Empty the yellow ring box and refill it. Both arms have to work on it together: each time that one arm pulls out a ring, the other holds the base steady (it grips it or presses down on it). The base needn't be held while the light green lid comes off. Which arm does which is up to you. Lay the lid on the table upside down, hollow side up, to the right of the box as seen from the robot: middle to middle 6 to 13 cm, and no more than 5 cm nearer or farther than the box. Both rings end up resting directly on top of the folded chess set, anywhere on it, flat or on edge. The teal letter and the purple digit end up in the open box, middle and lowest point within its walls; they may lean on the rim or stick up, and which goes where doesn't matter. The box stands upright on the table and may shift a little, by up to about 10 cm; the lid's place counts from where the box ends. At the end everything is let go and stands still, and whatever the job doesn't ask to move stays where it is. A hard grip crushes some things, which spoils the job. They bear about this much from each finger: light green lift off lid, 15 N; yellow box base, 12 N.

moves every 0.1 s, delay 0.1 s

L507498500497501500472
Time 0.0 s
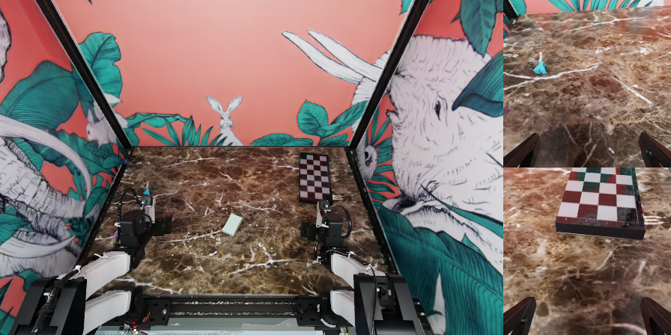C550 R563711358504563578600498497096 L412703359498555583600504500090

L515497499495502501472
L526492500491504502485
L533485501490504502500
L535485500487503502500
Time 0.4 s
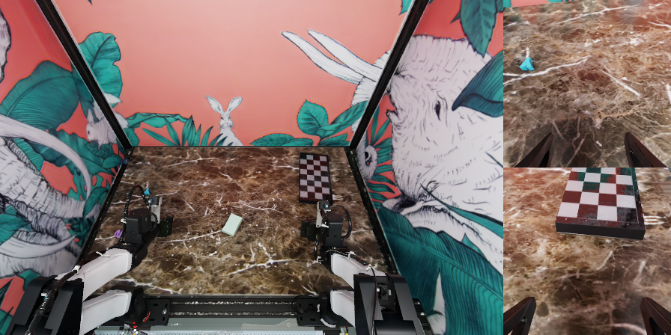C550 R563711358504563578600498497096 L422701359504562578600505491069

L535491496484502503500
L533499493481501504500
L533505491480501505500
L532506491480501505500
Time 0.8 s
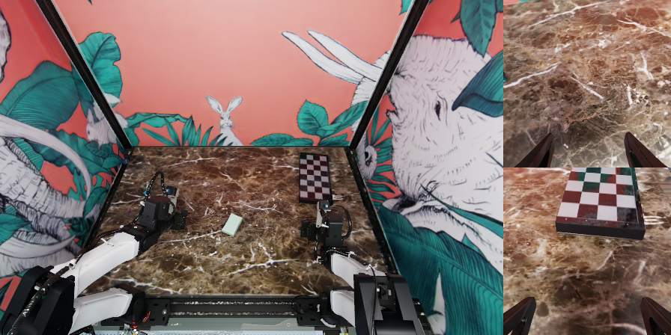C550 R563711358504563578600498497096 L435698359507572569599506484069

L533505491480501505500
L533504492481501505500
L534505492481502505500
L533507491481502506500
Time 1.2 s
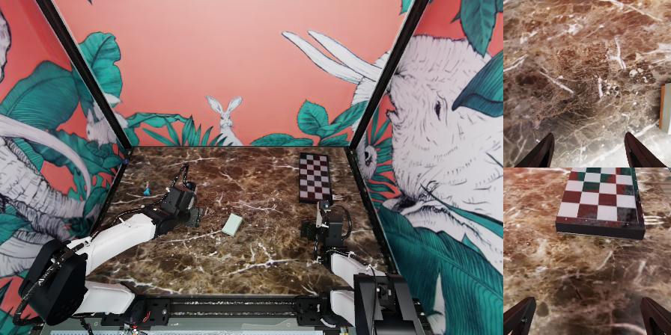C550 R563711358504563578600498497096 L450699359508585553597506476069

L534508490481503506500
L535510489481503505500
L536511488481504505500
L536513488481504504500
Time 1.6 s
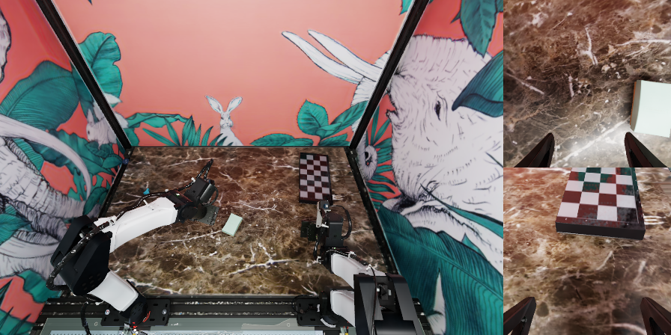C550 R563711358504563578600498497096 L464701359507592538595506469069

L533513488481504504500
L522510488485502503500
L517509488486502503500
L514509488488501504500
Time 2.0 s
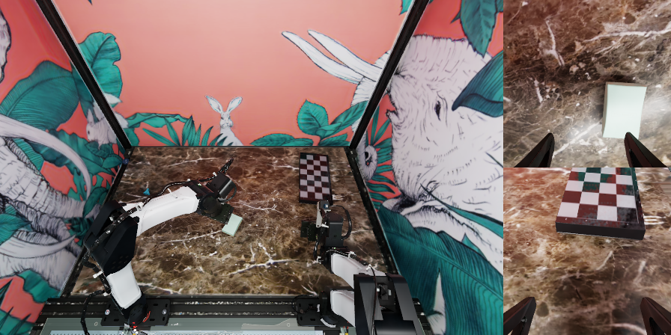C550 R563711358504563578600498497096 L472703358506596526593503465069

L516508491489502503500
L514509491490501503500
L509507491491501503500
L507506492492500503500
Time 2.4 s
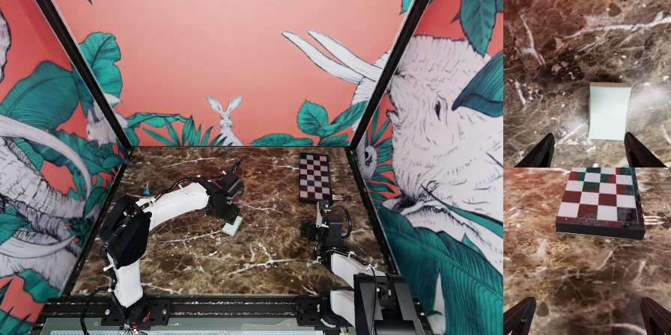C550 R563711358504563578600498497096 L477705358506598520593502462069

L507506493493500502500
L507506493493501502500
L507507493493501502500
L508506493493501503500
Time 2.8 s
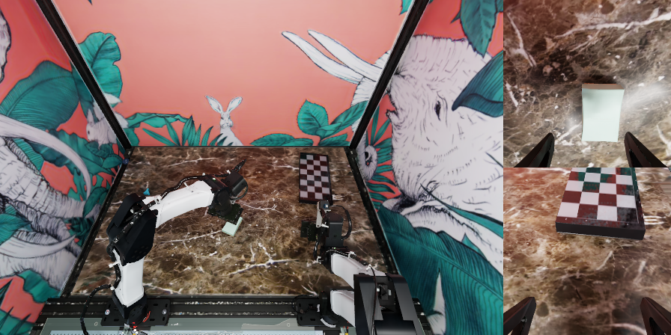C550 R563711358504563578600498497096 L479706357505599516592502461069

L505505493494501503500
L502504493495500502500
L499504493496500502500
L499504494496499502500
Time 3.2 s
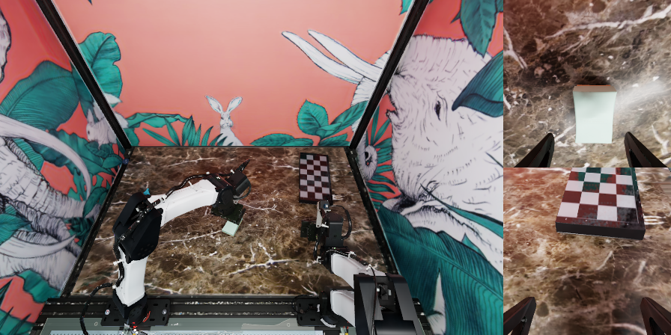C550 R563711358504563578600498497096 L481706357505599514592501460069

L498504495497499502500
L499503495497499502500
L499503496497499502500
L500502497
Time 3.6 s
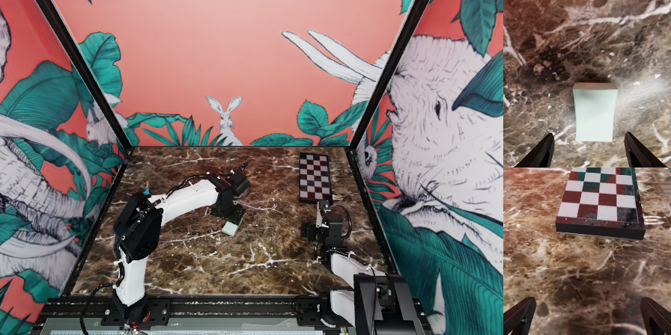C550 R563711358504563578600498497096 L481707356503599512592502461069

L500501498
hold
hold
hold
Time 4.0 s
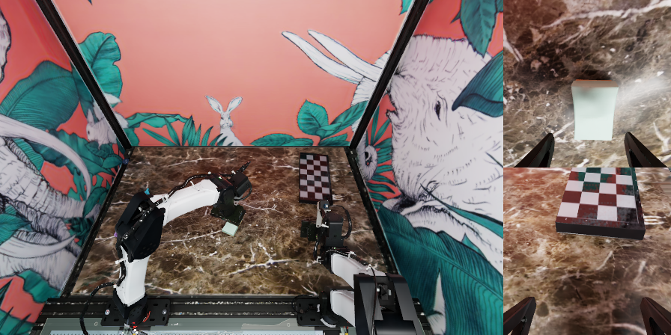C550 R563711358504563578600498497096 L481707356502599511592502461069

hold
L502504501
L504509500
L505516500
L506521500
L504524501
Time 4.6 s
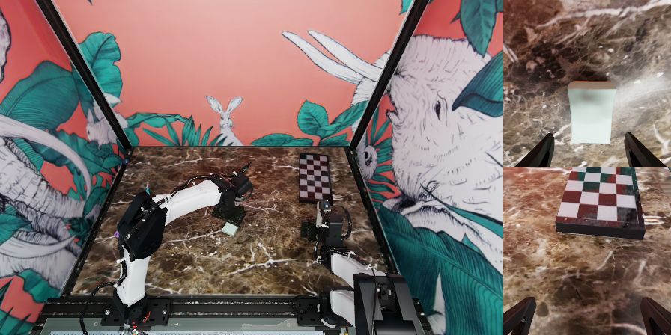C550 R563711358504563578600498497096 L482710356502599511592502461069

L501526500
L499522500
L499518501
L500511501
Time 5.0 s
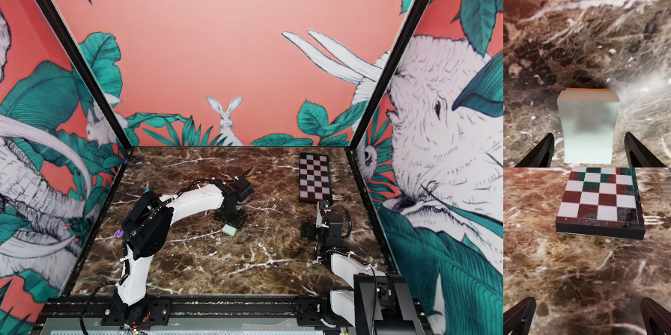C550 R563711358504563578600498497096 L482715355502599510592502461069

L500508501
L499507500501501500486
L498507499500501500486
L497507498500501500493
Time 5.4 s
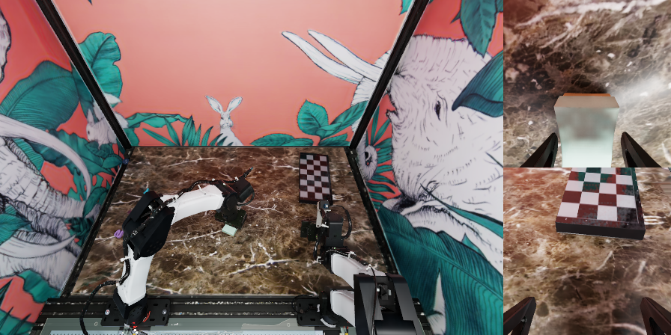C550 R563711358504563578600498497096 L483716356503599511592502461056

L498505499
L499502500
hold
L500500501500500500493
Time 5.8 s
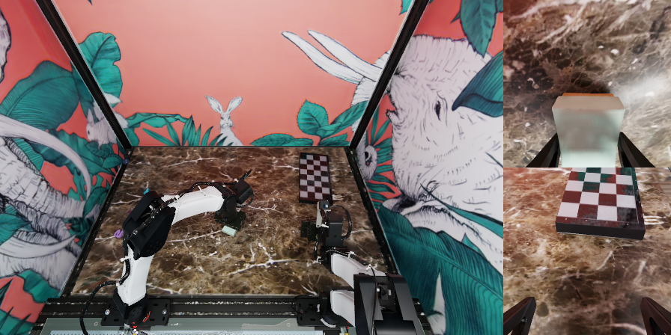C550 R563711358504563578600498497096 L482717355503599511592502461054

L499500500500500500493
hold
hold
hold
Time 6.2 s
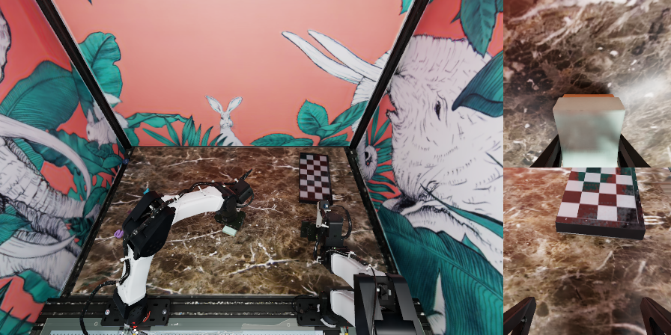C550 R563711358503563578600498498096 L482717355503599511592502461051

hold
R496497501501497501500 L499492500
R492494501502494503500 L499485500
R484488502504489505500 L500472500499500499500
R478482503506484507500 L502459500499500497500
R474479504507481508500 L507454503497498489500
R472479504507479509500 L511454504495497482500
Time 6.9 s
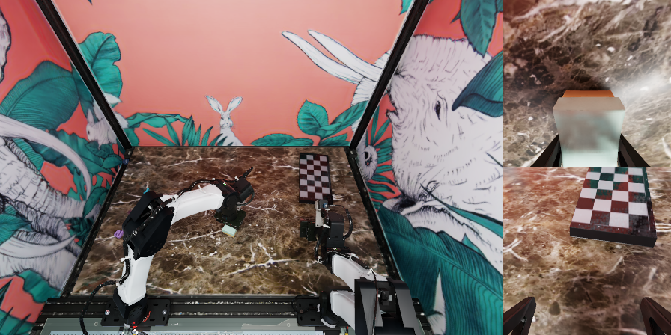C550 R559708358492559580600503508096 L483713355504600508592499460051

R469478505507478509500 L512458505492495476500
R468475506508477509500 L514463506491495473500
R468473507509477510500 L518466505491496471500
R469473507509477510500 L522468504492496470500
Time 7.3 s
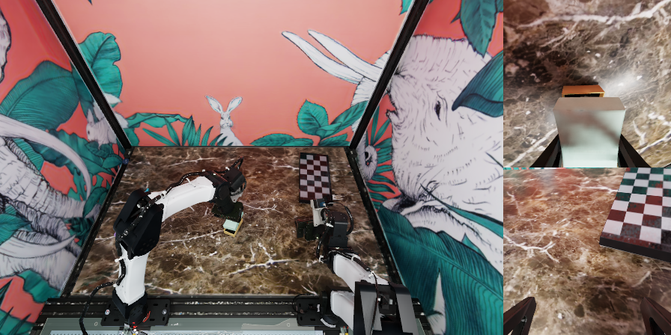C550 R550703359468554578595512530096 L485706357527596498591473469051

R469475506510477510500 L523469503492496469500
R468474507511477510500 L522470503491496469500
R468473507512477510500 L523468505491495469500
R469471508512477510500 L523466506492495468500
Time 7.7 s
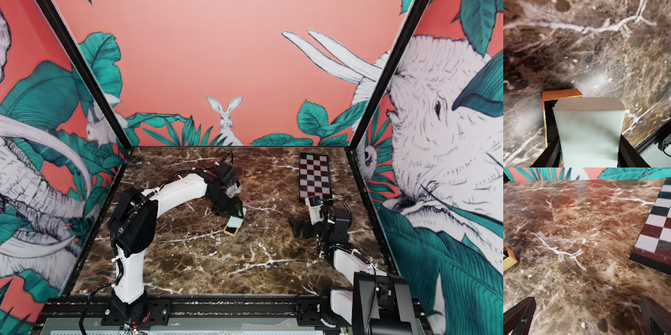C550 R542701359451547573587519546096 L488704358548587491584451477051

R470470507513477510500 L523466506492495468500
R470471506513477510500 L523465506492495467500
R470473505513477510500 L523462507492495467500
R470474504513477510500 L523461509493495467500
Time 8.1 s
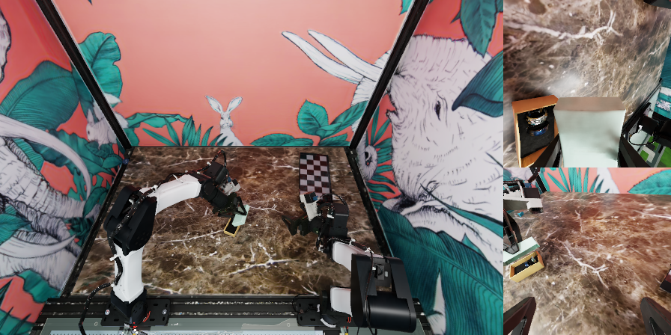C550 R535696361434537565574524562096 L492702358569571486570430490051

R470474504513477510500 L522459509493495467500
R469474502513476510500 L522459510493495466500
R469475502513477510500 L521459510493495466500
R470477500513477510500 L520458511493496466500
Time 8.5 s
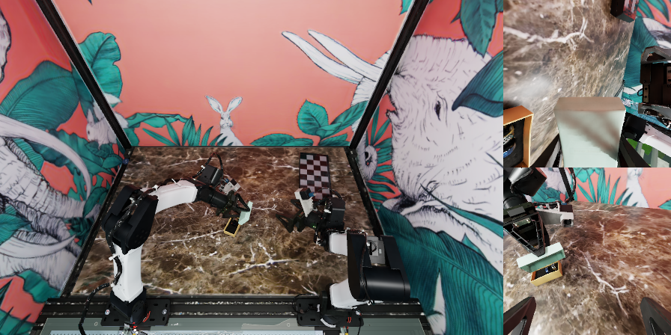C550 R527692362419525553558524578096 L496699359586549485550414504051

R471479500512478510500 L519457512495496467500
R475480499510480510500 L517459512496497469500
R479481499509483509500 L513465511497498474500
R483483498507485507500 L511470510497499478500
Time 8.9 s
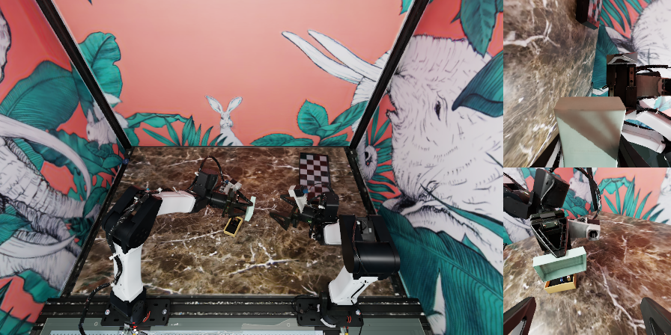C550 R519689363409514539541522588096 L501694361596525489526404514051

R485486497506487506500 L509472508498500481500
R486488498505488506500 L508473506499500482500
R489492497503490505500 L506477503500500485500
R489493498503491504500 L505479502500500486500
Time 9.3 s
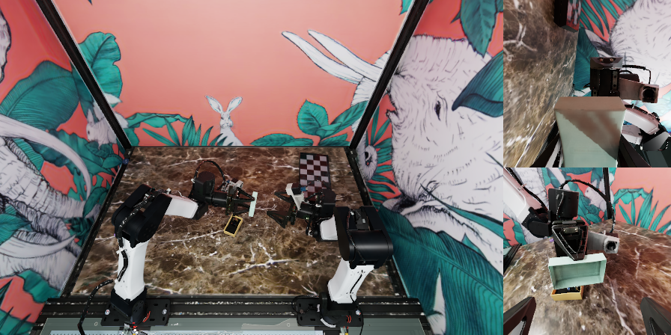C550 R515687362405507530530519593096 L503690364599509491510403520051

R489492498503491504500 L504479502500500486500
R490493499503491504500 L504481502501500487500
R493495498501493503500 L503484500502500490500
R496495498501495502500 L502484499503500493500
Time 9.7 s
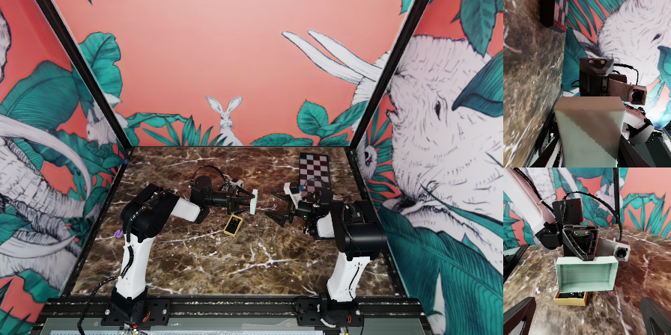C550 R513686362403504524524518595096 L503689365600500492502403523051

R496495498500497501500 L502485499504500495500
R497497499 L502488499503500496500
R497498499 L502491499503500497500
R498498499 L502493499502500498500
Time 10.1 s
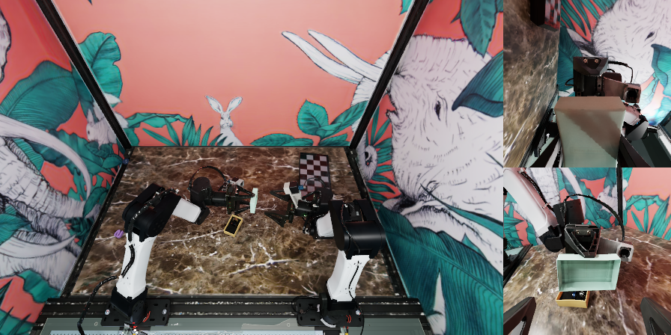C550 R513685362403503522523517596096 L504686365600497492499402521051

L502495500
L501497501
L500498501
L500498501
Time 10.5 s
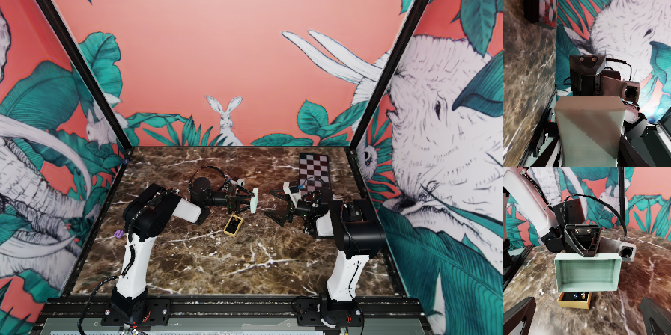C550 R513685362402503522522518596096 L504686364600497492498402521051

L500498501
L500498501
L500498501
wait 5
R494501502500498501500
R489503503500497502500
R482505505500495504500
R479506506499495504500
R478503506500497503500
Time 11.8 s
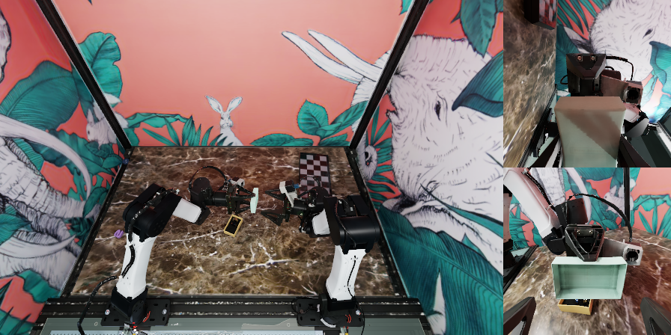C550 R507687363401501516516520597096 L504686364600497492498402521051

R479498506
R484497506
R489501507
R495504507499503501500
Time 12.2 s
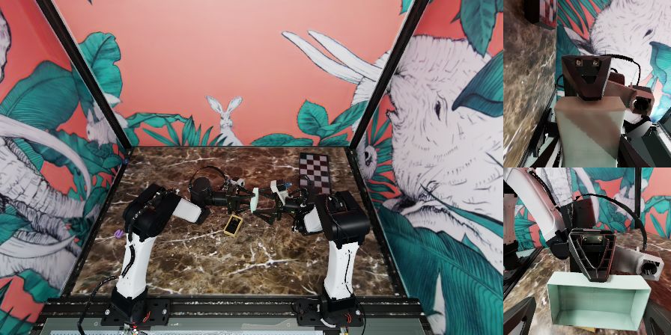C550 R500685363401499512511518598096 L504686365600497492499402521051

R499505506498503501500
R501504505499503500488
R501503504499503500488
R501502504500503500493
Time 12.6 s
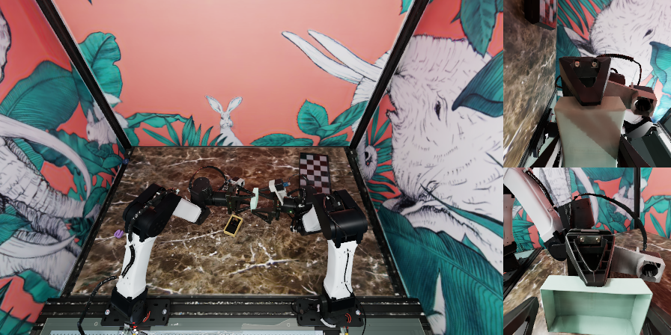C550 R500686364401499513513519597085 L504686365600497492499402521051

R501502503
R501502501
R501502501
R501502501500501500493
R501502501500501500493
R500502500
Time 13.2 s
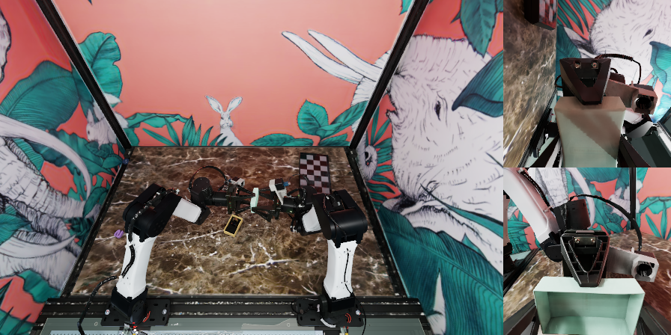C550 R500686364401499515515519597079 L504686365600497492499402521051

R500502499
R500502499
R500502499
L500499500501500499518
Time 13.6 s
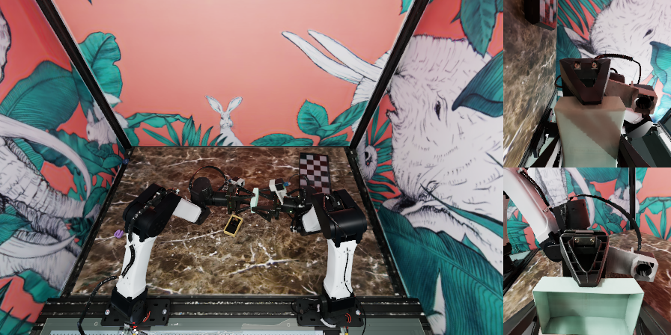C550 R500686364401499515514519597079 L504686365600497492499402521054

L500499500501500499518
L500499500500500499511
hold
hold
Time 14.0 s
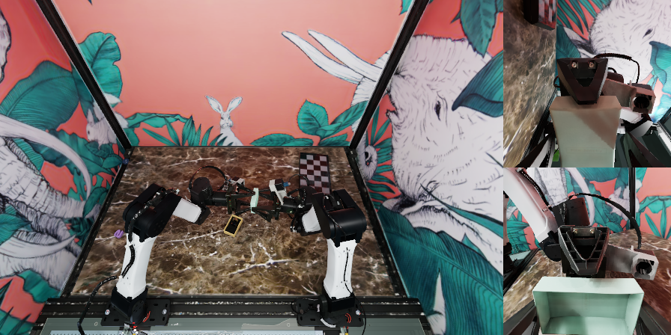C550 R500686364401499515514519597079 L504685365600496492498402521068

hold
R506501498499500498500 L492502501
R512502496499500496500 L485503502
R513506495497500488500 L476507498504499505500
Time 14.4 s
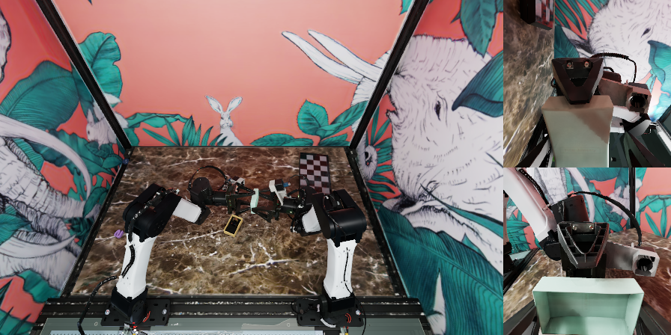C550 R501687364401501515515519597079 L503685365600496492498402520068

R514510494495500481500 L466510497509496508500
R509515492494500476500 L468511492514494513500
R504520492493500473500 L478515487517494516500
R503526492491501471500 L486523483517494519500
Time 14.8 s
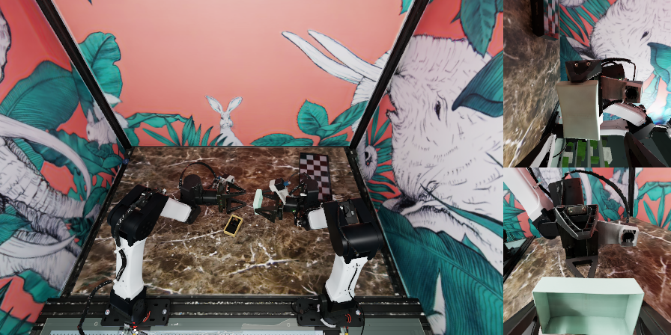C550 R504688364403517517519516597079 L494682365600503499503400506068

R503527489490501469500 L489533483516493521500
R502525486490500469500 L490538483515492522500
R503522486491500470500 L490538483516491523500
R505518488492500471500 L489535483517491523500
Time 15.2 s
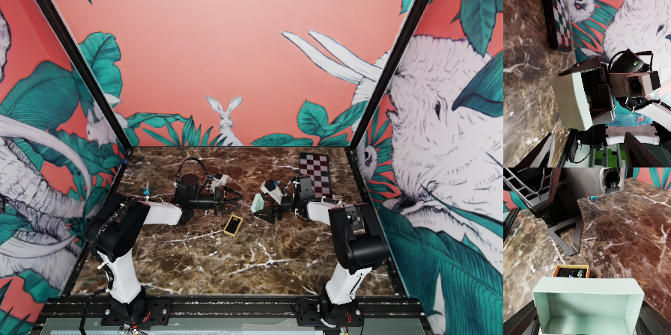C550 R503698362414549514526518595079 L491686360597521513523404486068

R506515489494501471500 L487532484518491522500
R506512491495501471500 L487531486518490522500
R506510491495501471500 L486531487518490522500
R507508492495501472500 L486531487518490523500
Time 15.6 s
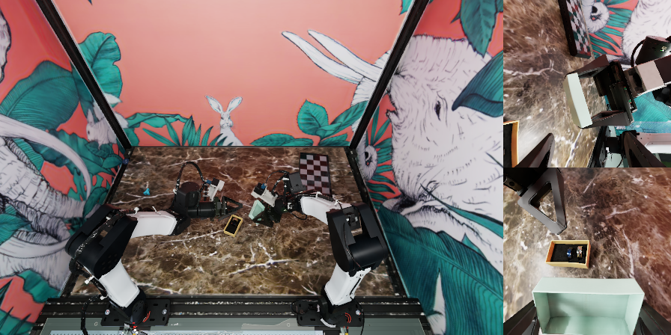C550 R503703360431571511530515594079 L489690356590534527542414471068

R508509493495502472500 L485529488518489523500
R509513493494502471500 L484528489518489523500
R509516492492502471500 L482528490518489523500
R510518491491503471500 L481527491518489523500
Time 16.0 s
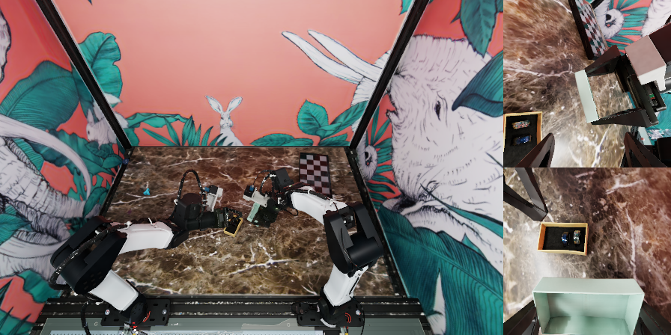C550 R503706359449586509532509594079 L487693352581542541557428461068

R511516491491504471500 L481527491519488523500
R511516490492505471500 L481525491520488522500
R511516491493505471500 L481522492521488522500
R512522491493505473500 L480518495522488521500
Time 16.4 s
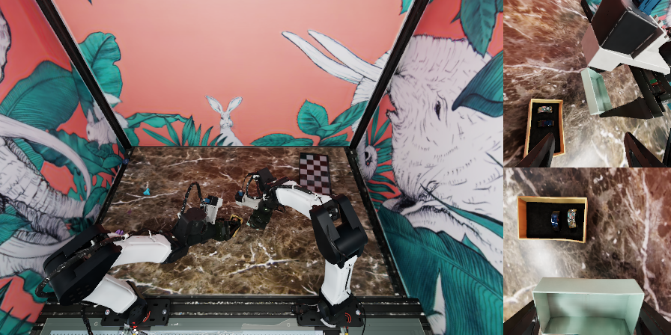C550 R504713357477597504534504594079 L484700347566548558575451455068

R512527492494505475500 L480513496523487520500
R512524493495505482500 L480512497523487520500
R510517495497504489500 L479513496523487520500
R508505498499503495500 L478519496522486521500
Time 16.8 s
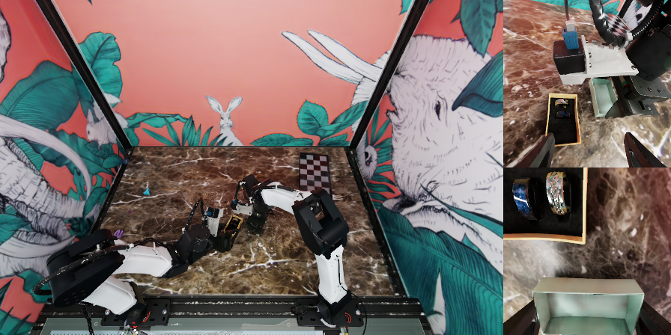C550 R506722355493600501536502593079 L482701344555543572584471453068

R505499499499503497500 L477526495521486522500
R504499497498502498500 L479528498517488519500
R504499497498502498500 L481526500514490514500
R503499497498502498514 L484515503510492508500
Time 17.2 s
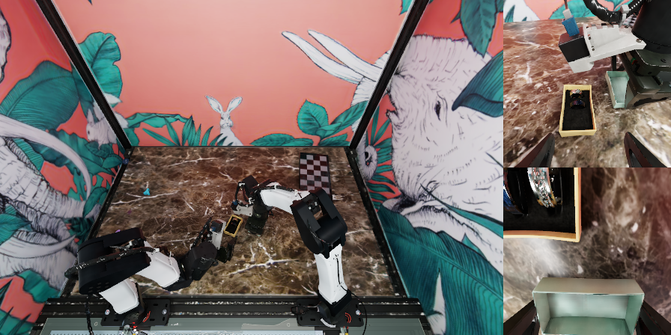C550 R506722356494600501537501593082 L479709342539539584591496459068

R503499497498502498514 L488508501506495505500
R503499498498502499508 L491502500504497503500
R502499498 L492506499502499504500
R501499499 L492510497500500506500
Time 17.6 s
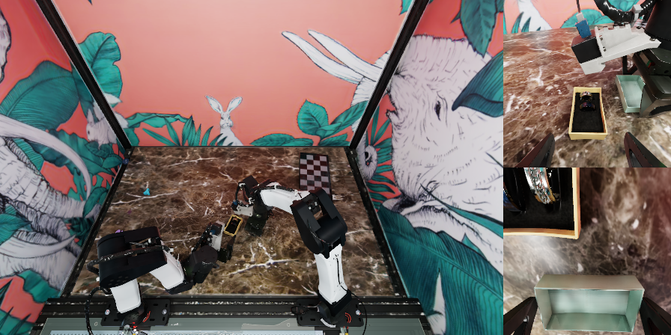C550 R507722355495600500538502592093 L478707343537533587593496462068

L492513496499500507500
R499494501 L492513496499500506500
R499491500 L494511497499500505500
R500486500 L497507498499500503500
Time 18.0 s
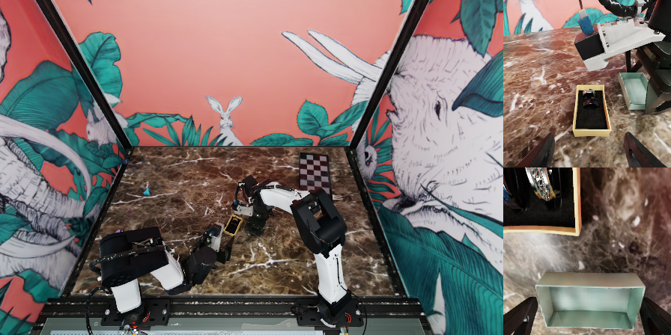C550 R507721355496600500539502592093 L476710342535536587593501462068

R500483500
R500482500
R499481500
R500481499
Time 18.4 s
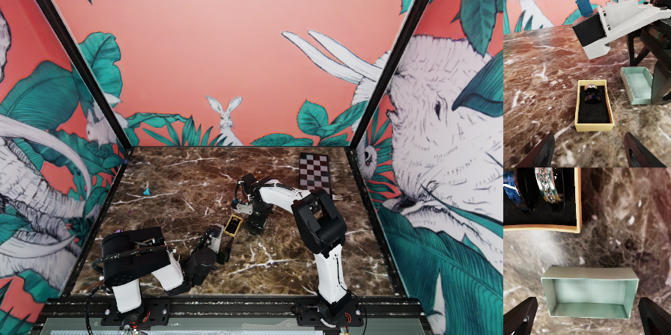C550 R507718355497600498539503592093 L476711342535536587593501462068

R500483500
R499482500
R499480501503499502500
R498478502503499502500
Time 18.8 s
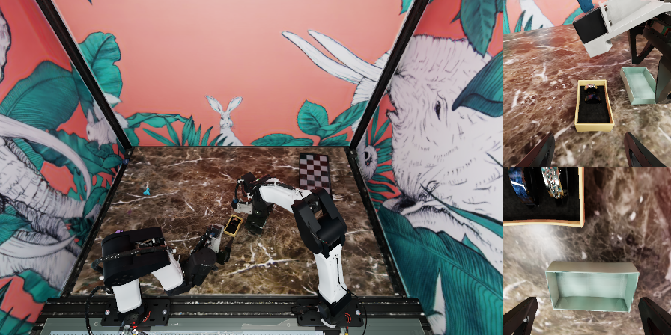C550 R507717354498600497539504592093 L476711342535536587593501462068

R498480502504500502500
R498482503504500503500
R499484502504500503500
R499486502503499502500
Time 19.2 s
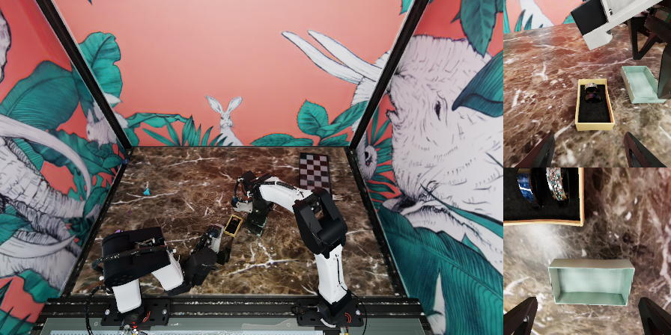C550 R507716355498600497539504592093 L476711342535536586593502462068

R499486501503499502500
R499486502503499502500
R499488502503500502460
R499492502503500502460
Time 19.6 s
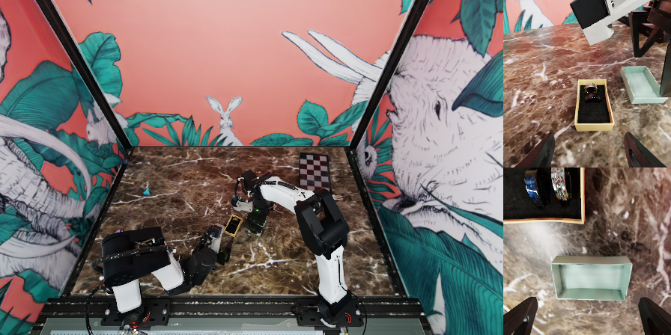C550 R507713355496600499539502592073 L476711342535536587593502462068

R499497501501499501460
R500501500500499500463
R500503500500500500473
R500503500500500500491
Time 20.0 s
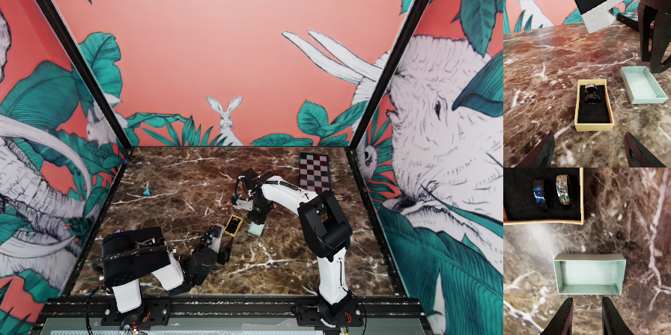C550 R507712355496600500539502592017 L476711342535536587593502462068

R500503500
R500503500
R500503499
R501503499
R501503499
R501503499
R501502498
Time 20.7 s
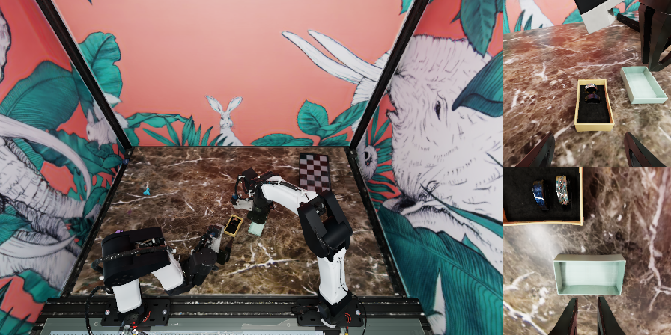C550 R507712355495600500539501592017 L476711342535536587593501462068

R501502499
hold
hold
hold
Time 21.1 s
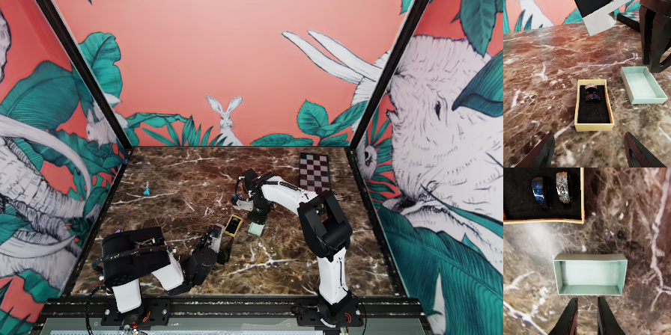C550 R507712355496600500539502592017 L476711342535536587593501462068

hold
R496498502501500502500 L505502503
R493496505502500504500 L509505506
R484492509504500510500 L511511511
R476489513506499515500 L508518514
R469488514507499519500 L505517513
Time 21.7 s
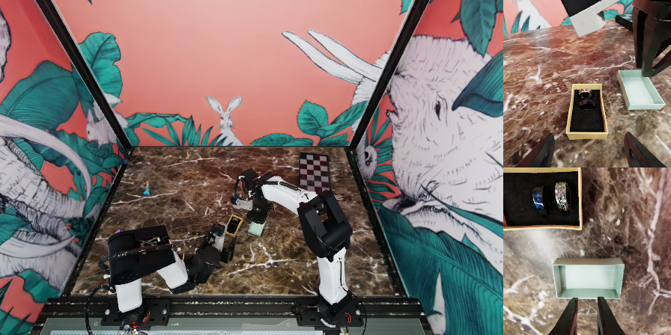C550 R503712357489599503539502592017 L480714345534537587593501463068

R465487514509499521500 L504512512
R462488513510499523500 L504505507
R461490511510500523500 L503503504
R467490510508500519500 L501502502
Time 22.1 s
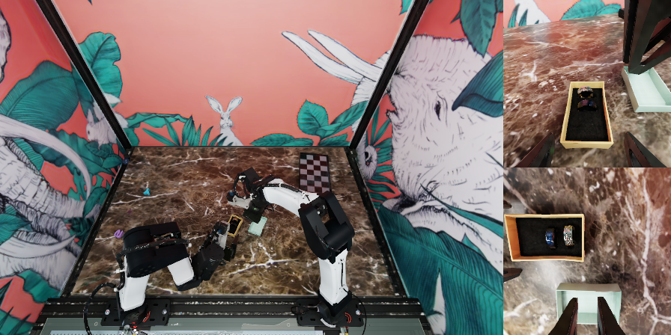C550 R497712359475596509538502592017 L480715347534536587593500463068

R468491508507500517500 L500503502500501501483
R470490507507500515500 L500504501500501501483
R473492505506500514500 L499504501500501501490
R476491504505500513500 L499504501
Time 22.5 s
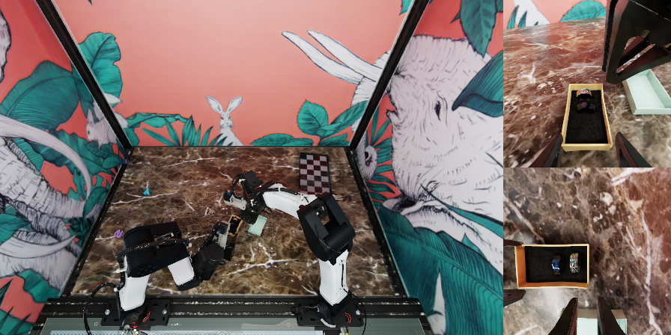C550 R491714360465593512537502593017 L481715347534536587593500463052

R478490505505501512500 L500502501
R482489505505501510500
R482489504504501510500 L500500500500500500493
R482490503504500510500 L500500500500500500493
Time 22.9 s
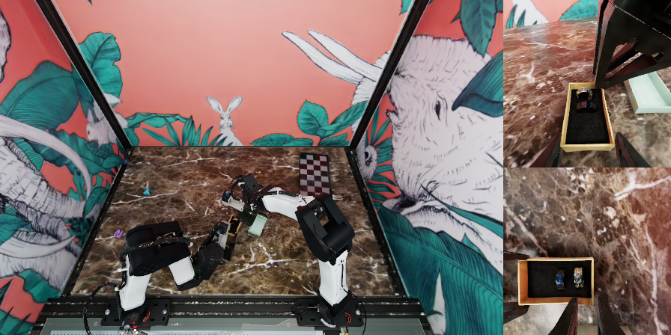C550 R488715361459590515538502593017 L481716347535536586593501462048

R481490502504500510500
R484490502504500509500
R486488502503500507500
R488487503503500506500
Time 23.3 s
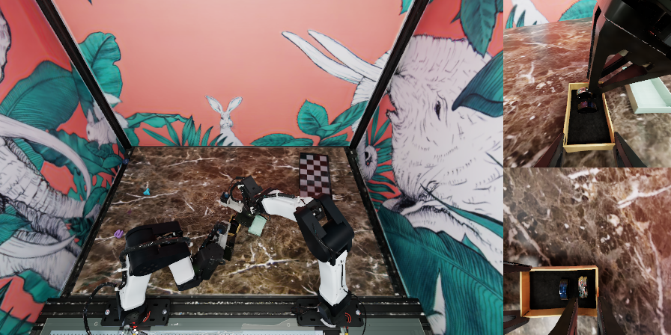C550 R486716360457589516538501593017 L481716347535536586593501462047

R489487503502500506500
R490487503502500506500
R490487503502500506500
R491488503502500505500
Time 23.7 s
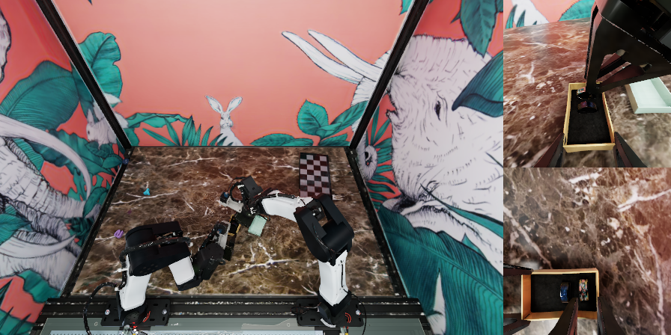C550 R485715360455588517538502593017 L481716347535536586593501462047

R493491502502500503500
R496495501
R498498501
R500499502
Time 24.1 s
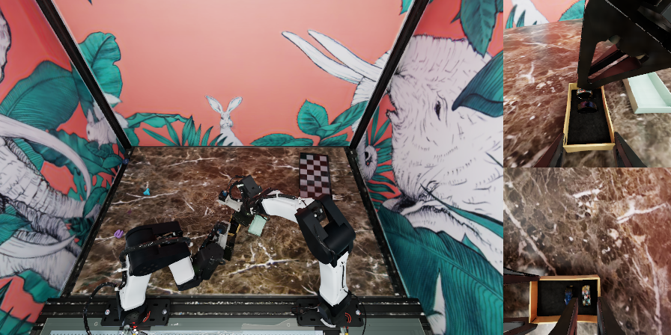C550 R483713361452586518538502593017 L481716347535536586593501462047

hold
hold
hold
hold
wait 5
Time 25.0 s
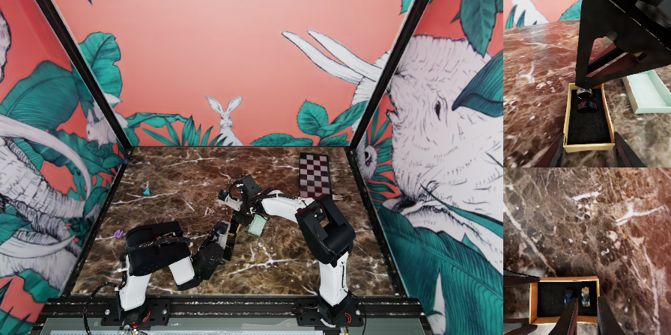C550 R483712361452586518537501593017 L481716347535536586593501462047

hold
R500504499500498500500
R499506497500496500500
R499509497500496500500
R499512497500496500500
R499514497499497500500
R500518496499497499500
R501522495498498499500
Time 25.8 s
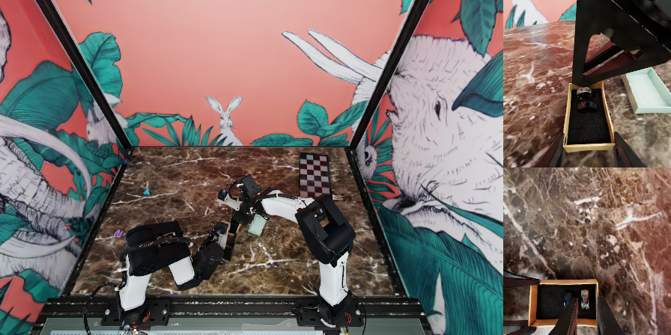C550 R482711362450584520536500593017 L481716347535536586593501462047

R502522494497498498500
R504523493496498498500
R504522492496498497500
R504521492496498497495
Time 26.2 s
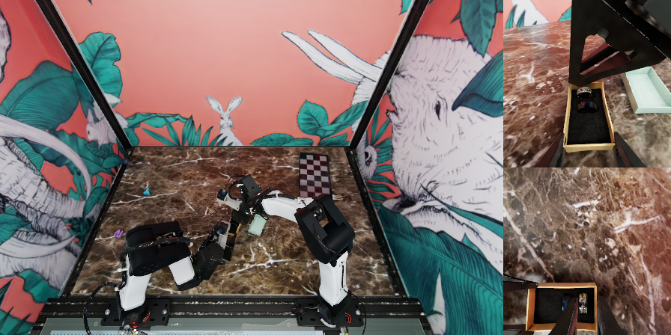C550 R481712362449584520536500593017 L481716347535536586593501462047

R504521492496498497495
R504521493496498497494
R504519493497498498495
R503512494498499498495
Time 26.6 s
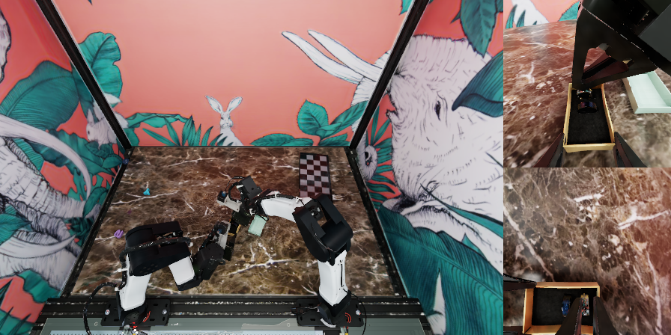C550 R481715361450585517534501594004 L481716347535536586593501462047

R503507496499499499495
R504507497
R505506497498501497500
R504506497498501497500
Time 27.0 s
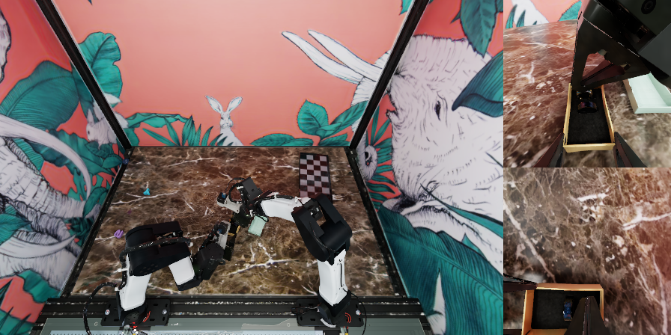C550 R481715361449584517533501594000 L481716347535536586593501462047

R504506497498501497500
R505506497498501497506
R505506498498501497500
R505506498498501497500
R504505497498501498500
R503504497
R503504497
R503504497
R503504498
R503504498
R502504497
R502504497
R502504498
R503504498
R502504498
R502500497
R502497497
R502493498
R502490498
R502490498
R501490498
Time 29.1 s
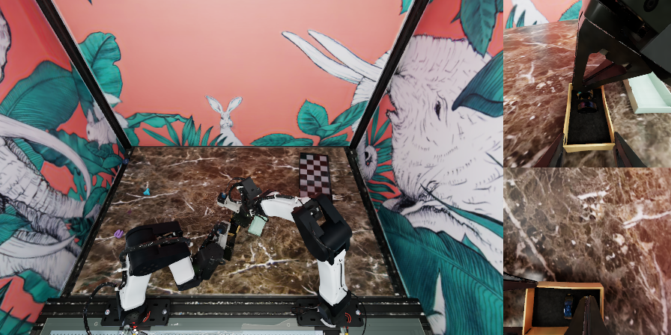C550 R482715361450585516533501594000 L481716347535536586593501462047

R500490499500500500514
R500490499500500500514
R500491498500500501509
R499491498
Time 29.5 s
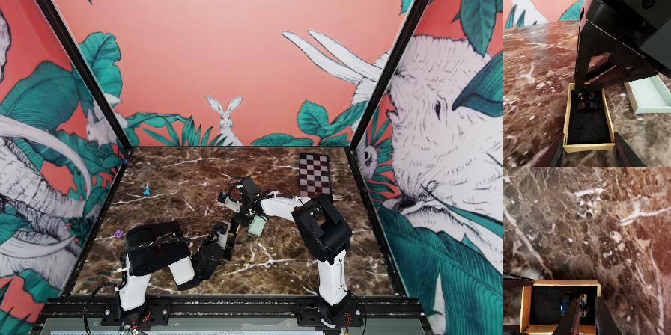C550 R482715361452586517534500594013 L481716347535536586593501462047

R499491498
R498491498
R498491499
R497491501
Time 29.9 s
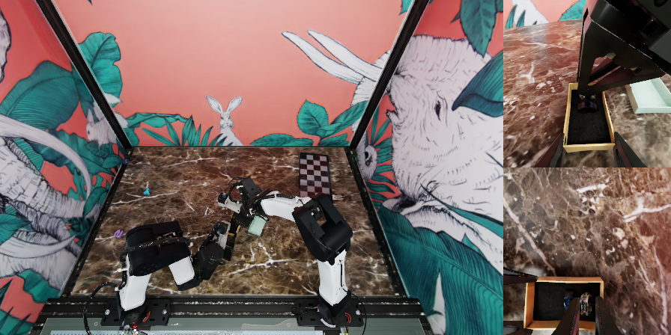C550 R484716359454588514534503594014 L481716347535536586593501462047

R496490504503500502500
R491486509505499505500
R491486509505499505500
R491486509505499505500
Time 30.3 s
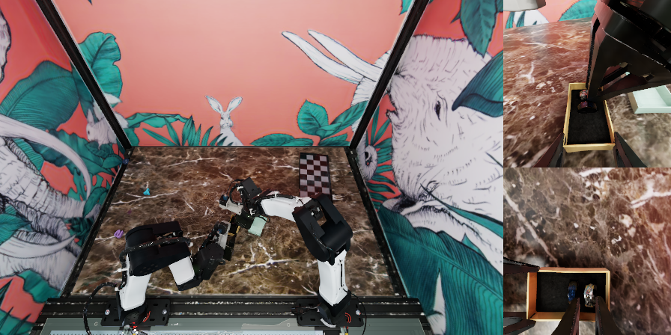C550 R485717358455589513535504594014 L481716347535536586593501462047

R490486509505499505500
R491487509505499505500
R491488508505499505500
R492490507504499504500
R495494505502500503500
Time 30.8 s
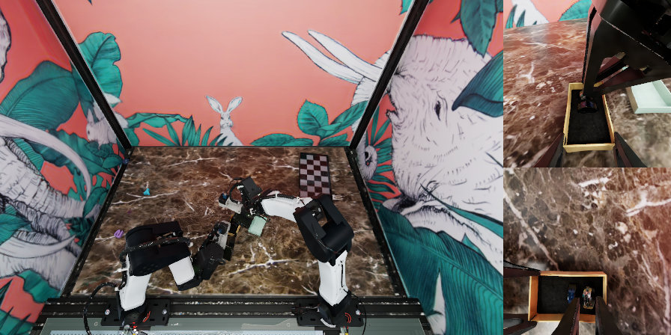C550 R483715359452587515534502594014 L481716347535536586593501462047

R497497503
R498499502
hold
hold
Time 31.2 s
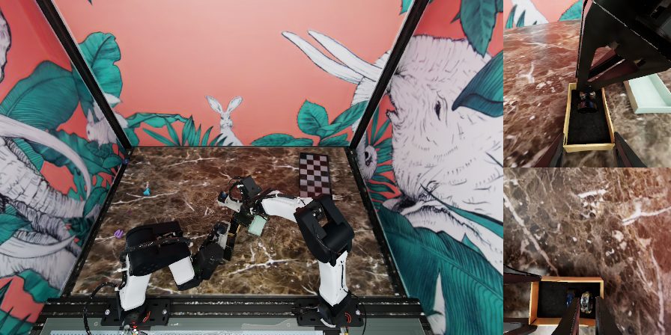C550 R482713360451586516534502594014 L481716347535536586593501462047

hold
R501502499
R501502499
R501502499
R501502500
R501502499
R501502499
R501503497
R502505496
R502508496
R503510497
R503510496
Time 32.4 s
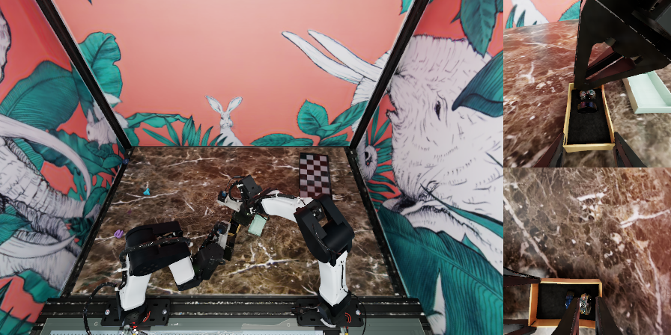C550 R482713361450585517534501594014 L481716347535536586593501462047

R503511495
R504510495
R504510495
R504510495
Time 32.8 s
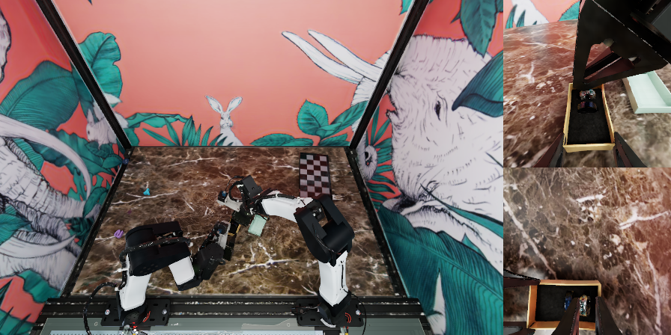C550 R482713361450585517534501594014 L481716347535536586593501462047

R504510495
R503509495
R502506497
R501504499
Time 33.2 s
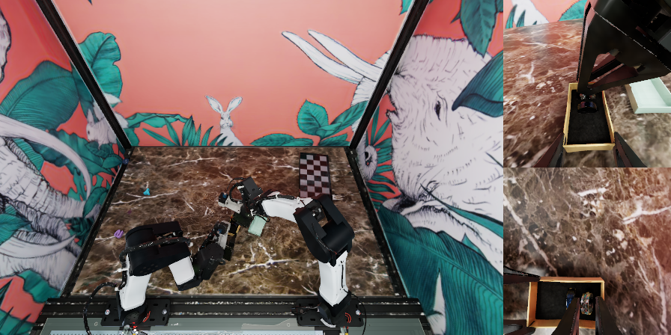C550 R483715360451585516534502594014 L481716347535536586593501462047

R500503500
R500503500
R500503499
R501503499
R501503499
R501502499
hold
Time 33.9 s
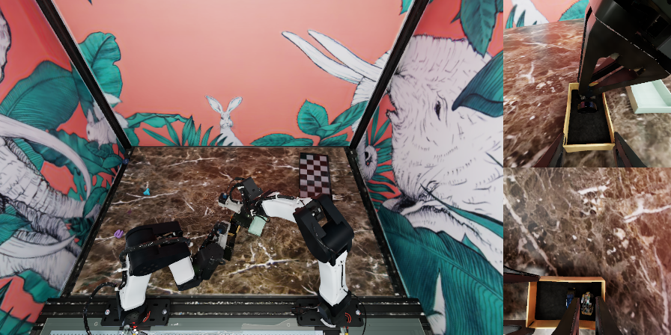C550 R483715360451586516534502594014 L481716347535536586593501462047

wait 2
R500502500
R500504500
R500505500
R500505501
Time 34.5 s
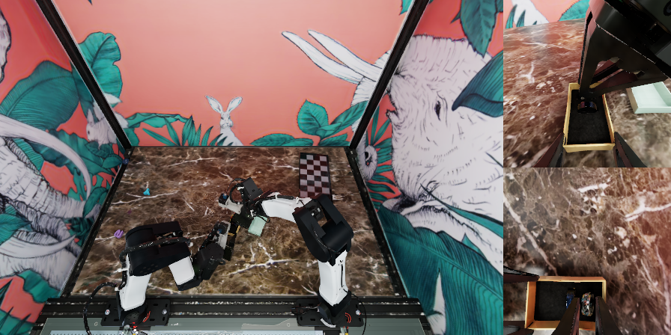C550 R483717359451586516534502594014 L481716347535536586593501462047

R500503502
R500502503
R500501502
hold
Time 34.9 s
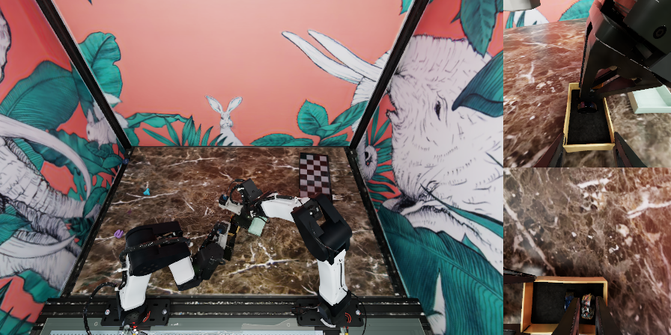C550 R483718360451586516534502594014 L481716347535536586593501462047

hold
hold
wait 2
R500500501501500500495
R500500500501500500495
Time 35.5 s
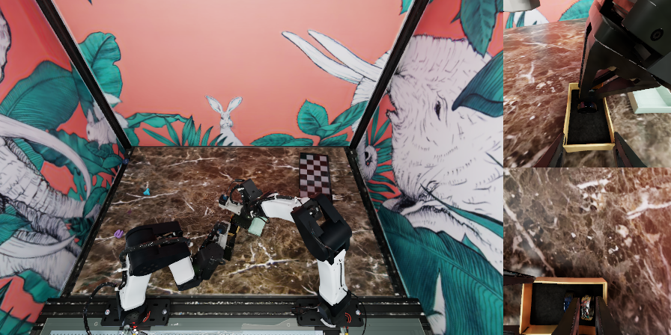C550 R483718360451586516534502594010 L481716347535536586593501462047

R500500500501500500495
R500500500500500499495
R501500500500500499495
R501500500500500499495
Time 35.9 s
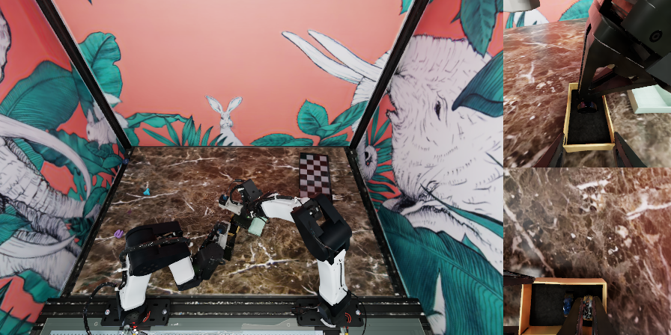C550 R483718360451585516534502594008 L481716347535536586593501462047

R501500501500500499506
hold
hold
hold
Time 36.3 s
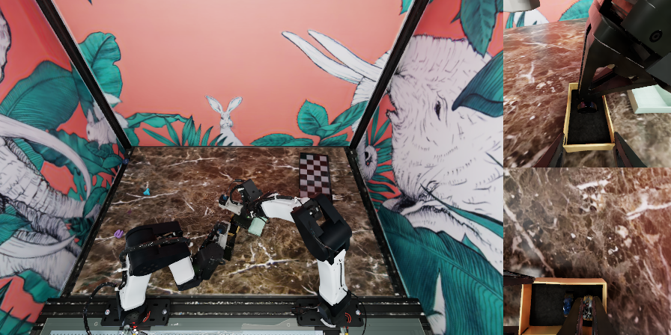C550 R483718360451586516534502594008 L481716347535536586593501462047

R501494500
R501487500
R501477501
R501467501
R509457506
R518448511503501502500
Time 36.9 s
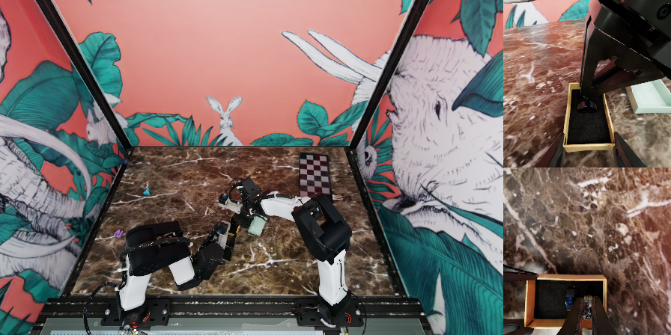C550 R484713360454588514535504594008 L481716347535536586593501462047

R528455517503501503500
R534466520503500503500
R535479518502499503500
R533485515501497503500
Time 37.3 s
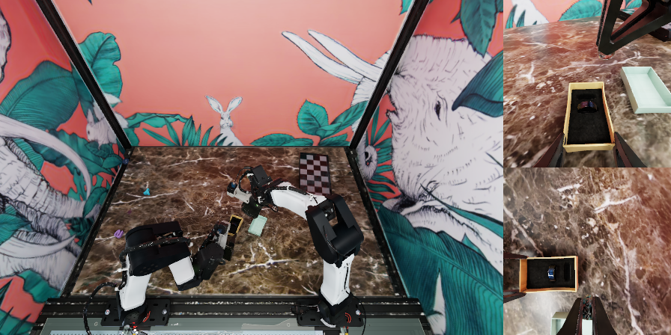C550 R497707367455588517540503592008 L481716347535536586593501462047

R531484515502496503500
R530483516503496504500
R529483518503496504500
R529484518503496504500
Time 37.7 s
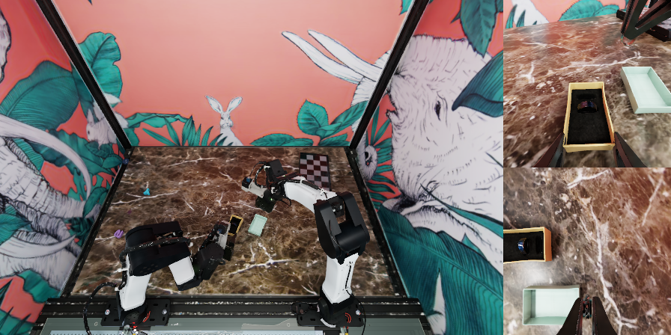C550 R508707373455588517541503591008 L481716347535536586593501462047

R529486518503496504500
R530490517502496504500
R530495516500496503500
R530496516500496503500
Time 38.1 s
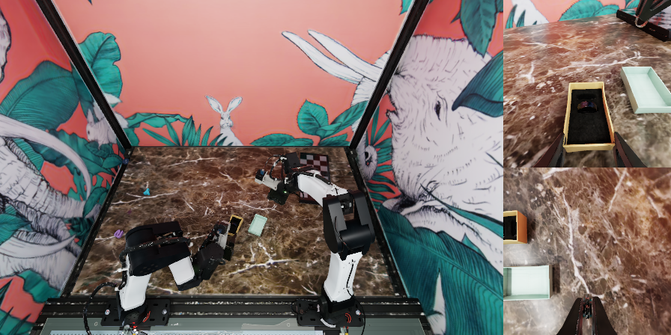C550 R521705381455587520542501591008 L481716347535536586593501462047

R530495516500496503500
R530494515500496503500
R530493516500496503500
R530493515500497503500
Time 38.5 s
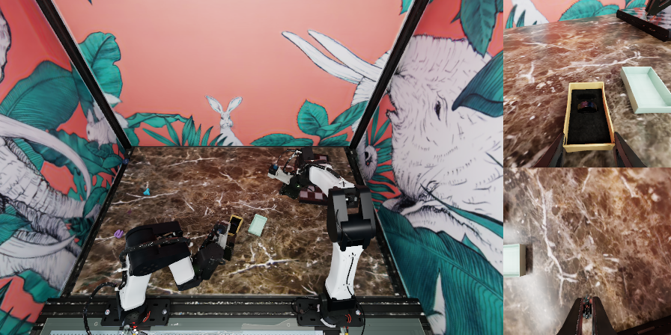C550 R532705387455587520543501590008 L481716347535536586593501462047

R530494514500497504500
R530495514500497504500
R530495514500497504500
R530495515500497504500
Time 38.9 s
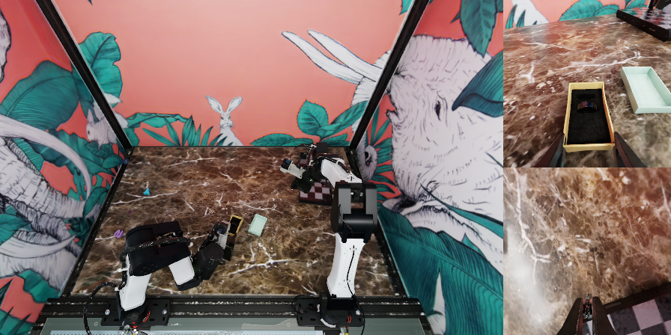C550 R546705395455587522544500590008 L481716347535536586593501462047

R530495514499497504500
R530495514499497504500
R528496512499497504500
R524497509499497504500
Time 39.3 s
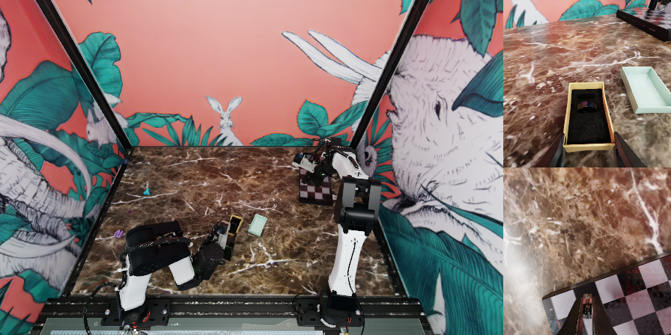C550 R558705402455587523545499589008 L481716347535536586593501462047

R517497505498497504500
R509502502498497504500
R504505499498497504500
R501508498499497504500
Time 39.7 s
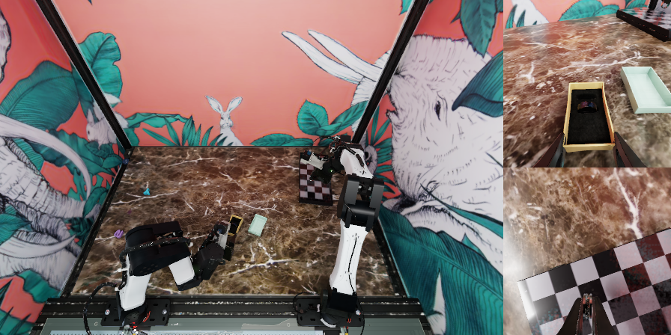C550 R563706404456587522544500590008 L481716347535536586593501462047

R501507500499498504500
R501505502500499504500
R501502502501499504500
R499502502501499504500
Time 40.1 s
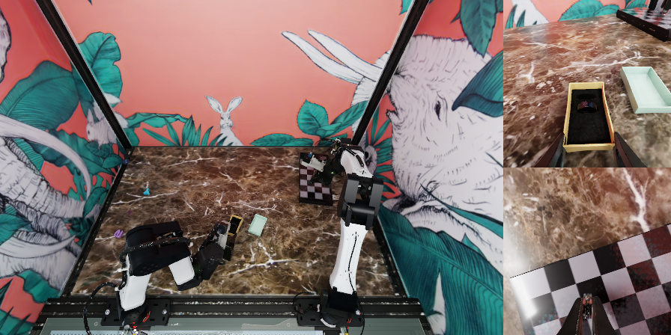C550 R565710404455587520544502590008 L481716347535536586593501462047

R498502502502499504500
R496505501501499504500
R496505501501499504500
R496505498500499504500
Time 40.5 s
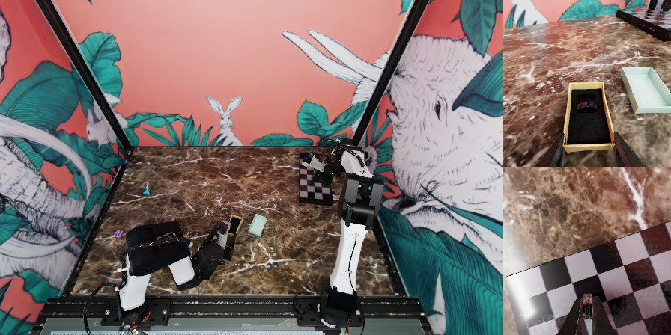C550 R565710405455587521544500590008 L481716347535536586593501462047

R495504497499499505500
R495503497499499505522
R495502497499499504522
R496502497499499504513
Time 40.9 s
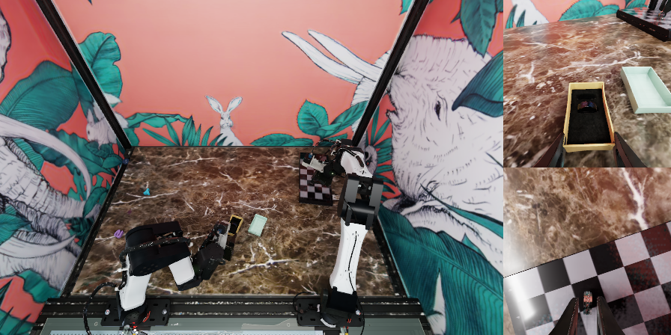C550 R565711405455587521543501590029 L481716347535536586593501462047

R497502497499499504500
R497502497499499503500
R498501498
hold
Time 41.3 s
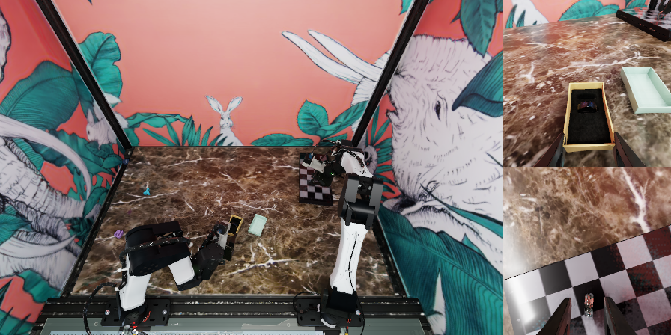C550 R564711405452585521543502590029 L481716347535536586593501462047

hold
hold
hold
R500493499
R500485500
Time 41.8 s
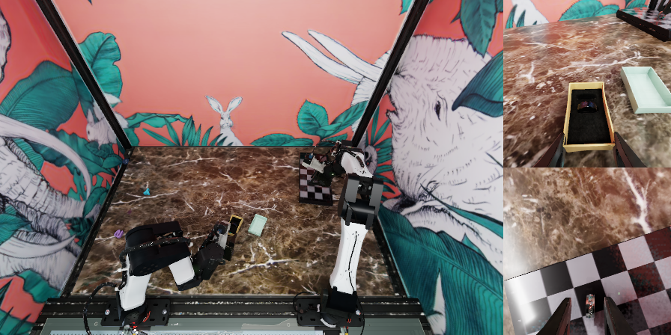C550 R564711404451585520543503590029 L481716347535536586593501462047

R493475497
R486466495
R476471488
R466473484503499500500
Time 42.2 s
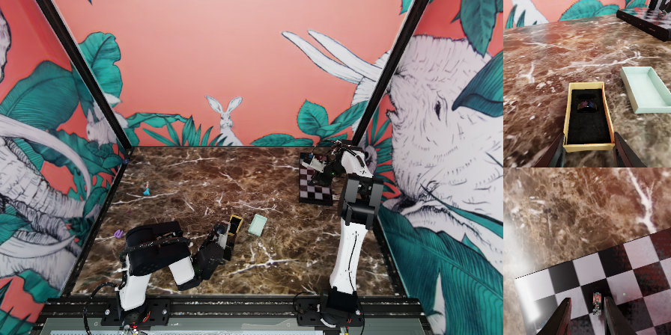C550 R560709400450585516542507591029 L481716347535536586593501462047

R460475482504499499500
R461478487506500499500
R464481490507502499500
R466483491507502499500
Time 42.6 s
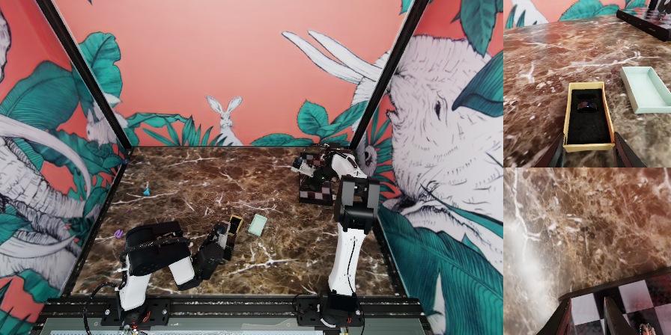C550 R547708391449585512538510592029 L481716347535536586593501462047

R466483492508503499495
R466482493508503499495
R466482493508503499492
R466483494508503499495
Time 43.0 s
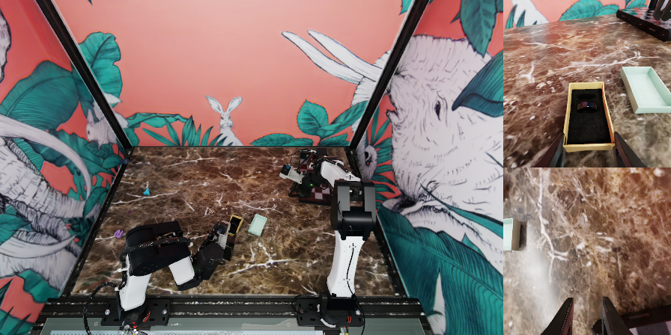C550 R536708385448585511537511592022 L481716347535536586593501462047

R466484493508503499500
R466485492508503499500
R467485492508503499500
R467485494508504499500
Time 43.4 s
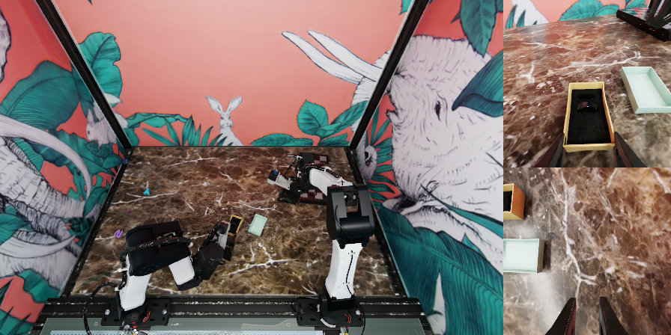C550 R522709376447584509534511593020 L481716347535536586593501462047

R467485494508504499500
R466485494508504499500
R466485494508504500500
R466485494508505500500
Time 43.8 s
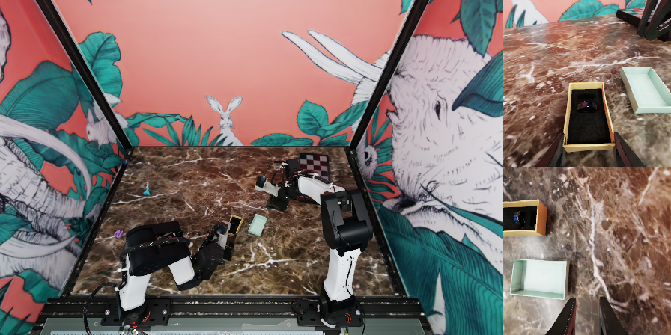C550 R512710370447584508533511594020 L481716347535536586593501462047

R465485494508505501500
R465484495508505501500
R464484495508505501500
R464484496509505501500
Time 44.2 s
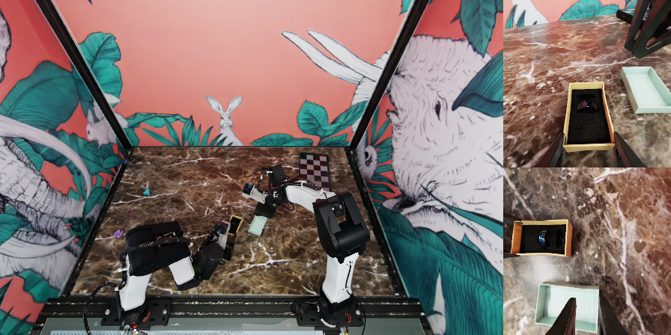C550 R499711362448585507531512594020 L481716347535536586593501462047

R464484495509505502500
R466484496509505502500
R475483502509506503500
R479485506509506503500
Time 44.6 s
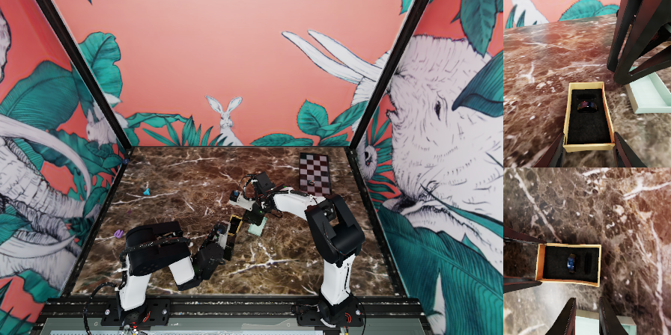C550 R490712357448585507530511595020 L481716347535536586593501462047

R482487507508506503500
R483489507508505503500
R483490505508504503500
R487492506507504502500
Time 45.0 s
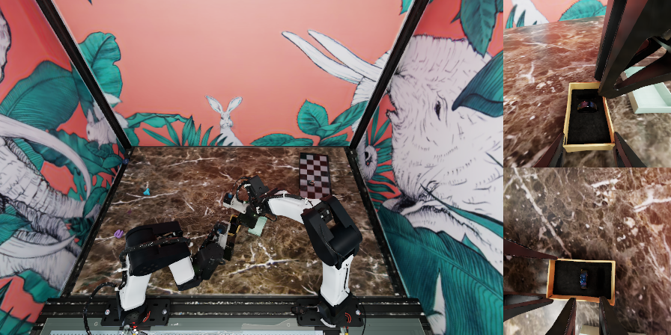C550 R485712355447584508531510594020 L481716347535536586593501462047

R489493508507505502500
R490495509507505502500
R491497509507504502500
R491499508506504501500
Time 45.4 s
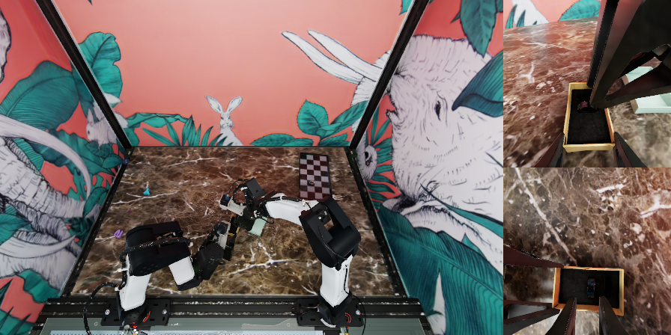C550 R483713354447584510532509594020 L481716347535536586593501462047

R491500508506504501500
R492499509506504501500
R494497509505503501500
R496494510506503501500
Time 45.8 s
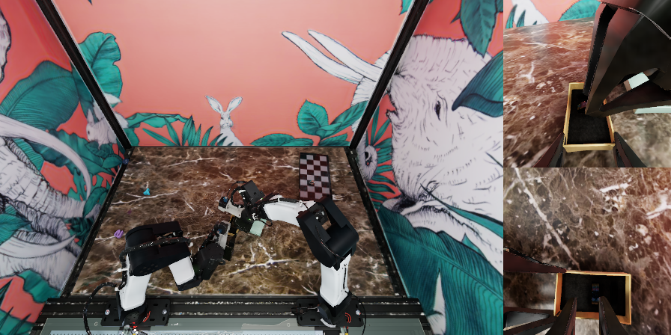C550 R482714353447584510532509594020 L481716347535536586593501462047

R496493511506503502500
R496493511506503502500
R496493510506503502500
R497494509505503501500
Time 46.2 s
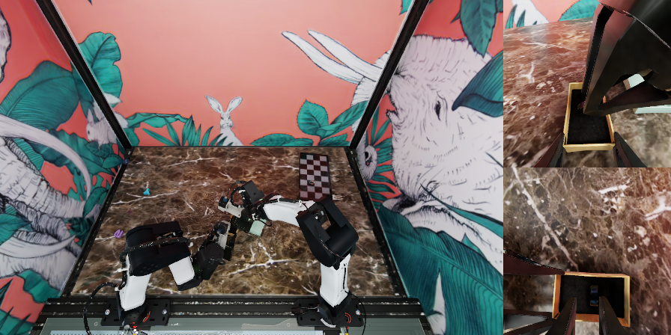C550 R482714355446584512533507594020 L481716347535536586593501462047

R497495506503502501500
R498495503
R499495502
R499496501
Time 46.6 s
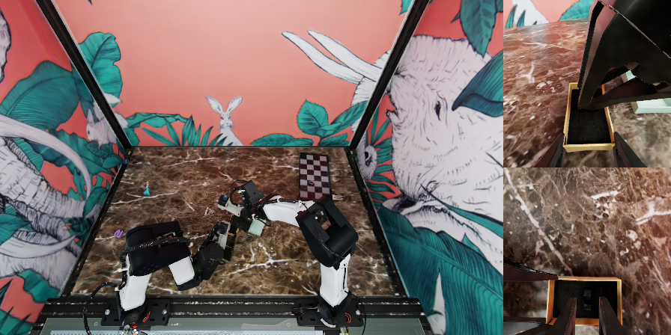C550 R481714356446583515535505594020 L481716347535536586593501462047

R499496500
R499496500
R499496500
R499496500
R499497500
R499497500
R499497500
R499497500
R500497501
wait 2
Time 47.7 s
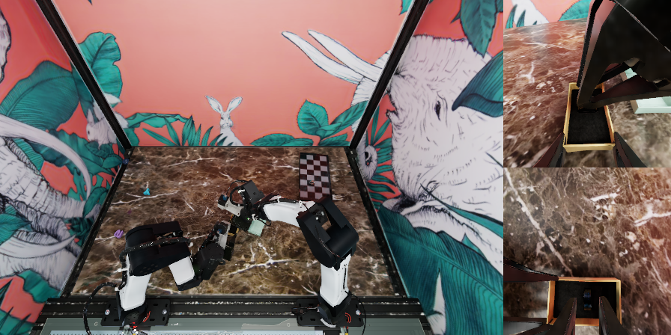C550 R481713356446583515535505594020 L481716347535536586593501462047

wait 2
R500503500
R499506500
R499510500
R499513500
R499516499
R501519498
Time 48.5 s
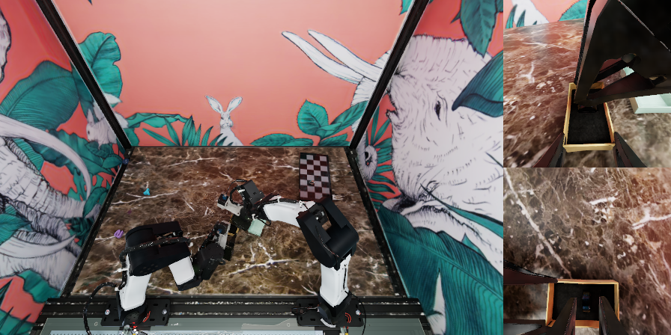C550 R480713357445582517535504594020 L481716347535536586593501462047

R502520496
R502520495498501498500
R502520495497501498500
R503519495497501497500
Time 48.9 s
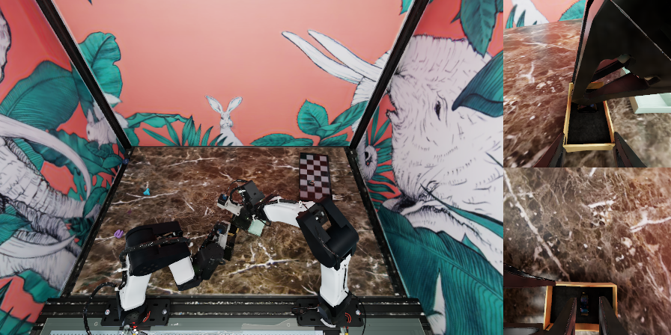C550 R480713357444581518535503594020 L481716347535536586593501462047

R503518496497500497500
R503518496497500497500
R503517497497500497495
R503512497498500498495
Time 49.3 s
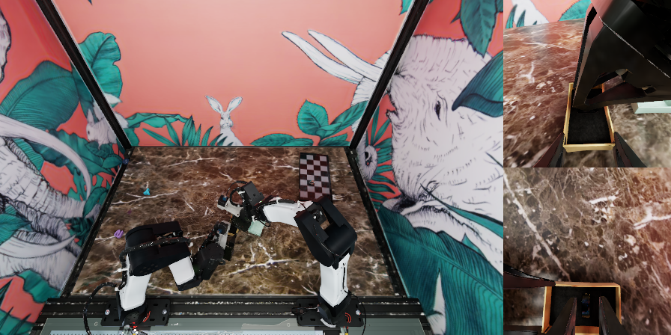C550 R481717356446583516535505594016 L481716347535536586593501462047

R501505499500500499492
R500500500501500500493
R499499501501500500495
R500499501500500500495
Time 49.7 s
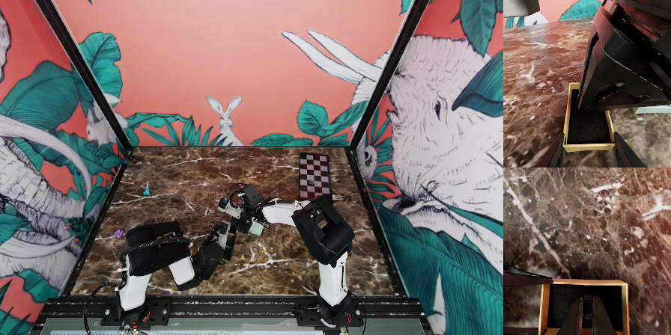C550 R481718356446583515535505594008 L481716347535536586593501462047

R500499501500500500495
R500499501500500500495
R500493501500500500506
R500487501
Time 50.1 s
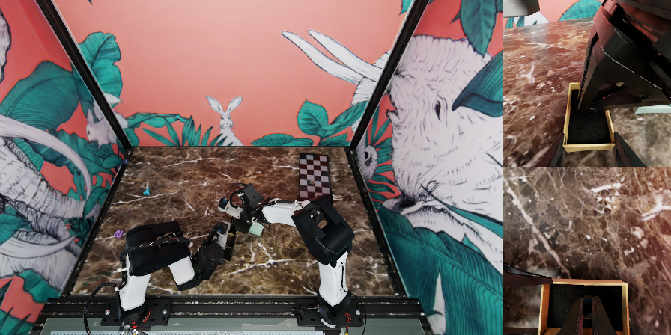C550 R481718356446583515535505594008 L481716347535536586593501462047

R500477501
R500467501
R508456506
R516449509
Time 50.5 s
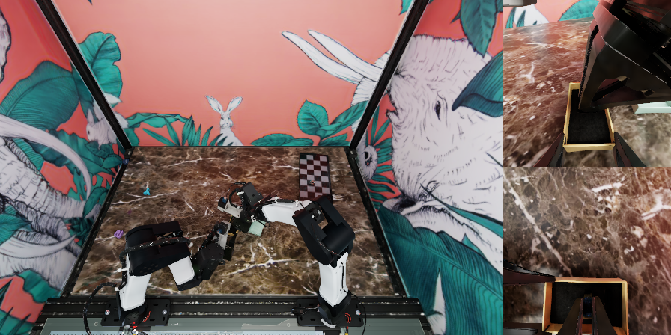C550 R481714355448584514535506594008 L481716347535536586593501462047

R516457508
R525470510
R530483509
R536488510
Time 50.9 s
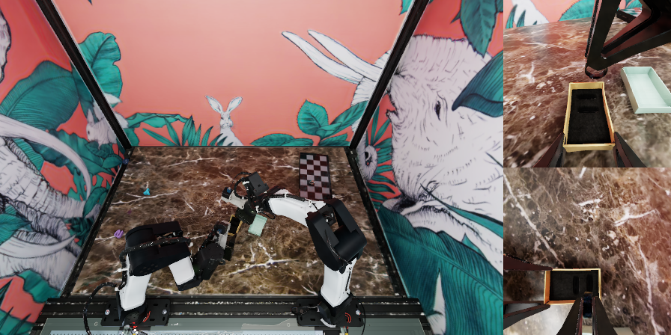C550 R488707360448584517538505593008 L481716347535536586593501462047

R538487512501497502500
R537485511502496502500
R536485509502495502500
R536487508502494502500
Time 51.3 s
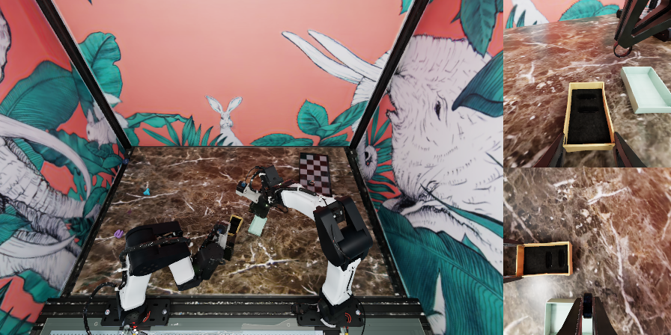C550 R501706367449584518540504592008 L481716347535536586593501462047

R535488508501494502500
R535487509502494503500 L500500500500500500516
R534486511502494503500 L500500500500500500516
R533486512502494503500 L500500500500500500510
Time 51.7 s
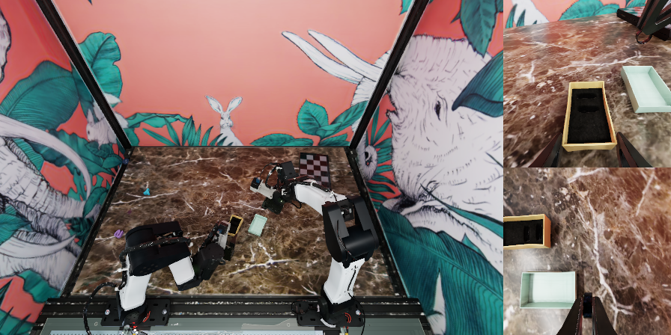C550 R514706371449584519540504592008 L480716347535537586593501462062

R532488513501494503500
R532492511500494503500 L499493496
R533497509498494502500 L497487491
R534497508498495502500 L492476485
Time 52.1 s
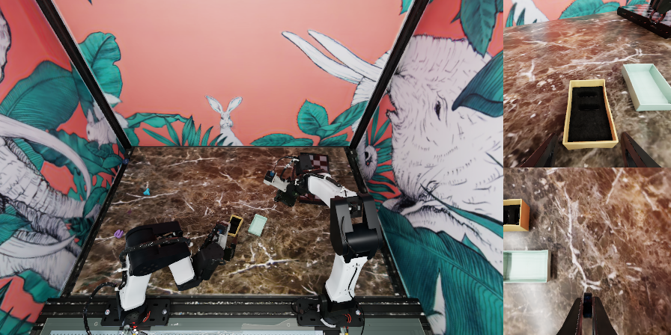C550 R526704378449584521539501592008 L479717347533538586593503463062

R533496508498495503500 L490464483500499497500
R533495508499495503500 L481466493495496497500
R533495509499495503500 L470477505490494499500
R532496508498495503500 L462492513486493502500
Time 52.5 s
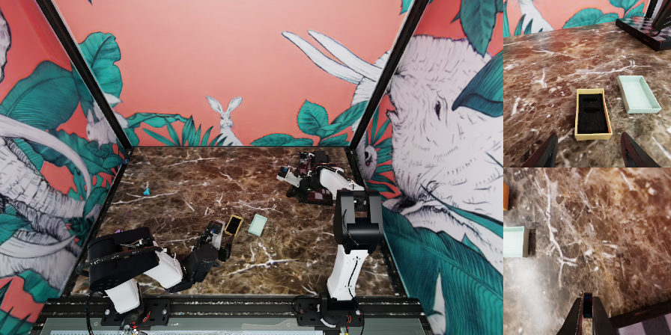C550 R539704384450584521539500592008 L475703345533536587594497465062

R532496508498495504500 L459503515482493505500
R532496507498495504500 L463508512480496505500
R532496506498495504500 L468505511480497503500
R532496506498495504500 L471500513482497500500
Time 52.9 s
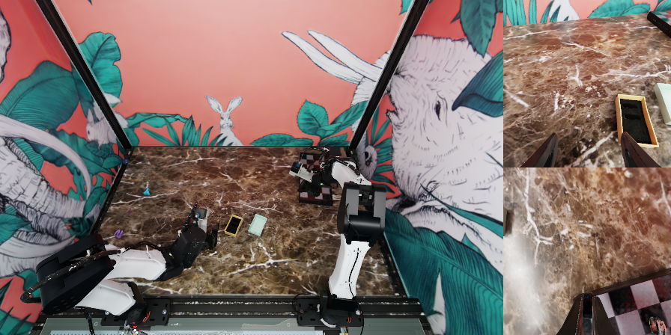C550 R553704391450584522538499592008 L458702353520552583598496479062

R531496506497495504500 L472498513482498499500
R525506503497496505500 L472498513482498499495
R518517499497496505500 L474496513483498498495
R507520493496496505500 L475496513483499498492
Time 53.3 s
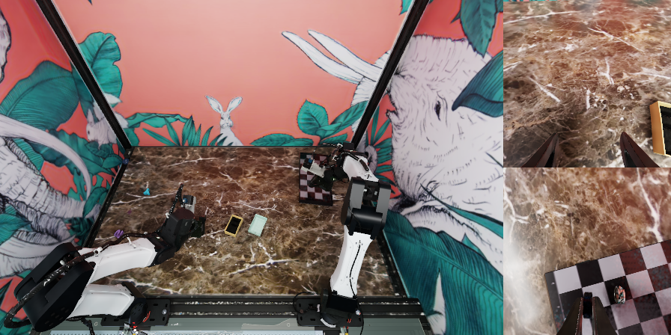C550 R563706395450584522538498593008 L447702359513564576599493489058

R499517493497496505500 L475496513484499498492
R496507494498497505500 L474496514484499499492
R496501495499498505500 L475499514484499499492
R496500494499498505500 L474502514483499499492
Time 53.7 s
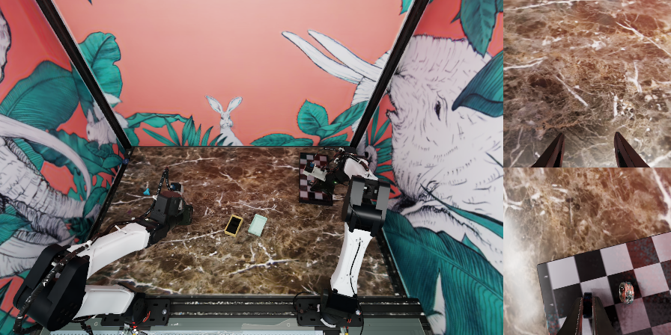C550 R564711395450584520536499593008 L435700365507574567600491499046

R495500494498498505500 L473502513483499499495
R495500493498499505500 L473502514484498498500
R495500493497499505500 L474502515484498498500
R496501493497499504521 L474503515485498498500
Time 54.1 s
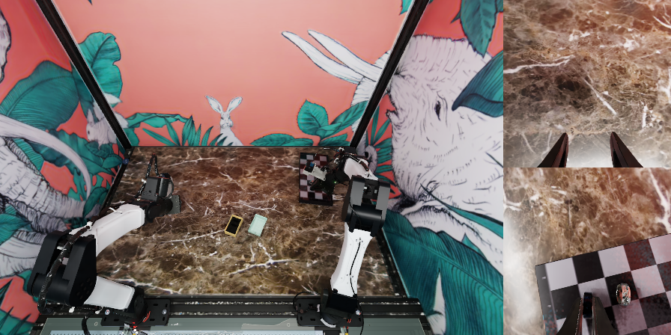C550 R563710395449583520535499594008 L423702372503584555599491508042

R498501493497499503521 L473503515485498498500
R499501495498500502513 L472503514485497498500
R500500497 L472504514484497498500
R500493499 L472505514484497498500
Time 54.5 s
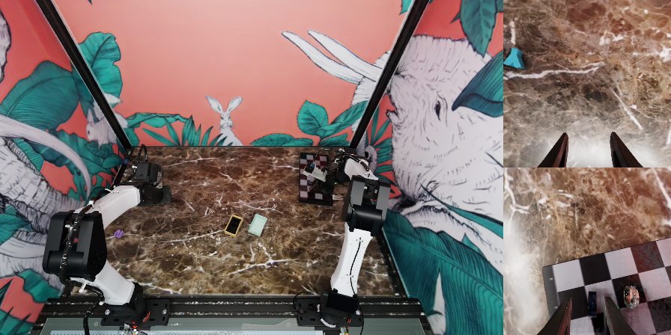C550 R562710394446582518535502594028 L410703380499591540598493518042

R500486499 L472506513484497498500
R503472499 L472507512484496498500
R507458501 L473508511484496498500
R507460502503500499500 L484506504488498498500
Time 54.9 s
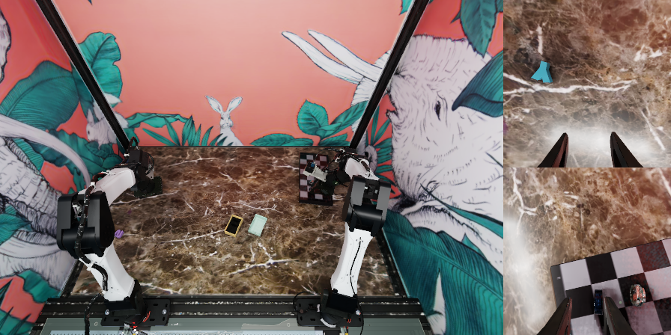C550 R563707393445582516535505594028 L400705386497596529597496525042

R508465499 L483507503487498498500
R507471495 L482507503487498498500
R506473497503499498500 L483505507489498498500
R505475501504500498500 L484507503490497498500
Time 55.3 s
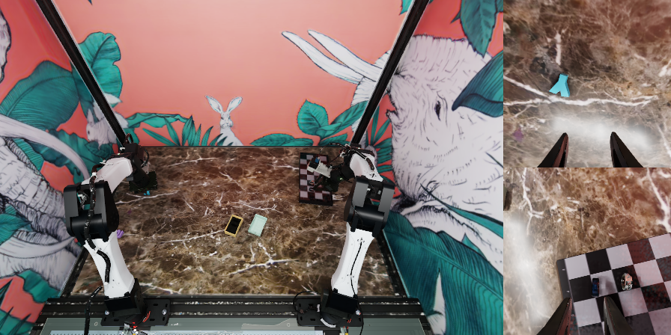C550 R565702392445582515535507593028 L393708391496598520595497530042

R503478502505500498500 L488506499489498498500
R501480503505500498500 L489505502491498498500
R501480504505500498500 L490505502492498499500
R502480504505500498500 L492504497492499499500
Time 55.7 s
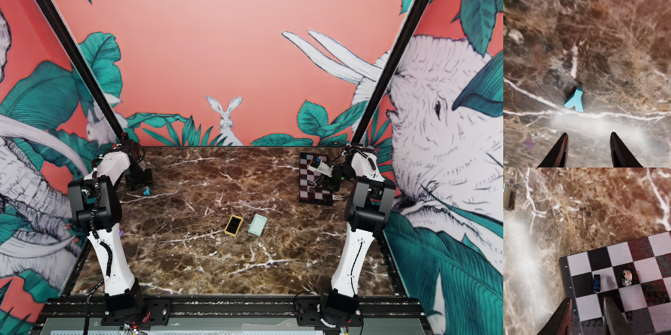C550 R565702391445582514535507593028 L388710393497599512594499533042

R502480504505500498500 L494503497493499499500
R502482504505500498500 L494503498494499499500
R501486503504500498500 L494503498494499499500
R501492502503500499500 L493504499494499499500
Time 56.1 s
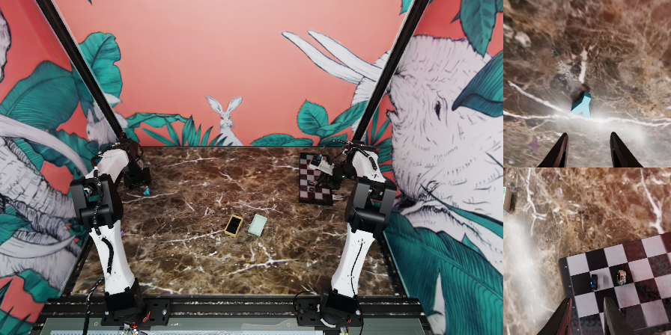C550 R566697392445582518535503594028 L386710394497600509594499535042

L494504499494499499500
R501503500 L496503497495499499500
R500504500 L499502495496500499500
R501504500 L500501494496500499500
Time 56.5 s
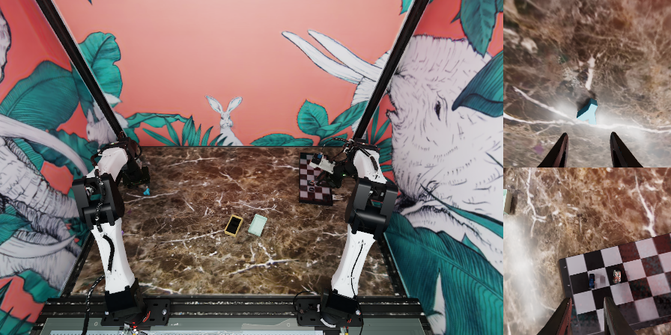C550 R566696392446582519535502594028 L384711395497600506593500536042

R500504500 L501500496497500500500
R500504500 L500500497
R500503500 L500501497
R500503500 L501501498
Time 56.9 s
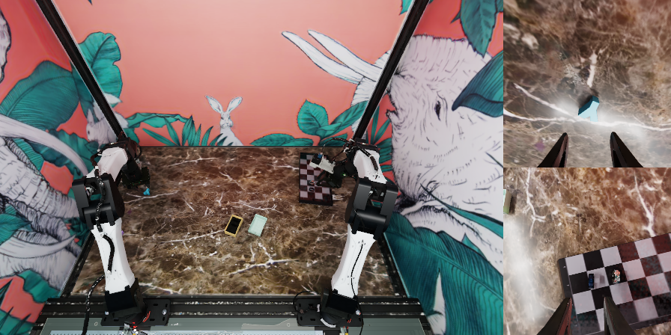C550 R566696393446582519535501594028 L384711394497600505593501536042

R500503499 L501501498
R500503499
R500503499
R500502499
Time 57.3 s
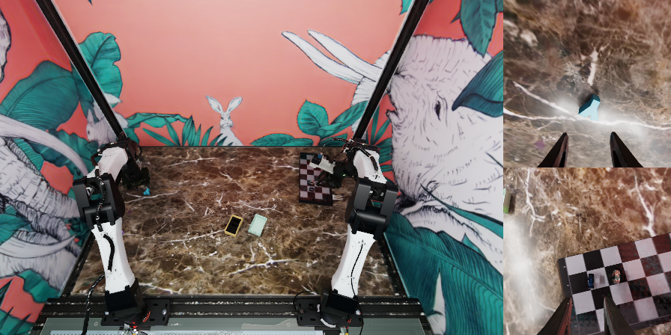C550 R566696392446582519535502594028 L384711394497600504593501536042

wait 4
L499506502
L499511503
L498518503
L498523504
L498522503
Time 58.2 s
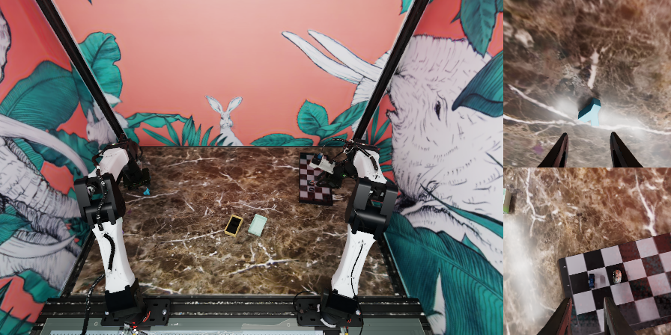C550 R566696392446582519535502594028 L384714394498600503593501536042

L499521501
L499514500
L499509500
L499506500
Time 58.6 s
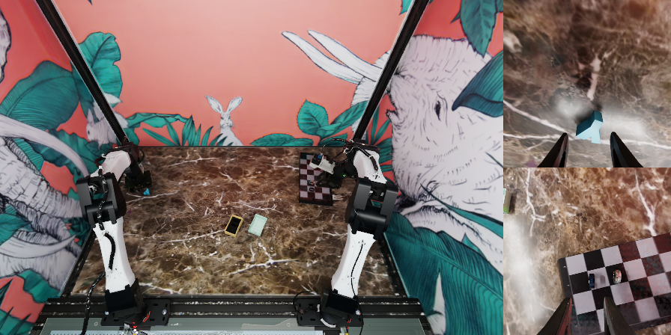C550 R566696392446582519535502594028 L384718395497600504593501536042

L499506499
L500506498
L500505498
L499502499500500500494
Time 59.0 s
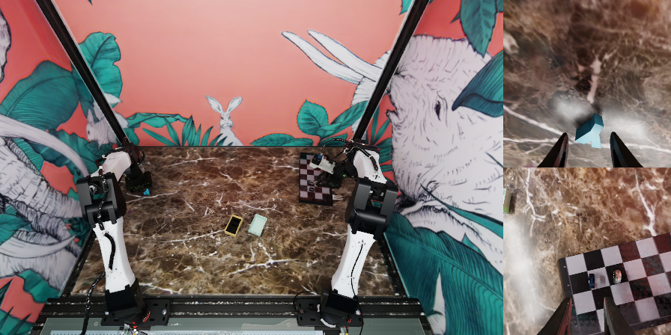C550 R566696392446582519535502594028 L384719394498600503593501536042

L499500500501500500494
L499500500500501500488
L499499499500500500488
L499497501500500500488
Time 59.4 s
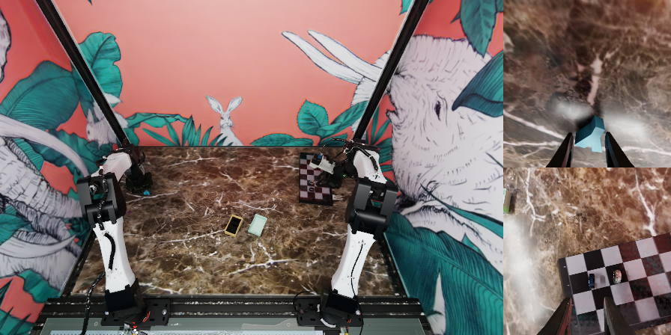C550 R566696392446582519535502594028 L384720394498600503594501535027

L499497500500500500488
L500497501500500500488
L500497501500500500488
L500497501500500500494
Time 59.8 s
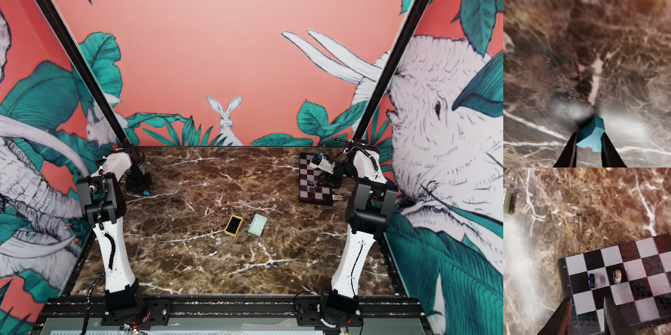C550 R566696392446582519535502594028 L384720394497600504594501535024

L500498501500500500494
L500492500500500500494
L500486499500500500504
L505472498
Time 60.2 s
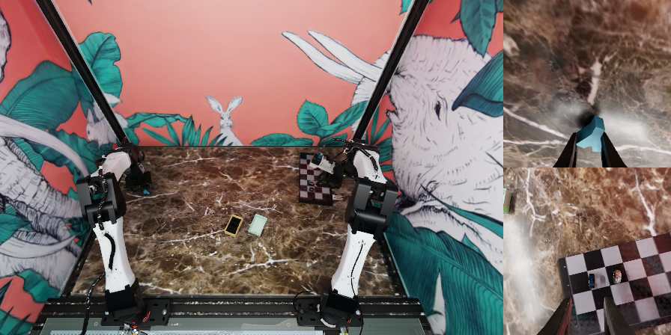C550 R566696392446582519535502594028 L384718395497600504594501535024

L510460496500499500500
L522461491501497500500
L533465486501495500500
L543472483501495500500
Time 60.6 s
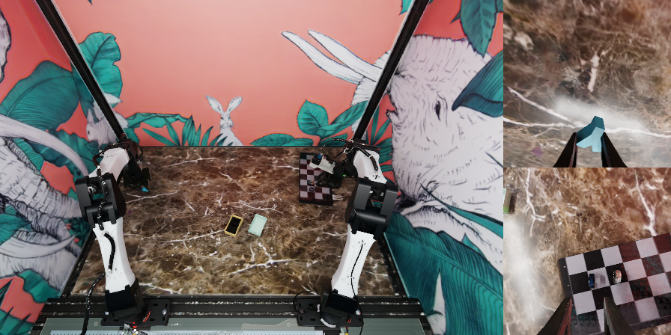C550 R566696392446582519535502594028 L388711393497600502593501537024

L547479483502494500500
L545485483502493500500
L542488484503491500500
L539488488504491501500
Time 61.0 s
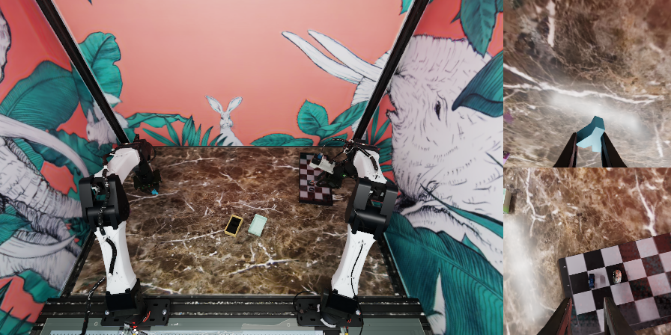C550 R566696392446582519535502594028 L401709387498600499592502540024

L540487490506491501500
L540486490506491501500
L540486489506491501500
L540487489505490500500
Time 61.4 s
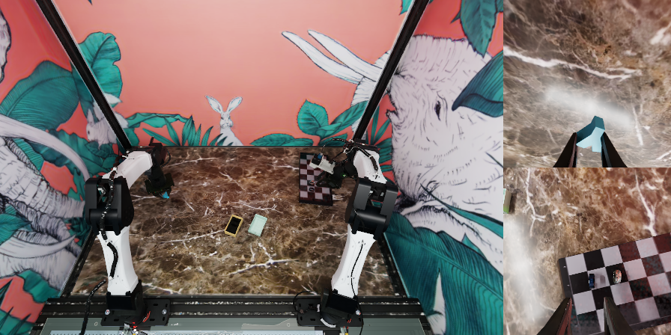C550 R566696392446582519535502594028 L414709382497600499590503544024

L540488488505490500500
L540489487505490500500
L540489486505490500500
L539489486505490500500
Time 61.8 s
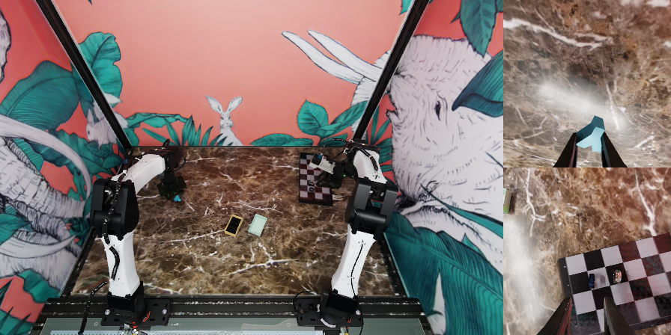C550 R566697392446582519535502594028 L427708378496600499587504549024

L539488486505490500500
L539489485504490500500
L539489485504490500500
L538490484503490500500
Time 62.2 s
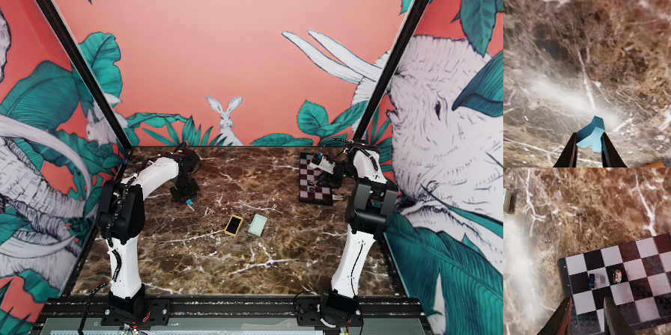C550 R566697392446582519535502594028 L442708374496600500584503555024

L538490484503490500500
L538489484504490500500
L538489484503490500500
L538489485503490500500
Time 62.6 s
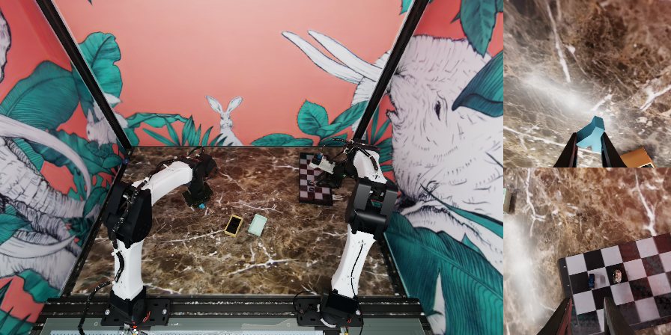C550 R566697392446582519535502594028 L453708369496600501581503559024

L538490485503490500500
L537494484501490501500
L537498482500490502500
L536501481499490502500
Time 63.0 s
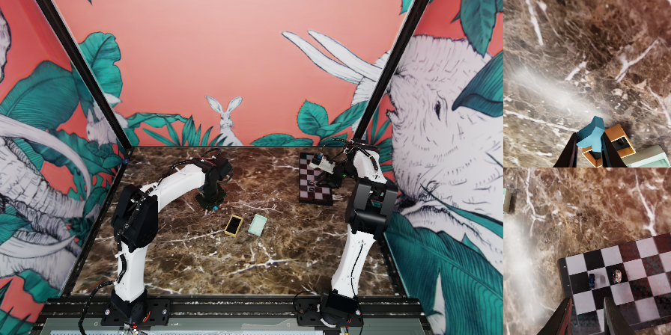C550 R566697392446582519535502594028 L467704366497600505577499563024

L532503481498491502500
L521503484498492503500
L517503487499493503500
L514504488499493503500
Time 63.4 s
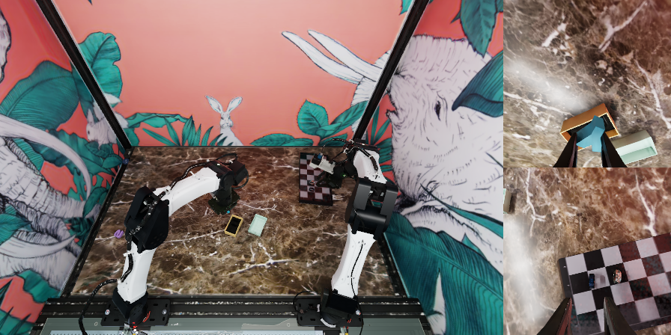C550 R566697392446582519535502594028 L477705362497600504573500568024

L514505489499494503500
L513505489499495502500
L510505490499496502500
L505506492499497502500
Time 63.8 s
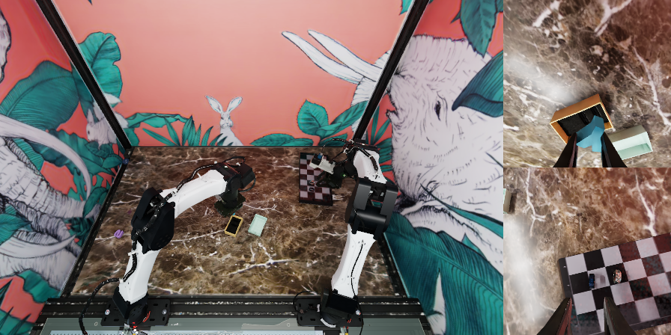C550 R566697392446582519535502594028 L481706360496600504571500570024

L504508494499497502500
L503510494499498502500
L503512494
L504512494
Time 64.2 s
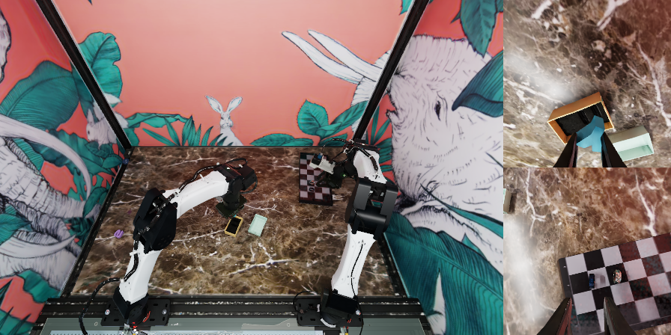C550 R566697392446582519535502594028 L482707360496600503570501571024

L503510495
L501510494
L500509494
L500509493
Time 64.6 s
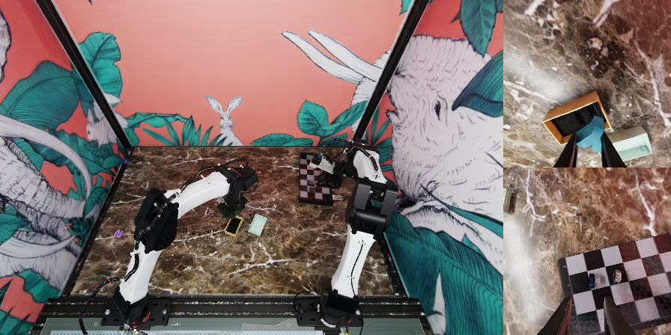C550 R566697392446582519535502594028 L483707360497600504570499571024

L499508493499499503500
L499508493
L499507494
L499505497
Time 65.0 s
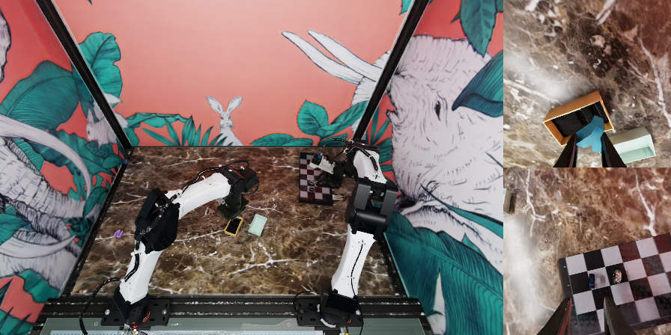C550 R566697392446582519535502594029 L483709359495600503570501572024

L499502500
hold
hold
hold
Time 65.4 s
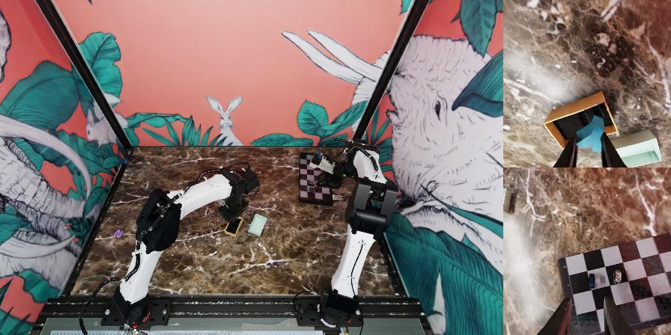C550 R566697392446582519535502594029 L483710359494600503569502572024

L502503498500498499500
L505507496500496499500
L505511496500496500500
L506514496
L504514498
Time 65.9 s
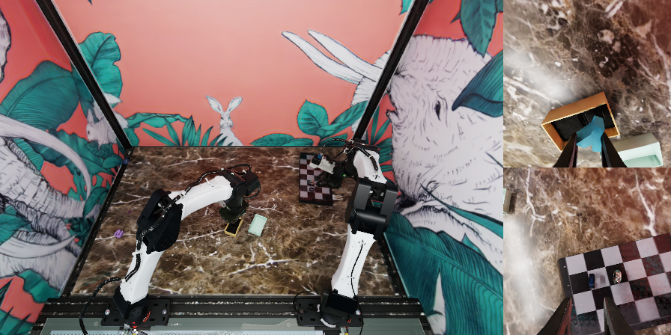C550 R566697392446582519535502594029 L484712358494600503567502574024

L502513499
L502507501
L502503501
hold
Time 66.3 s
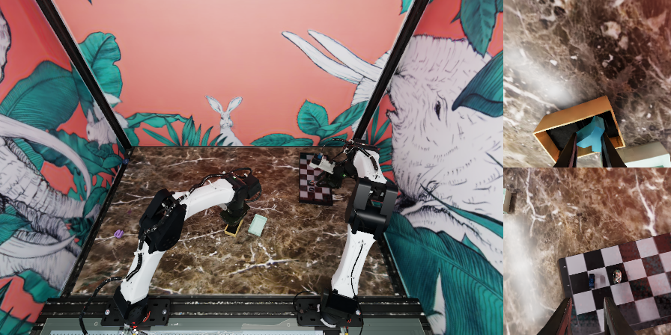C550 R566697392446582519535502594029 L484715357494600503567502575024

hold
hold
hold
L500501499499500500514
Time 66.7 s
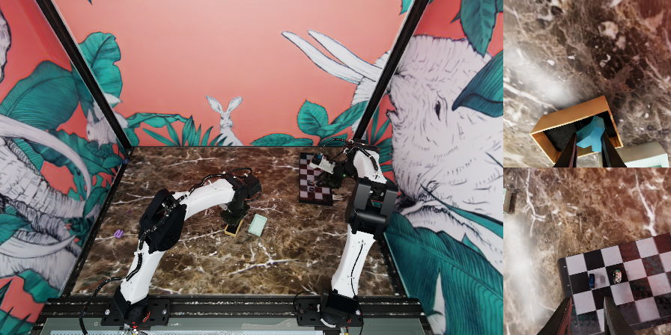C550 R566697392446582519535502594029 L484715358494600503566502575026

L500500499499500500506
hold
L500500499499500500495
hold
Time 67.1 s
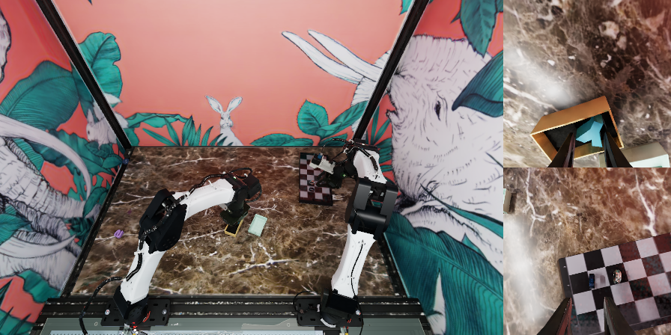C550 R566697392446582519535502594029 L484716357494600503566502575030

hold
hold
L500491500
L500484500
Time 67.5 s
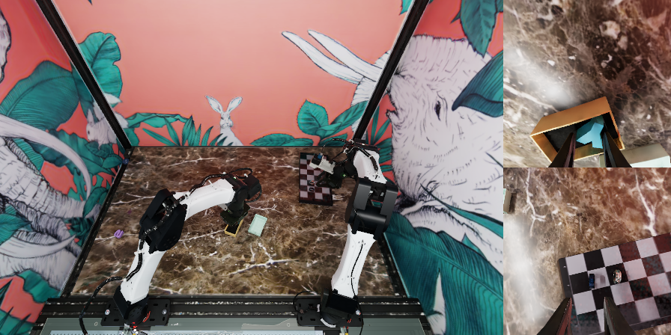C550 R566697392446582519535502594029 L484716357493600503566502575029

L498472500500501499500
L495463500
L481466498500505499500
L468468497500508498500
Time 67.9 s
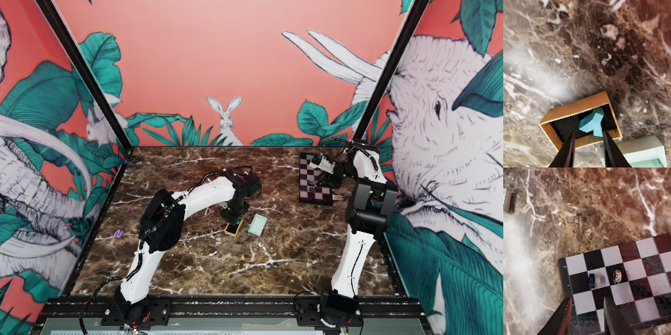C550 R566697392446582519535502594029 L482711356492600501568505573029

L459473497501510497500
L455478499501511496500
L459483501502512495500
L463487502503514494500
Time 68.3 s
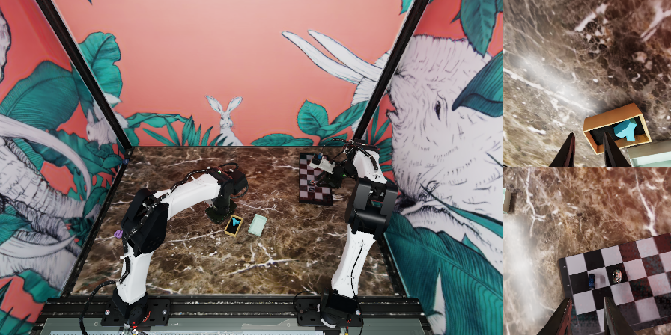C550 R566697392446582519535502594029 L466708354490600498573509568029

L464488502503514494515
L465488504504515494515
L465488504505515494509
L464489504505515494500
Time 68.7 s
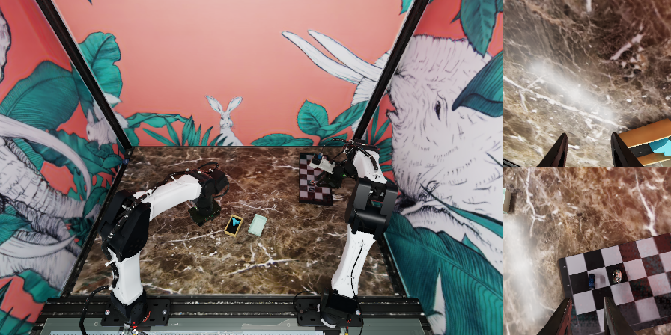C550 R566697392446582519535502594029 L452708352492600497580509560044

L464489503504515494500
L464489504504515494500
L464490504505515495500
L463491503505515495500
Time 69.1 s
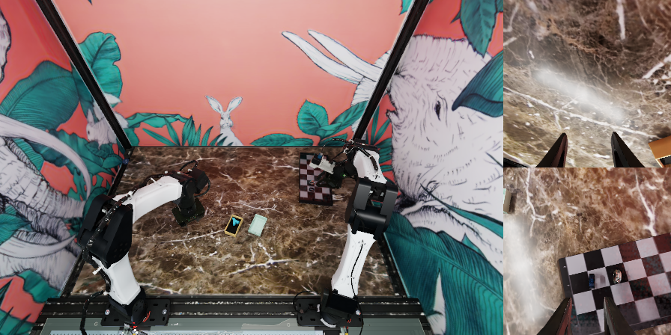C550 R566697392446582519535502594029 L439708351493600496586508551044

L463491503505516495500
L463491503505516496500
L463491503505516496500
L463492502505516496500
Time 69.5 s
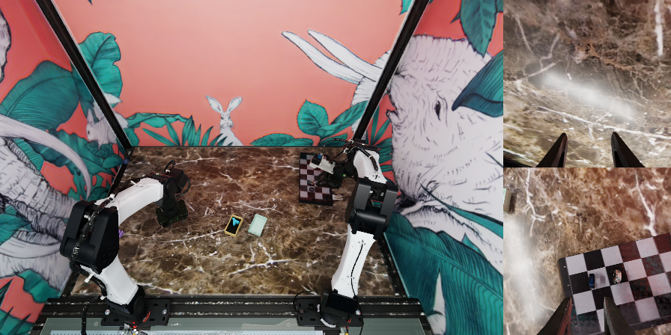C550 R566697392446582519535502594029 L427708350495600496590507543044

L462492503505516496500
L462492503505516497500
L462493503505517497500
L462493502505517497500
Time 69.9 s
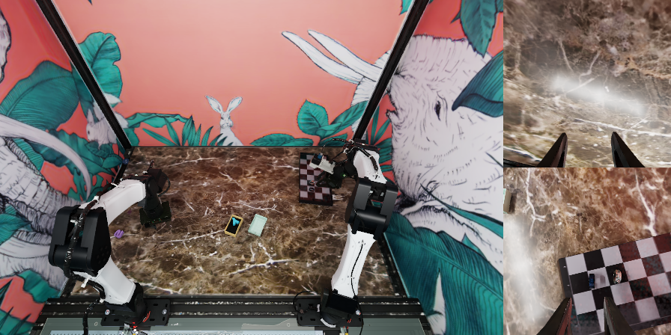C550 R566697392446582519535502594029 L413708349496600495594506534044

L461493502505517497500
L461493502506517498500
L461493502506517498500
L461493502506517498500
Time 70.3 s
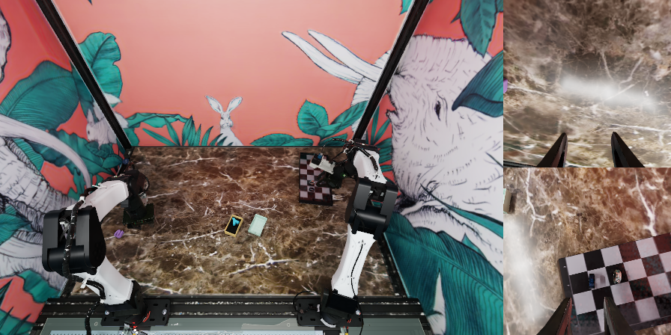C550 R566697392446582519535502594029 L399708347497600493597504524044

L461493503506517498500
L460494504505517498500
L460494507505517499500
L462495508505516499500
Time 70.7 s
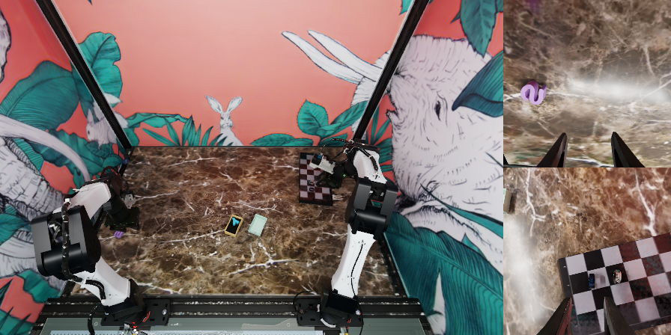C550 R566697392446582519535502594029 L384708345499600494599502512044

L473495508505514499500
L477496507505512499500
L479497508505511499500
L479498508505509499500
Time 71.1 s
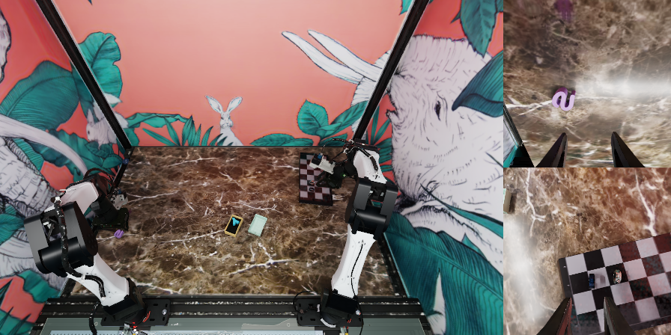C550 R566697392446582519535502594029 L377708345499600494600501503044

L481498508505508499500
L486497509505507500500
L490498510506505500500
L492500510506504500500
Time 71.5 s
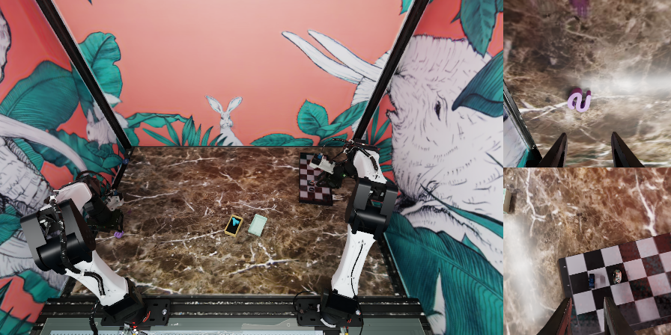C550 R566697392446582519535502594029 L373709344500600493600500498044

L492503510506503500500
L493505509505502500500
L494506508505502500500
L496503507505502500500
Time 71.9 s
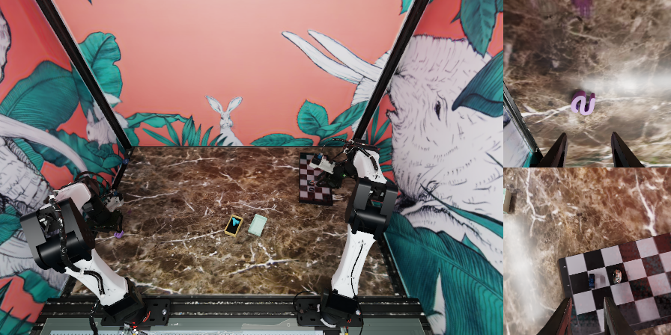C550 R566697392446582519535502594029 L372711345500600493600500496044

L496501506505501500500
L497500505504501500500
L498500505504501500500
L498500504504501499500
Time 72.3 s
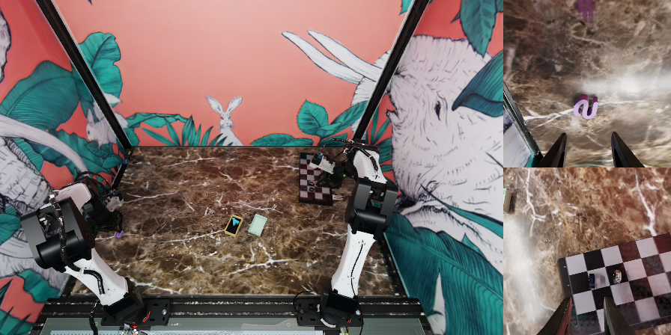C550 R566697392446582519535502594029 L371711345499600494600501496044

L498500504504501499500
L499500504504501499500
L500499503
L501498503
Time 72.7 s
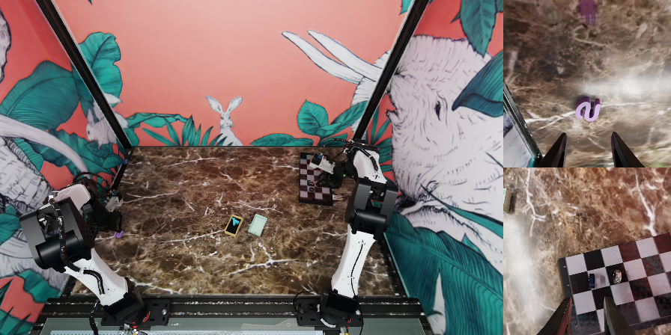C550 R566697392446582519535502594029 L371712346500600496600500495044

L500497502
L500497501
L500497500
L499497500
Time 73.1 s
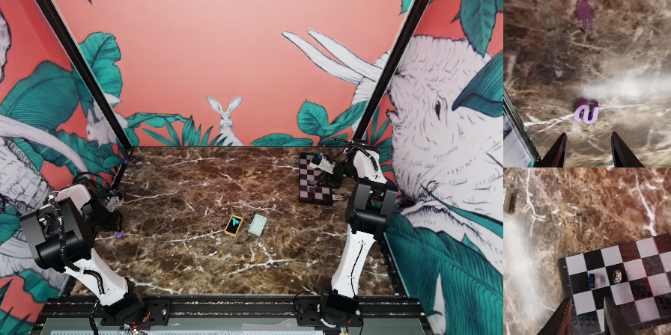C550 R566697392446582519535502594029 L371712346501600498600499495044

L499498500
L499498500
L500498500
L500498500
L500498500
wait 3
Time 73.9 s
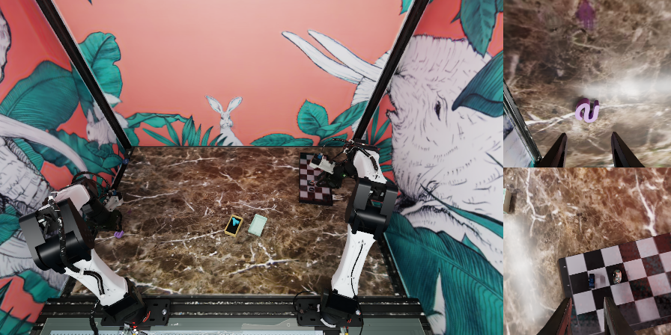C550 R566697392446582519535502594029 L371711346500600498600500494044

hold
L499506501499503500500
L498512502499507500500
L498519502499507500500
L498526501499506500500
L499528500498504500500
L499526500498503499500
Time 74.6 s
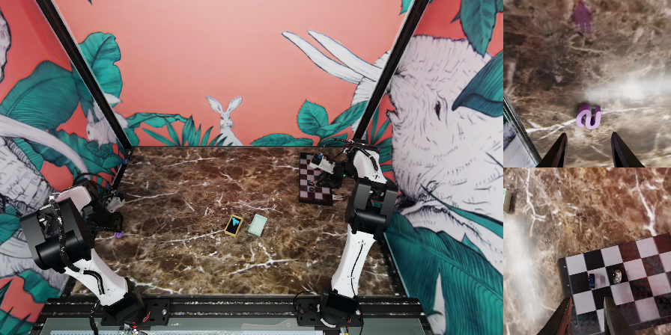C550 R566697392446582519535502594029 L371716346500600499599500489044

L498518502
L498513502
L499510500
L500510499
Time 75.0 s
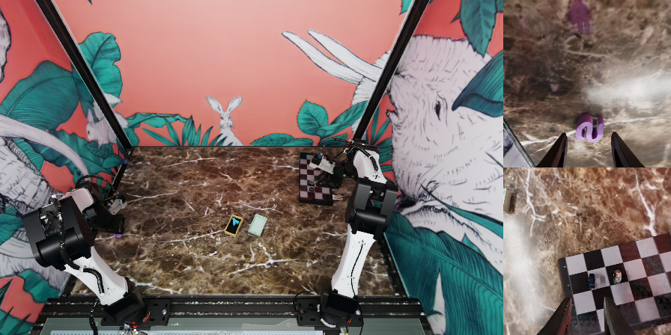C550 R566697392446582519535502594029 L370717347499600500599501487044

L501510498497500499500
L501510498497500499500
L501509498497500499494
L500505498498500500494
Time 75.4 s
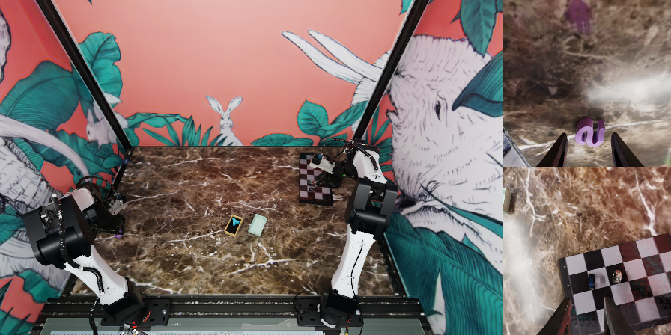C550 R566697392446582519535502594029 L371720347500600498599500487041

L500502499499500500488
L499500500500500501488
L499500500500500501488
L499500500500500501488
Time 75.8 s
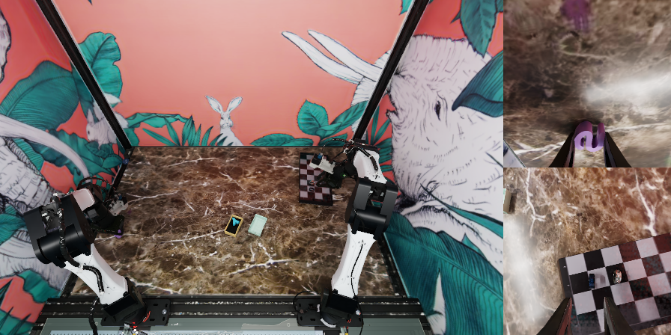C550 R566697392446582519535502594029 L370720347500600498599500487027

L500500499499500500488
L500500499500500500488
L500500499500500500494
L500500500500500500494
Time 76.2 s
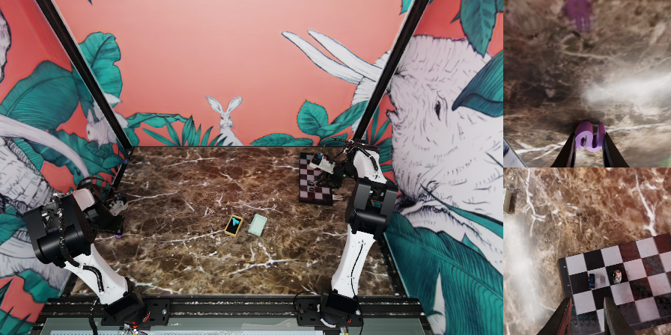C550 R566697392446582519535502594029 L370720347500600498599500487027

L501492499500500500494
L500484499500500500504
L506469500
L511454502
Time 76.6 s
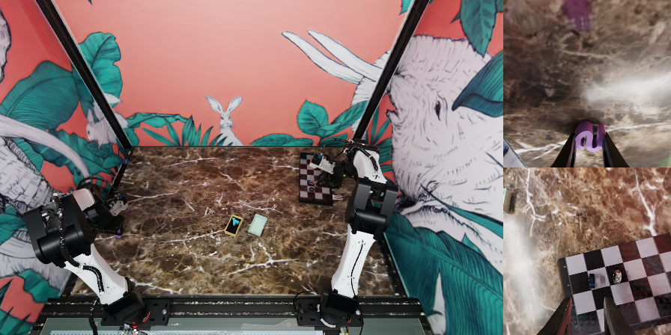C550 R566697392446582519535502594029 L371719346501600496599499487027

L523454504502501501500
L534461505
L544476501
L545486498499499499500
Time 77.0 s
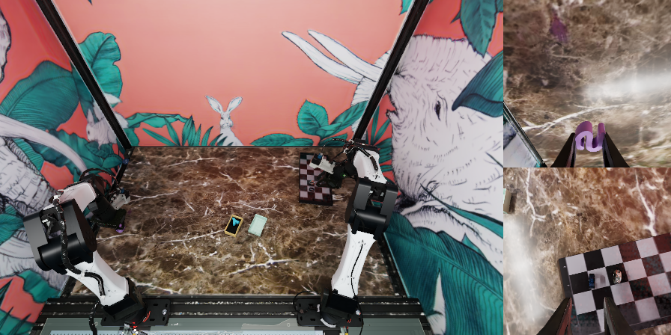C550 R566697392446582519535502594029 L379709349499600499599501483027

L544491495
L543491496500497500500
L543490498502497500500
L543489499502496500500
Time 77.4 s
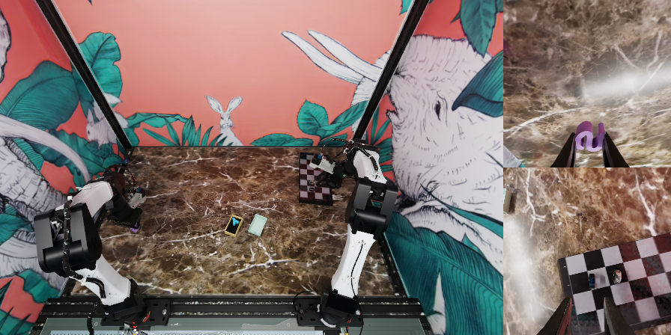C550 R566697392446582519535502594029 L394709348499600497598500480027

L542490500502496500500
L541491500502496500500
L542492499502496500500
L541491499502496500500
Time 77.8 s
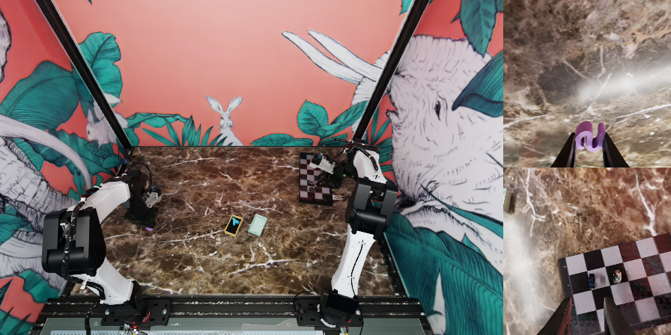C550 R566697392446582519535502594029 L410708349499600497598500478027

L541490500502496500500
L541490501502495500500
L541490502502495500500
L542489504502495500500
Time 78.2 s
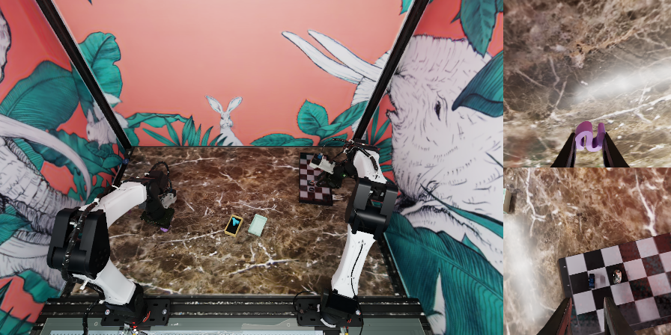C550 R566697392446582519535502594029 L423708348499600497597501477027

L542490506502496499500
L542493505501496500500
L541495503500496500500
L542494503500496500500
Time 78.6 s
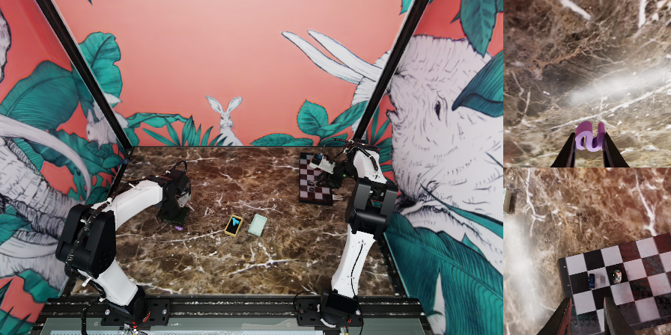C550 R566697392446582519535502594029 L439707349499600498597501476027

L542493504500496500500
L542493504500496500500
L542494503500496500500
L541495502500497500500
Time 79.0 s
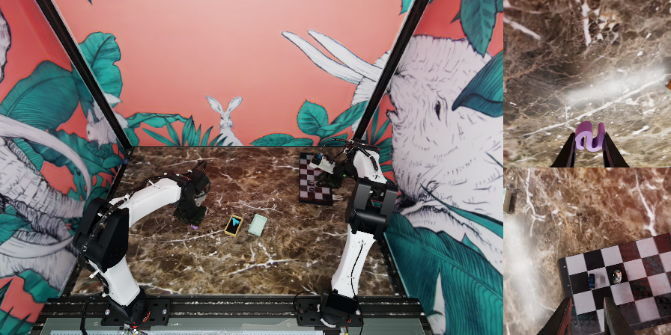C550 R566697392446582519535502594029 L453706350499600499597501475027

L541495502500497500500
L541494502500497500500
L542494502500497500500
L539494501
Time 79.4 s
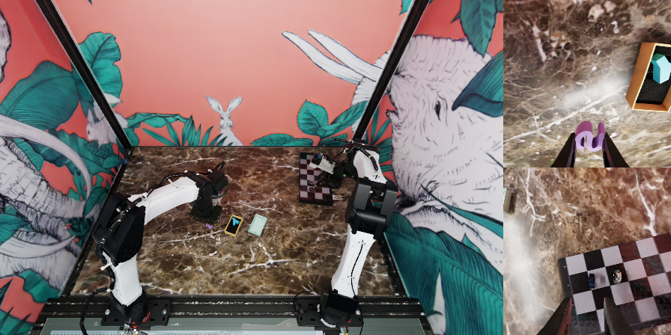C550 R566697392446582519535502594029 L465706351499600499597500474027

L527495500499497501500
L521497500499497501500
L517498499499497501500
L518498500
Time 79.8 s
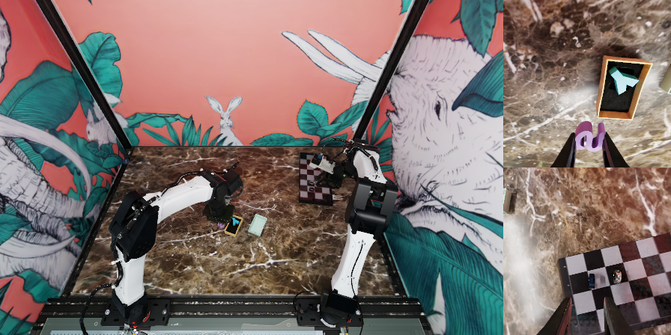C550 R566697392446582519535502594029 L474706352499600499597500475027

L518498499
L514497500
L509500500
L506502500
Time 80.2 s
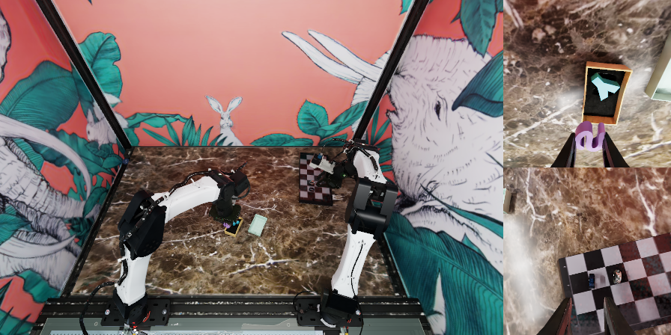C550 R566697392446582519535502594029 L478707352499600499597500475027

L505505500
L506506501
L506506501
L505504501
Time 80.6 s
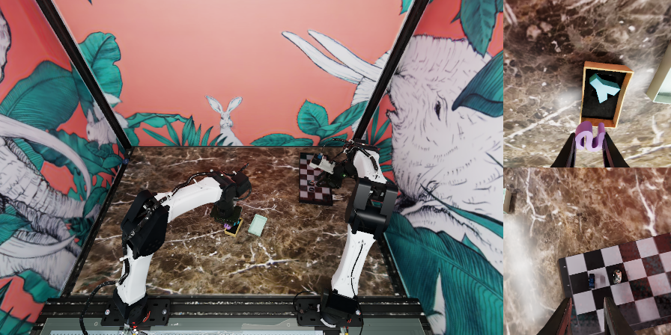C550 R566697392446582519535502594029 L479709351498600498597501475027

L504502501
L503501501
L503501500
L503501500
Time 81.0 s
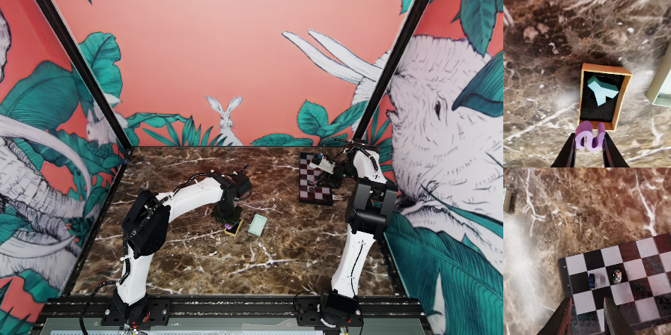C550 R566697392446582519535502594029 L479709351498600498597501476027

L503501500
L502501500
L502500501
L501499502
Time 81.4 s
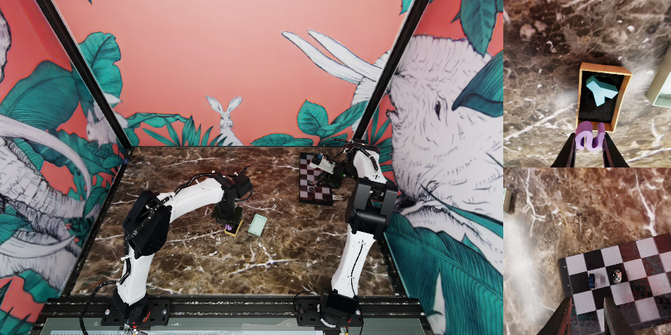C550 R566697392446582519535502594029 L479710351498600498597501476027

L501499502
L501498502
L501498502
L501498501
hold
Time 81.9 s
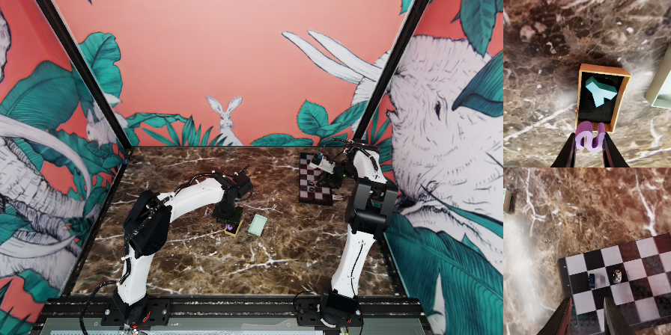C550 R566697392446582519535502594029 L480709351498600498597501476027

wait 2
L503501500500499500500
L505503499500497500500
L506507498500496500500
L505510498500496501500
L503510499500497501500
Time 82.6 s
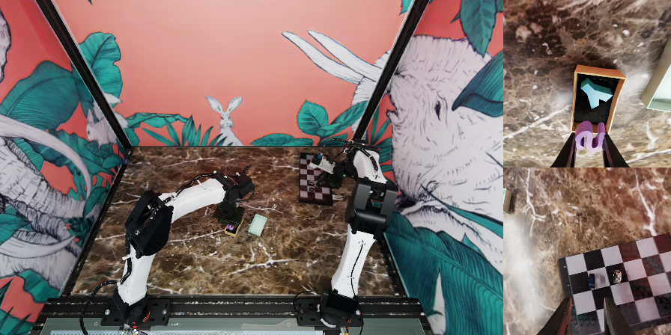C550 R566697392446582519535502594029 L482710351499600498598501479027

L501510500
L500507500
L499505500
L498504499
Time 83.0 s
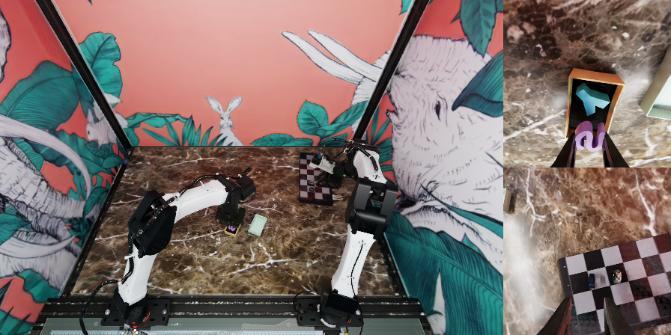C550 R566697392446582519535502594029 L482712351498600499598501480027

L498504498
L497504498
L497503498
L497504497499500501514
L497503498499500501505
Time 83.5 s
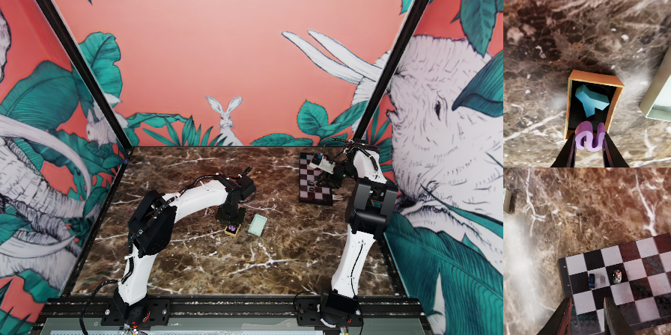C550 R566697392446582519535502594029 L482713351498600499598502481033

L498502498
hold
hold
hold
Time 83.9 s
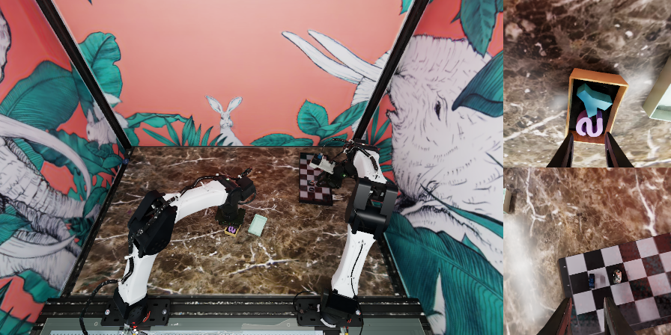C550 R566697392446582519535502594029 L482713351498600498598502481032

hold
L500494500
L500489500
L501479500
L501469501
L502457502
L501450501
L499454499
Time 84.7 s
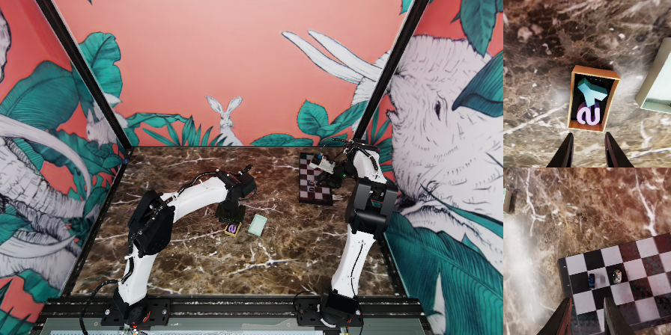C550 R566697392446582519535502594029 L483705352498600498598502481032

L497461497
L495473495
L496479496
L498483497
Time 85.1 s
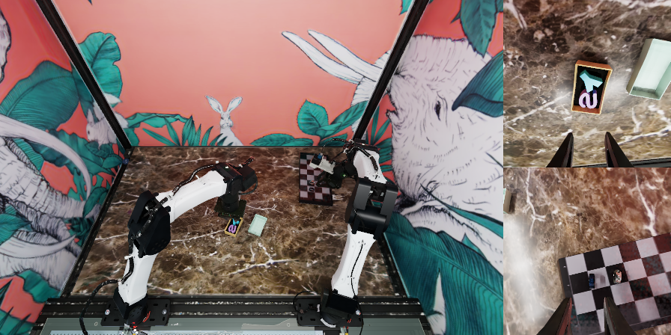C550 R566697392446582519535502594029 L482700352497600497598503481032

L500483499
L501483500502500497500
L502484501502500497500
L502486501502500497500
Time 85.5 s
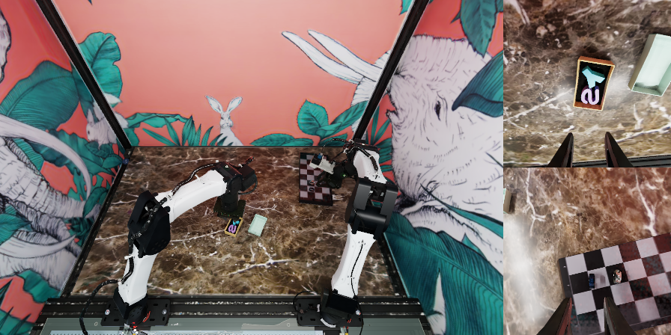C550 R566697392446582519535502594029 L482698351497600497598503481032

L501490500
L501495500
hold
L500503499
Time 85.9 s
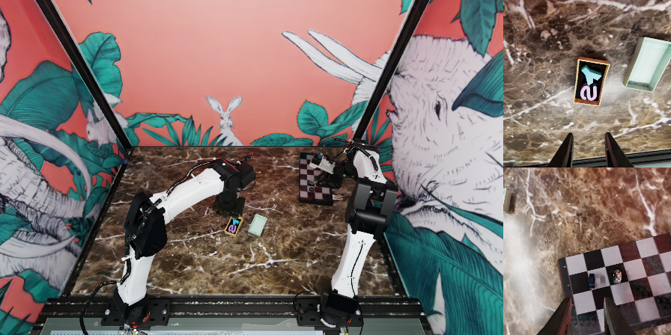C550 R566697392446582519535502594029 L482695352498600499598501481032

L501503500
L501503500
L501503500
L501503500
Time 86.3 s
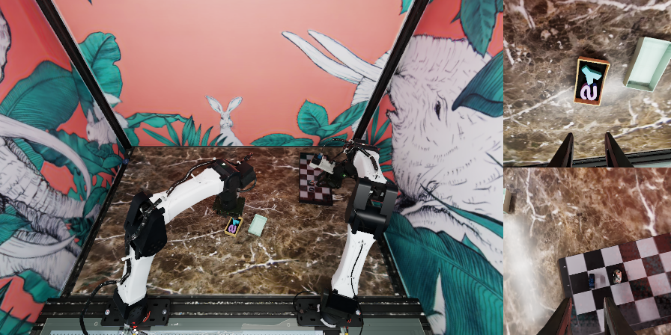C550 R566697392446582519535502594029 L482695352498600499598501481032

L500503500
L500503500
L500503500
L500503500
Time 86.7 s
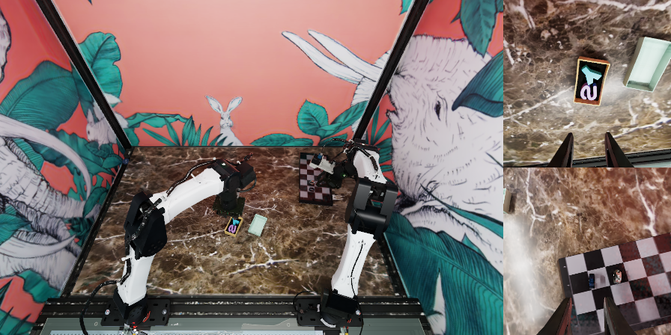C550 R566697392446582519535502594029 L482695352498600499598501481032

L500503500
L499503500
L499503500
L499503499
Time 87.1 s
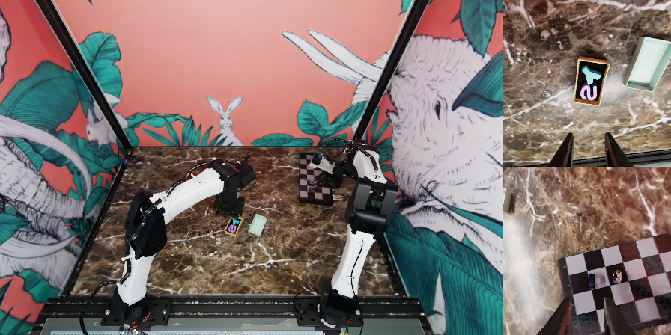C550 R566697392446582519535502594029 L482695352498600499598501481032

L499502499
L499502499
done
